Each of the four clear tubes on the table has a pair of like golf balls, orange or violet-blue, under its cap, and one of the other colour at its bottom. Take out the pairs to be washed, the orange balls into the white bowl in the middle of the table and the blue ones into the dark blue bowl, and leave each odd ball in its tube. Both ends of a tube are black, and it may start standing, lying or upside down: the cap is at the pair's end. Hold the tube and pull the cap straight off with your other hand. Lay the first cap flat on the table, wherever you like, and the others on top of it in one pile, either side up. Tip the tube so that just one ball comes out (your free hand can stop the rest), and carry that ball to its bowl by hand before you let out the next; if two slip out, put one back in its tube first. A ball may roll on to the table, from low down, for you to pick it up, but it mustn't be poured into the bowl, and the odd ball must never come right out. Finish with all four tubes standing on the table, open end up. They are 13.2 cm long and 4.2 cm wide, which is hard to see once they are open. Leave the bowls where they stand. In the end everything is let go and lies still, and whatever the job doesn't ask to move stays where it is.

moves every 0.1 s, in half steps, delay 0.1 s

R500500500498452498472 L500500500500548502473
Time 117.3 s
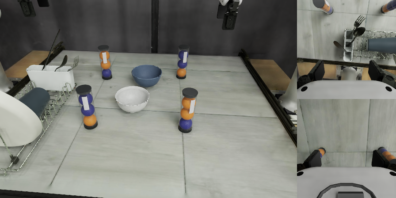C536 R557551411504600503490504401089e660478396 L418545421502600504502495600089e311488431

R500500500496406496472 L500500500502594504473
R500500500496398496480 L500500498500602506480
R500500500496398496495 L500500498500604506495
R500500500494398496500 L500500500500602504500
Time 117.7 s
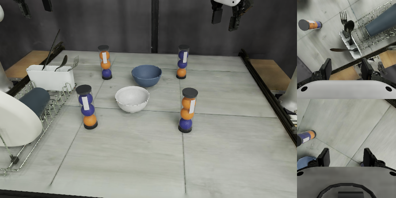C536 R557551410504600504556501417062e660479402 L418545421502600505565495576063e313489440

R500500502494398496500 L500500498500602504500
R500498502494400496500 L500500498500602506500
R500498500494398496500 L500500498500602506500
R498500502496398498500 L500500498500604506500
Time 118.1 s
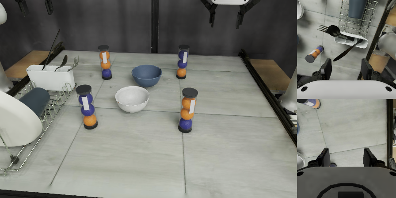C536 R557551410505600503599496485062e660480411 L418545421502600505600498504062e317492454

R498500502496400498500 L500500498500604504500
R500500500494398496500 L500498498500602504500
R500500500494398496500 L500498498500602506500
R500498500496446498500 L500500498498556504500
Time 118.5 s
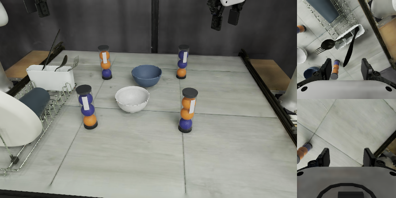C536 R557551410504600504578494563062e660482420 L418545421502600506570502429062e324496467

R500498500500494500500 L500500498498508500500
hold
hold
hold
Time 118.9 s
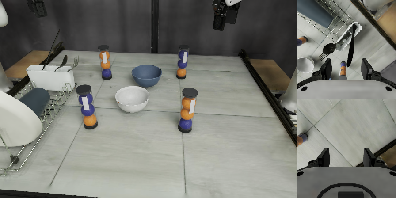C536 R557551410504600503569495572062e659482422 L418545421502600505560502420062e326498470

hold
R496502498500496500500e498498498
R485504487500488500500e489490489
R472506474502478502500e478482477
R461512460504468502500e468476468
R455520449502460502500e455472461
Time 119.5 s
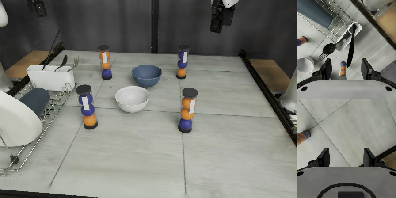C536 R553551408503600504561495579062e657480420 L418545421502600505560502420062e326498470

R448530441502454502500e447470455
R446540433502452500500e437472454
R447550427502448498500e429474452
R451556427500448498500e429480454
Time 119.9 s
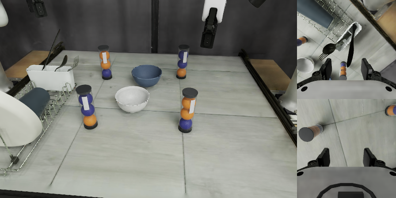C536 R541558393499600505526495597062e645474410 L418545421502600505559502420062e326498470

R459562426498450496500e429486458
R465564430498454496500e429490462
R472560436498460496500e436496468
R480552445496466496500e446498475
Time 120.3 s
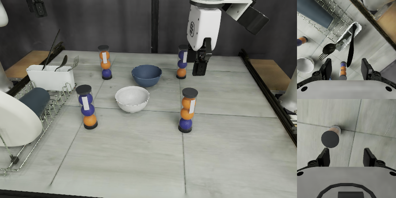C536 R532571378499600502488497599062e631471402 L418545421502600505559502420062e326498470

R487540461496474498500e461500482
R495524478498486498500e477500489
R499510490e490500497
hold
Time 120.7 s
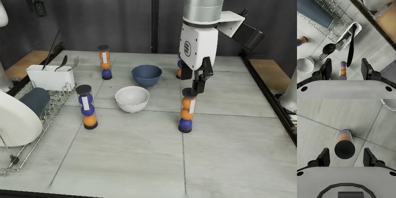C536 R530578371500600500473500596062e624471399 L418545421502600505559502420062e326498470

hold
hold
hold
R500512500
R500522498
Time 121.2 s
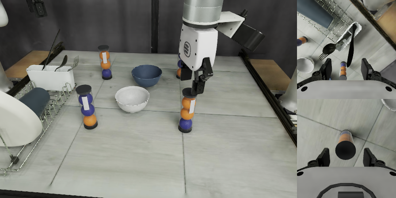C536 R529578371500600500473500596062e623471399 L418545421502600505559502420062e326498470

R504518500
R504516500
R502518498
R504520500
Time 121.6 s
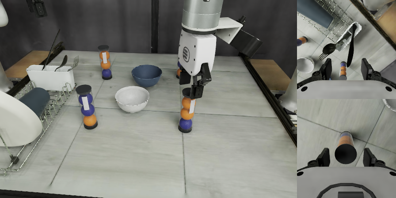C536 R529582370500600500473500596062e622471398 L418545421502600505559502420062e326498470

R502510500500500500462
R502502500500500500462
R502500500500500500472
R502500500500500500480
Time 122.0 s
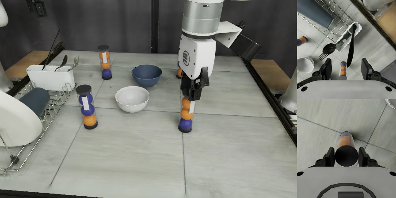C536 R529583370500600500473500596044e621472398 L418545421502600505559502420062e326498470

R500488500500500500480
R500478500500500500480
R498470498
R498468498
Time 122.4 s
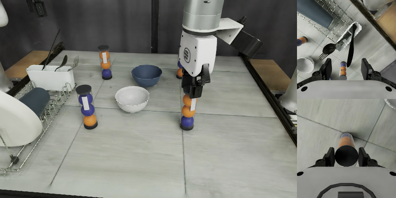C536 R530581371500600500473500596044e622471398 L418545421502600505559502420062e326498470

R498468498
R498470498
R498482498
R498492498
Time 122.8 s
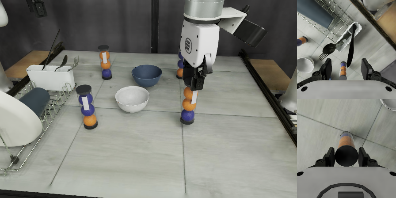C536 R530575371500600500473500596044e625471399 L418545421502600505559502420062e326498470

hold
hold
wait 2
R485450491498498506490e516500505
R466336474493496522490e559500516
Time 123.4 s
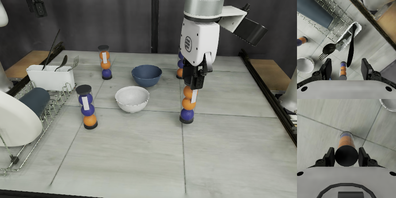C536 R530573370500600500472500596044e627471400 L418545421502600505559502420062e326498470

R464244466488494537490e592506526
R482276473488494535490e580508523
R495394488495498518490e537506512
R500480498
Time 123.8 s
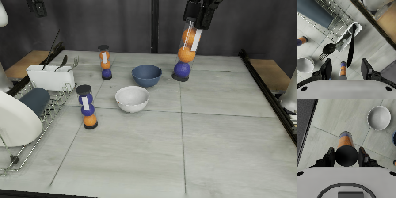C536 R525534365481598494469500595044e639472403 L418545421502600505559502420062e326498470

hold
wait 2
L502500498e500498500
L508498493498502498500e502494496
L517496487498504496500e501490490
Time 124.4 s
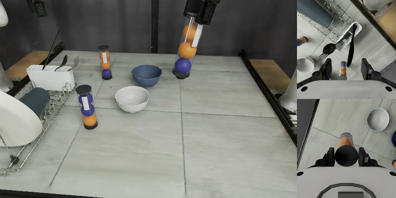C536 R526533365480598494469500595044e640472404 L418545421503600504559502419062e326498470

L527496482497504492500e503482484
L537494476497504490500e505478480
L542494469497506490500e508472475
L550492465497508488500e510468469
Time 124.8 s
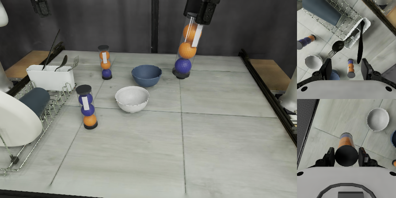C536 R526533365480598494469500595044e640472404 L423544416508600502556497417062e327495468

L556490460497510484500e510468465
L561490456497510482500e512466461
L567492452497510482500e517462457
L573492449497512482500e523462452
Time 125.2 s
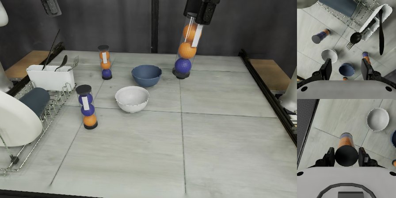C536 R526533365480598494469500595044e640472404 L437542405522597497547486413062e330488460

L577492447499514480500e527462450
L581494447499516478500e529464448
L583498445499516478500e533464446
L583500445499516478500e538466443
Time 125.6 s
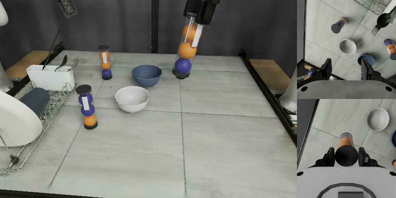C536 R526533365480598494469500595044e640472404 L455539393538592490533477408062e336480450

L582502443498516476500e542470441
L583504445500516476500e546474441
L583508445500516476500e552476443
L581510449500516474500e556480442
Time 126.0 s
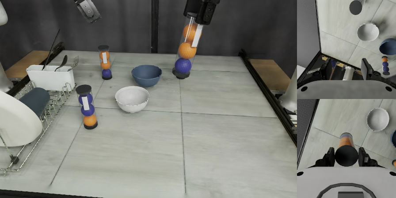C536 R526533365480598494469500595044e640472404 L473538380553583482514470406062e345474438

L577514453500516474500e559486444
L573516455500514476500e563490446
L570520461502514476500e565494448
L566522466502512474500e567500452
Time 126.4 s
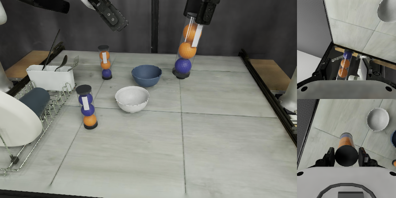C536 R526533365480598494469500595044e640472404 L489539369567570474496469405062e357471426

L560526472500510476500e569504455
L557528478502510476500e569510457
L551526483502508476500e568514462
L546530491502506476500e566516466
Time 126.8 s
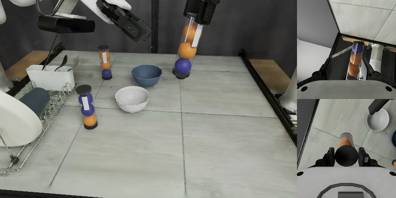C536 R526533365480598494469500595044e640472404 L502542362578554468481472406062e371473417

L538530494501506478500e566520472
L532532498501504480500e563522476
L528528502503502478500e559524478
L522528507503502480500e555526480
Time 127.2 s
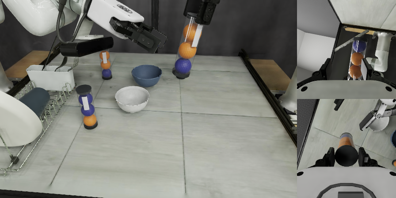C536 R526533365480598494469500595044e640472404 L510545361585539465472477407062e383477411

L519528511501500482500e551526485
L517526517503498484500e547526487
L511526515503498486500e541524489
L509520515501498486500e538524492
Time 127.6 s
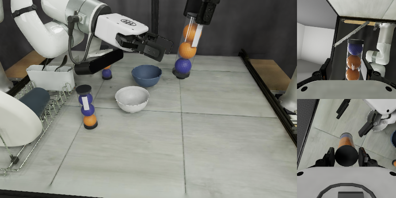C536 R526533365480598494469500595044e640472404 L513549363590526465469483407062e394482408

L507520518501496488500e532522496
L505516516501496492500e526518496
L503512510500498494500e520514497
L503508512502498494500e516512499
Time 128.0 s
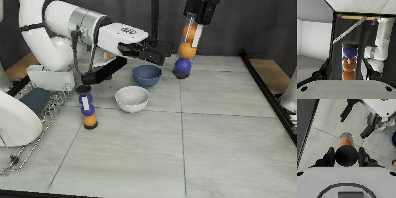C536 R526533365480598494469500595044e640472404 L514552365593518467469486406062e399486407

L503508510e510508499
L502502504e504502500
L502500504
hold
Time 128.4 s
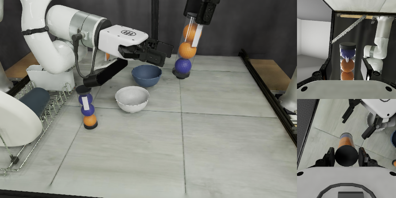C536 R526533365480598494469500595044e640472404 L514553366593517468469488406062e401487407

L502500504
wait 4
L510500497502500496500
L522502497504500494500
L526506494
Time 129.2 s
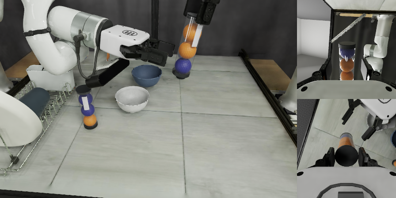C536 R526533365480598494469500595044e640472404 L515553366593515468469489405062e402488406

L525504490502502496500
L525502490
L526506492
L526502492
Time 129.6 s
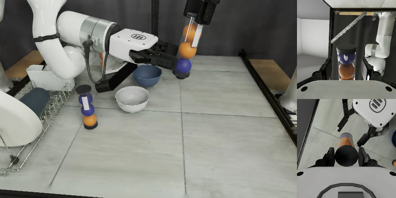C536 R526533365480598494469500595044e640472404 L521554365593514467468491406062e406491405

L526502492
L514500495500500500462
L504500500500498500462
L500500500500498500472
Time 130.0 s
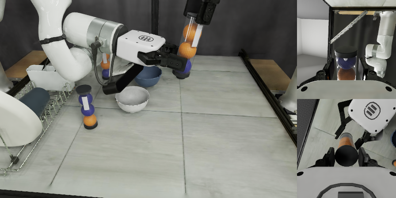C536 R526533365480598494469500595044e640472404 L524554364594514468469491405047e408493404

L500500496500500500483
R500492500 L500500498500502500483
R502484500 L500500498500502500483
R502478502
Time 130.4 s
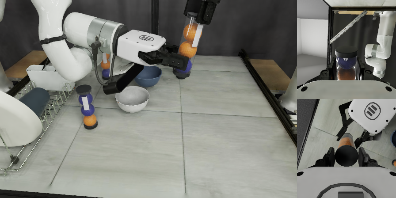C536 R526533365481598494469500595044e640472404 L525554364594514468469491405042e408493404

R502476502
R506476502500500496490 L496490498505500516490
R510476503501500490490 L494480500510500531490
R506472504503500490490 L492454499510500531490
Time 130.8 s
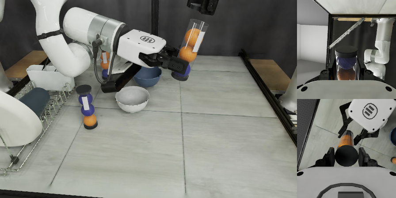C536 R527528366483598494469500595044e639472403 L524556364592525469470491405042e404490406

R506472502503500490490 L492458501512500531490
R508472501503500490490 L492458501512502531490
R508472501503500490490 L494456502510500531490
R506472502503500490490 L498452506510498529490
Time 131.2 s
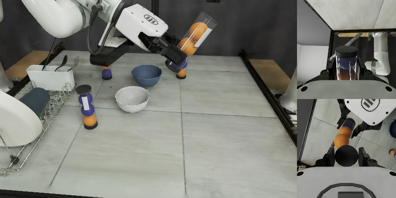C536 R530523367492600497469500595044e635472402 L522552364581552472472492404042e391480410

R506472502503500490490 L498454502512500529490
R502484500 L502464500505500516490
R498494498 L508474499
hold
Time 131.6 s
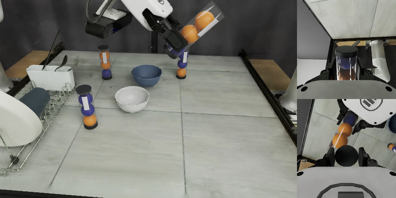C536 R531519367497600499469500595044e631471401 L521545364570567476473493404042e385477412

L502500504
L502498504
L502498504
L502498504
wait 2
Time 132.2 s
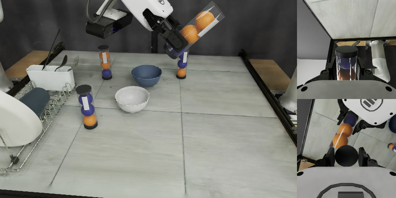C536 R531519367498600499469500595044e631471401 L521545365570567476474493404042e385477412

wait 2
L496508494500500502490e502502498
L487536479497498512490e508504493
L471574458496494526490e517510483
L454602437494490534490e524516474
L441620432497486540490e528520468
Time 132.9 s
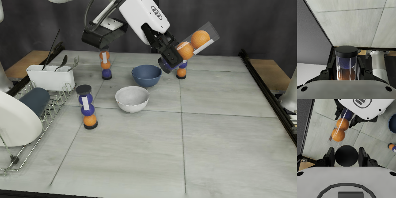C536 R531519367498600499469500595044e631471401 L517556359562575477480487403042e388479410

L426634435501484546490e530524462
L416634437503480546490e529526458
L408628448509476544490e525528456
L407618460515478539490e523528454
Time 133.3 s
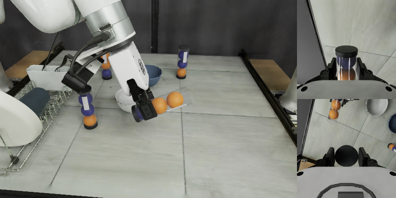C536 R531519367498600499469500595044e631471401 L501584347536592485501484401042e393483402

L412602470514480533490e517528459
L425582481516480525490e514524465
L441560490513486519490e508520471
L463534490507494512490e505512482
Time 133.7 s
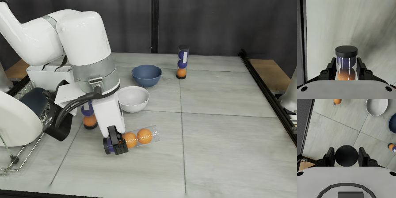C536 R531519367498600499469500595044e631471401 L483604343515599500520497402042e397488395

L488512497e501504492
L498502496
L498500496
L498502498
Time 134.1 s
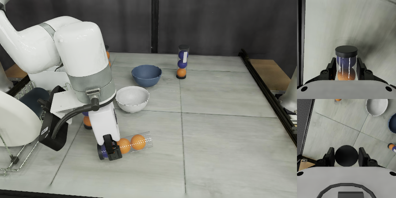C536 R531519367498600499469500595044e631471401 L481606342512599502523500403042e397490393

L498502496
L496502496
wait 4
R494508498e496500498
R476530496500506500490e482500495
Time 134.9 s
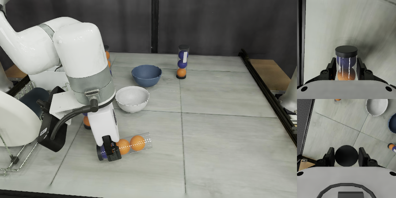C536 R531519367497600499469500595044e630471401 L480607342512599502522500403042e397490393

R453564493500514498490e463500488
R437600494500518496490e447502483
R430628495500522496490e433504482
R430650497502526496490e422510479
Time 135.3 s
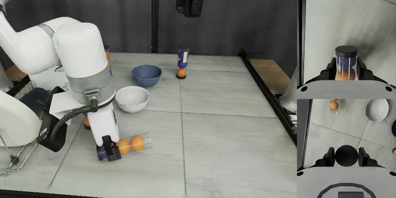C536 R519533365497600498481501598044e622472398 L480607342512599502522500403042e397490393

R436668504502528494490e416516477
R448682509502530494490e412522478
R461686517502530494490e413528480
R481682517501528492490e417532483
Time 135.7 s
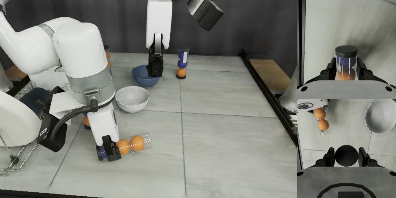C536 R504568365497600499503501600044e606475394 L480607342512599502522500403042e397490393

R495670518502526494490e423534485
R505650520502522494490e435534488
R513624519502520494490e445532489
R513592517502514496490e461524492
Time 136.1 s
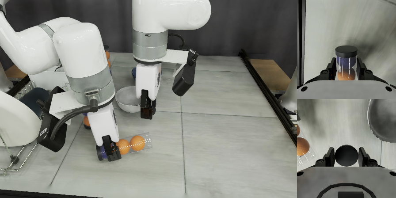C536 R502600369500600500522501597044e591481391 L480607342512599502522500403042e397490393

R511554511500508498490e478514497
R506522506e492506501
R502504502
hold
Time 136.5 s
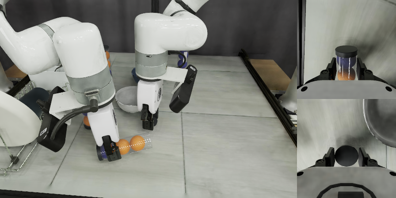C536 R503610371501600500528500596044e586485390 L480607342512599502522500403042e397490393

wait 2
R502510500
R504520500500500502490
R506518502
R504514502
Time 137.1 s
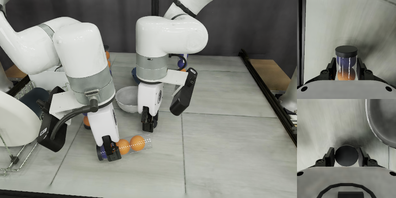C536 R504612370500600499528501596044e586485390 L480607342512599502522500403042e397490393

R500512500
R500508500502498500514
R500500502502498500512
R500498500500500500510
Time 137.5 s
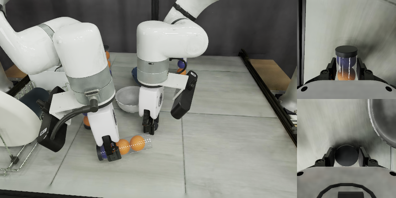C536 R504614370500600500527500596049e585486390 L480607342512599502522500403042e397490393

R500500500
R500490500
R500478502
R498470500500488504472
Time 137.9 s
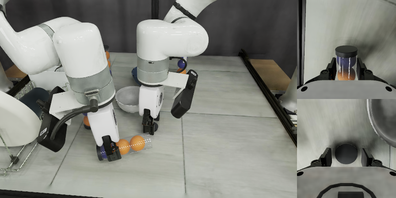C536 R504613371500600500527500596055e586485390 L480607342512599502522500403042e397490393

R498470500501474510473
R500472498501468512480
R502472500501466512495
R502484500500482506500
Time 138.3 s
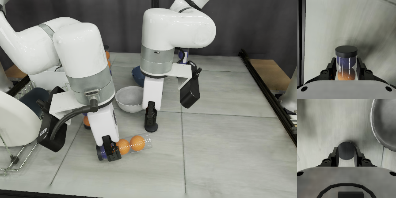C536 R503606371493600500507500600028e590482391 L480607342512599502522500403042e397490393

R504496500
hold
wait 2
R516510471500490500500e501500490
R550530411500470500500e506500468
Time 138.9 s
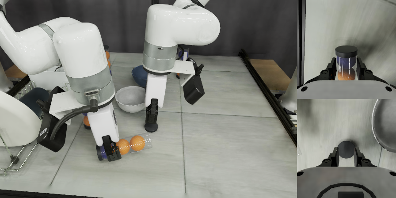C536 R504605370491600500502500600028e592481391 L480607342512599502522500403042e397490393

R584544374502458500500e511502453
R578538405502468498500e512502461
R536518468500488498500e505502484
R504504502
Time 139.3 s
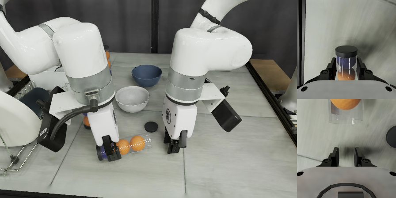C536 R517612349491600498478500598028e594481384 L480607342512599502522500403042e397490393

R498500504
hold
hold
L502500502499500510490
L502500502495500520490
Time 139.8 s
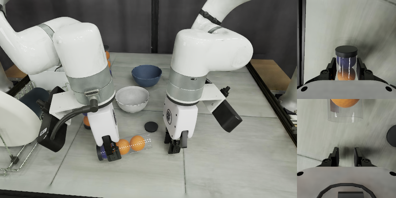C536 R517612350491600498478500598028e594481384 L480607342510599502522500402042e398490393

L512496501493498520490
L510496497497498512490
L508498497497500512490
L504500500495500520490
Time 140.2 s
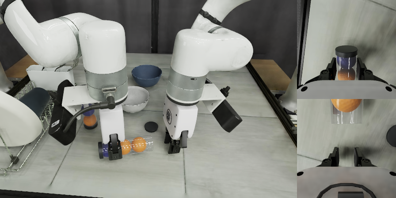C536 R517612350491600498478500598028e594481384 L480606342496600500522500402042e403493394

L512498503493498522490
L512498499495500512490
L510500497
hold
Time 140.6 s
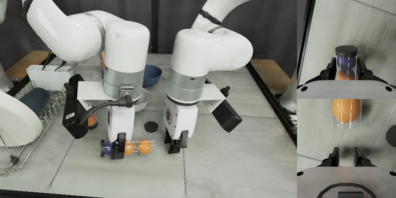C536 R517612350491600498478500598028e594481384 L481606342485599497522500402042e407497395

hold
hold
hold
hold
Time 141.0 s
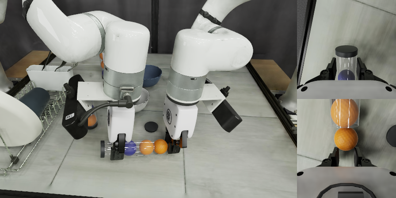C536 R517612350491600498478500598028e594481384 L481606342485599496522500402042e408497395

hold
hold
hold
L498500502503500486490
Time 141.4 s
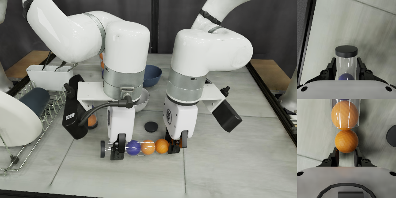C536 R517612350491600498478500598028e594481384 L481606342485599496522500402042e407497394

L498500500506500474490
L486500497507502480490
L488502503507500482490
L492502505506500476490
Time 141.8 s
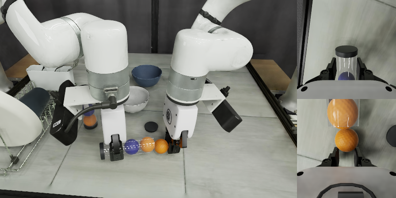C536 R517612350491600498478500598028e594481384 L482606342501600500523500403042e402493394

L488502501505502480490
L488504503503502492490
L496502504
hold
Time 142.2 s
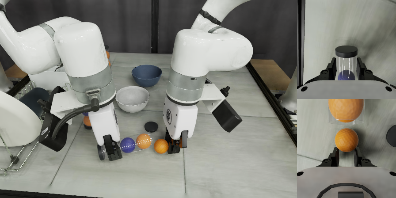C536 R517612350491600498478500598028e594481384 L481606342512599502523500403042e397490393

L498498498
L498500498
hold
hold
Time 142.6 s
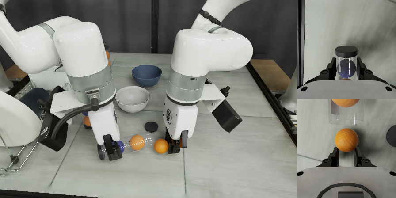C536 R517612350491600498478500598028e594481384 L481606342512599502522500403042e397489393

hold
R496500498500500500522
R492500499500500500522
R484500497502500500516
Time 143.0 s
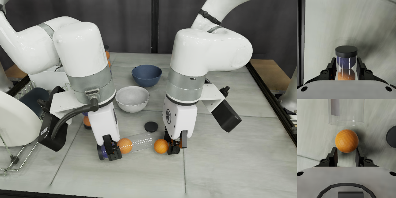C536 R517612349491600498478500598040e594481384 L481606342512599503522500402042e397489393

R478500493
R484500495
R486500497
R484500495
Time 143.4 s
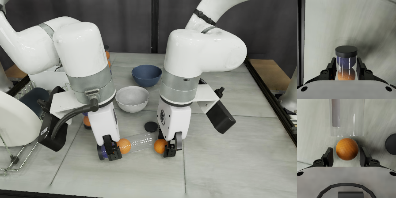C536 R513612349491600498478500598049e592482383 L481606342512599503522500402042e397490393

R484500495
R492500497500498500474
R498500500500500498474
R500500500500500498481
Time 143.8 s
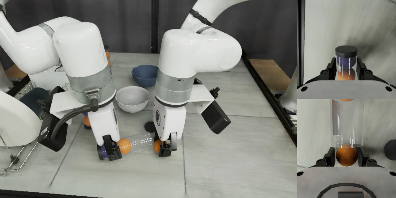C536 R511612348491600498478500598040e591483383 L481606342512599503522500402042e397490393

R500502500500500500486
R506492500500500500486
R510480501500498500486
R508472501498486500490
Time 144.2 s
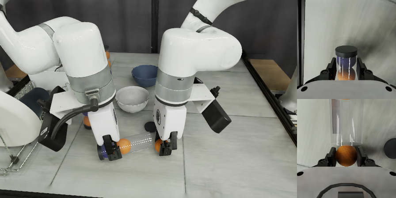C536 R511610348492600498478500598038e591483383 L481606342512599503522500402042e397490393

R510474501498474500490
R510474501500468500490
R512474499498464498490
R506484500498480500490
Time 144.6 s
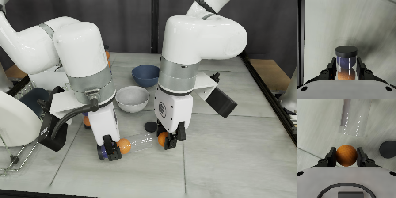C536 R513605349493600496458501591038e595480386 L481606342512599503522500402042e397490393

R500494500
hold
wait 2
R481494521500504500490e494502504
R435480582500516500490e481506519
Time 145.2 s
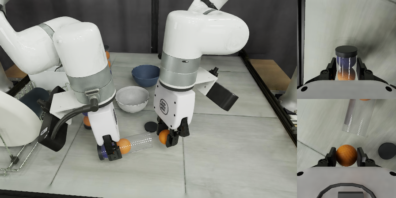C536 R513603349493600495453501588038e595480388 L481606342512599503522500402042e397490393

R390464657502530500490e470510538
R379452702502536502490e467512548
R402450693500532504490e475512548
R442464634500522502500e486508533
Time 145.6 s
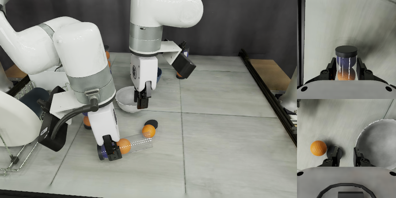C536 R494596382492600498472500596025e591481395 L481606342512599503522500402042e397490393

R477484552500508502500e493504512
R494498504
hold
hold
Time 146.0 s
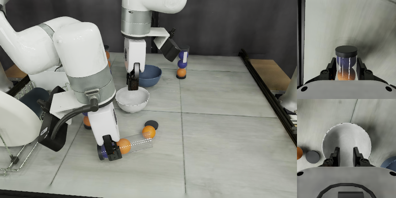C536 R489593394491600498478500598024e589482399 L481606342512599503522500402042e397490393

hold
R500500500504452500530
R500500500508406501530
R498500498508398501522
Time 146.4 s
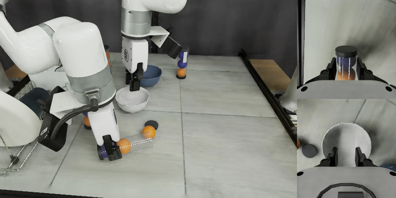C536 R489593394492600498452497588040e589482399 L481606342512599503522500402042e397490393

R500502496508398501506
R500500496504446502500
R502500498500492500500
hold
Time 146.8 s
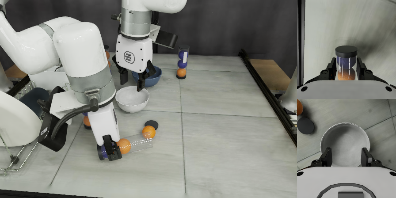C536 R489593394491600498413493550054e589482401 L481606342512599503522500402042e397490393

hold
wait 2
R513510457496488498500e501500488
R547534365488460495500e503498460
R582550304484442493500e510496441
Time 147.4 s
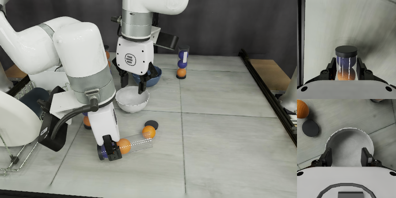C536 R491595386492600494409495542054e589482399 L481606342512599503522500402042e397490393

R581544353488456495500e511496453
R539520449496484498500e507498482
R506504502
R498500504
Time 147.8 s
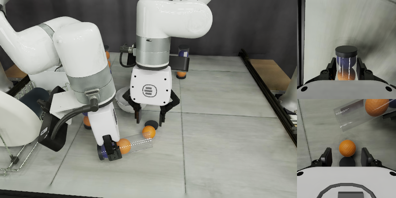C536 R503601362498599486402500518054e591482392 L481606342512599503522500402042e397490393

hold
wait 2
R498510498
R498522496
R502528496
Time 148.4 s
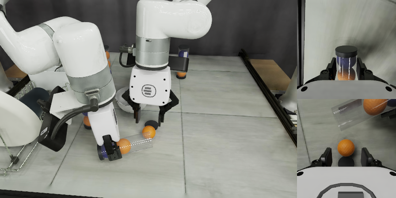C536 R502602362497599486402500518054e590482392 L481606342512599503522500402042e397490393

R502528494
R502528494
R502528496
R500516498
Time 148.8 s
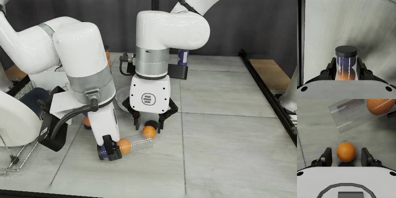C536 R502608361497599486402500518054e587484391 L481606342512599503522500402042e397490393

R502514496
R500516496
R502518496
R500508498500500500470
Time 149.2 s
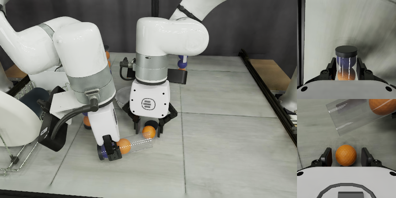C536 R502611361497599486402500518054e585485390 L481606342512599503522500402042e397490393

R500502498500500500470
R500500498500500500478
R500500498500500500486
R500488500500500500486
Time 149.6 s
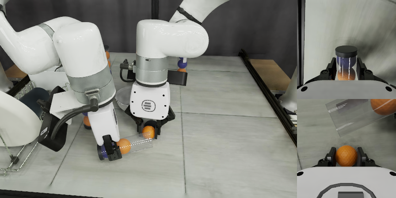C536 R502612360497599486402500518038e585485390 L481606342512599503522500402042e397490393

R500476500500500500486
R498470500
R498472500
R498470500
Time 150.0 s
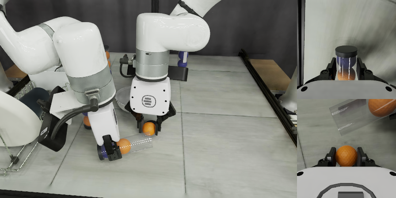C536 R502608360498599486402500518038e587484390 L481606342512599503522500402042e397490393

R498470500
R498482500
R498494500
hold
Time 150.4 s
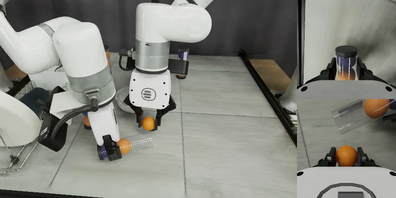C536 R502603360497599486402500518038e589482391 L481606342512599503522500402042e397490393

hold
R478488537502500500490e495502510
R436462626506498500490e484508533
R409438700508502499490e477510554
R427442677508506501490e483510547
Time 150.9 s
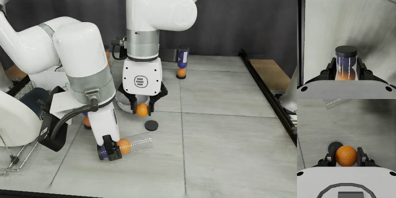C536 R495599378499599489401501516038e588483395 L481606342512599503522500402042e397490393

R465470574e493504520
R492494505
R502502494
hold
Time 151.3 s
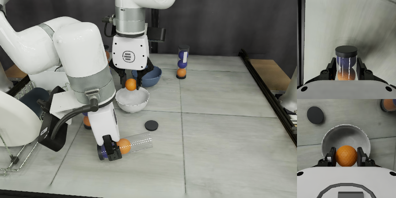C536 R488593394498600492402500518038e586484400 L481606342512599503522500402042e397490393

hold
R502512500
R502524500
R502530500
R502530500
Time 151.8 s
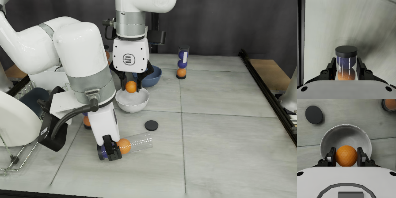C536 R488596394498600492402500518038e585485400 L481606342512599503522500402042e397490393

R502530500
R502530500
R502528502
R500528502
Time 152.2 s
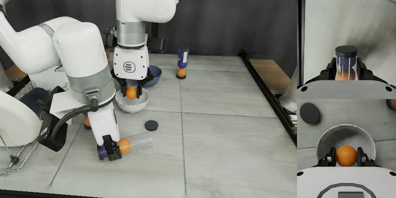C536 R488602394498600492402500518038e582487400 L481606342512599503522500402042e397490393

R500530500
R502530500
R502516500500500500514
R502504500500500500510
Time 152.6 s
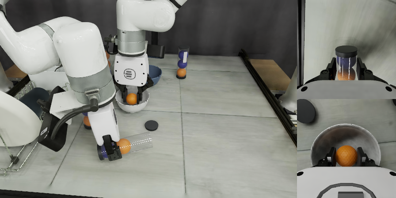C536 R488607394498600492402500518038e580489400 L481606342512599503522500402042e397490393

R500500498500500500508
hold
R500488498
R498476500
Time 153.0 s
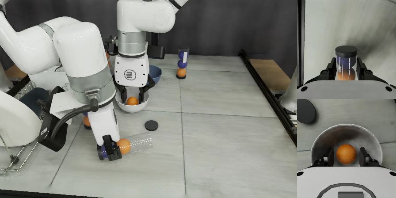C536 R489607394499600492402500518047e580488400 L481606342512599503522500402042e397490393

R496470500500508502500
R498470500502516502500
R500470500504518502480
R498470500506520504480
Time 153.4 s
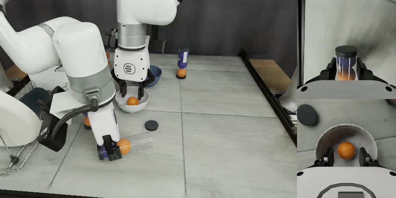C536 R488602394497600493403499526044e583486399 L481606342512599503522500402042e397490393

R500472502506522504486
R500472502504520504500
R500472502504520504500
R500472500504522504500
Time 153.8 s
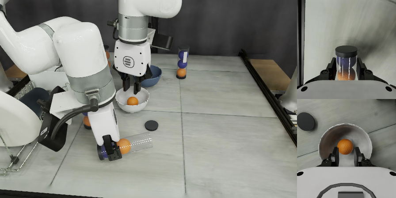C536 R488596394494600498409495542028e587484397 L481606342512599503522500402042e397490393

R500472500504520504500
R500472502504520504500
R500482502498558502500
R500494500492596503500
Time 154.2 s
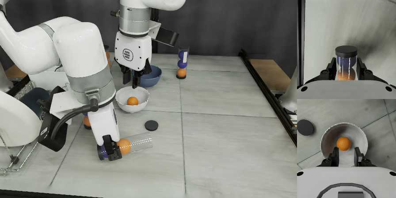C536 R488590394491600502421492561028e590482396 L481606342512599503522500402042e397490393

R500500502490602503500
R500502504490602501500
R500502504496556500500
R500500502500508500500
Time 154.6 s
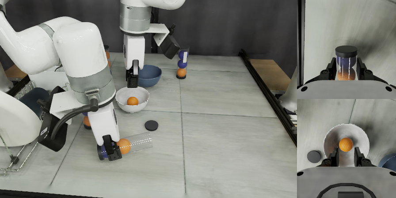C536 R488590394491600501482497598028e590482394 L481606342512599503522500402042e397490393

hold
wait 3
R507510480e502500496
R529540424500498500500e503500484
R565572358500494500500e508498471
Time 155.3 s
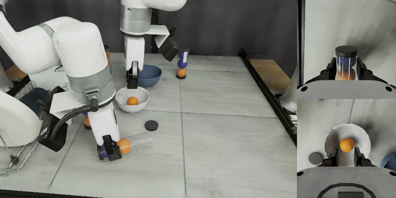C536 R489592391491600501485497599028e591482392 L481606342512599503522500402042e397490393

R605592323498490498500e512498465
R629590327496488496500e516498465
R627574362498490494500e514498471
R591546416498492496500e509498481
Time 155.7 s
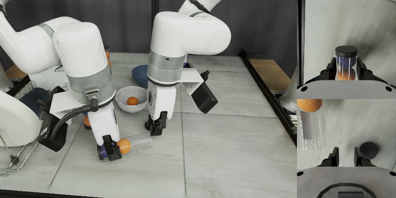C536 R509608357490600499481499598028e593481386 L481606342512599503522500402042e397490393

R540518469e506498494
R510504497
hold
hold
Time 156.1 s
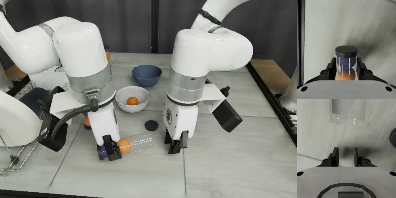C536 R517612349491600498478500598028e594481384 L481606342512599503522500402042e398490393

hold
L500500500497500512490
L502500500496500524490
L510496499495498520490
L510496493493498520490
L508498495492500527490
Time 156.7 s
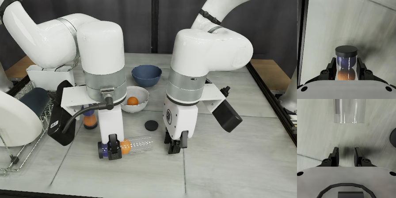C536 R517612349491600498478500598028e594481384 L480607342496600500522501402042e402493394

L514498499493498520490
L512498497496498506490
L504498496
hold
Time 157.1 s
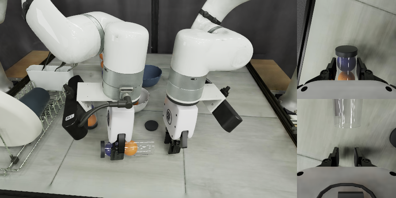C536 R517612349491600498478500598028e594481384 L481607342485599497523500403042e407497394

hold
hold
hold
hold
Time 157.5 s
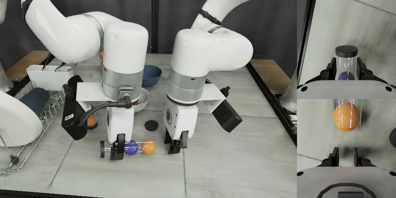C536 R517612349491600498478500598028e594481384 L481607342485599497523500403042e407497395

hold
hold
hold
hold
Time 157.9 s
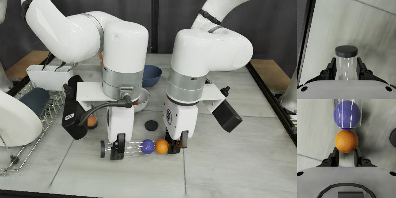C536 R517612349491600498478500598028e594481384 L481607342485599496523500403042e407497395

hold
hold
L500500500503500486490
L500500500508500469490
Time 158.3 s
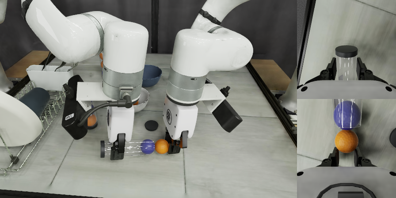C536 R517612349491600498478500598028e594481384 L482607342488599497523500403042e406496394

L486500497510502467490
L486502501510502467490
L490504507510500467490
L488504505510502467490
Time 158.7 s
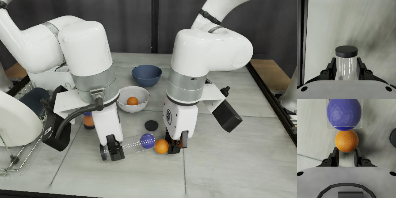C536 R517612349491600498478500598028e594481384 L482606341515599503523499403042e398490392

L490504507507502484490
L493506508
L502500504
hold
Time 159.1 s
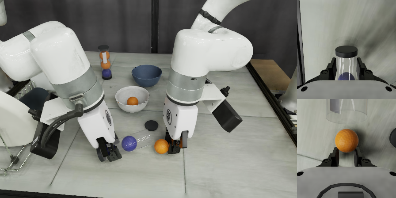C536 R517612349491600498478500598028e594481384 L481606342525597506522500403042e393488390

hold
hold
R496500500500500500522
R492500499500500500522
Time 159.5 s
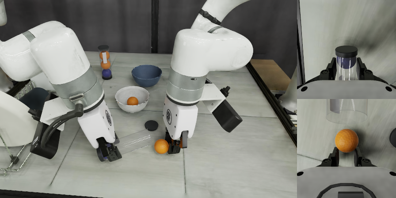C536 R517612349491600498478500598031e594481384 L481606342525597506522500403042e393488390

R484500497500500500516
R478500493
R484500495
R486498495
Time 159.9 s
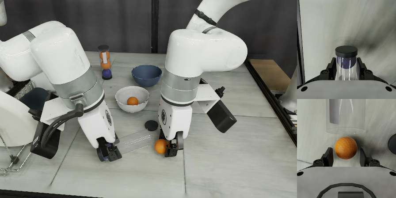C536 R514612349491600498478500598049e592482384 L481606342525597506522500403042e393488390

R484498495
R484498493
R492500497500500500474
R500500498500500500474
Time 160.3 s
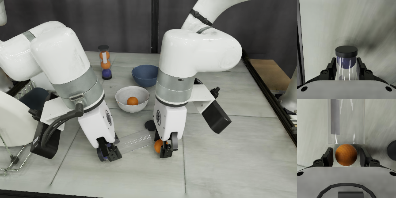C536 R511612348491600498478500598046e591483383 L481606342525597506522500403042e393488390

R502500500500500500481
R500500500500500500486
R504490500500500500486
R508478501500500500486
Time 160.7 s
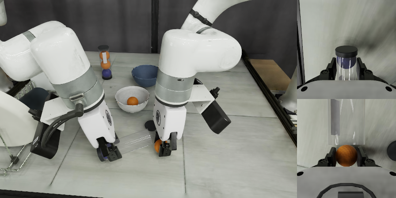C536 R511612348491600498478500598038e591483383 L481606342525597506522500403042e393488390

R510472499500486500490
R510472499500472498490
R510474501498466498490
R508472499498464500490
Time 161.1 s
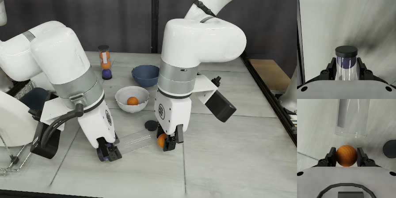C536 R513606349493600497464500593038e594481385 L481606342525597506522500403042e393488390

R506484500500482500490
R502494496
hold
hold
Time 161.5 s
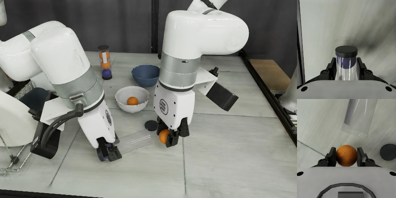C536 R514603349493600495454501589038e595480388 L481606342525597506522500403042e393488390

R479494521500504500490e494502504
R423480577500516500490e475510518
R367460649500530502490e458518535
R352448694500534504490e453522547
R378448692500532504490e459522547
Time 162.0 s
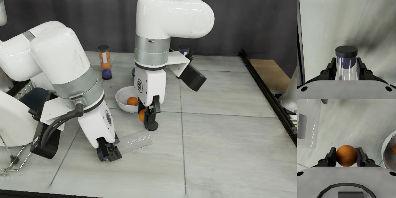C536 R496599371493600497466501594038e590482392 L481606342525597506522500403042e393488390

R424464633500522502490e474516534
R467482552500508502490e489506513
R492496505
hold
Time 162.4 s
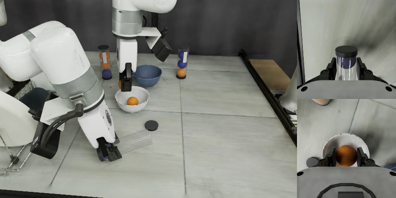C536 R483593393492600498478500598038e585485398 L481606342525597506522500403042e393488390

hold
hold
R500512500 L506490500494500494490
R500524500 L512480499489502489490
R504530500 L512478505491502489490
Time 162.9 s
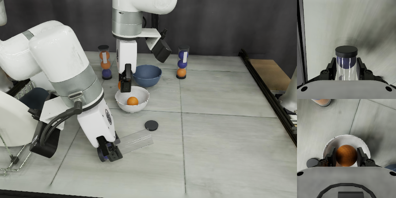C536 R483593393491600498478500598038e585485398 L481606341527596504522498402042e393488391

R502530500 L512478507491502491490
R502530500 L512478503489502491490
R504530500 L512478505489500489490
R502518500500500500514 L512478507489500489490
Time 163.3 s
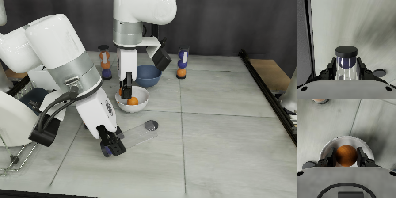C536 R483600393491600498478500598038e582487398 L485600341536593494519487403042e390485394

R502506500500500500510 L512478505489502491490
R500500500500500500508 L512478505491502491490
L514478507491502489490
L512478505489502489490
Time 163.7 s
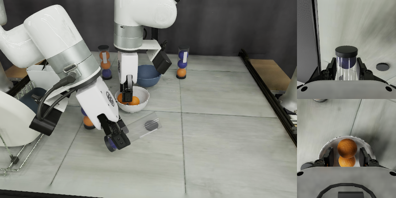C536 R483602393491600498478500598047e582487398 L488595341544589487516478404042e389483396

L510480503489502491490
L514478505489502491490
L512478505489500491490
L506488506496500494490
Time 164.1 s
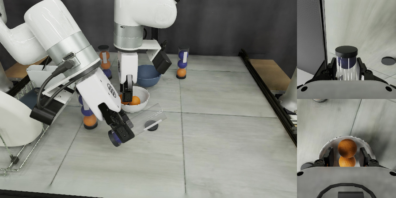C536 R483601393491600498478500598047e582487398 L490590340550584479512470406042e388482398

L506490506496500494490
L508484499492502493490
L506488504494502494490
R500488500 L504484504492502493490
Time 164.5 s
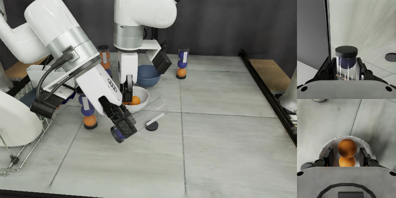C536 R483601393491600498478500598047e582487398 L492586340554580474509463407042e388481400

R500478500 L502476502489502489490
R496470500497500510512 L500474506487502489490
R496470500491500521512 L498476504487502487490
R504472500488500527509 L498476504487502487490
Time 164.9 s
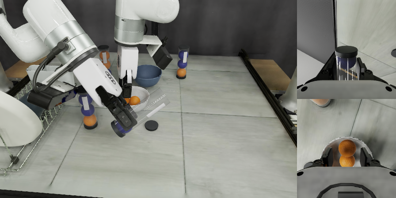C536 R482597393486599496478501598054e585485398 L493581340561572466504454411042e387481401

R508476497486498531500 L498478504489504489490
R512490497493498516500 L501488508494500494490
R512504497 L500500506
R502500496
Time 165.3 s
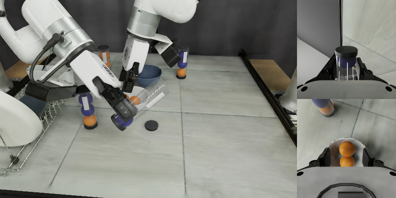C536 R483593393470595489477504597059e591481401 L493577341565565460500448414042e387480402

hold
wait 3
R501494492500500502500e506496498
R508478475501500510500e524488492
R519456453501496518500e549476487
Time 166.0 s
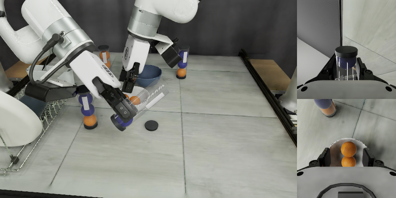C536 R483592392469595489477504597059e592480400 L493577341565565460499449414042e387480402

R536438434500494524500e571468485
R551426421498494530500e591466486
R569422413496492534500e606470493
R585422414494490536500e614476503
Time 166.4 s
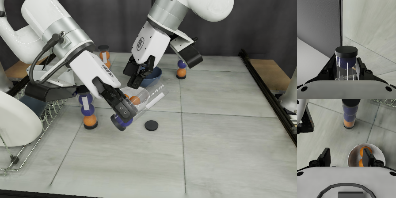C536 R490576376449585487473499596059e609474398 L493577341565565460499449414042e387480401

R595426422492490537500e617486513
R603434425488488533500e612494521
R602446437488486529500e600502528
R589458458488490525500e582508529
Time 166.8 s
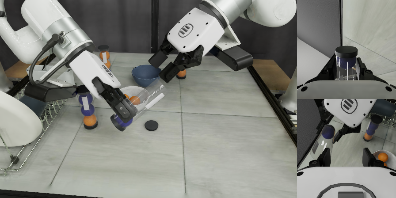C536 R508560359429566476466498594059e631471400 L493577340565565460499449414042e387480401

R570472471489492517500e562510524
R545488483495494508500e537508516
R516498499e514504507
R504502500
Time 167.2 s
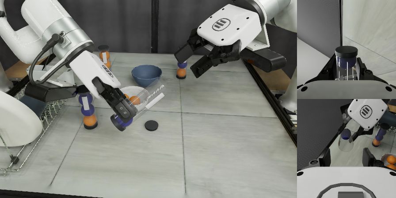C536 R520554353424556468461500592059e642473404 L493577340565565460499449414042e387480401

hold
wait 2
R492506497
R484512493
R481516491
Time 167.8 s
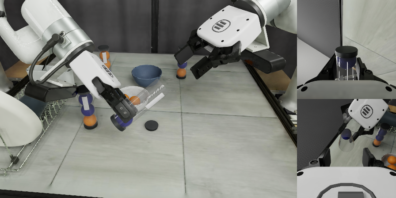C536 R519555353424556468461500592059e641472403 L493577340565565460499449414042e387480401

R479516491
R479516491
R479516491498500500500
R479516491
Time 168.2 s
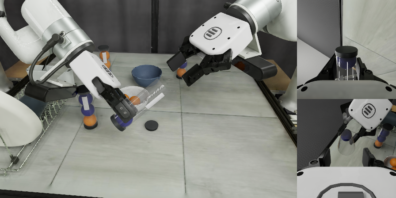C536 R515558351424556468461500592059e632471400 L493577340565565460499449414042e387480401

R480518493
R479516491
R479514491
R479514491
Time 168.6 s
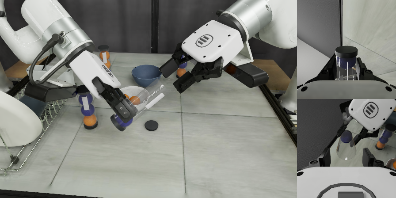C536 R511561350424556467461501592059e624471398 L493577340565565460499449414042e387480401

R479514491
R479516491
R479516489
R488508495500500500465
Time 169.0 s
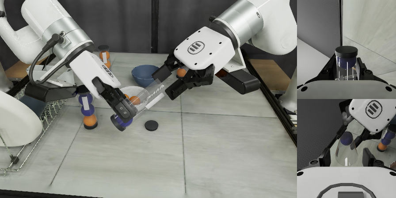C536 R507564348423556467461501592059e618472396 L493577340565565460499449414042e387480401

R498502498500498500465
R498498500500500500474
R498498500500500500483
R498498498500500500483 L500498500500500500521
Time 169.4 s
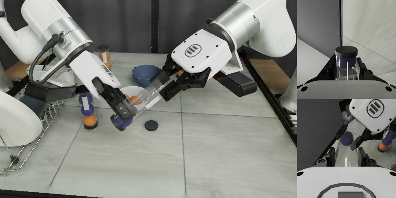C536 R506565347424556467461501592041e616472395 L493577340565565460499449414042e387480401

R498498500500500500483 L500498500500500500521
L500498500500500500517
L500500500500500500505
R508494503 L492492505
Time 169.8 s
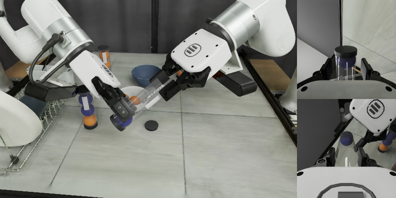C536 R506565347424556467461501592041e616472395 L493577341565565460500449414061e387480402

R518488507 L485486509
R523484509 L481482509
R523486509 L480482507
R516482507507500486490 L486478505
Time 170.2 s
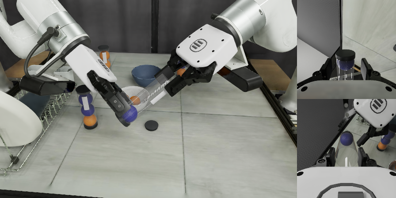C536 R509562349424556467461501592041e622472397 L490574343565565461500449414061e384478404

R514480505514500469490 L490476503
R506454500512500471490 L492474501
R504456500512500471490 L492474501
R504458502514498471490 L494474502
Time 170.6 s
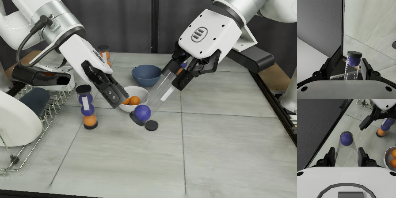C536 R514560350440575474461501592041e634471400 L488569343565565461500449414061e380476407

R504460502514498469490 L494474502
R502460502514500469490 L494474504
R500462502514500471490 L494472504
R496474498507500486490 L496484502
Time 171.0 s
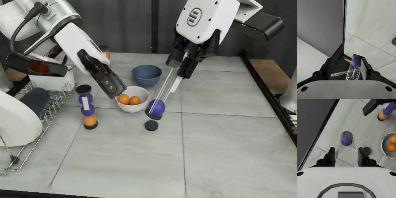C536 R517555352462591483461500592041e636472400 L487564344565565461500449414061e376474411

R492486497 L498494498
hold
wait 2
R509508491502498498490e498500500
R538528467503490490490e496500504
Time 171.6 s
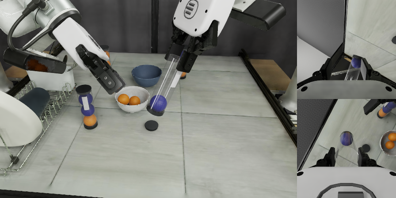C536 R516552351465593485461500592041e634471400 L487563344565565460500448414061e375474412

R578554441507478484490e495500508
R612572427511472477490e493500512
R636582429514468473490e489500513
R644582441518464475490e489500511
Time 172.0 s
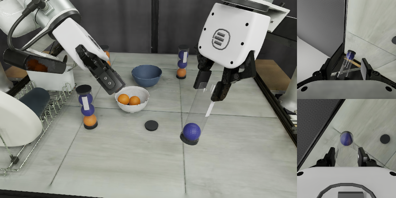C536 R535564338481597486446501584041e633471401 L487563344565565460500448414061e375474412

R644576459521466477490e489500509
R631566476519470481490e488500507
R600550490515476487490e492500505
R560530498509486491490e494500502
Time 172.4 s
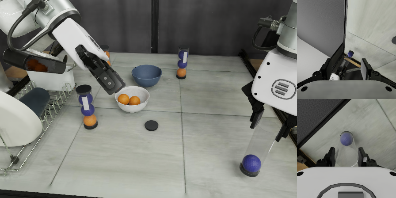C536 R563579329498600497427500569041e631471403 L487563344565565460500448414061e375474412

R522510501504494496490e498500502
R504502502
hold
hold
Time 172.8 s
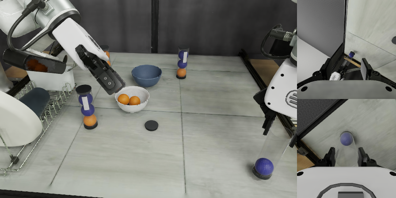C536 R569581329501600500424500565041e630471403 L487563344565565460499449414061e375474412

hold
R498510500
R498520500
R500518502
R500514502
R498512500
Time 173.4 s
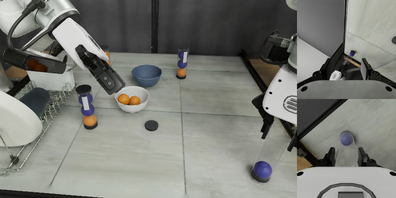C536 R568584329501600500424501565041e629471402 L487563344565565460499449414061e375474412

R500508502500500500520
R500502502500500500520
R500500502500500500517
R500500500500500500505
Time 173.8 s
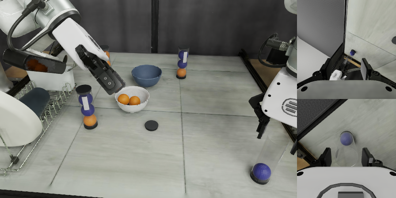C536 R569585329501600500424501565058e628471401 L487563344565565460499449414061e375474412

R500488500
R498476500
R496470498
R498470498
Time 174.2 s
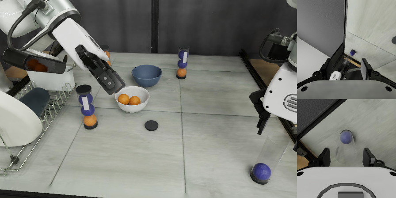C536 R569582329501600501424500565060e629471402 L487563344565565460499449414061e375474412

R500470498
R498470496
R498482496
R500494498
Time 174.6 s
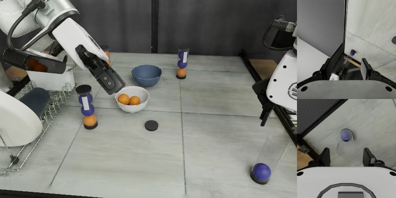C536 R568577329501600500424500565060e631471404 L487563344565565460499449414061e375474412

hold
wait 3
L505502510502500500500e500500502
L514508537508496501500e498498506
L529514576516490505500e495498512
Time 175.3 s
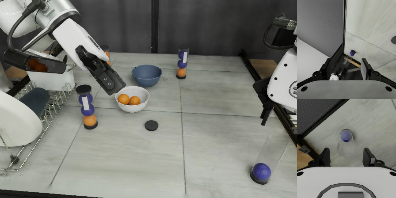C536 R568576329501600500424501565060e631471405 L487564346564566462500450413061e375474412

L535518610523488509500e493496518
L535518640527486512500e492496525
L524522659529484518500e488494525
L509522670527486522500e484494525
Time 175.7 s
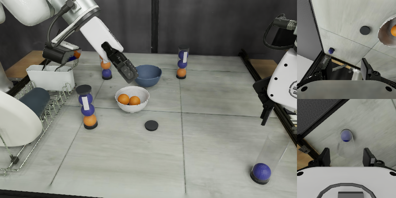C536 R568576329501600500424501565060e631471405 L493569372560578481511469406061e374473416

L492522681526488526500e481496523
L471520678522488533500e477496522
L453516669518490535500e477496520
L438510658512492533500e475496516
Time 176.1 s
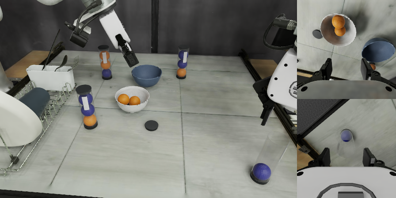C536 R568576329501600500424501565060e631471405 L488576409540592502522492403061e370472421

L425506637504496534500e473496512
L419502611500498534500e474498506
L421496587496500528500e478498501
L430494567493500522500e480498499
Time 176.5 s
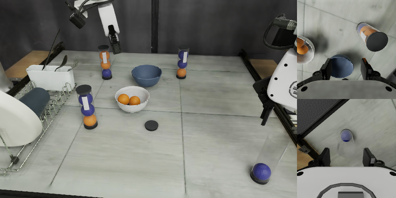C536 R568576329501600500424501565060e631471405 L470578436514599505524502403061e365471424

L439492548493500518500e484498499
L456492531493502514500e490500499
L477494520496500506500e494500498
L495496508e498500498
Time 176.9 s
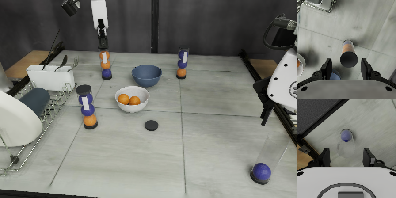C536 R568576329501600500424501565060e631471405 L459578445500600500523500403061e362471423

hold
hold
hold
hold
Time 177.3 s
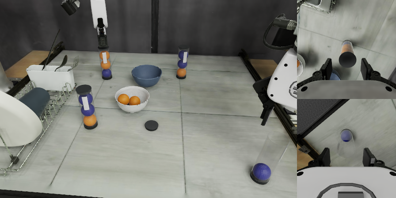C536 R568576329501600500424501565060e631471405 L458577446500600500523500403061e362471423

L500512502
L500522502
L496518500
L498516500
L502518502
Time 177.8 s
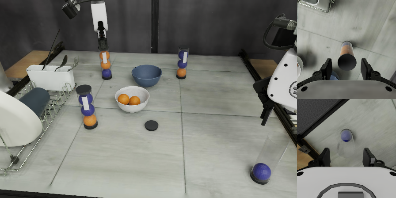C536 R568576329501600500424501565060e631471405 L458580446501600500523500403061e363471424

L498520500
L498510500500500502463
L498502500500500502463
L502500502500500500473
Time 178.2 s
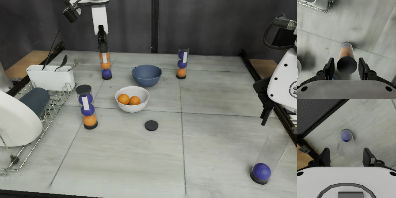C536 R568576329501600500424501565060e631471405 L458583446500600500523500403048e364471424

L502500502500500500481
L502488502500498500481
L502476500500498500481
L504468502
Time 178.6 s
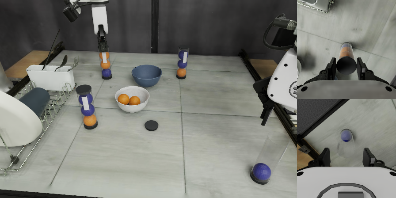C536 R568576329501600500424501565060e631471405 L458582446499600500523500403044e364471424

L504468502
L504468502
L504468502
L504480502
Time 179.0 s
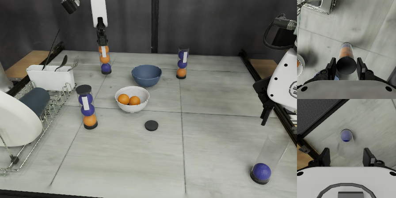C536 R568576329501600500424501565060e631471405 L458576446499600500524500403044e362471423

L504492502
hold
hold
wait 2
L505484482502506496490e486500497
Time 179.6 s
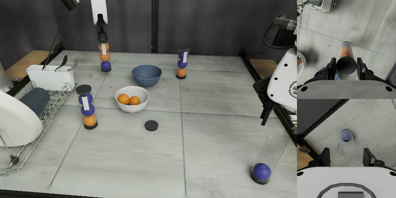C536 R568576329501600500424501565060e631471405 L458574446500600500524500403044e360471423

L514442437503518488490e451500491
L517396387503532478490e415504491
L507372365502538472490e398510501
L492382376500534474490e403516512
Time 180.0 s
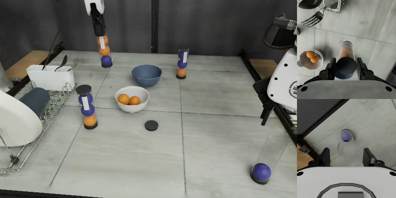C536 R568576329501600500424501565060e631471405 L460560430510599501508500400044e350472422

L487422417499524482490e435514514
L492468468499510492490e472506508
L497496492
L500502498
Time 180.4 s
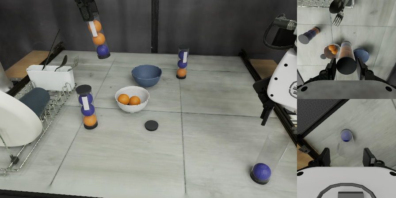C536 R568576329501600500424501565060e631471405 L459546416521598499494500400044e338474424

hold
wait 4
R496500498e498500498
R486502495498504502500e496500494
R469504492494506504500e493500490
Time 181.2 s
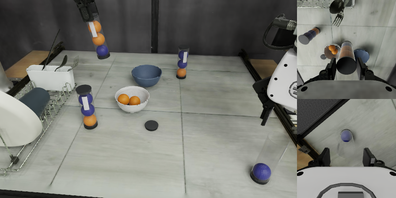C536 R568577329501600500424501565060e631471404 L459546416521598499494500400044e339474424

R455508489490508507500e489498487
R443510488489510509500e485498483
R429510491487512511500e481500479
R417510491485516513500e474500476
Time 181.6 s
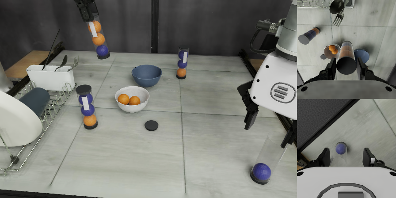C536 R557578326494600492429501570060e628471401 L459546416521598499494500400044e339474424

R408512496485518515500e470500474
R398512503483518519500e466502474
R390510511483518521500e462504476
R385508525483520521500e456506477
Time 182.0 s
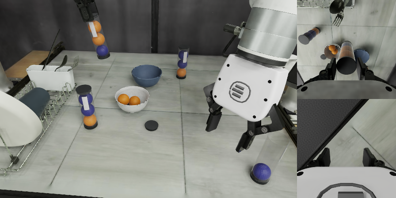C536 R536579325478596480438502578060e622472396 L459546416521598499494500400044e339474424

R378506536481524523500e453508479
R377504550484526525500e449510481
R380502564486524527500e445512486
R384498572486524527500e443516492
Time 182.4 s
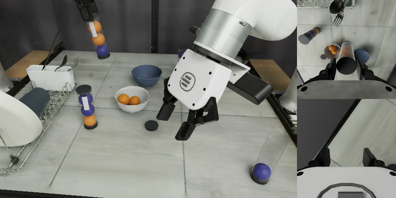C536 R509579334456586474452502588060e612473392 L459546416521598499494500400044e339474424

R393498581486524529500e442518496
R400494593488524531500e442520500
R411496608492526529500e444522504
R419490615492526531500e445524512
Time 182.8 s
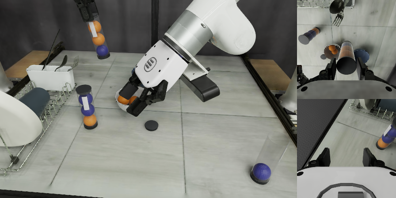C536 R486576352432570476468502595060e600477392 L459546416521598499494500400044e339474424

R435488612492524531500e445526516
R447490618496524528500e449526517
R459490617498522526500e453526521
R471488614498522526500e457526523
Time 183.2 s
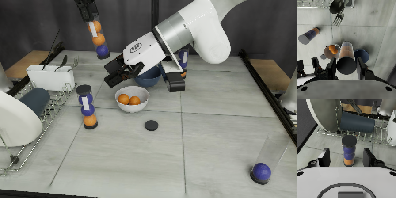C536 R473572377415550487486501599060e590482395 L459546416521598499494500400044e339474424

R481488609500522526500e461526525
R492492601501518522500e465526524
R500492588501516520500e471522524
R503490582501516518500e475520522
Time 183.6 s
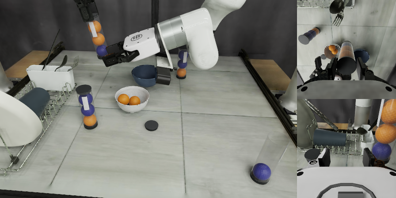C536 R469568399405532500500500600060e582487400 L459546416521598499494500400044e339474424

R504494566501512514500e479518519
R505494554503510512500e485514517
R507496540503508508500e489512513
R503500518e494506506
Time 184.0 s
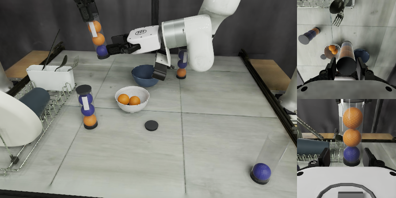C536 R470566413403522509509499600060e578490404 L459546416521598499494500400044e339474424

R500500506e496504502
hold
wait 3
R490502505500500504500
R478506505502500506500
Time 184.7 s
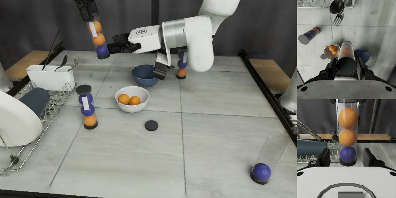C536 R470566414403521510510499600060e577491404 L459546416521598499494500400044e339474424

R474510506
R474506504502500502500
R474504504
R474504502
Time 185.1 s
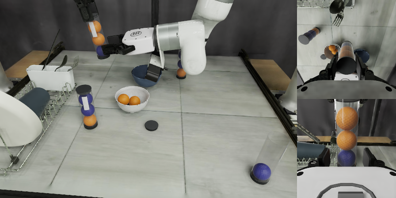C536 R465567415402518510510498599060e574495405 L459546416521598499494500400044e339474424

R474502502
R474504502
R486502501500500502463
R496500500500500502463
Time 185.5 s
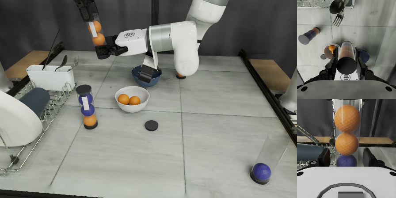C536 R461568416402518510510498599056e572497405 L459546416521598499494500400044e339474424

R498502500500500500473
R498500500500500500483
R500500500500500500483 L498492500
R500500500500500500483 L496484500
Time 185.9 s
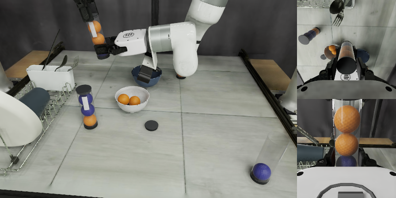C536 R460568416402518510510498599041e571498405 L459546416520598499494500400044e338474424

L496478500
L498478498
R502490500499500482490 L494478498500500504490
R506482500496500466490 L490476501501500510490
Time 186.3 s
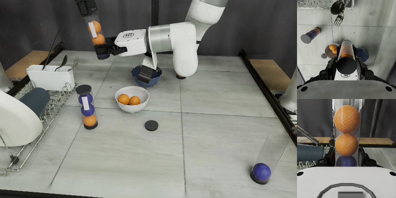C536 R460570416403522510510498599042e573496405 L457542416520598499494500400044e338474424

R508456499496500468490 L492474501501500510490
R508462499498500466490 L494474500501500510490
R508462497498500466490 L492474501501500512490
R506460498496500466490 L492474501501500512490
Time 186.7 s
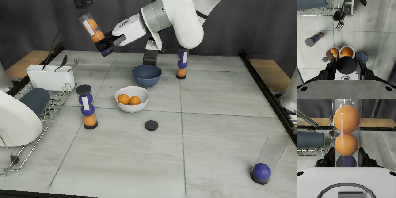C536 R462566416413549509509498600042e587484403 L455537416511599499494500400044e341473424

R504458500496500466490 L492472501501500510490
R502456502496500468490 L492472501501500510490
R496466504499500484490 L498484500500500506490
R493476510 L504496500
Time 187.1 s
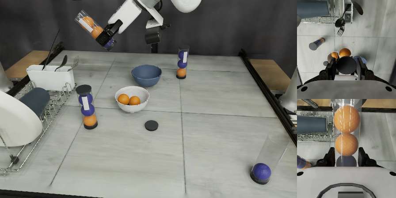C536 R464561414429570507508498600042e598478400 L453532416503600500494500400044e344472423

R500498504
hold
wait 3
R511526459495496492490e500500496
R555592360490484471490e503500482
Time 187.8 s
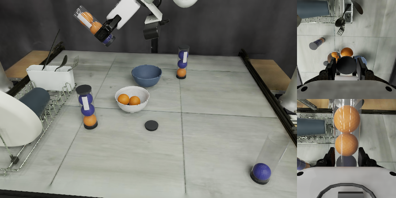C536 R464560414430571507508499600041e598477399 L453532416503600500494500400044e345472423

R627660255488468445490e506498466
R596608336494478462490e504500476
R635610349501478458490e506498476
R716644330510474437490e514498467
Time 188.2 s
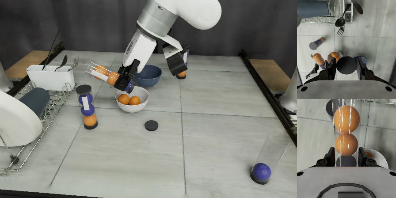C536 R484584378454588493493505600041e599477394 L453532416503600500494500400044e345472423

R658598372507476459490e508500473
R626564440512486471490e507500484
R616554458514490473490e507500486
R570532463507488486490e503500490
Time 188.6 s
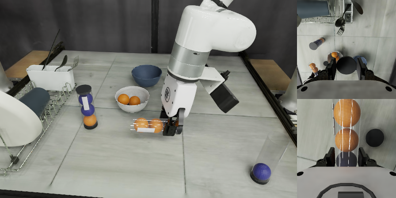C536 R517604355484599496481501598041e601477390 L453532416503600500494500400044e345472423

R510506501
hold
hold
hold
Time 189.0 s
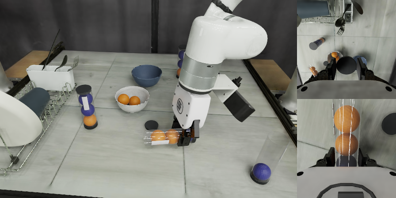C536 R523606352488599498478500598041e602477388 L453532416503600500494500400044e346472423

L506504498e506498500
L525514490e526496498
L553528477500504500490e554494497
L576546463500508502490e580494495
L593566450500510502490e602498489
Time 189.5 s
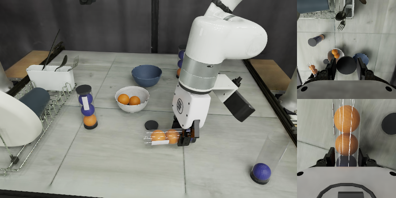C536 R523607352488599498478500598041e602477388 L461536413503600500492500400044e353472423

L602586441500510502490e617508482
L606604429500510504490e627518476
L603622419500512504490e632532469
L595638418500512504490e628546462
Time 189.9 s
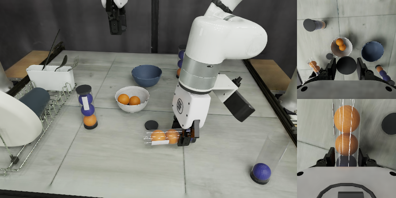C536 R523607352488599498478500598041e602477388 L483554400503600500485500401044e376474419

L581648417502510504490e622558458
L567652420502510504490e609566455
L551650419500512504490e593570456
L536638432500510502490e576570459
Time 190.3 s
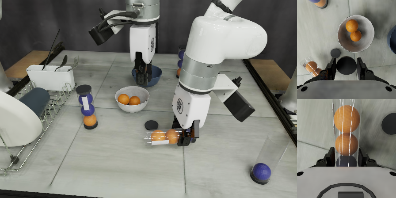C536 R523607352488599498478500598041e602477388 L499584383501600500477500403044e400486411

L522618444500506502490e558560464
L511588457500504502490e540548473
L506552476e523530484
L501518488e508510493
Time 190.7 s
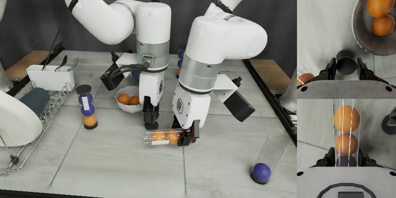C536 R523607352488599498478500598041e602477388 L504606374500600500474500404044e411497404

L502500494
L502498496
L502498496
L500498496
L500498496
L500498496
hold
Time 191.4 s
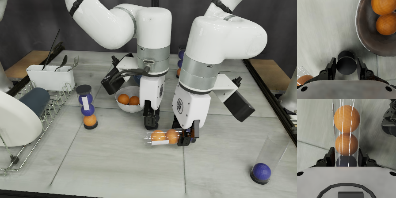C536 R523607352488599498478500598041e602477388 L504608373500600500473500404044e412498404

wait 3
L498510500
L498520502500502498490
L494520502
L494516502
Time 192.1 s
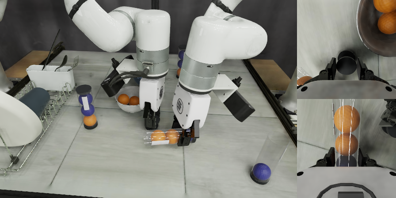C536 R523607352488599498478500598041e602477388 L504609372501600500473500404044e412498404

L498512500
L498508500500500500514
L498504500500500500512
L498502500500500500510
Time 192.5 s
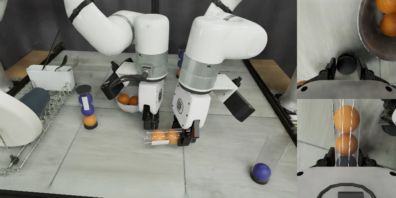C536 R523607352488599498478500598041e602477388 L504611373501600500473500404049e413499403

hold
L500490500
L500478500
L502470500502500496473
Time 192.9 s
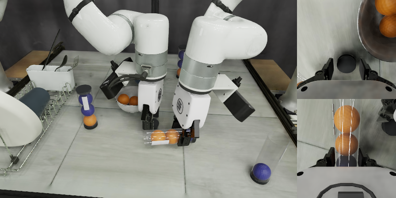C536 R523607352488599498478500598041e602477388 L503610373501600500473500404055e412498403

L504470500503500492473
L500472500505500492481
L500472504505500492494
L500484502504500494500
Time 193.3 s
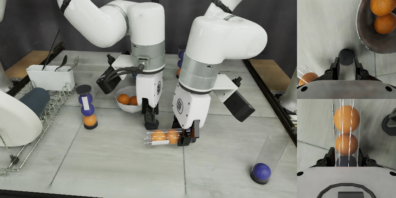C536 R523607352488599498478500598041e602477388 L504604372506600503473504404029e409495403

L498496504
L498502504
hold
hold
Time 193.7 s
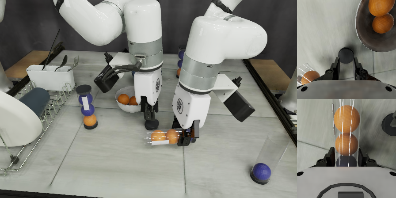C536 R523607352488599498478500598041e602477388 L504603372508600504473506404028e407493403

hold
L498502496500498500500e500500498
L493506482498492500500e498500494
L482510465498484498500e495500488
L473518452498478498500e493500482
L464522438496474500500e493502478
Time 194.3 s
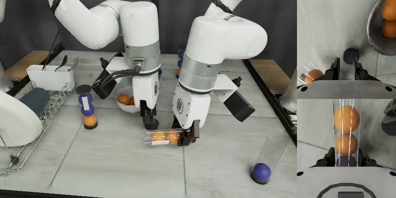C536 R523607352488599498478500598041e602477388 L502604368509600503483505402028e407494401

L460524434496472500500e492502476
L454524435496472500500e490502475
L452524435496472500500e488502475
R498500504 L456520437498476500500e488502477
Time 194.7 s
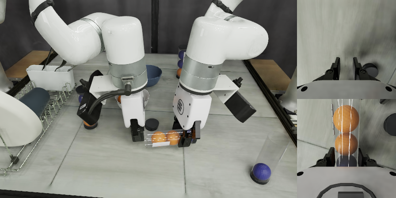C536 R523607352488599498477500597042e602477388 L494608355509600502506502400027e405494396

L463520454498478500500e493502482
L470516466498484500500e493502486
L479510481500492502500e495500490
L492504493e498500496
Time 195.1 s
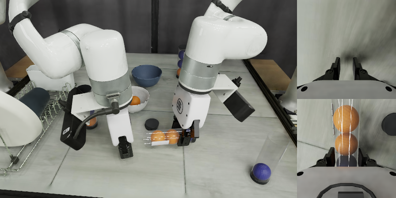C536 R523607352488599498478500598042e602477388 L487611345509600502521500402027e403494393

hold
hold
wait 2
R500500500503500486490
R498500500506502470490
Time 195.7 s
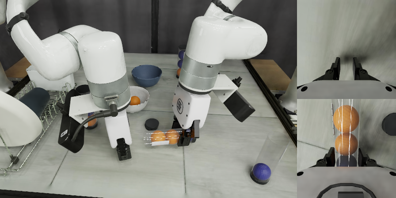C536 R523607353491600498478499597042e601477388 L486612345508600502522500402027e403494392

R488496495503502484490
R486494493503500484490
R498498498506500470490
R486496495503500484490
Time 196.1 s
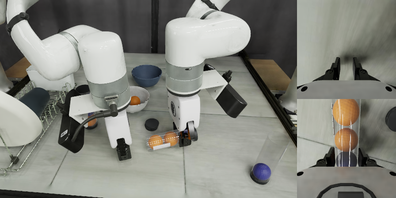C536 R524607353511599503478500598042e596480386 L486612345508600502522500402027e403494392

R486498495
hold
hold
hold
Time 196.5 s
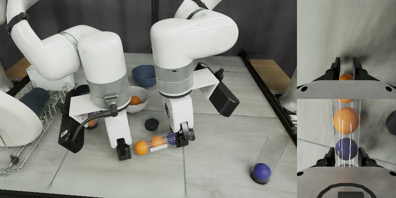C536 R522607352515599503478500598042e592482385 L486612345508600502522500402027e403494392

hold
hold
hold
hold
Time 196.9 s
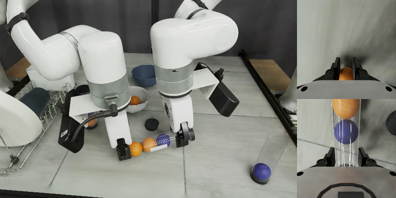C536 R522607352515599503478500598042e593481385 L486612345508600502522500402027e403494392

R502500500497500512490
R502500500494500524490
R512502503495500518490
R514504505497502518490
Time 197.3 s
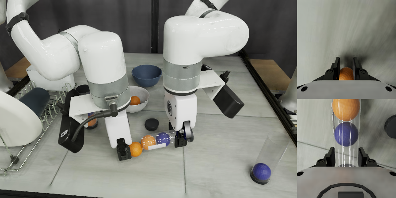C536 R521606352503600500478501598042e597479387 L486612345508600502522500402027e403494392

R508502503496502526490
R512502505495500520490
R512504507498500506490
R506502504
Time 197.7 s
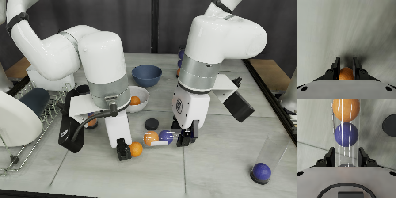C536 R522606352488599497479500598041e602477388 L486612345508600502522500402027e403494392

hold
hold
hold
hold
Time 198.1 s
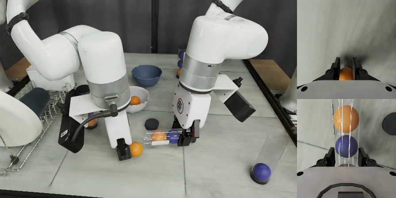C536 R523606352487599497479500598041e602477388 L486612345508600502522500402027e403494392

L504500502500500500524
L508500501500500500523
L518500505500498500516
L526500506
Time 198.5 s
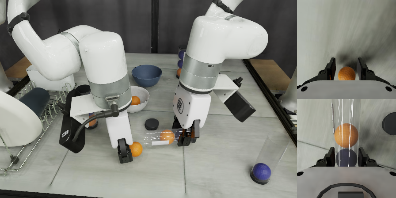C536 R523606352487599497479500598041e602477388 L487612345508600502522500402048e403495392

L518500505
L516500503
L518498505
L520498505
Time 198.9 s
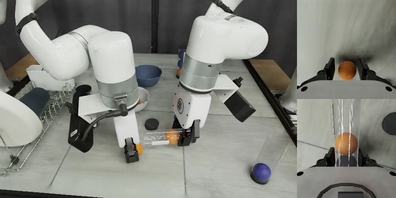C536 R523606352488599497479500598041e602477388 L491612345508600502522501402050e405497392

L510498501498500498474
L504500502500500500474
L498502504500500502482
L502502500500500500487
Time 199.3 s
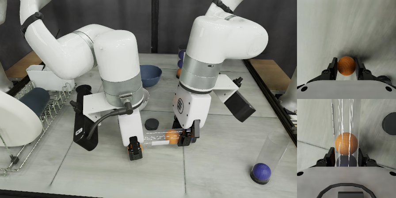C536 R523606352488599497479500598041e602477388 L493611346508600502522500402038e406497392

L496490500500500500487
L492480501500500500487
L490472497
L490472495496500500490
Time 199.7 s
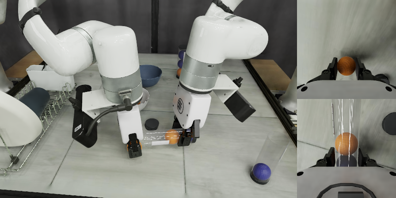C536 R523606352488599497479500598041e602477388 L492609346508600502522500403038e405496393

L490472495
L490472499496500498490
L494484498
L498496502
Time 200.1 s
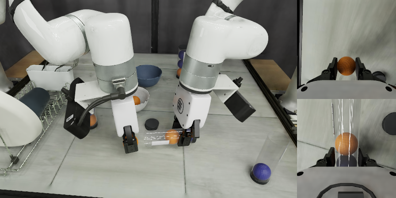C536 R523606352488599497479500598041e602477388 L490603345509600499522497402038e402493395

hold
hold
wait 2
L508492530e499494514
L525472605e493476545
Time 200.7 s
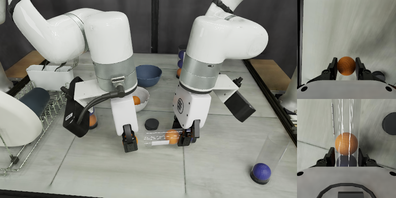C536 R523606352488599497479500598041e602477388 L490603346509600499522497402038e402491397

L534452688504498500490e481458575
L525444729506496500490e468450588
L501452706e459456575
L489468633e467472546
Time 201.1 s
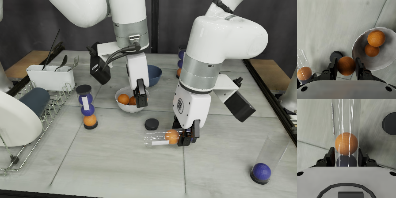C536 R523606352488599497479500598041e602477388 L496594384509600501521500402038e398484409

L491488551e483488517
L496498504
L498500496
L498500496
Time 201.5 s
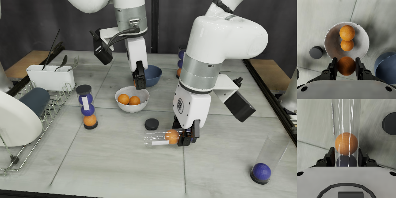C536 R523606352488599497479500598041e602477388 L494592396509600502522500403038e395481414

L500500496
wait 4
L500510500
L500522500
L496530500
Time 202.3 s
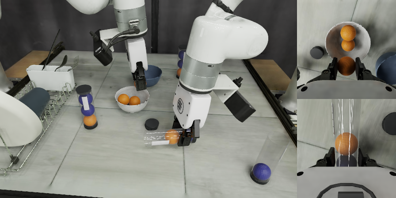C536 R523606352488599497479500598041e602477388 L495593396509600502522499402038e395482414

L496532502
L498532502
L498530502
L498518502500500502514
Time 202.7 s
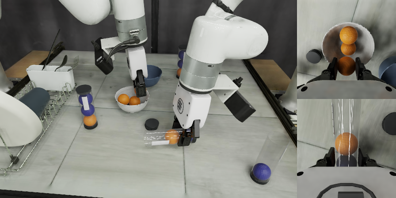C536 R523606352488599497479500598041e602477388 L495599396509600502522499402038e397483413

L498506502500500502511
L500500502500500500508
hold
L500488502
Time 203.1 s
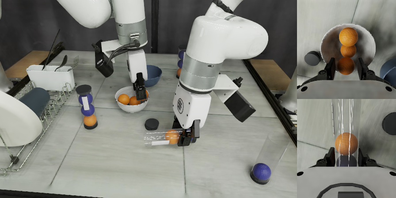C536 R523606352488599497479500598041e602477388 L494600396509600502522500402048e398484413

L500478502
L502470500500492498500
L502470500502486500500
L502470500502486500480
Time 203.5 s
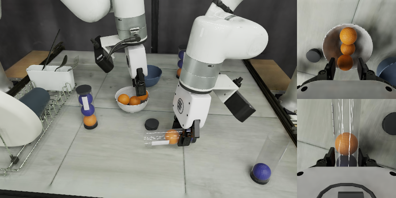C536 R523606352488599497479500598041e602477388 L494596396508600502526500403048e396482414

L504468500500484498480
L502468500500482500486
L502470500500482500500
L504470500500484498500
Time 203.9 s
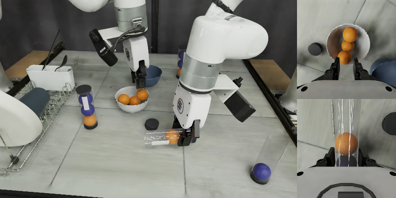C536 R523606352488599497479500598041e602477388 L494590396507600504539501408029e394481413

L502470500500482498500
L502480498500490500500
L502492500
hold
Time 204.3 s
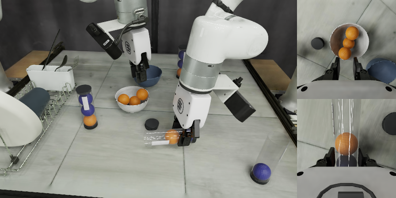C536 R523606352488599497479500598041e602477388 L494585396507600504547501412028e393480413

hold
hold
L502516470502504500500e509506489
L503552394502516498500e530524462
L490594308500530500500e548546429
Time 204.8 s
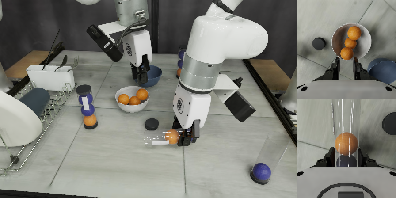C536 R523606352488599497479500598041e602477388 L495588391508600505545501411028e394482410

L461622270498536502500e548560407
L444618289498532502500e536562409
L451582363500522502500e520546437
L481534447500510502500e508520473
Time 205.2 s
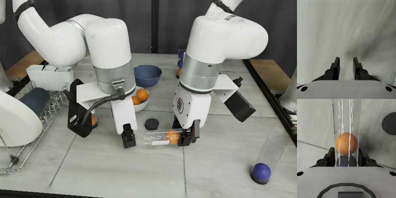C536 R523606352488599497479500598041e602477388 L487609348509600502524500403028e402492395

L500504494
L504498502
hold
hold
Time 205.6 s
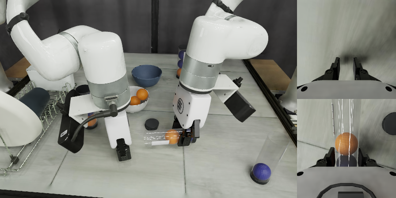C536 R523606352488599497479500598041e601477388 L486612344508600502522500402028e403494392

R500500500503500488490
R500500500506500476490
R488496493505500480490
R488496493503500480490
R492498495504500476490
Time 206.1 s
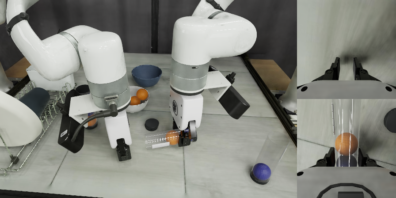C536 R524607353504600501479500598041e597479387 L486612344508600502522500402028e403494392

R488498495505500482490
R488498493501500492490
R494498496
hold
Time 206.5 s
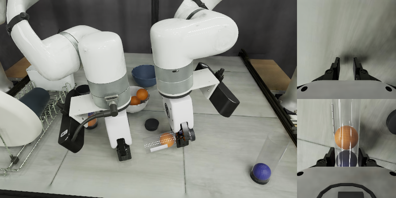C536 R522606352515599504479500598041e592482385 L486612344508600502522500402028e403494392

hold
hold
hold
hold
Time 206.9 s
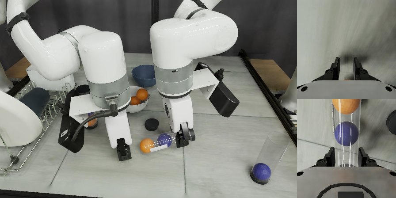C536 R522606352515599504479500598041e592482385 L486612344508600502522500402028e403494392

hold
hold
hold
hold
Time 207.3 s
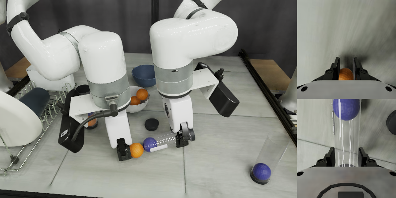C536 R522606352515599504479500598041e592482385 L486612344508600502522500402028e403494392

hold
R500500502495500516490
R500500502492500533490
R512502505494500532490
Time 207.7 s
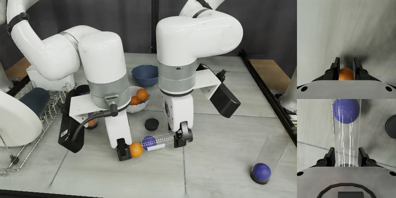C536 R521606351505600501479500598041e595480386 L486612344508600502522500402028e403494392

R514504505494500532490
R514506507494500532490
R517508509494498530490
R515506509497500516490
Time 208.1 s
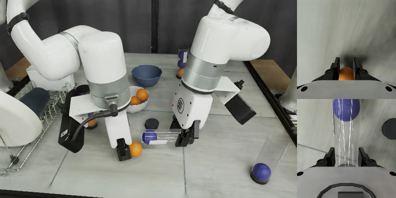C536 R521606351478597495478500598041e603476388 L486612344508600502522500402028e403494392

R511506509
hold
hold
hold
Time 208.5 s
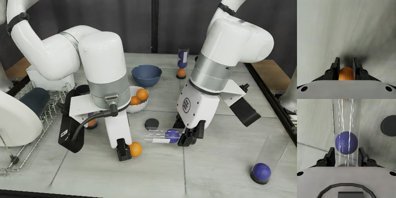C536 R523606352474596495479500598041e604476389 L486612344508600502522500402028e403494392

hold
L504500502500500498522
L508500501500500498522
L512500503500500500516
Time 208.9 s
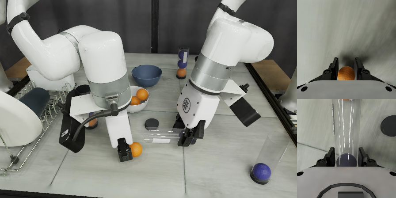C536 R522606352474596494479500598041e604476389 L487612345509600502522500402040e403494392

L518500501500500502505
L520500501
L520500497
L520500497
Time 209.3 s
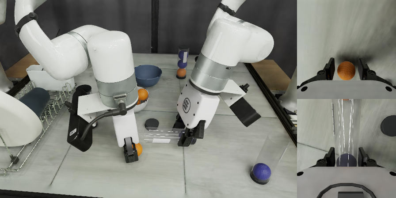C536 R523606352474596494479500598041e604476389 L490612345508600502522500402050e405496392

L520500499
L512500499
L502500498500500500473
L498500498500500500473
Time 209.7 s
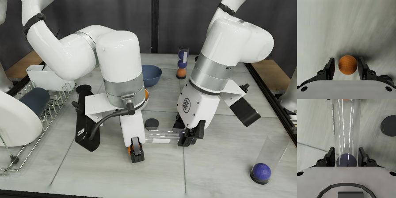C536 R523606352474596494479500598041e604476389 L494611345508600502522500402047e407498392

L498500498500500500482
L498500498500500500487
L494490496500500500487
L490478497500500500487
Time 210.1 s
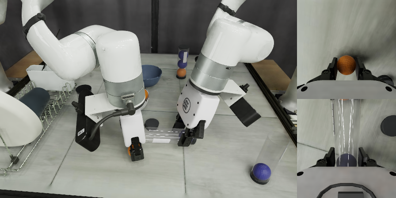C536 R523606352474596494479500598041e604476389 L493611345508600502522500403038e406498392

L490472495500514500490
L490472495500528500490
L490474497498534500490
L490474497498536500490
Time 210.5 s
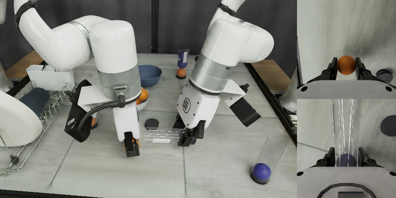C536 R523606352474596494479500598041e604476389 L492606345508600501508500400038e404495394

L494484498498518500490
L498494498
hold
hold
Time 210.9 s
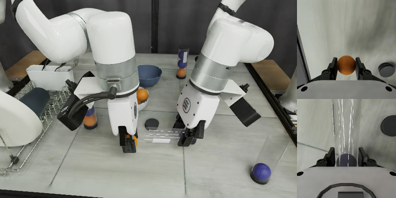C536 R523606352474596494479500598041e604476389 L491603344508600499496499400038e403492397

hold
L504494526e497494510
L512472595504500506490e490476537
L517448675507498510490e480460565
L510430718503496512490e465450582
L482432716501496514490e455452579
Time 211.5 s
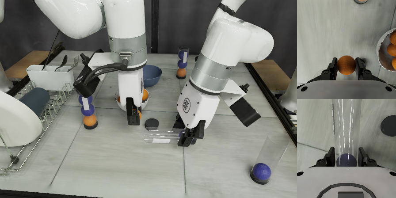C536 R523606352474596494479500598042e604476389 L492596370502600501494501400038e401487405

L469444676499496512490e452460561
L471464606497498508490e466476536
L487484541e483490513
L496496504
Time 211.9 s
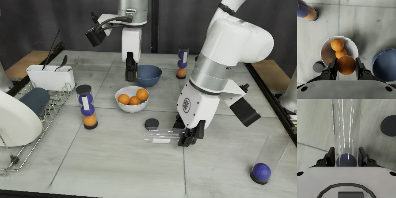C536 R523606352474596494479500598042e604476389 L488587401495600500496500400038e394481416

hold
hold
hold
hold
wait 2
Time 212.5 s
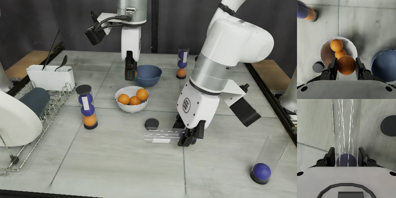C536 R523606352474596494479500598042e604476389 L487586401495600500496500400038e393480416

hold
R492496501496502504490 L500512500
R484494503493504510490 L500524500
R484496507493506512490 L498532500
R486496507495506510490 L498530500
R484496507495506510490 L498530500
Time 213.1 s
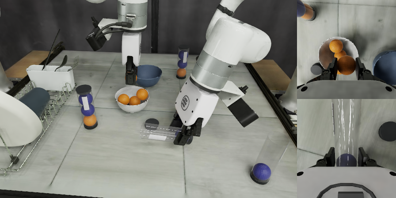C536 R519605352466594491482503598042e604476388 L488591401495600500496500400038e395481416

R482494507493506512490 L498530502
R483496511495506510490 L498530502
R481496513495506510490 L498530500
R481496509493506512490 L498518500500500500514
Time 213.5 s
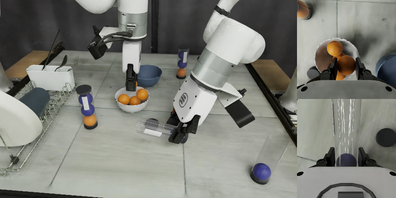C536 R516603352458590487485507599042e603477385 L488597401495600500496500400038e397483416

R483498513493506510490 L498506502500500500510
R483498515495506510490 L500500502500500500508
R483496509493506510490
R492494507489508517490 L500488500
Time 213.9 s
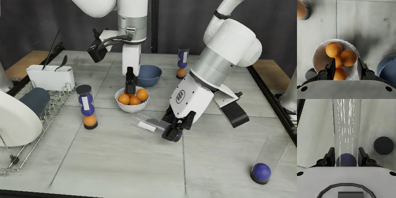C536 R512602353449584483487512598042e603479379 L487598401495600500496500400047e397483416

R496490506485510523490 L500476500
R507498510485508521490 L504468500500500494500
R505496512483510521490 L504470500497500492500
R504494506483508521490 L500472500493500480512
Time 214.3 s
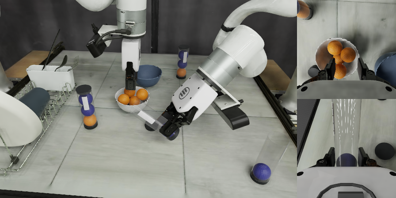C536 R510598353434571476491524597042e601483369 L487594401497600500496499400047e394481416

R506496502483506521490 L502472500488500469512
R504496504481508521490 L492474505486498469508
R506498502481506521490 L492476505486498467500
R504504502491502511490 L490488505493500482500
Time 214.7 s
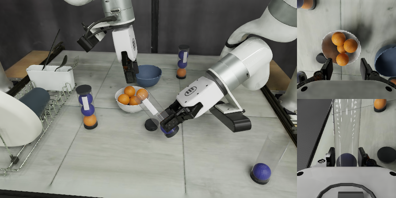C536 R510594353421553471491537592042e596491360 L489587400520597490495491401058e385476418

R504512500 L486502503
hold
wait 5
L506498494500502496500e500500498
L518492471503508488500e502500494
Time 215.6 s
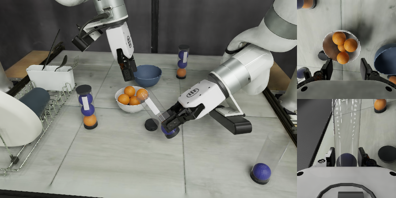C536 R511595353419551470490539592041e593495357 L488586400525596488494489401058e381475419

L530484436504516476500e503502488
L534476402504524468500e503502482
L526470382502530466500e503502478
L516464375500530464500e501502478
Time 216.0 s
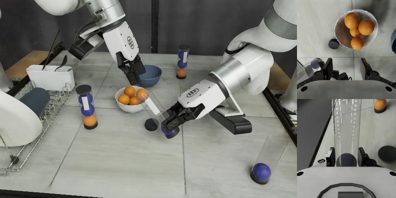C536 R511595353419551470490539592041e593495357 L496581385543589486479495402058e381475416

L505464383498526466500e499502480
L494472402496524474500e499502484
L492484440497514486500e499502490
L494496472500506496500e500500496
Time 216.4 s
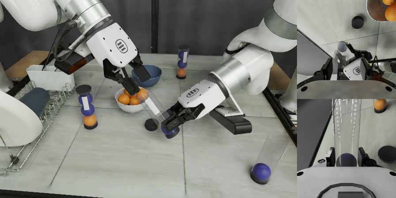C536 R511595353419551470490539592041e593495357 L497573364559577475462500408058e381475413

L498500494
hold
hold
hold
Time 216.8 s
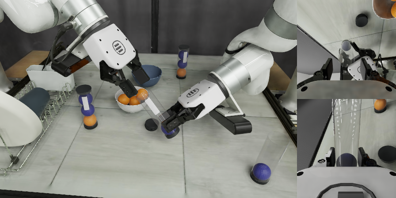C536 R511595353419551470490539592041e593495357 L497573361559577474460500408058e381476412

hold
L506508496
L512516493
L513520491
L513518489
L513518489
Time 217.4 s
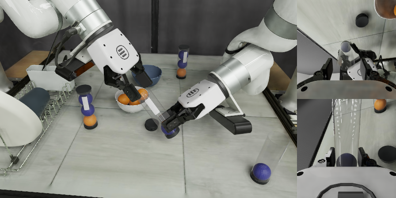C536 R511595353419551470490539592041e593495357 L499576361559577475460500408058e384477411

L513518489
L508510493500500500465
L500502496500500500465
L500498496500500500475
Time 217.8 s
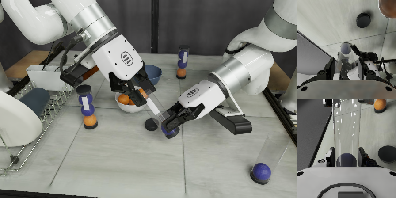C536 R511595353419551470491539592042e593495357 L501579360559577475460500408045e388479409

L500500498500500500483
R500498500500500500520 L500500498500500500483
R500498500500500500520 L500500498500500500483
R500500500500500500517
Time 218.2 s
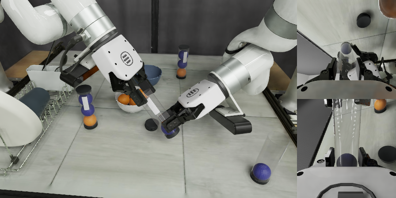C536 R511595353419551470491539592050e593495357 L501579360559577475461500408041e387478409

R500502500500500500505
R510494503 L494490500
R518488507 L488482505
R523486511 L484476507
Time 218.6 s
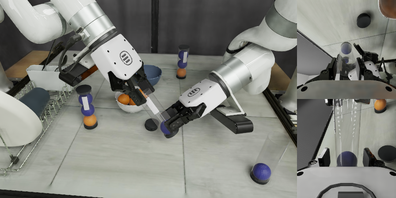C536 R512594353419551470490539592060e594494358 L500578360559577475460500408041e386478410

R523486511 L482478507
R516482507 L484478507507500516490
R508476503 L486476505514500531490
R506474504 L500456502514500529490
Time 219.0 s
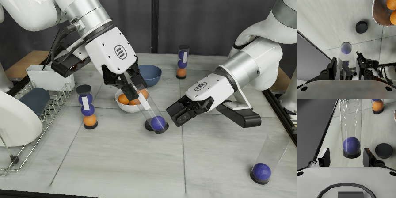C536 R516591355419551470490539592060e597490361 L495575362550584479460500408041e382476411

R506474504 L500458500514500529490
R506474504 L500462500514500529490
R506474504 L500464500512500531490
R506474504 L500464500512500531490
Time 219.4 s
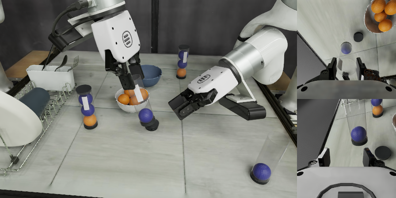C536 R517586356419551470490539592060e602484367 L492569363526596489460501408041e383476411

R506474502 L502464502514500531490
R504482502 L508478499507500516490
R502494502 L516490497
hold
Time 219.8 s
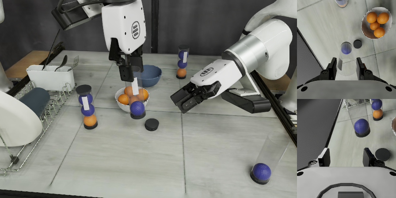C536 R518581356419551470490539592060e605480372 L492564363510599496460500408041e389480408

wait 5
L499498518500496500490e496496506
L496496566502488502490e485488521
L488496627502478504490e469480540
L473496676500468504490e451474551
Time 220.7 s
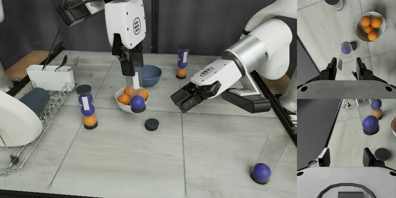C536 R518582356419551470491539592060e605480372 L492564373509600497466501406041e387478411

L447498704500460506490e431472555
L419504712501456508490e419474547
L397510701501456508490e408478534
L379516678501456508490e405484518
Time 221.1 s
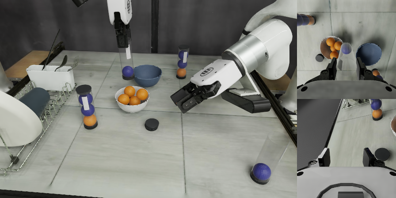C536 R518582356419551470491539592060e605480372 L480564416505600500495500400041e373473421

L376520652498458506490e410492504
L383522616498466506490e423496493
L407520576500474506490e443500488
L442512540500484504490e465502490
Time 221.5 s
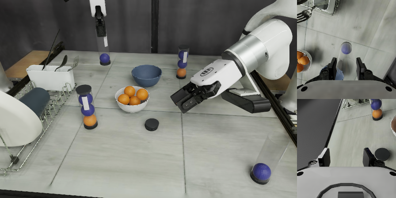C536 R518582356419551470491539592060e605480372 L456568445500600500523500403041e357471422

L477506512e486500495
L494502502
hold
hold
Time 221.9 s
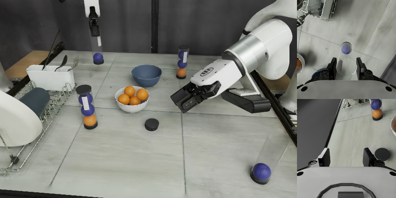C536 R518582356419551470491539592060e605480372 L451569449499600500528500404041e354471421

hold
L500512500
L500522500
L496530498
L498530500
L498530500
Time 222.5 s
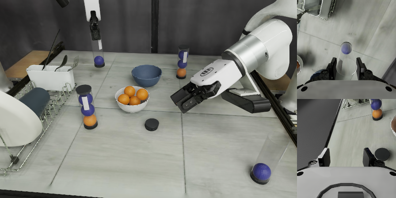C536 R518582356419551470491539592060e605480372 L452573449500600500528500404041e355471422

L498530500
L498530500
L496530500
L496530500
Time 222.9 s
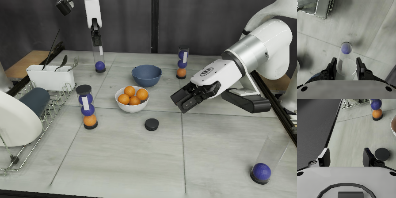C536 R518582356419551470491539592060e605480372 L452579449500600500528500404041e358471422

L498528500
L498518500
L498512500
L498512500
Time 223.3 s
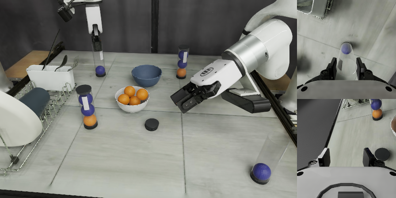C536 R518582356419551470491539592060e605480372 L452583449499600500528500404041e360471423

L498508500500500500521
L498502500500500500521
L500500500500500500517
L500502500498500500505
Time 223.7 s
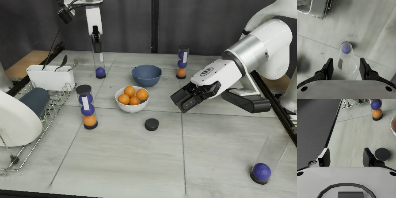C536 R518582356419551470491539592060e605480372 L452584449499600500528500404058e360471423

L498490500
L498478502
L504470502
L504470502
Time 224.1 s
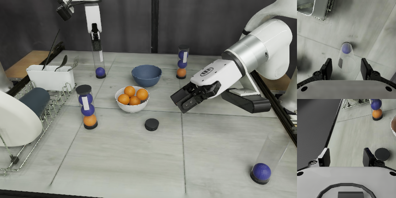C536 R518582356419551470491539592060e605480372 L451582449499600499528500404061e359471423

L504470500
L502470500502500498500
L502482500
L502492500
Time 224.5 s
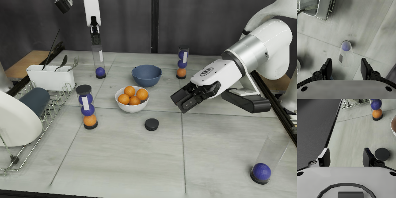C536 R518582356419551470491539592060e605480372 L451576449499600500528500404061e356471422

L500500500
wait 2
L505500490500504500500e502500500
L520500461500512500500e506500502
L535500420500526500500e514500505
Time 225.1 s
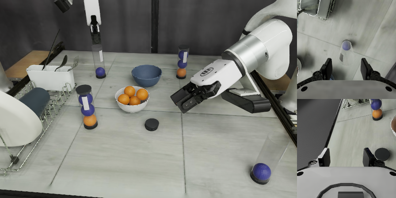C536 R518582356419551470491539592060e605480372 L452576447500600500526500403061e356471422

L543500383500536500500e522500505
L541502355500542500500e528500500
L533504334500546500500e532502496
L520504320500548500500e531502490
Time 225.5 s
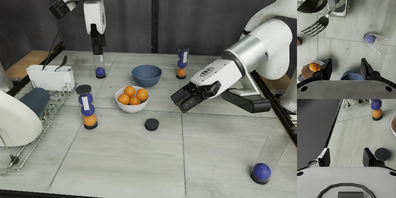C536 R518582356419551470491539592060e605480372 L460576421500600500499500400061e361471422

L505504321500548500500e529502484
L489504332498544500500e525502482
L479504353498538500500e519502483
L477502387500530500500e515502485
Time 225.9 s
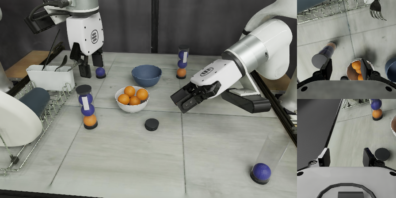C536 R518582356419551470491539592060e605480372 L460577386500600500467500406061e366472419

L484502431500518500500e509502489
L494502472500508500500e504500496
L498500494
hold
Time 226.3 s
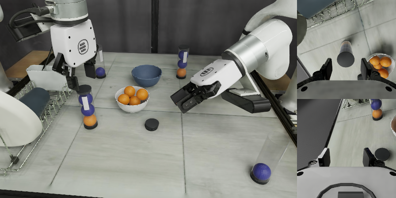C536 R518582356419551470491539592060e605480372 L458577374500600500457500410061e368472417

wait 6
L500512500
L500524500
L498520500
L498516500
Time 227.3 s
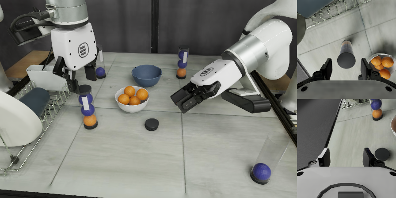C536 R518582356419551470491539592060e605480372 L458580374500600500456500410061e369472417

L500518500
L498520500
L498510500500500500463
L500502500500500500463
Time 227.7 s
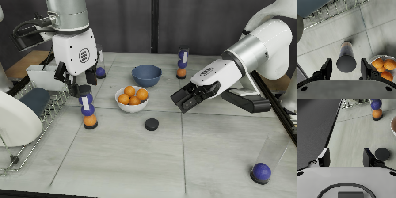C536 R518582356419551470491539592060e605480372 L458583374500600500456500410056e371472416

L500500500500500500473
L500500500500500500481
L500488500500500500481
L500478500500500500481
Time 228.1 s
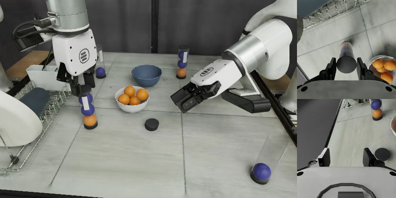C536 R518582356419551470491539592060e605480372 L457583374500600500456500410044e370472416

L504470498
L504468498
L504468498
L504468498
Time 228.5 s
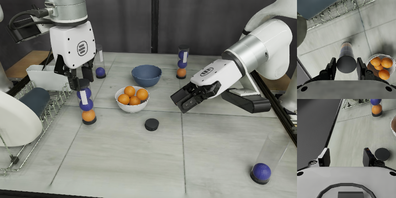C536 R518582356419551470491539592060e605480372 L457577374499600500456500410044e368472417

L504480498
L504492498
hold
hold
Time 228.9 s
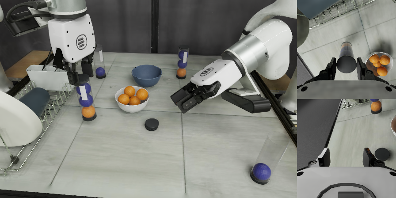C536 R518582356419551470491539592060e605480372 L457574374500600500456500410044e367472417

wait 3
L514482475497504492490e500500498
L543442419489512479490e502500494
L558408372482520469490e503502492
L543416391486518475490e503500492
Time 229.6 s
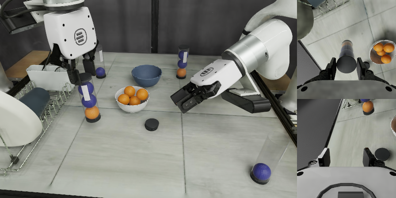C536 R518582356419551470491539592060e605480372 L463566363510599494451500413044e367472417

L517462451493508488490e502500498
L505494492
L500502504
hold
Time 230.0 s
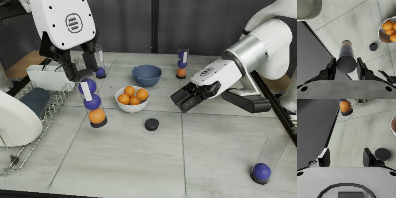C536 R518582356419551470491539592060e605480372 L467559352518598489446500416044e367472416

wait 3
R492498497502498502500e498500500
R473494490507494508500e486508495
R453488481511490515500e467518486
R436488472514488523500e451530481
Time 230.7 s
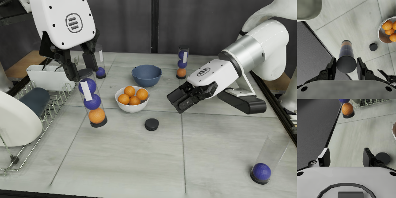C536 R514581355418549470486535593060e602482372 L467559352518598489446500416044e367472416

R424494467514486525500e433540484
R421504461512486525500e421548493
R418504467508490528500e416554507
R420508473504494524500e415558519
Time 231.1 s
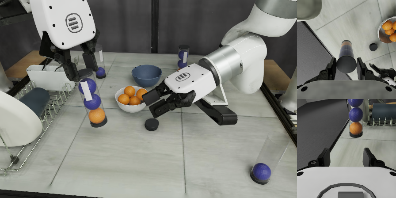C536 R498580351412535467473521594060e588490370 L467559352518598489446500416044e367472416

R423506485500498524500e420556533
R432500498495504522500e428554541
R440496508493508518500e445546542
R454492509493506514500e460536535
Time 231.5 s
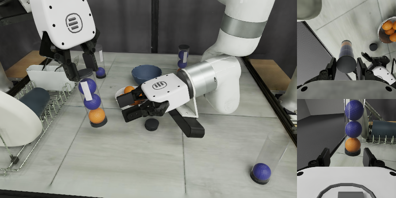C536 R483580350407520468471515595060e573501377 L467559352518598489446500416044e367472416

R472494508495504508500e477522522
R490496503e491508509
hold
hold
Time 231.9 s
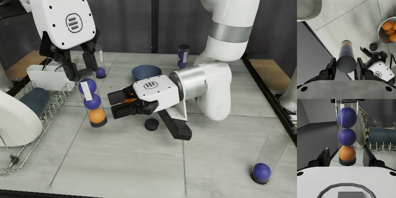C536 R478579352406514470472516595060e568505381 L467559352518598489446500416044e367472416

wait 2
R488500499500500502500
R478502495502500504500
R474506494
R476504494500500502500
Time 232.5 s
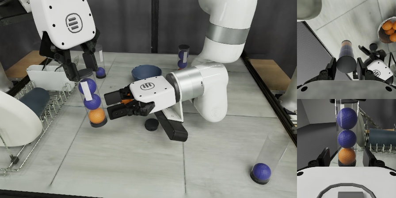C536 R475580351405513470472515595060e567507381 L467559352518598489446500416044e367472416

R476502494
R474504494
R474502494
R476502494
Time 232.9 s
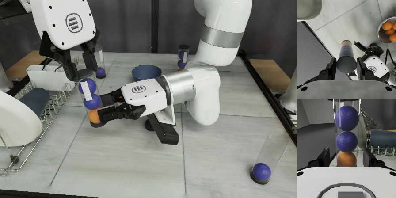C536 R470580350405512470472514595060e566509381 L467559352518598489446500416044e367472416

R486500495500500502463
R496500498500500500463
R500502500500500500473
R500500500500500500483
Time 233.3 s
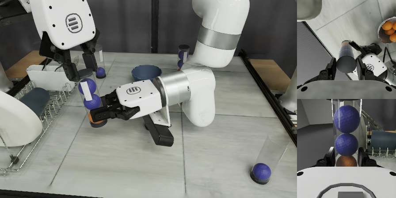C536 R468581349405512470472514595041e565510380 L467559352518598489446500416044e367472416

R500500500500500500483 L498492502
R500500500502500500483 L496484502
L498480502
L498478500
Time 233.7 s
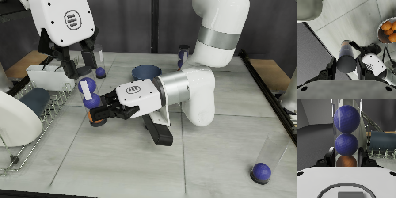C536 R468581349405512470472514595041e566509381 L466557353518598489446500416044e367472416

R502490502505500484490 L494478502504500504490
R504480502510500467490 L492476505507500510490
R506460504510502467490 L494472502505500510490
R508464503510500467490 L496472502505500508490
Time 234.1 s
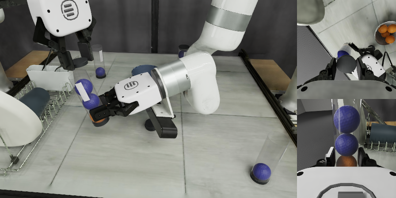C536 R468580349409530472475514596041e572500382 L464552354513599492446500416044e367472416

R508464501512500467490 L496472504507500508490
R506462506512500467490 L494474504507500510490
R506460500510500467490 L494474502505500510490
R504460506510502467490 L494474500505500510490
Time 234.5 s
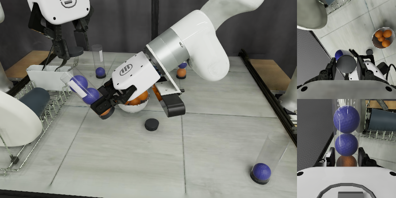C536 R471576350421557476478511597041e586486386 L463547356505600497446500416044e369472415

R500468498505500486490 L498484500
R492476503 L504494498
hold
hold
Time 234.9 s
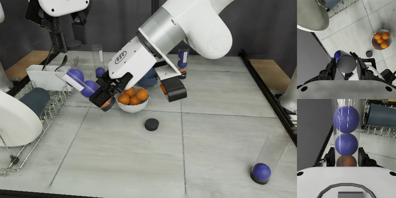C536 R471572350427565478480511597042e593481387 L462544356502600498446500416044e371473414

hold
R504504500500500496490e500500504
R513518489495502488490e500500502
R528532474493504480490e502500498
R544548467492506472490e504498494
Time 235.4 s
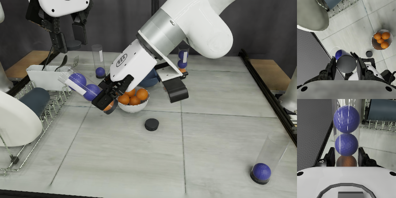C536 R473575349432570477482514597041e593481387 L462544356502600498446500416044e371473414

R556558466492510466490e506498494
R566566472496514462490e506498494
R577566477499518460490e506498494
R583564489501522460490e508498493
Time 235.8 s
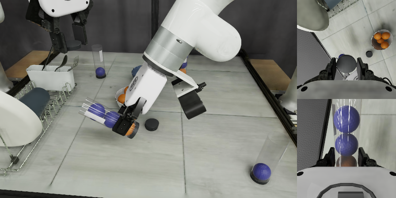C536 R487589342451585480497522598041e594481385 L462544356502600499446500416044e371473414

R586560496506524462490e508498493
R584554505512526463490e508498493
R577542511514524469490e508498493
R567530514514522475490e508498493
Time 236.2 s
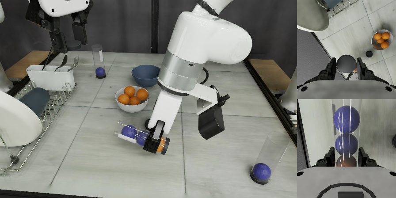C536 R506602342475597493523513596041e596480384 L462544356502600499446500416044e371473414

R555522518513520481490e506498496
R539514516511514487490e504498498
R523508511508508493490e502500498
R508502499e502500498
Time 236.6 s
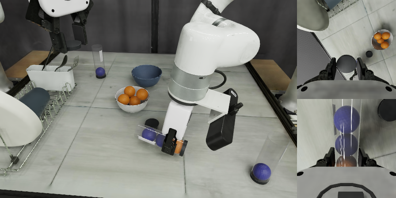C536 R516607346488599504537501593041e597480383 L462544356502600499446500416044e371473414

hold
hold
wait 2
R501500490500490500490e500500498
R502500470500466500490e497502492
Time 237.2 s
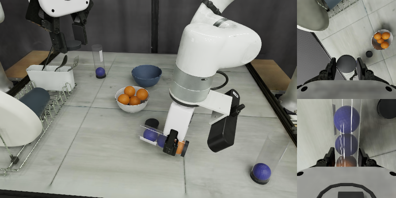C536 R517607346488599505535500593041e597480383 L462544356502600499446500416044e371473414

R503500452500450500490e497504486
R501500458500462500490e497504488
R499500482498486500490e498502494
R498498496
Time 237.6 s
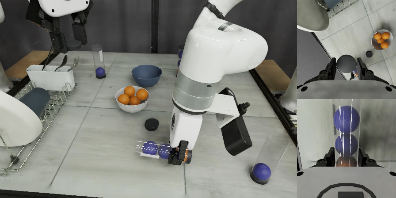C536 R517607338488599501509500600041e596481381 L462544356502600499446500416044e371473414

hold
hold
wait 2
L512512499500496500490e510502497
L544540501498488502490e537510488
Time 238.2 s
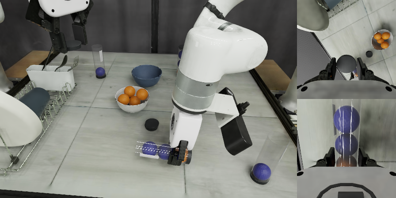C536 R517607338488599501508500600042e596481381 L463545355502600498447500415044e372473414

L583582509498478504490e573522475
L614624523498468504490e600538467
L625658538500464506490e616554466
L620678554502460506490e620570470
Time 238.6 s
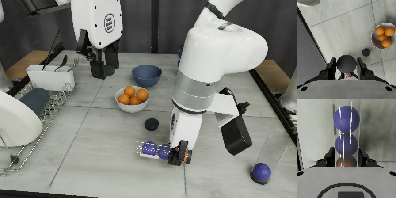C536 R517607338488599501508500600042e596481381 L481563357502600497463498407044e387479409

L606682563504462504490e613580475
L582670567504468506490e595580482
L556640559504476504490e571570489
L533586540504484502490e542544495
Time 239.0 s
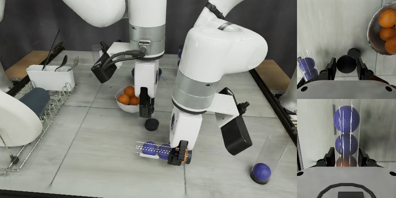C536 R517607338488599501508500600042e596481381 L502598369500600499488499401044e407493404

L511532515502494502490e516518497
L506502504
hold
hold
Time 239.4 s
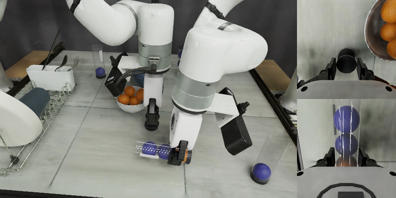C536 R517607338488599501508500600042e596481381 L505606373499600500492500400044e412498404

hold
L498510500
L496520500
L494520500
L496516500
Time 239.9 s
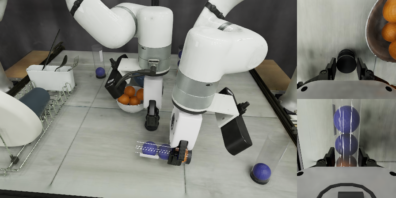C536 R517607338488599501508500600042e596481381 L505607373500600500492500400044e412498404

L500512500
L498508500500500500514
L498502500500500500512
L498500500500500500510
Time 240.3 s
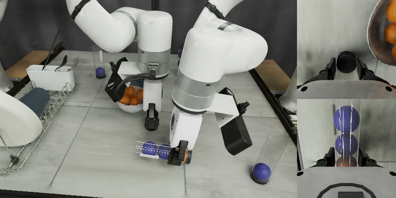C536 R517607338488599501508500600042e596481381 L504609373500600500492500400049e413499403

L500502500
L500490500
L500478500
L502468498500488494473
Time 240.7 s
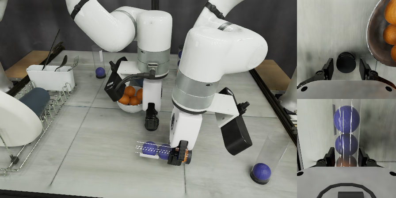C536 R517607338488599501508500600042e596481381 L504608373499600500492500400055e412498403

L504468498501474490473
L498472500501470488481
L498472502501468486494
L496484504502482494500
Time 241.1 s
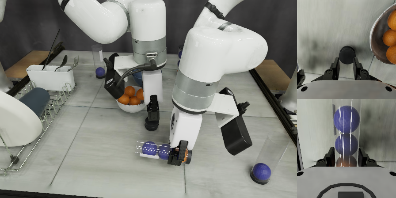C536 R517607338488599501508500600042e596481381 L505602372507600501512500401029e408494403

L498496502
hold
hold
hold
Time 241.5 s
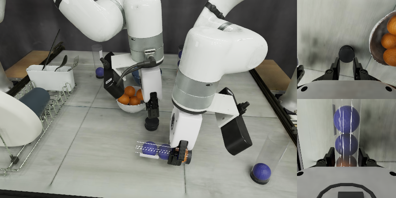C536 R517607338488599501508500600042e596481381 L504601373508600502517500401028e406493401

L475516458500508500500e493498488
L411546367500528500500e475496460
L345570304500544502500e460492438
L354560343500538504500e463494450
L430528444500516502500e483496481
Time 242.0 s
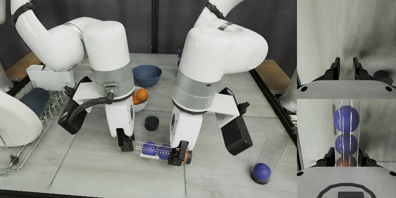C536 R517607338488599501508500600042e596481381 L485610345509600500496500400028e402492395

L490504499
L500500504
hold
hold
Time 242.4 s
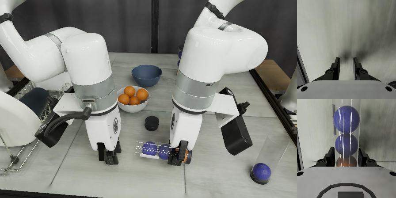C536 R517607338488599501508500600042e596481381 L480612341509600499492500400028e400492392

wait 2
R500502500499500490490
R498502500499500480490
R492498495499500478490
R493496492499500488490
R492498493497500488490
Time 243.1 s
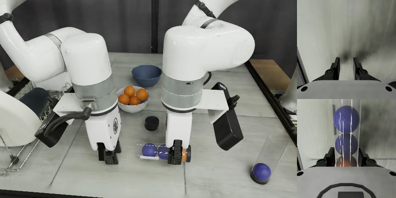C536 R517607338501600500509500600042e592483381 L480612341509600499492500400028e400492392

R498500496497500478490
R492500497499500478490
R492498495499500488490
R494500494
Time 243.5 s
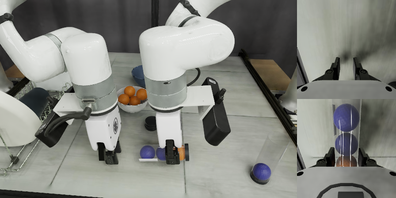C536 R517607338515599499509499600042e588486380 L480612341509600499492500400028e400492392

hold
hold
hold
hold
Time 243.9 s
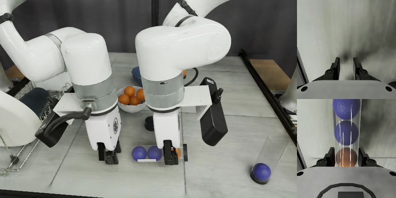C536 R516607338515599499509500600042e587487380 L480612341509600499492500400028e400492392

hold
hold
hold
hold
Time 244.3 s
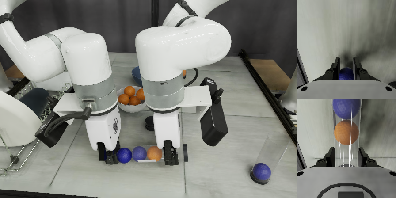C536 R516607338515599499509500600042e587487380 L480612341509600499492500400028e400492392

hold
hold
R500500500501500512490
R502500500502500526490
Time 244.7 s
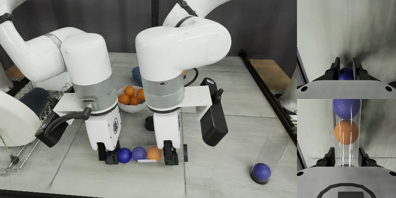C536 R516607338513599499509500600042e588486380 L480612341509600499492500400028e400492392

R510500501501498522490
R512502507503498520490
R507502508504500526490
R510502505503500520490
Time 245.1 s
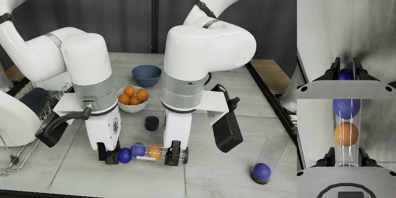C536 R516606337493600500508501600042e593482381 L480612341509600499492500400028e400492392

R510504507502500506490
R502502506
hold
hold
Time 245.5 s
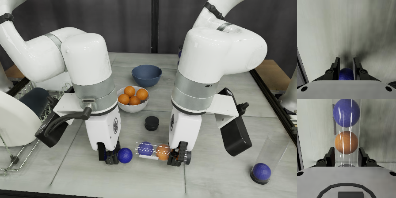C536 R517607338488599501508500600042e596481380 L480612341509600499492500400028e400492392

hold
hold
L504500500500500500523
L508500499500500500523
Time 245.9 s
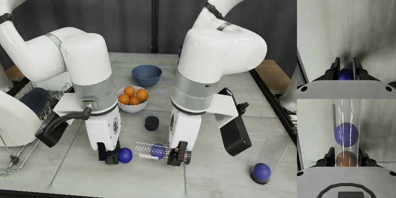C536 R517607338488599501508500600042e596481381 L480612341509600499492500400031e400492392

L518500497500500500516
L524498496
L516498497
L516500497
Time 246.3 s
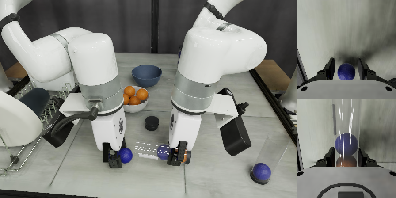C536 R517607338488599501508500600042e596481381 L483612341509600500492500400050e402493392

L518500497
L518500497
L508498497500500500474
L502500498500500500474
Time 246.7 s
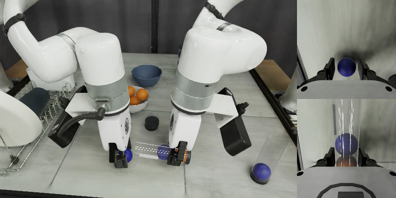C536 R517607338488599501508500600042e596481381 L486611341509600500492500400047e403495392

L500500498500500500481
L500500498500500500486
L496490498500500500486
L492478499500500500486
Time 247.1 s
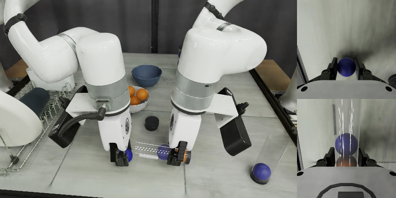C536 R517607338488599501508500600042e596481381 L486611341509600500493500400038e403494392

L490472499496502500490
L488472497494502502490
L488474499494500504490
L492472499492500503490
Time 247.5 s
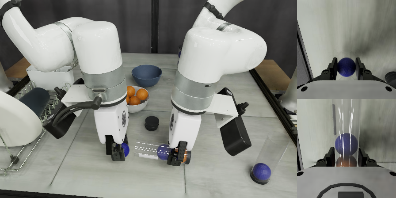C536 R517607338488599501508500600042e596481381 L484606341508600497492498400038e401492394

L494484498
L498496500
hold
hold
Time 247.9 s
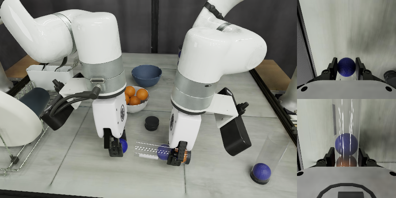C536 R517607338488599501508500600042e596481381 L483603341507600494492495400038e400490396

hold
L509496519e503498508
L537480572e504492528
L567462644502498498490e505482554
L581446705504496496490e501476574
L570438742e491472585
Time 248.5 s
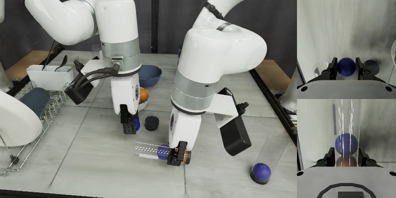C536 R517607338488599501508500600042e596481381 L493598362507600495491496401038e400487404

L549434757504496498490e481472583
L524436753506496498490e473474576
L500444722e468478562
L485456671e471482544
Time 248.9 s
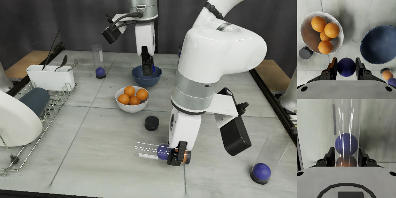C536 R517607338488599501508500600042e596481381 L501586415508600498491499400038e397482420

L485474603502496498490e480490525
L494490536e491496509
hold
L500500496
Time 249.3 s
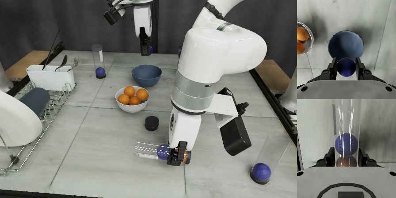C536 R517607338488599501508500600042e596481381 L499581434509600499493500400038e393480425

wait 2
L500512498
L500524498
L496530498
L496530498
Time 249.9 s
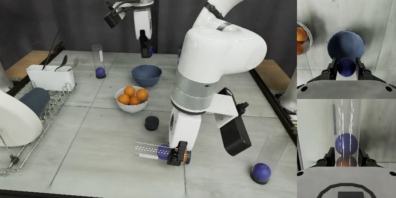C536 R517607338488599501508500600042e596481381 L499584434510600500493500400038e394481425

L498530498
L498530498
L498530498
L498530498
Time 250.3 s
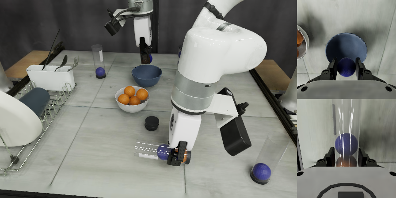C536 R517607338488599501508500600042e596481381 L499590434510600500493500400038e396482426

L498530498
L498530498
L498530498
L496530500
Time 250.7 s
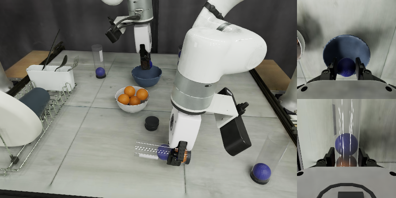C536 R517607338488599501508500600042e596481381 L499595434510600500493500400038e398483426

L498530500
L498530500
L498530500
L496530500
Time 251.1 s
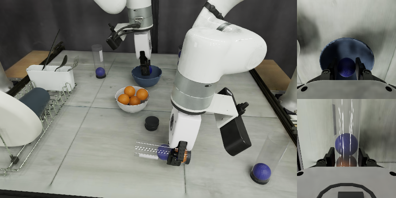C536 R517607338488599501508500600042e596481381 L499601434510600499493500400038e401485426

L496530500
L498530500
L498518500500500502514
L498506502500500502510
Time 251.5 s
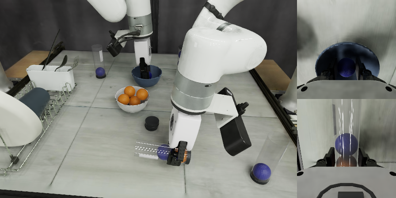C536 R517607338488599501508500600042e596481381 L499607434509600499492500400039e403487426

L502498502500500500508
hold
L500488502
L500476502
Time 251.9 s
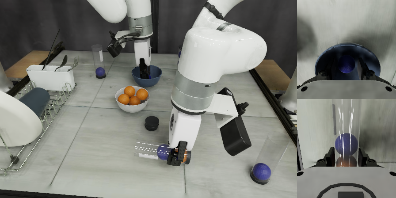C536 R517607338488599501508500600042e596481381 L498607434508600499492500400047e403487426

L504468502500492498500
L502470502502484500500
L502470500502480500480
L504468500502480498480
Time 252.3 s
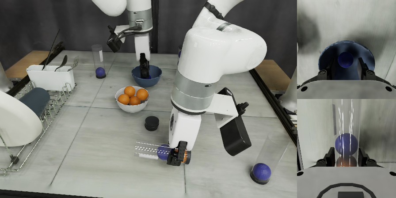C536 R517607338488599501508500600042e596481381 L498602434508600500499500400047e401485426

L502468502502480500486
L502470500500478500500
L504470502502478498500
L502470502502478500500
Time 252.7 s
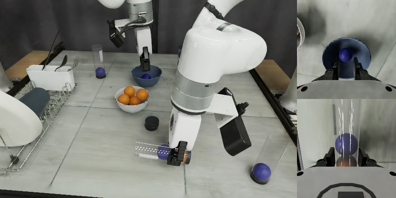C536 R517607338488599501508500600042e596481381 L498596434508600502516501401028e399484424

L502468500502480500500
L504468502502480498500
L504480500500488498500
L502494500
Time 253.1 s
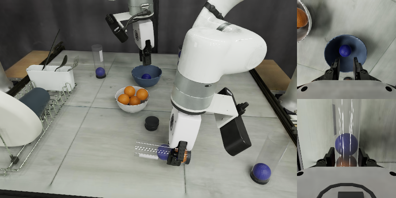C536 R517607338488599501508500600042e596481381 L498590434507600505533502405028e397482423

hold
hold
L502500474500504500500e502502494
L510504405500512500500e504504476
L508510315500524500500e509508451
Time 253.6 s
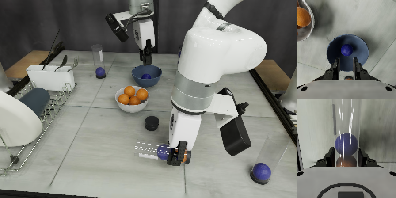C536 R517607338488599501508500600042e596481381 L499590430508600505532502405028e397482421

L492514246498534500500e506510431
L464514214498538500500e499510422
L434514216498538500500e491512420
L413514245498534500500e483510427
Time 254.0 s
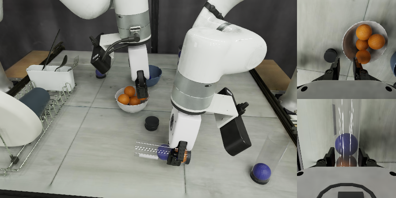C536 R517607338488599501508500600042e596481381 L494592377509600502509501400028e397484408

L413512305498526500500e482508443
L440506384498518500500e488504467
L477502457500508500500e495502488
L500500494
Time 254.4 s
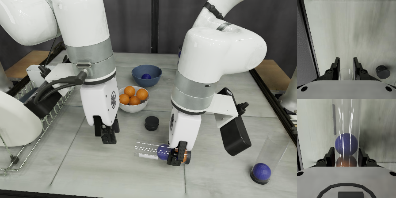C536 R517607338488599501508500600042e596481381 L480594342508600499492500400028e394486397

hold
hold
hold
L502536500e511512491
L502604500e534534474
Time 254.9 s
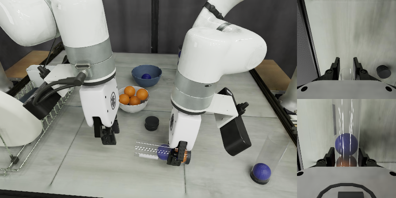C536 R517607338488599501508500600042e596481381 L480595341509600499492500400028e395486396

L492626507e540542469
L485574509e521524485
L496516502
hold
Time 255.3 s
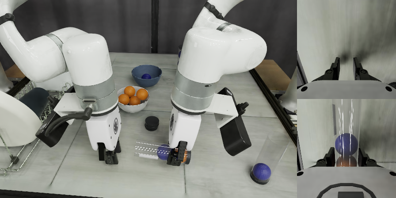C536 R517607338488599501508500600042e596481381 L479612342508600500492500400028e400492392

hold
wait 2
R500500500499500488490
R500500500498500476490
R492498495497502480490
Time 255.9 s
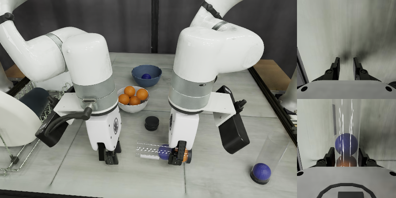C536 R518607339495600501508499600042e594482381 L480612341508600499492500400028e400492392

R492496493497500480490
R494498496496500474490
R490498495497502478490
R492498495499500490490
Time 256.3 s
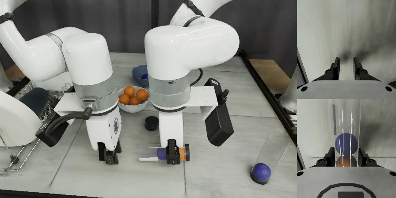C536 R517607339513599499509500600042e589485381 L480612341508600499492500400028e400492392

R496500494
hold
hold
hold
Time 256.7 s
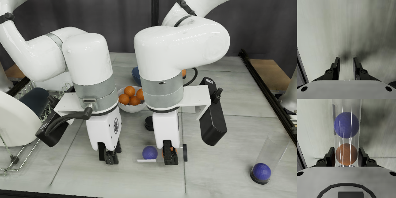C536 R516607338516599499509500600042e587487380 L480612341508600499492500400028e400492392

hold
hold
hold
hold
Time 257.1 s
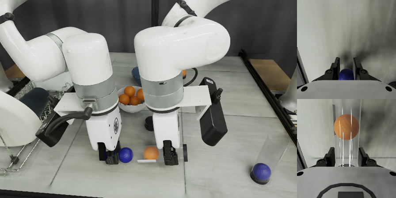C536 R516607338516599499509500600042e587487380 L480612341508600499492500400028e400492392

hold
hold
hold
hold
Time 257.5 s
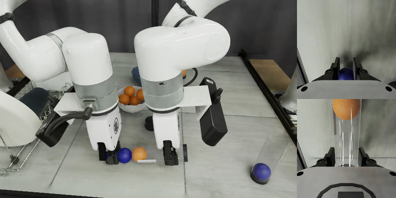C536 R516607338516599499509500600042e587486380 L480612341508600499492500400028e400492392

R500500500501500516490
R500500500502500532490
R512500503502500534490
R513504509504500534490
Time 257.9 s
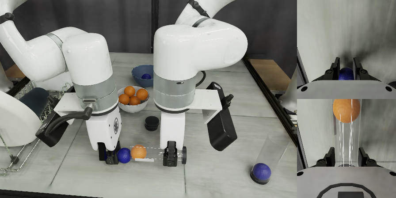C536 R515606337499600499509501600042e592484380 L480612341508600499492500400028e400492392

R513504509504500534490
R513506511504500534490
R509506511503500518490
R505506514
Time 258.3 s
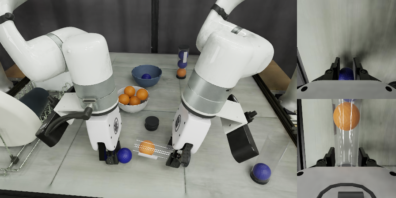C536 R516606337474597502508501600042e599480379 L480612341508600499492500400028e400492392

R498498506
hold
hold
hold
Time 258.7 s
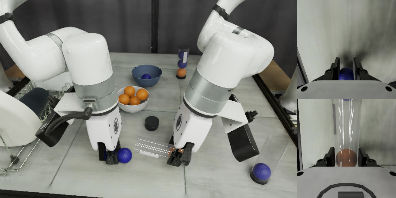C536 R517606338474596502508500600042e599480379 L480612341508600499492500400028e400492392

L504500500500500500522
L508500499500500500522
L516498499500498500516
L522498497500500500505
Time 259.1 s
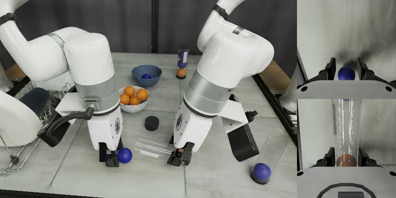C536 R517606338474596502508500600042e600480379 L481612341509600499492500400048e401492392

L518500497
L516500499
L518500497
L516500497
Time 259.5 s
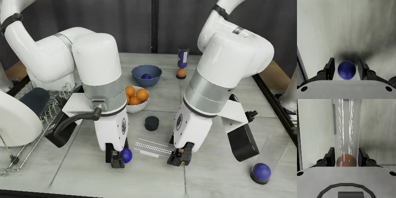C536 R517606338474596502508500600042e600480379 L485612341509600500492500400050e402494392

L508500499500498500473
L502498500500498500473
L500500500500500500482
L498502500500500500487
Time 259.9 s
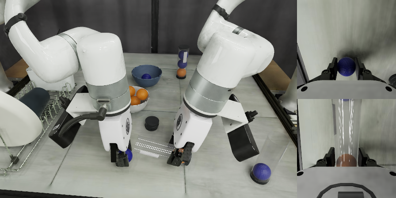C536 R517606338474596502508500600042e600480379 L486611341509600499492500400038e403495392

L494490500500500500486
L490478501500500500486
L492472499496500500490
L490472499494502502490
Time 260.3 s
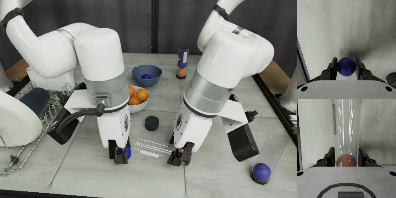C536 R517606338474596502508500600042e600480379 L485609341509600499492500400038e402493393

L488474501494502502490
L490472499492500503490
L492484499
L498494500
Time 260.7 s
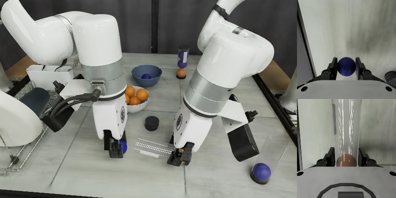C536 R517606338474596502508500600042e600480379 L483604341507600495492495400038e400490395

hold
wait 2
L511496517e502498506
L543482569502500500490e508494526
L577464639e511488551
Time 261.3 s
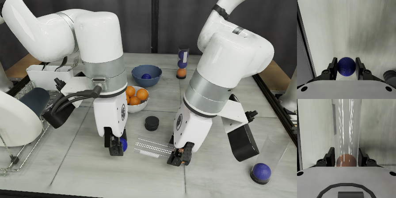C536 R517606338474596502508500600042e600480379 L485603344506600494491495401038e400489398

L597446698502496496490e509482572
L592438739504496494490e503480582
L571434758504496496490e493480585
L542436754504496498490e487482579
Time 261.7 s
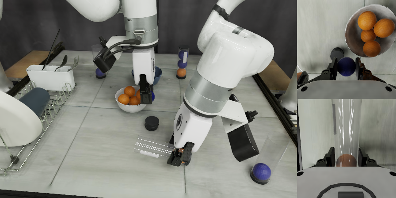C536 R517606338474596502508500600042e600480379 L502593388507600497490498401038e402486412

L519442727504496498490e482484565
L501454676e481486549
L497470606e486492529
L498486538e493496510
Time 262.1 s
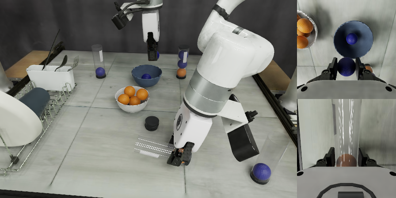C536 R517606338474596502508500600042e600480379 L505582431508600499492500400038e399484424

L500496502
hold
hold
hold
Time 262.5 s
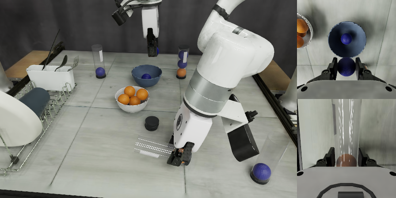C536 R517606338474596502508500600042e600480380 L505581433508600499492500400038e399483426

R494498504498500504490 L500512502
R491494511495500508490 L500524502
R491492515495500510490 L498532500
R491492515495500510490 L498532500
R491492513495500510490 L498530500
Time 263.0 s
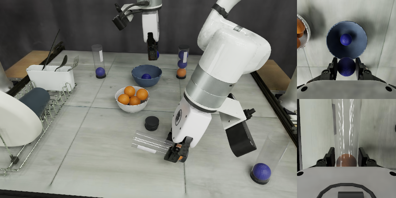C536 R515605339467594498508505600042e601479380 L506585433509600499492500400038e400484426

R491492515495500510490 L496530500
R491492515495500508490 L498530500
R489494517495500508490 L498532498
R489492513495500510490 L498532498
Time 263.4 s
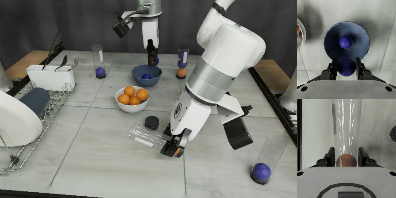C536 R512603342460592494507510599042e602478381 L506591434509600499492500400038e402486426

R491494515495500510490 L498530500
R489494517495500510490 L498530500
R487494521497502510490 L498530500
R487494521497502510490 L496530498
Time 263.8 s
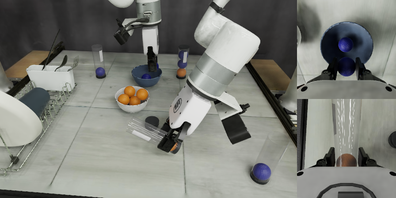C536 R510601344453588489506515599042e603479379 L506597434509600499492500400038e404487426

R487494521495500510490 L498530498
R491498517 L498520500
R493500516500502504490 L498508500500500500514
R491494511497500508490 L500498500500500500510
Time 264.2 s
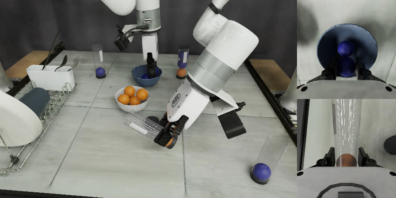C536 R508599346448584487505519598042e604480373 L505602433509600499492500400039e406489426

R491494517495500510490 L500500500500500500508
R489496521497500510490
R495488514491500519490 L500490500
R498478506484500527490 L500478500
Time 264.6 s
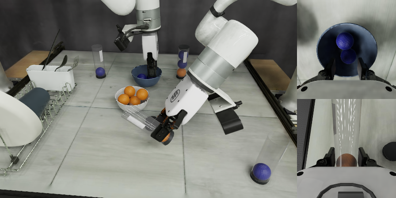C536 R505596348440578481502525597042e605484365 L505601433509600499492500400047e405488426

R505486512486498529490 L502470500495500490512
R503486512486498529490 L504468500491500481512
R507490508486498527490 L496472500486500473509
R506486504486498527490 L496474496484502469500
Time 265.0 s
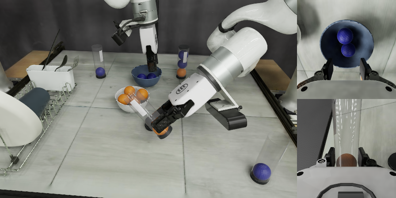C536 R505590348424558470494539592041e605494351 L507595434520598494491496400058e401485427

R506500504495498514490 L490490497491500485500
R504510502 L492500493
L498500494
hold
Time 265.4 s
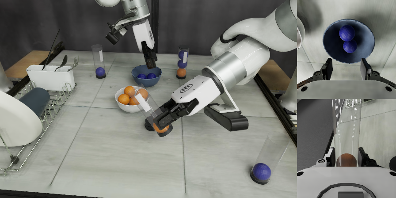C536 R505589349419549468489542590041e602500346 L506593433530595489491491401059e396482429

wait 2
L503496484500502498500e498498494
L506480439503508492500e487490479
L504458381509514483500e471482460
L495440332509520477500e453474449
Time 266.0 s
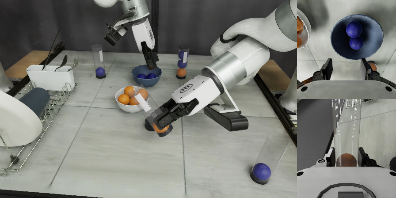C536 R505589349419549467489542590041e602500346 L507590425534594490487494401059e393480426

L477430303506526472500e441472450
L459424294500528470500e431474458
L437426300494528472500e430478470
L429432324492526474500e437482486
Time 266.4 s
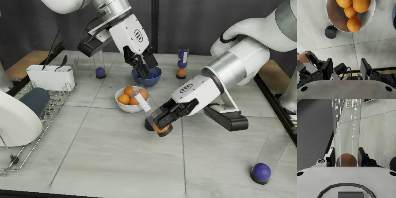C536 R505589349419549467489542590041e602500346 L502574383551584483469500405059e382475417

L431448364491522481500e450488497
L453470421493514488500e470492500
L478490471498506496500e488498501
L496500498
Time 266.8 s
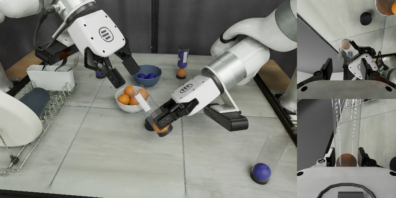C536 R505589349419549467489542590042e602500346 L490565358558576472457500410059e373473415

hold
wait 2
L506508498
L512516495
L514520493
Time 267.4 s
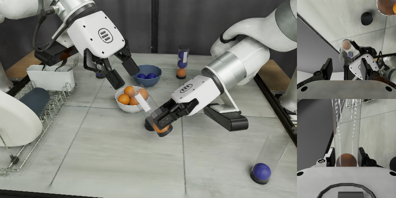C536 R505589349419549467489542590042e602500346 L491566358558576472456500410059e374473415

L516520493
L516520493
L516520493
L516518493
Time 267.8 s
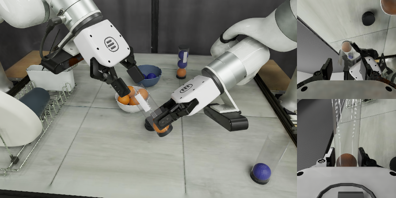C536 R505589349419549467489542590042e602500346 L494570356558576472456500410059e378475412

L514518493
L508510497502500502464
L502502500502500502464
L502496498500500498474
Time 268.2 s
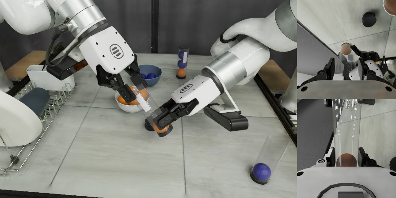C536 R505589349419549467489542590042e602500346 L496573356557577473457500410046e382476411

L502498498500500498483
R502500500498500498520 L502498498500500500483
R502500500498500500520 L502498498500500500483
R500500500500500500517
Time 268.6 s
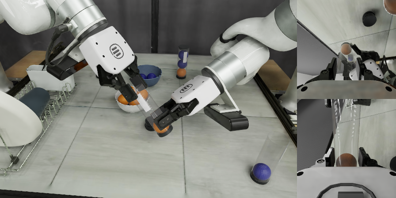C536 R505589349419549467489542590050e602500346 L496573355558577473457500410041e381476411

R502504500502500498505
R508492503 L492492501
R518488507 L486482505
R523486511 L484476507
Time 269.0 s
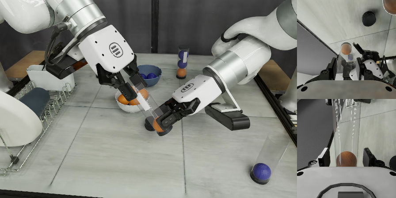C536 R507588349419549467489542590060e603499347 L495571356558577473457500410041e380475411

R523488511 L484480507
R512492507 L490488505
R506488504 L490486505507500516490
R506480502 L488482505514500531490
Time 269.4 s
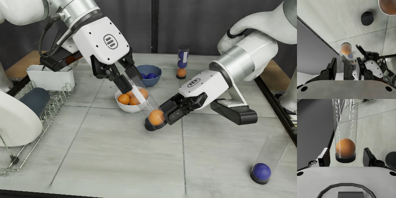C536 R510586350419549467489542590060e605496349 L492569358555579474457500410041e376474413

R506474504 L500458500514500529490
R506474504 L500458500514500529490
R504474504 L498462500514500529490
R506474504 L500464500514500531490
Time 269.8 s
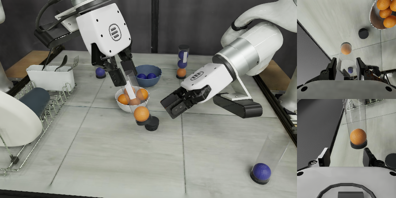C536 R511581351419550467489542590060e609490353 L488564359532593485457500410041e377474413

R506474506 L500466500516500531490
R506474506 L502464500516500529490
R502484504 L508476497507500516490
R500494502 L514488495
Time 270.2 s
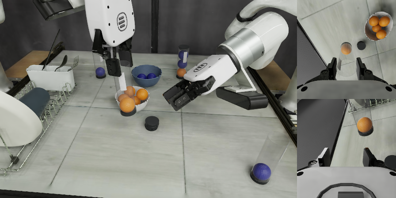C536 R513576351419549467489542590060e614485358 L486559360510599496456500410041e384477409

hold
hold
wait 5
L501504522500494500490e496498506
L505510580502484502490e489492523
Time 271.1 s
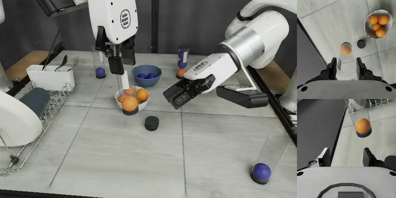C536 R513575351419549467489542590060e614485359 L487558360509599495457500410041e385478409

L502520650502472506490e480486539
L487526697503462510490e469482550
L462532717503458510490e457482551
L441534706501456510490e449482543
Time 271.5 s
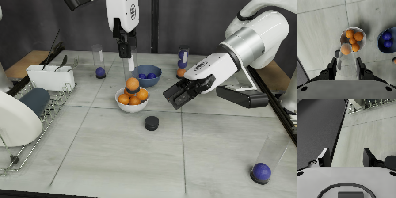C536 R513575351419549467489542590060e614485359 L487562394506600499479500402041e381475417

L425534677501460510490e450486529
L430528633501470508490e457490519
L451518577500482506490e473494510
L480508527500492502490e488498503
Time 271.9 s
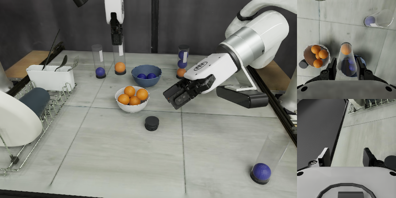C536 R513575351419549467489542590060e614485359 L474568428500600500505500400041e372472423

L496502504
hold
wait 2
L500512500
L500524500
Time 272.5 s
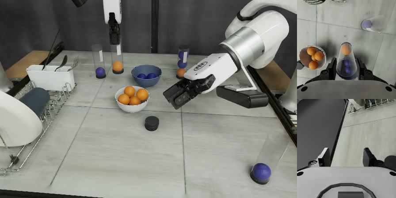C536 R513575351419549467489542590060e614485359 L473569430500600500507500400041e371472423

L496532500
L496530500
L496530500
L498530500
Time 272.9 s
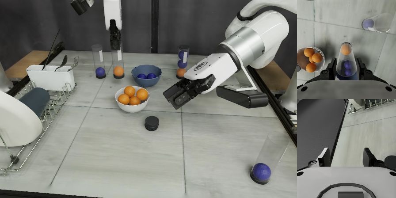C536 R513575351419549467489542590060e614485359 L473575430500600500507500400041e373473423

L498530500
L498530500
L496530500
L496528500
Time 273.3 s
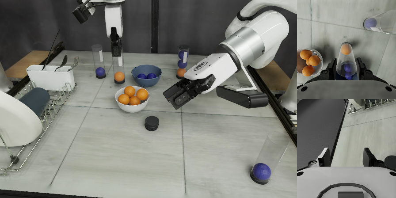C536 R513575351419549467489542590060e614485359 L473580430500600500507500400041e375473423

L496518500
L498514500
L500512500
L498508500500500500521
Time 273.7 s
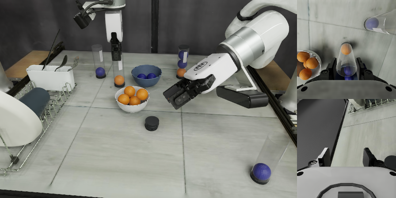C536 R513575351419549467489542590060e614485359 L473584430500600500507500400041e376474423

L498502500500500500521
L498500500500500500517
L500502500500500500505
L500490500
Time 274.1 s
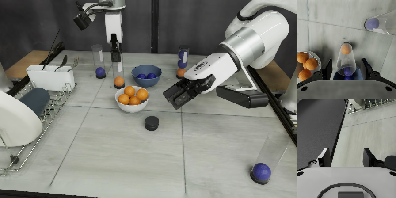C536 R513575351419549467489542590060e614485359 L473585430500600500507500400061e377474423

L500478500
L504468500
L502468500
L502470500
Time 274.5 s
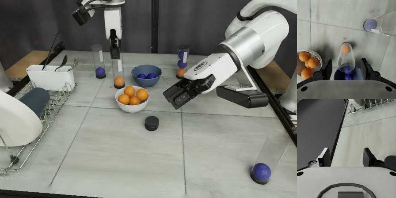C536 R513575351419549467489542590060e614485359 L472581430499600500507500400061e375473423

L504470500
L504482500
L504492500
hold
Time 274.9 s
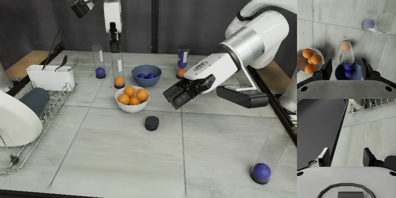C536 R513575351419549467489542590060e614484359 L473576430500600500507500400061e373473423

hold
R495502510500504500500e494500502
R482504539500512498500e483490523
R469506576502520494500e473474554
R463506609501528490500e473464584
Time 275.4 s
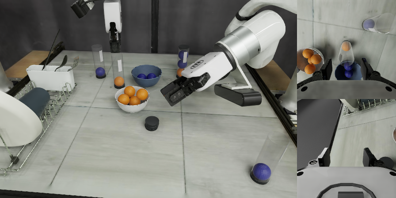C536 R510576358418551473496541591060e612483363 L473576430500600500507500400061e373473423

R464504633501534488500e481460607
R473502646497534484500e494460627
R489500645493532482500e515466637
R499490646489530485500e541474638
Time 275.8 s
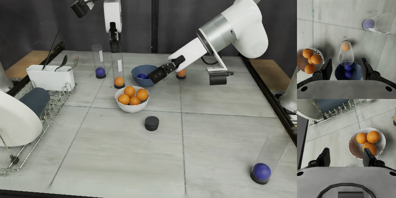C536 R504579389421561495523537590060e610475386 L473576430500600500507500400061e373473423

R514482625485524485500e565484632
R521470615483518489500e586494615
R524462591482512495500e594506594
R525458585486510499500e595512570
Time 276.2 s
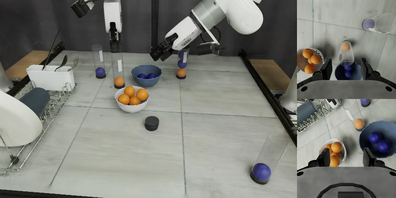C536 R508576417429570501541541582060e623473411 L473576430500600500507500400061e373473423

R522454555486504503500e587516548
R517458539488502505500e570516530
R507472520494500504500e541510515
R501486510e514504505
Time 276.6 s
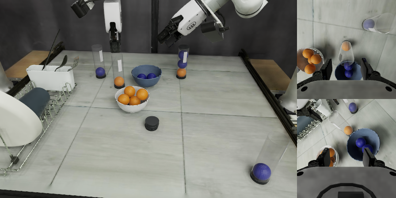C536 R513569428428570498543547577060e638475420 L473576430500600500507500400061e373473423

R500496502
hold
hold
hold
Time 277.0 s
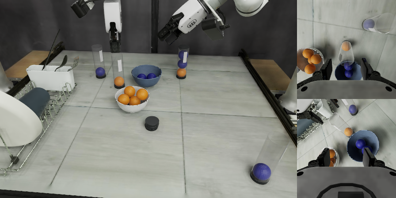C536 R513568429428569497543548577060e640475420 L473576430500600500507500400061e373473423

R498498502e500500498
R498496506504498496500e499496490
R497494514507494490500e498492474
R495492522509492485500e494490466
R498492526511492481500e489488459
R506498530514492475500e483488453
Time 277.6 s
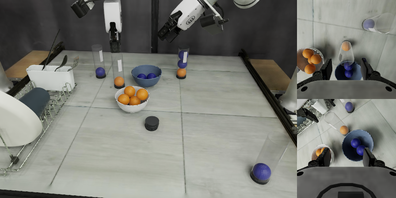C536 R513568433435576498544540581060e639474415 L473576430500600500507500400061e373473423

R514506533514490469500e475490454
R522514535512490463500e465490458
R528518534510492461500e460492465
R536520532505494460500e458496471
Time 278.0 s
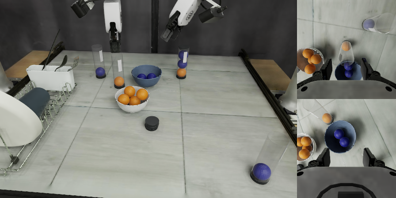C536 R519571440458591501546521586060e634472406 L473576430500600500507500400061e373473423

R542520529503496460500e457498481
R544518527502496462500e459500489
R543514521500496466500e464500496
R535510516498498472500e470502500
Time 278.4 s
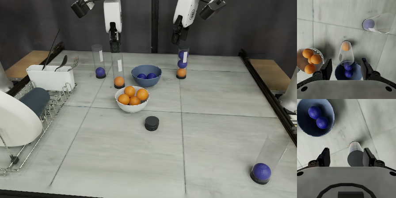C536 R530576446487599501547505588060e626471402 L473576430500600500507500400061e373473423

R525506510497500480500e478502501
R512502505499500490500e488500503
Re496500500
hold
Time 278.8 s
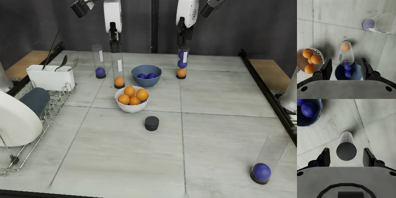C536 R535578448500600500548500588060e622471402 L473576430500600500507500400061e373473423

hold
hold
hold
R500512500
R502522500
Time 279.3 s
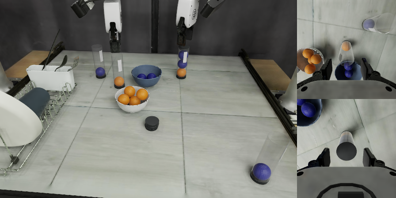C536 R535578448499600501548500588060e622471402 L473576430500600500507500400061e373473423

R504518500
R504516500
R502520500
R504520500
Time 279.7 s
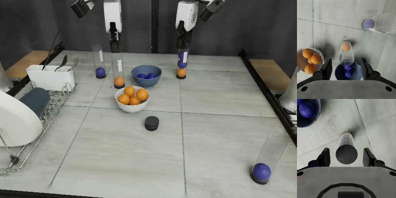C536 R535581448499600500547500588060e621472403 L473576430500600500507500400061e373473423

R502510500500500498463
R502502500500500500463
R500500500500500500473
R500502500500500500480
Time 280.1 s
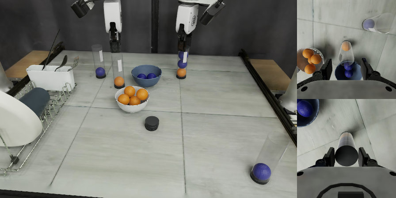C536 R535583448500600500547500588044e620472403 L473576430500600500507500400061e373473423

R500490502500500500480
R500478500500500500480
R496470502505500510490
R496468502509500519490
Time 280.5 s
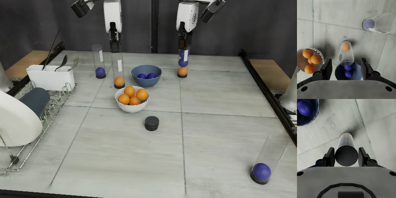C536 R535580448499600501547500588044e622472402 L473576430500600500507500400061e373473423

R502472500514500523490
R504474500514500525490
R506488496507500514490
R506500498
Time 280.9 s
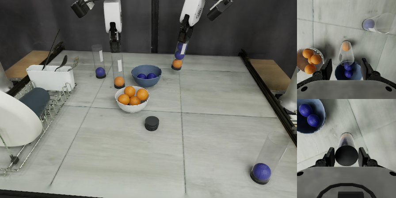C536 R535575449483598509547500588044e631471397 L473576430500600500507500400061e373473423

hold
hold
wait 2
R497488486500496502490e512502495
R497458448500486500490e541504483
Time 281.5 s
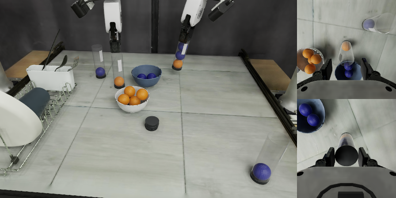C536 R535574448482598510547500588044e634472396 L473576430500600500507500400061e373473423

R500424404500476500490e575512477
R508396373502468504490e605522479
R531386358502464504490e622536490
R551390360500462504490e623546506
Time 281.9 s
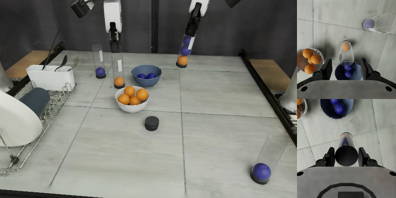C536 R538559426482598506529500596044e649475393 L473576430500600500507500400061e373473423

R563404382500464504490e610552521
R560426412500472504490e586548527
R541456449500484504490e551532519
R515482481500494502490e521514509
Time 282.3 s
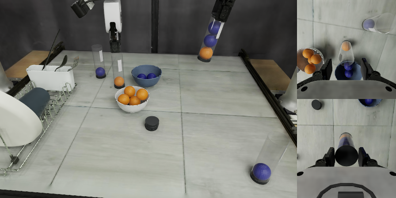C536 R550542403480598502506500600044e669484396 L473576430500600500507500400061e373473423

R502496496
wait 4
L502502500e502500500
L514504499500502496500e506502500
L530506498501502490500e512502499
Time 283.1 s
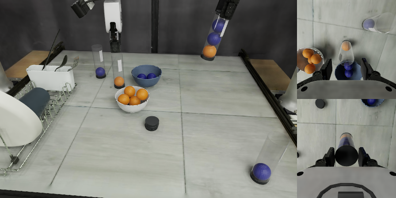C536 R551540402480598501505500600044e671485397 L473576430500600500507500400061e373473423

L542508497501500488500e518504499
L554512495501502484500e524506500
L566512494503502480500e528508500
L572512491502502476500e530508500
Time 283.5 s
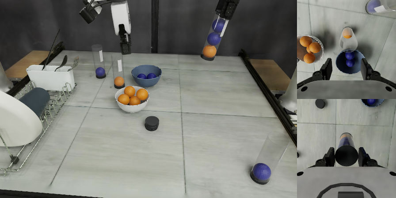C536 R551540402480598501505500600044e671485397 L484577429513599501505501400061e377474423

L579510489500504474500e534510500
L579510489500504472500e538512498
L585506484502504468500e540514497
L583504481502504468500e542516497
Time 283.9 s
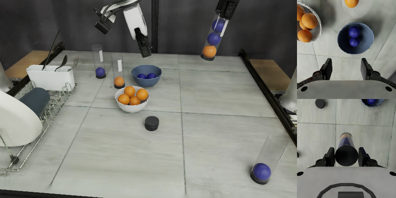C536 R551540402480598501505500600044e671485397 L502578426535594502503501400061e384476423

L583500477500504468500e544520495
L578496473500504466500e544522495
L574492471500506464500e544522495
L566492470500506466500e544524493
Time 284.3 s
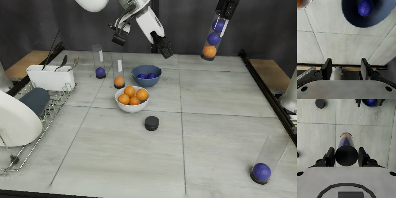C536 R551540402480598501505500600044e671485397 L521575422559580501500501400061e393480422

L560488466500504466500e542526491
L552484469498506466500e540526493
L542482473498506466500e538528496
L535482476498504466500e536528494
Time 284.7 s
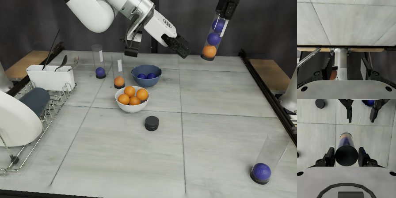C536 R551540402480598501505500600044e671485397 L534570415579561497496500400061e401485420

L524484466498504470500e534528492
L516484467496504472500e530526492
L512482469496506472500e528526492
L506486476496504476500e526524492
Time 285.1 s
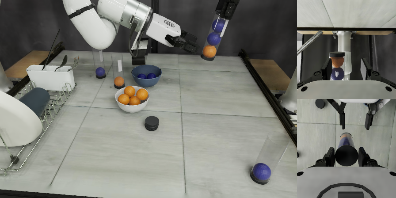C536 R551540402480598501505500600044e671485397 L539564409592539493493499400061e408490419

L503488482497502480500e522520493
L499490480499504482500e518518495
L497492486499504486500e514516495
L497496490497502492500e510510495
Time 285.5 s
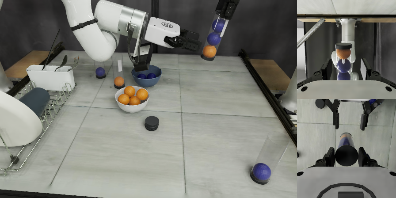C536 R551540402480598501505500600044e671485397 L539560405597524490490499401061e412494418

L500498496500500494500e506506498
Le504504500
L500504496
hold
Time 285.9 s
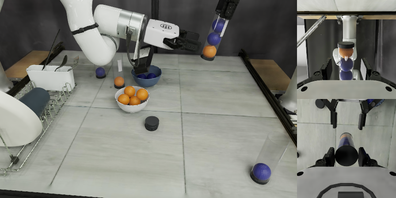C536 R551540402480598501505500600044e671485397 L539560404597520489489499401061e413496417

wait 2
L510504499500500498500
L522506497500500496500
L526508496500500494500
L526506496
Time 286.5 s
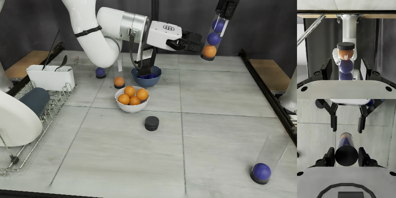C536 R551540402480598501505500600044e671485397 L542560403598518490490499401061e415498417

L526508496
L528504494
L528504494
L526504494
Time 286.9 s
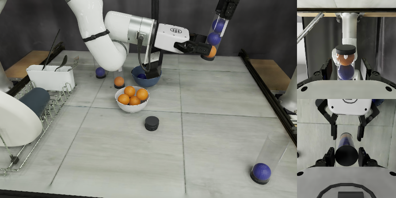C536 R551540402480598501505500600044e671485397 L547562403598517490490499401061e418502417

L514502497498500498463
L504500498500500498463
L500502500500500500473
L500500500500500500483
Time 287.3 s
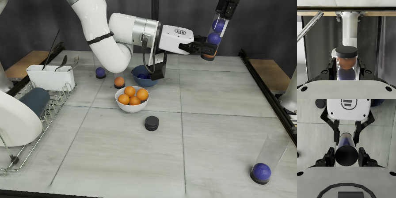C536 R551540402480598501505500600044e671485397 L550562402598516489490499401041e420505416

R502492500 L500500500500500500483
R504484500 L500500500500500500483
R504482500
R502480500 L500504500
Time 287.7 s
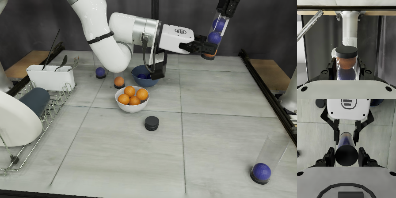C536 R552539402480598501505500600044e671485397 L550561402598516489490498401042e420505416

R506478500500500496490 L498490500501500518490
R510474499499500490490 L494480500504500534490
R508474499499500490490 L492452501504500532490
R508474497499500490490 L492458501502500534490
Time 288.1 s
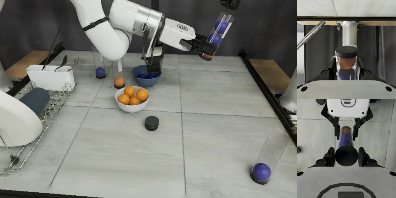C536 R554534402485599501505500600044e669484397 L549562402594534490490499401042e414497417

R508474497499500488490 L494460500502500534490
R508472499499500488490 L496456504504500534490
R508472499499500490490 L496456504504500534490
R508472497499500490490 L498454502502500532490
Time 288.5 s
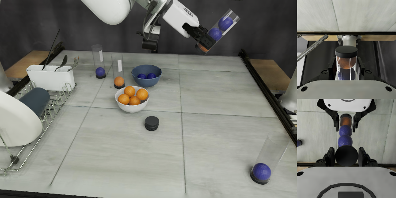C536 R556529402494600501505500600044e665481398 L546558402579561491490499401042e405488419

R502484498500500494490 L502466502501500516490
R496496500 L508476501
R500502500
hold
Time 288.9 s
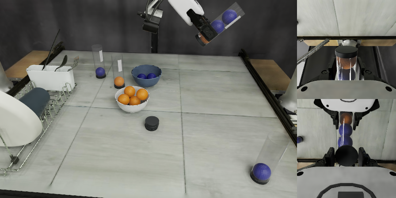C536 R557526402497600501505500600044e662480398 L546553402572569492490498401042e403486419

L500496502
hold
hold
hold
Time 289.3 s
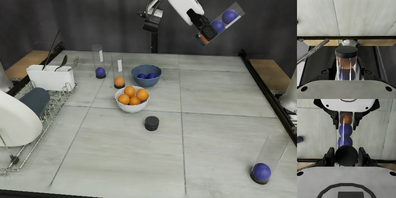C536 R557526402497600500505500600044e662480398 L546553402572569492490498401042e403486419

hold
L482530469499500508490e499500490
L425602391494504532490e494498466
L339682308494508561490e486498441
L383624369499506540490e489498459
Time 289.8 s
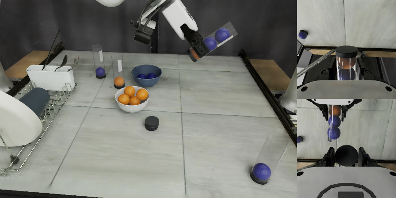C536 R557526402497600500505500600044e662480398 L535567388559580489491493401042e402486415

L348626388505504542490e483498457
L272662384514496561490e472494442
L329616401511508541490e481498455
L369574460512502529490e484498471
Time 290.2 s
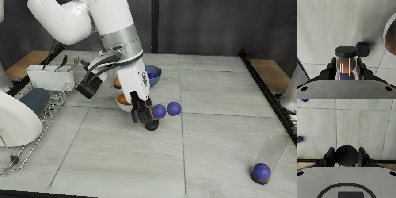C536 R557526402497600500505500600044e662480398 L498597360526596492491494401042e398485404

L385560483514494527490e484498477
L424538471509504513490e491500483
L488508501
L500500500
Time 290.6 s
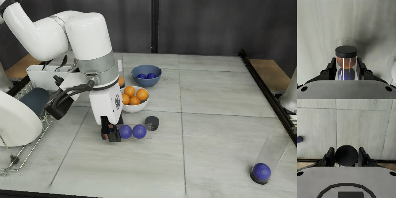C536 R557526402497600500505500600044e662480398 L480606356513599499493500400042e395485400

hold
hold
R492504499e494496502
R472514494500504500490e476488506
R443532488498510498490e452478509
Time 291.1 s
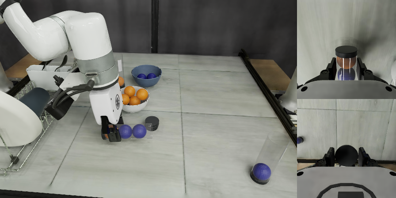C536 R555527401497600500506500600044e660479398 L480606356513599499493500400042e395485400

R421552483498514498490e427470511
R404572476498518496490e406468510
R396592467498520494490e388470507
R391612457500522494490e374478502
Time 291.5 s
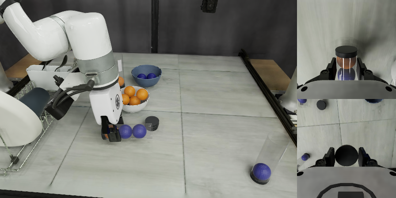C536 R537538397497600499519501598044e645474400 L480606356513599499493500400042e395485400

R397630451500524494490e368490497
R408644446500524494490e365502491
R422652443500524494490e367514483
R438656444500522494490e374526478
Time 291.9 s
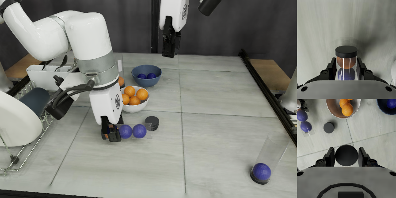C536 R514565386498600499538502593044e618472399 L480606356513599499493500400042e395485400

R454650445502518494490e386534473
R471638454502518494490e402538472
R484618465502514496490e424536477
R492588474502510498490e445530482
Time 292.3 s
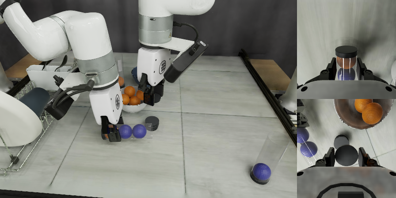C536 R505594375500600499551501586044e597478394 L480606356513599499493500400042e395485400

R499552484500506498490e469518488
R500520494e488508495
R498504500
hold
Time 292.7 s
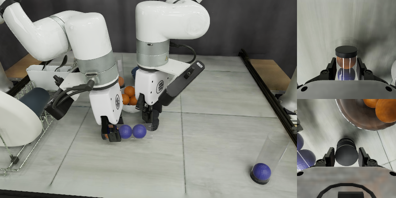C536 R504604372501600499555500584044e590482391 L480606356513599499493500400042e395485400

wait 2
R500510500
R502520500502500502490
R504520502
R506516502
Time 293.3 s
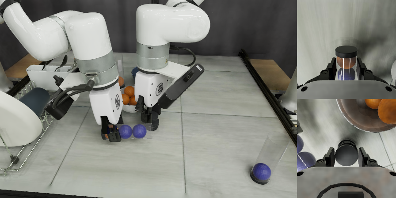C536 R504606372500600500555500584044e589482391 L480606356513599499493500400042e395485400

R502512502
R502508500500500500514
R500502500500500500512
R500500502500500500510
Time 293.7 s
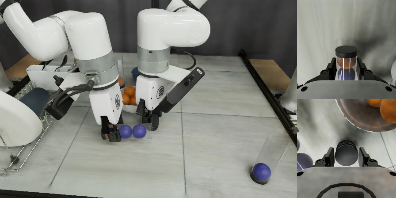C536 R504608372500600500555500584049e589483391 L480606356513599499493500400042e395485400

R500502502
R500490500
R502478500
R498470500502486504473
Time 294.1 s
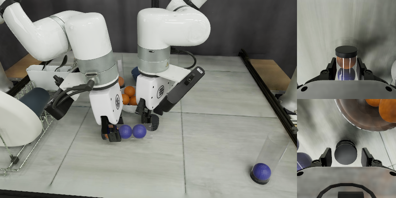C536 R505607372500600500555500584054e589483391 L480606356513599499493500400042e395485400

R498470500503474510473
R500472498503470512480
R502472500505466512495
R502484500504480506500
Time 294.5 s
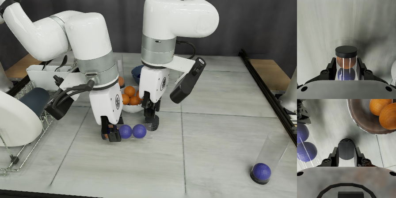C536 R504601372493600502537501593028e594480392 L480606356513599499493500400042e395485400

R504496500
hold
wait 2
R514518475500492500500e497502492
R551554419500472500500e494506472
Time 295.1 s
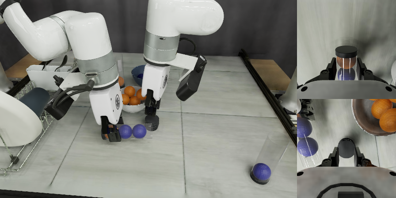C536 R504600371491600502531501595028e596479391 L480606356513599499493500400042e395485400

R587580384502458498500e493510454
R584570410502464496500e495508460
R540532469502486498500e499504484 L502500504
R506508504
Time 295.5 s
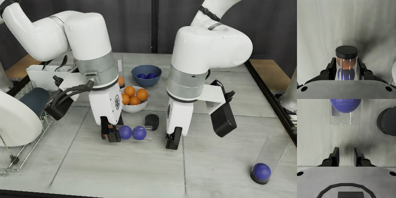C536 R518612352491600501508500600027e595480385 L480606356513599499493500400042e395485400

hold
hold
hold
L500500500501500510490
L502500500501500520490
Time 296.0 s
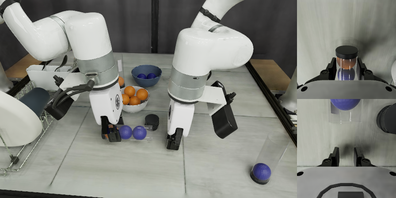C536 R518612353491600501508500600027e595480385 L480607357511599500493501400042e396485400

L510496497499498520490
L510496495499500510490
L508496495501500510490
L502498496501498518490
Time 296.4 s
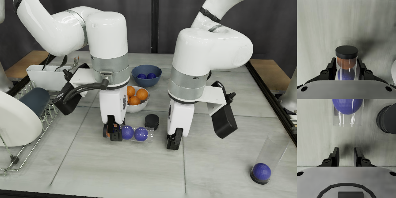C536 R518612353491600501508500600027e595480385 L480606357498600500493500400042e400489400

L512498497501498520490
L510498497501500512490
L510498493
L500498496
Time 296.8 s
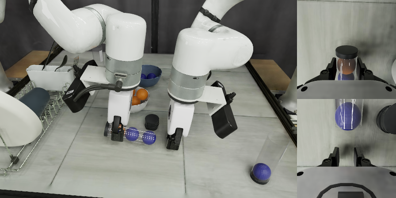C536 R518612353491600501508500600027e595480385 L481606357487599501494501400042e405492399

hold
hold
hold
hold
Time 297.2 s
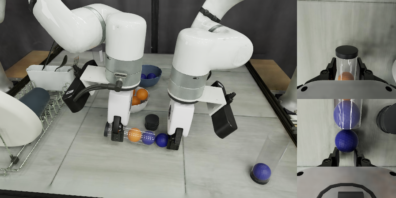C536 R518612353491600501508500600027e595480385 L481606357487599501494501400042e405492399

hold
L500500500499500486490
L498500500498500474490
L486502501499502480490
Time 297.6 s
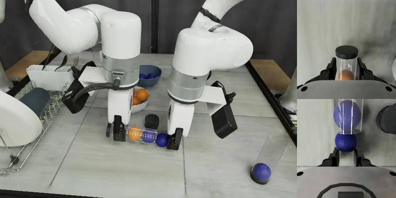C536 R518612353491600501508500600027e595480385 L483606356496600500494500400042e403490400

L486504503499500480490
L490502505498500474490
L486502503501502480490
L488504505502500494490
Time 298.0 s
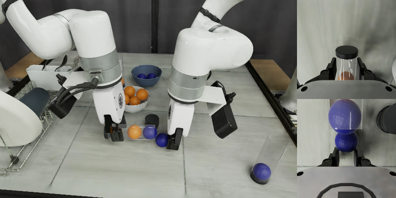C536 R518612353491600501508500600027e595480385 L482606356514599498494499400042e396485401

L496504502
L500500500
hold
R496500500500500500523
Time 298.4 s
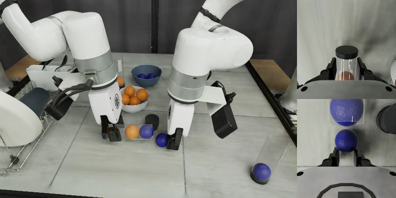C536 R518612353491600501508500600027e595481385 L481606356515599499494500400042e395485400

R492500501500500500523
R484498501500500500516
R476498502
R472498500
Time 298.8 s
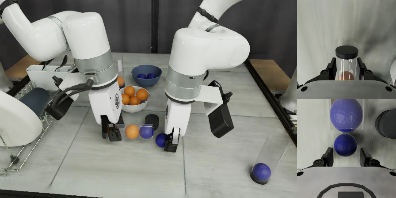C536 R516612353491600501508500600049e594481385 L481606357515599499494500400042e395485400

R472500498
R484498497498500500474
R496498498500500500474
R500500498500500500481
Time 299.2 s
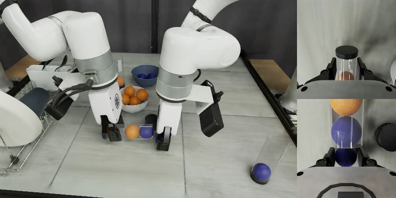C536 R511612354491600501508500600040e591482384 L481606357515599499494500400042e395485400

R500500498500498500486
R504490500500500500486
R508478497500500500486
R508472497498494500490
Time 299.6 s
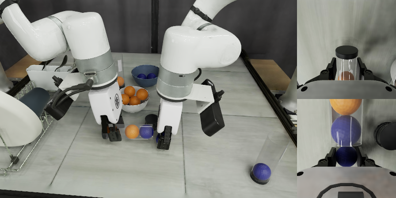C536 R512611354491600501508500600038e592482385 L481606357515599499494500400042e395485400

R508472497498488498490
R508472499498488498490
R506472496498486500490
R506472498498486500490
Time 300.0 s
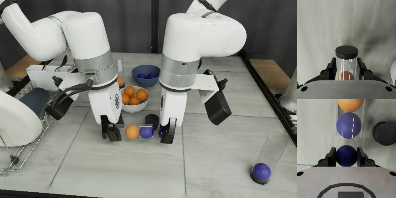C536 R513605353492600499500501600038e596479387 L481606356515599499494500400042e395485400

R504472498498486500490
R502470498498486500490
R502472498498486500490
R500470498498486500490
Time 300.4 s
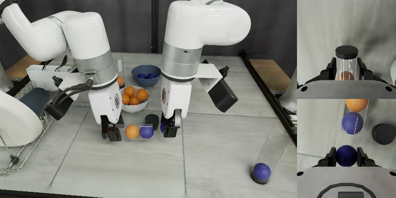C536 R514599353493600497489502599038e600477389 L481606356515599499494500400042e395485400

R500470498498488500490
R498482498498494500490
R500494498
hold
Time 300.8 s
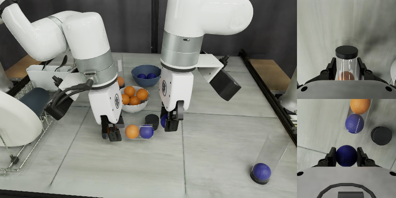C536 R514595353493600495482503598038e602476391 L481606356515599499494500400042e395485400

hold
R491498515e498500504
R468494560500506502490e493502512
R440488620502514502490e486504525
R429482673502518500490e480506535
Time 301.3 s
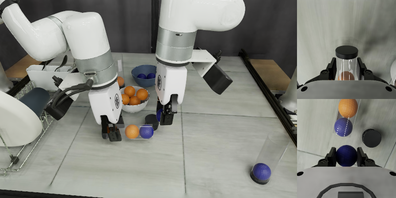C536 R510594362493600496484503599038e601477393 L481606356515599499494500400042e395485400

R431478709502520502490e483506543
R449476730502524502490e485506547
R473476730502522502490e489506549
R491478707504520502490e495506546
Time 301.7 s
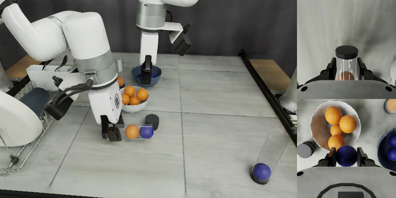C536 R498590407492600498498501600038e598478402 L481606356515599499494500400042e395485400

R506482662502516500490e498504536
R508488594500508500490e499502520
R502494536e501500508
hold
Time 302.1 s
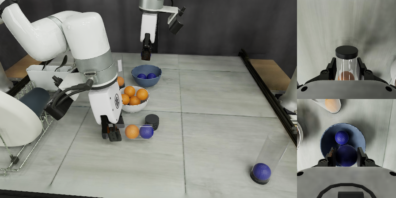C536 R499587436492600501508500600038e597478408 L481606356515599499494500400042e395485400

hold
hold
hold
R500512500
R500524500
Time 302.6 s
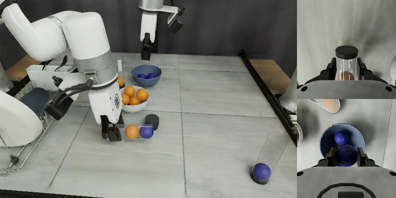C536 R499587436491600501508500600038e597479409 L481606356515599499494500400042e395485400

R502532498
R502530500
R502530500
R502530500
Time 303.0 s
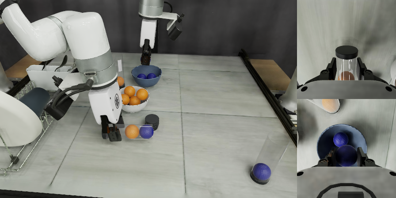C536 R499592436491600501508500600038e594480409 L481606356515599499494500400042e395485400

R504530500
R504530500
R502530500
R502530500
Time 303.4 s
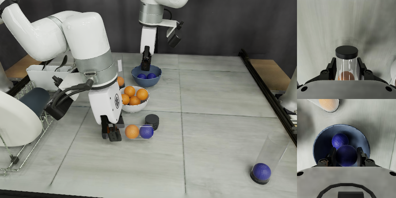C536 R499598436491600501508500600038e592481410 L481606356515599499494500400042e395485400

R502518500
R504506500500500500514
R500500500500500502510
R500500500500500500508
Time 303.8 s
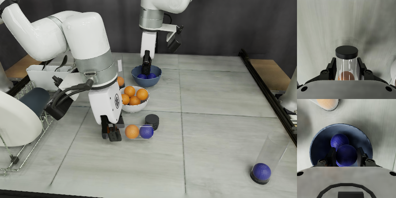C536 R499601436491600501508500600043e590482411 L481606356515599499494500400042e395485400

hold
R500488500
R500478500
R498470500502508500500
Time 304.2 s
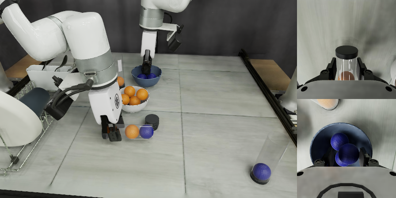C536 R499600436492600500508500600047e591482410 L481606356515599499494500400042e395485400

R498470500502518500500
R498470500504520500480
R500470504504522500480
R498468502502524500486
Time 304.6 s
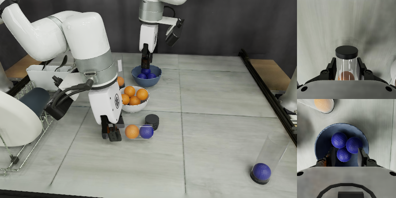C536 R499594436493600503521498598036e593480409 L481606356515599499494500400042e395485400

R498468504504524500500
R496482500504512500500
R498494500
hold
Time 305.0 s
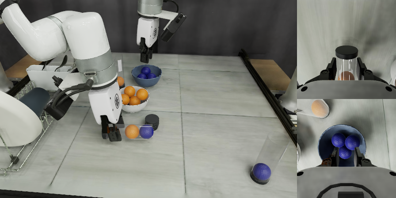C536 R499590436494600506534496594028e595479407 L481606356515599499494500400042e395485400

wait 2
R497502480498498500500e502498496
R493506424498494500500e503496482
R495514354498488502500e508494465
R507518299498480502500e513492455
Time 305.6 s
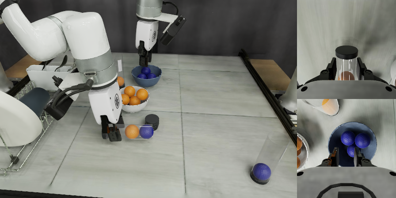C536 R498590425493600505532497595028e596479404 L481606356515599499494500400042e395485400

R532522274498478500500e517490451
R553522266498478500500e523492450
R576522283498478498500e525492456
R584520316498480498500e528492464
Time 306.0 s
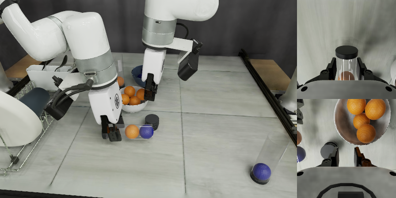C536 R505594378491600503518499598028e599477395 L481606356515599499494500400042e395485400

R575514363498484500500e524494474
R551510425498490500500e515496487
R522504475e506498496
R504502498
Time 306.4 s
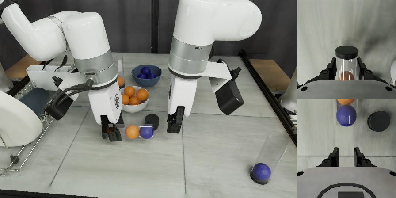C536 R518597353491600500508500600028e603476389 L481606356515599499494500400042e395485400

R500500500
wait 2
R498530498e481508491
R498588500e448526473
R508606503e440532470
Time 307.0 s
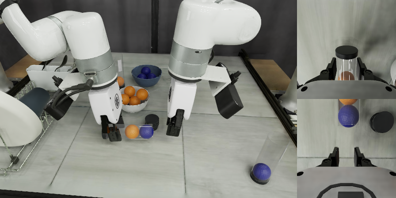C536 R517601352490599499508501600028e601477388 L481606356515599499494500400042e395485400

R514562507e467518484
R504514504
hold
hold
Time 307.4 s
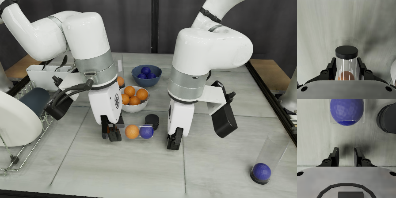C536 R518612353491600500508500600028e595480385 L481606356515599499494500400042e395485400

hold
L500500500501500512490
L502500500502500526490
L512498499501500518490
L514498497501500518490
L504500498502500526490
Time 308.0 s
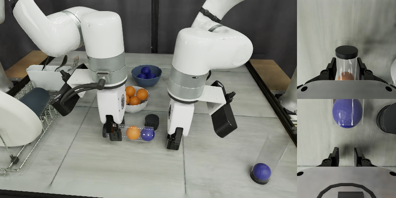C536 R518612353491600500508500600028e595480385 L480606357500600501493501400042e399488400

L514498497499498518490
L512498495498498506490
L506500500
hold
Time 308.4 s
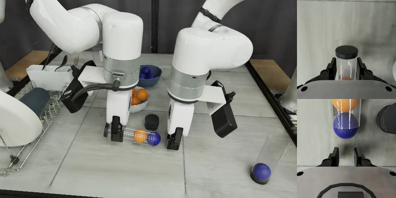C536 R518612353491600500508500600028e595480385 L481606356489599501494500400042e404492399

hold
hold
hold
hold
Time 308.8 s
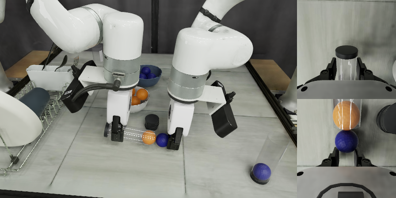C536 R518612353491600500508500600028e595480385 L481606356489599501494500400042e404491400

hold
L498500500499500484490
L498500500498500468490
L484502501500502466490
L484504503500502468490
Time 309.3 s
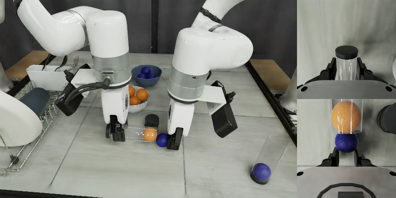C536 R518612353491600500508500600028e595480385 L483606356506600499494500400042e399488400

L486504505498500468490
L488504507498500466490
L487506509501502482490
L489508511
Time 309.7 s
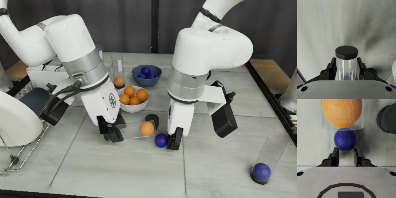C536 R518612353491600500508500600028e595480385 L482606356530595497494499400042e392483399

hold
hold
hold
hold
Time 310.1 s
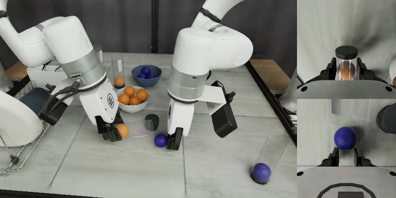C536 R518612353491600500508500600028e595480385 L481606357531595498494500400042e391483399

hold
hold
R496500500500500500522
R492500501500500500522
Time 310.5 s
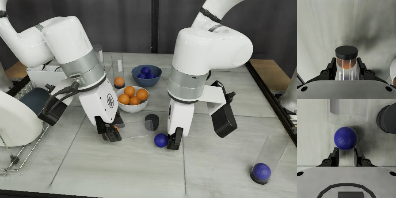C536 R518612353491600500508500600031e595481385 L481606356531595498494500400042e391483399

R484500501502500500516
R478500501
R474500502
R474500502
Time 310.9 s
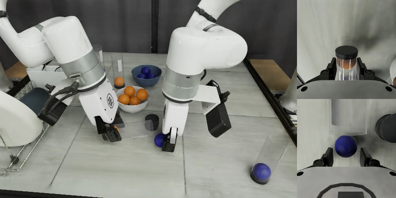C536 R514612353491600501508500600049e593481385 L481606356531595498493500400042e391483399

R486500501500500500474
R496500498498500500474
R502502498500500498481
R502502500500500498486
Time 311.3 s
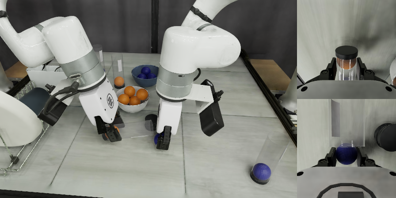C536 R511612354491600501508500600038e592482385 L481606356531595498493500400042e391483399

R506492498500500500486
R510480499500500500486
R510472497500494500490
R508472497498490500490
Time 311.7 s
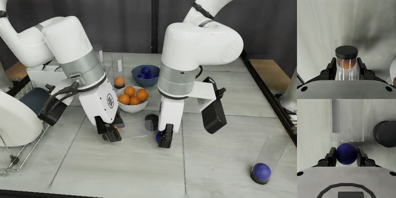C536 R513609354491600501507500600038e593481385 L481606356531595498493500400042e391483399

R508474497498486498490
R508474499498486498490
R506472498498486500490
R506472498498486500490
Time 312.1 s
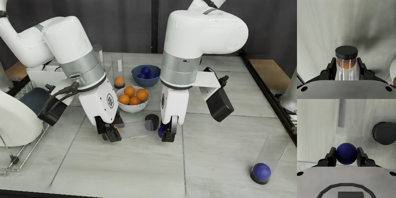C536 R514603353492600499497501600038e597479388 L481606356531595498493500400042e391483399

R504472498498488500490
R502472498498488500490
R502472498498486500490
R500472498498486500490
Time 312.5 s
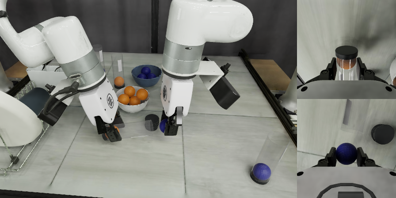C536 R515598353492600497486502599038e601477390 L481606356531595498493500400042e391483399

R500482498498492500490
R500494498
hold
hold
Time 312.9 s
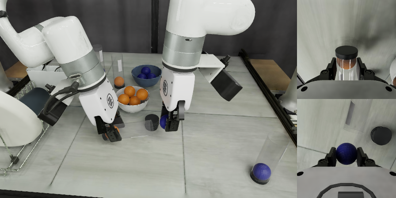C536 R515595353492600495482503598038e602476391 L481606356531595498493500400042e391483399

R491498519500502498490e496500504
R464492568502508498490e491502515
R435484634502516502490e486504527
R426478689502520502490e484504539
R436474727502524500490e485504547
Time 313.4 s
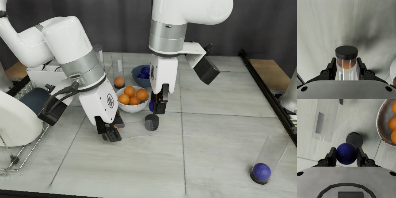C536 R506593374492600497488502599038e601477395 L481606356531595498493500400042e391483399

R455472735502526502490e489504549
R480472720502524502490e495504546
R499478678502518500490e498504538
R503486608500510502490e499502522
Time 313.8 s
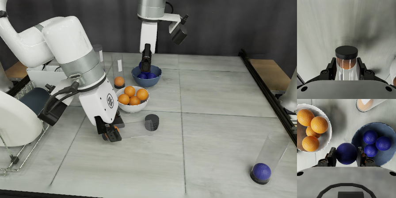C536 R499587421492600500505500600038e599477404 L481606356531595498493500400042e391483399

R500494538e501500508
R500498504
hold
hold
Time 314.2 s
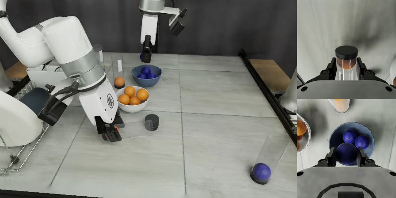C536 R499586430491600500508500600038e598478407 L481606356531595498493500400042e391483399

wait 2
R500512500
R502524500
R506532500
R504532500
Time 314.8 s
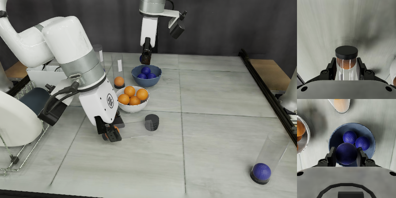C536 R499589430490600501508500600038e597478407 L481606356531595498493500400042e391483399

R504530500
R504530500
R504530500
R504530500
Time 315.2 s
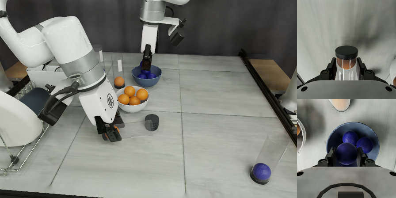C536 R499595430490600500508500600038e595479408 L481606356531595498493500400042e391483399

R504520500
R504518500
R502520500
R504520500
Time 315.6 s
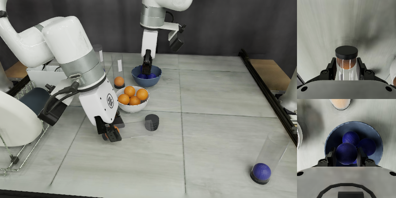C536 R500599430490600500508500600038e593480408 L481606356531595498493500400042e391483399

R504510502500500498514
R502502502500500498510
R500502502500500500508
hold
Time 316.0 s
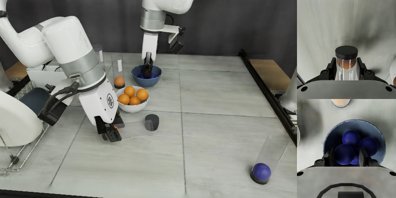C536 R500600430491600500507500600047e592481408 L481606356531595498493500400042e391483399

R502492500
R502478500
R498470502505502514500
R494470502508502528500
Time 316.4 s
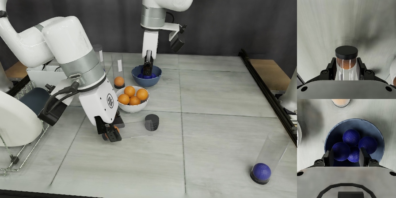C536 R500598430489599501508500600047e594480408 L481606356531595498493500400042e391483399

R506476498508500532512
R508478497508500534512
R512492497505500518509
R512504497
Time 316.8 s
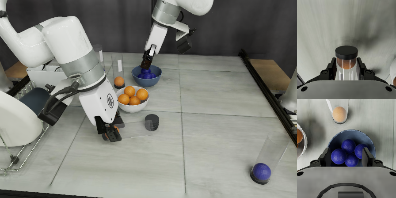C536 R499592431466594507509496599058e602476406 L481606356531595498493500400042e391483399

hold
hold
hold
R497498490500498502500e502500498
R488492463501494508500e505498492
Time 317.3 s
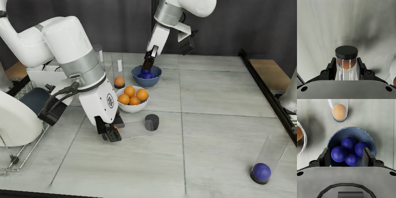C536 R499592430466594508509495599059e603476405 L481606356531595498493500400042e391483399

R477484427499488518500e509496485
R475476397500484524500e515494481
R482470373498480528500e519492477
R491460358496478532500e523492477
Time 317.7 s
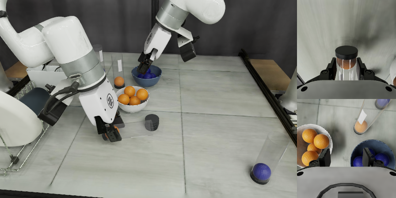C536 R494587413450587503500496600059e606475402 L481606356531595498493500400042e391483399

R508456351494478534500e527492478
R521452356494476534500e527492482
R535454361492476531500e527494484
R542454379492480529500e525494488
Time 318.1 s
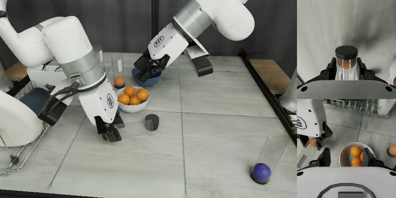C536 R494575382429570490484498599059e611473398 L481606356531595498493500400042e391483399

R544460407494484524500e521496491
R540472429493486516500e518496495
R526484460497492508500e510498497
R509496487e504500500
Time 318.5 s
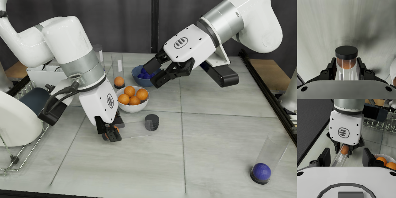C536 R502567364420557478474500596059e615472396 L481606356531595498493500400042e391483399

R502500496
hold
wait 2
L500488500
L500476500
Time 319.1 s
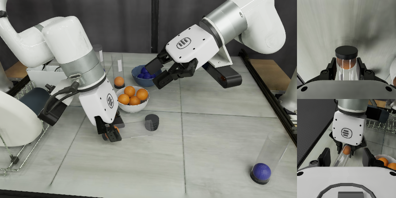C536 R503566363420556477473500596059e615472396 L481606357531595498493500400042e390483399

L502470498
L502470498
L502480500
L502492500
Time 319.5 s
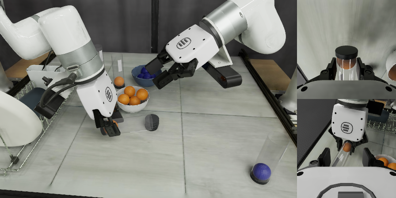C536 R503566363420556477473500596059e615472396 L481601356531595498493500400042e388481401

hold
hold
L502500500498498500490e500500502
L502496494490498497490e498498506
L503490488481498491490e495494510
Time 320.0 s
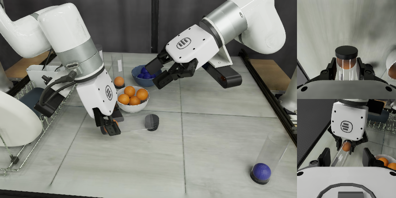C536 R503566363420556477473500596059e615472396 L481600356532595496494498400042e388480402

L501486486477496485490e493492514
L499480488475494484490e491492519
L498474496473492482490e489490519
L498464502473490478490e487490519
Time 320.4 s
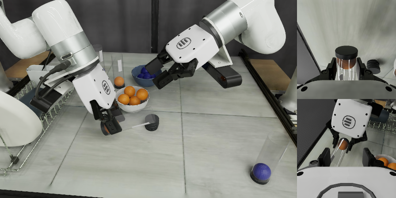C536 R503566363420556477473500596059e615472396 L483595352543588480496480402042e386479405

L495464510475490480490e487490519
L497462522479490479490e489492519
L498464524483490481490e489492517
L489474511487494487490e493494512
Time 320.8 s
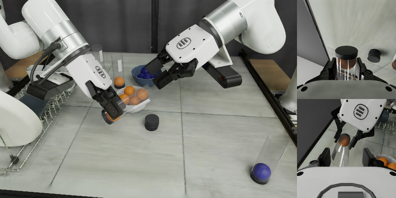C536 R503566363420556477473500596059e615472396 L484586355560574469498463407042e384477408

L493486508492496493490e494498506
L496496504e498500502
hold
hold
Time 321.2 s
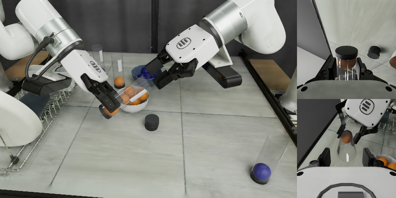C536 R503566363420556477473500596059e615472396 L482583356564569467498458409042e383477409

hold
hold
R494504496
R486510493
R481512491
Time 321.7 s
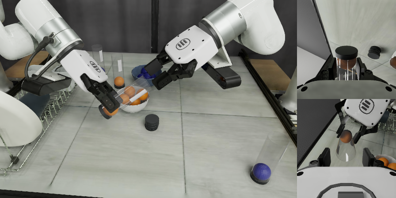C536 R502567363420556478473500596059e614473396 L482583356564569467498458409042e383476409

R479512491
R480512493
R480512493
R488506495500500500464
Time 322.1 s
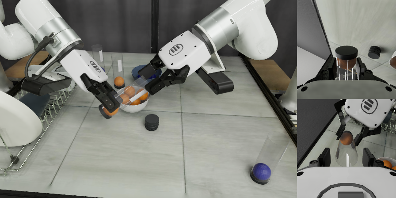C536 R498570361420556478473500596059e608474394 L482583356564569467498458409042e383476409

R496500498500500500464
R500498500500500502474
R500500498500500502483
R500500498500500500483 L500500500500500500521
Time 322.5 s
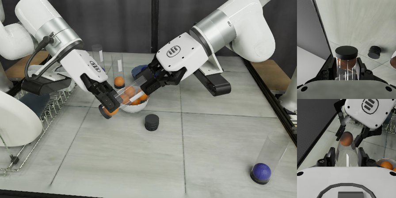C536 R497571361420556478473500596041e606475394 L482583356564569467498458409042e383476410

R500500500500500500483 L500500502500500500521
L500500502500500500517
L500500500500500500505
R508494501 L492494503
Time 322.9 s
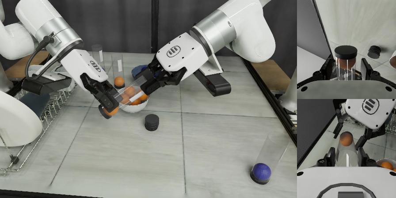C536 R497570361420556478473500596041e607474394 L483583357564569467498458409061e382476410

R518488505 L484486507
R522484507 L482480507
R522484507 L483480509
R518480505503500484490 L486478507509500515500
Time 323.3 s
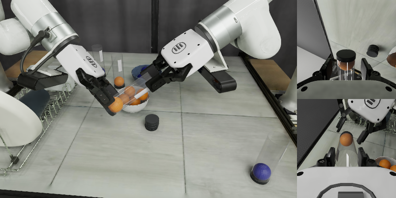C536 R500568362420556478473500596041e612473395 L480580358564569467498458409061e378475412

R514478503508500467490 L488478505516500531500
R504454502510500469490 L502452494514502527500
R505454492508498469490 L502456496514502527500
R507456480510496469490 L504460500516500529500
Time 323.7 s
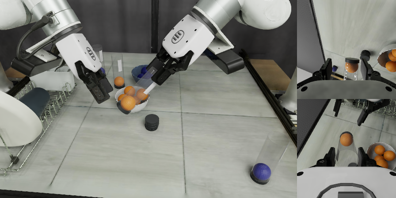C536 R504566365437576483474501597041e626471395 L476577359546586476506470405061e370472416

R504458494512498469490 L504462500516500529500
R502458500510498469490 L508460499516498529500
R500460500508500469490 L506464502516498529500
R494472498505500486490 L510474497507500514500
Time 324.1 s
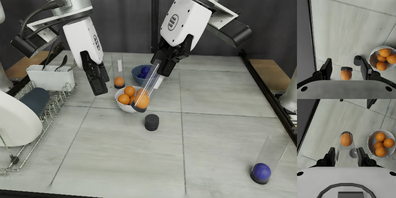C536 R508561364460591489473500596041e631472392 L474571361522597489513486402061e371473415

R490484495 L512486495
hold
hold
hold
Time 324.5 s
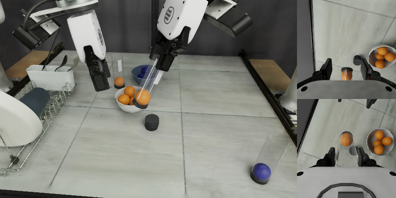C536 R507558364463592490473499596041e629471392 L475569360519598490513487402061e373473414

R502504498500500496490e494500504
R508514493497498490490e485498511
R513528489497496484490e471498518
R521546489500498476490e455500521
R525560490504498470490e445502518
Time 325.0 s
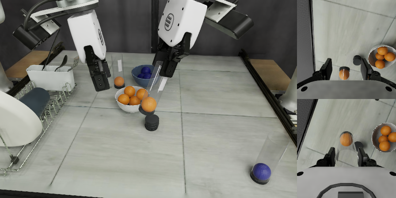C536 R510563361473596489471503596041e625471394 L475569360519598490513487402061e373473414

R528566496508496469490e440506508
R528566504510498471490e444508498
R526560506512498473490e449510491
R520546507513498481490e459510487
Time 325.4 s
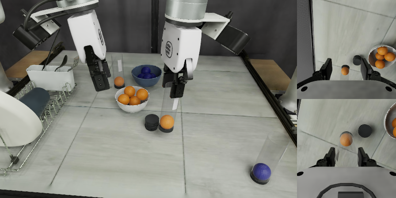C536 R517576361495600496469503595041e614473396 L475569360519598490513487402061e373473414

R508526505509498489490e477506487
R501510508e492502493
R496502506
hold
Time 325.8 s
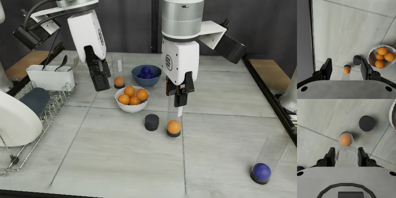C536 R519581362503600501468500595041e609474394 L475569360519598490513487402061e373473414

hold
hold
R500510498
R498520498
R502522500
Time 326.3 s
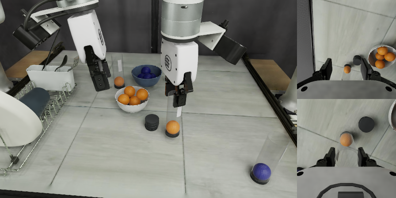C536 R518582361502600501468500595041e609474394 L475569360519598490513487402061e373473414

R502516500
R502508500500500498521
R502502502500500498521
R498500500500502500517
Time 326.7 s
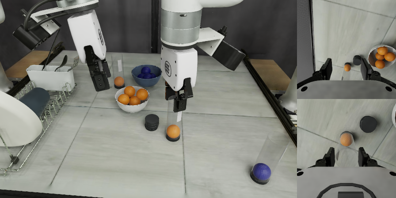C536 R519585361503600501468500595050e607474393 L475569360519598490513487402061e373473414

R498500500500502500505
R500488500
R500476502
R498470500
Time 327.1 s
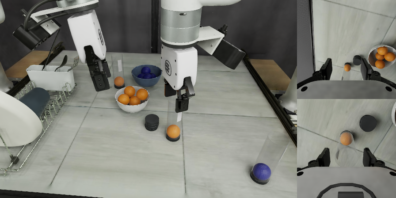C536 R519584362504600501468500595061e608474393 L475569360519598490513487402061e373473414

R498470500
R498470500
R496470498
R498470498
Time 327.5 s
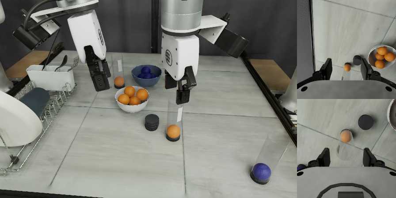C536 R519578362504600501468500595061e610473394 L475569360519598490513487402061e373473414

R498470498
R498470498
R498470498
R498482498
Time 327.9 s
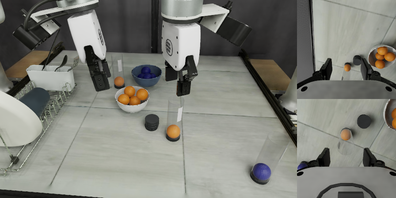C536 R519573362504600501469500595061e612473395 L475569360519598490513487402061e373473414

R498494498
hold
hold
hold
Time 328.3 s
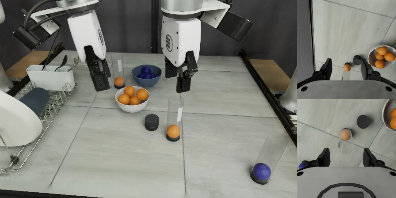C536 R519570362503600501469500595061e613473395 L475569360519598490513487402061e373473414

hold
hold
hold
hold
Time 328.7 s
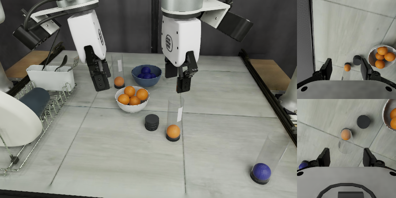C536 R519570362503600501469500595061e613473395 L475569360519598490513487402061e373473414

hold
hold
hold
hold
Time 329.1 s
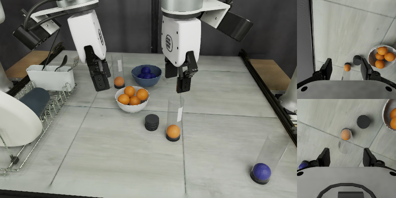C536 R519570362503600501469500595061e613473395 L475569360519598490513487402061e373473414

hold
hold
hold
hold
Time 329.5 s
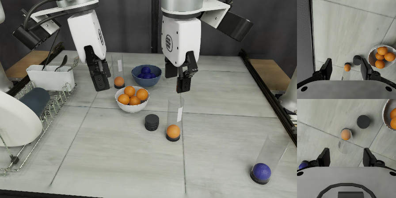C536 R519570362503600501469500595061e613473395 L475569360519598490513487402061e373473414

done
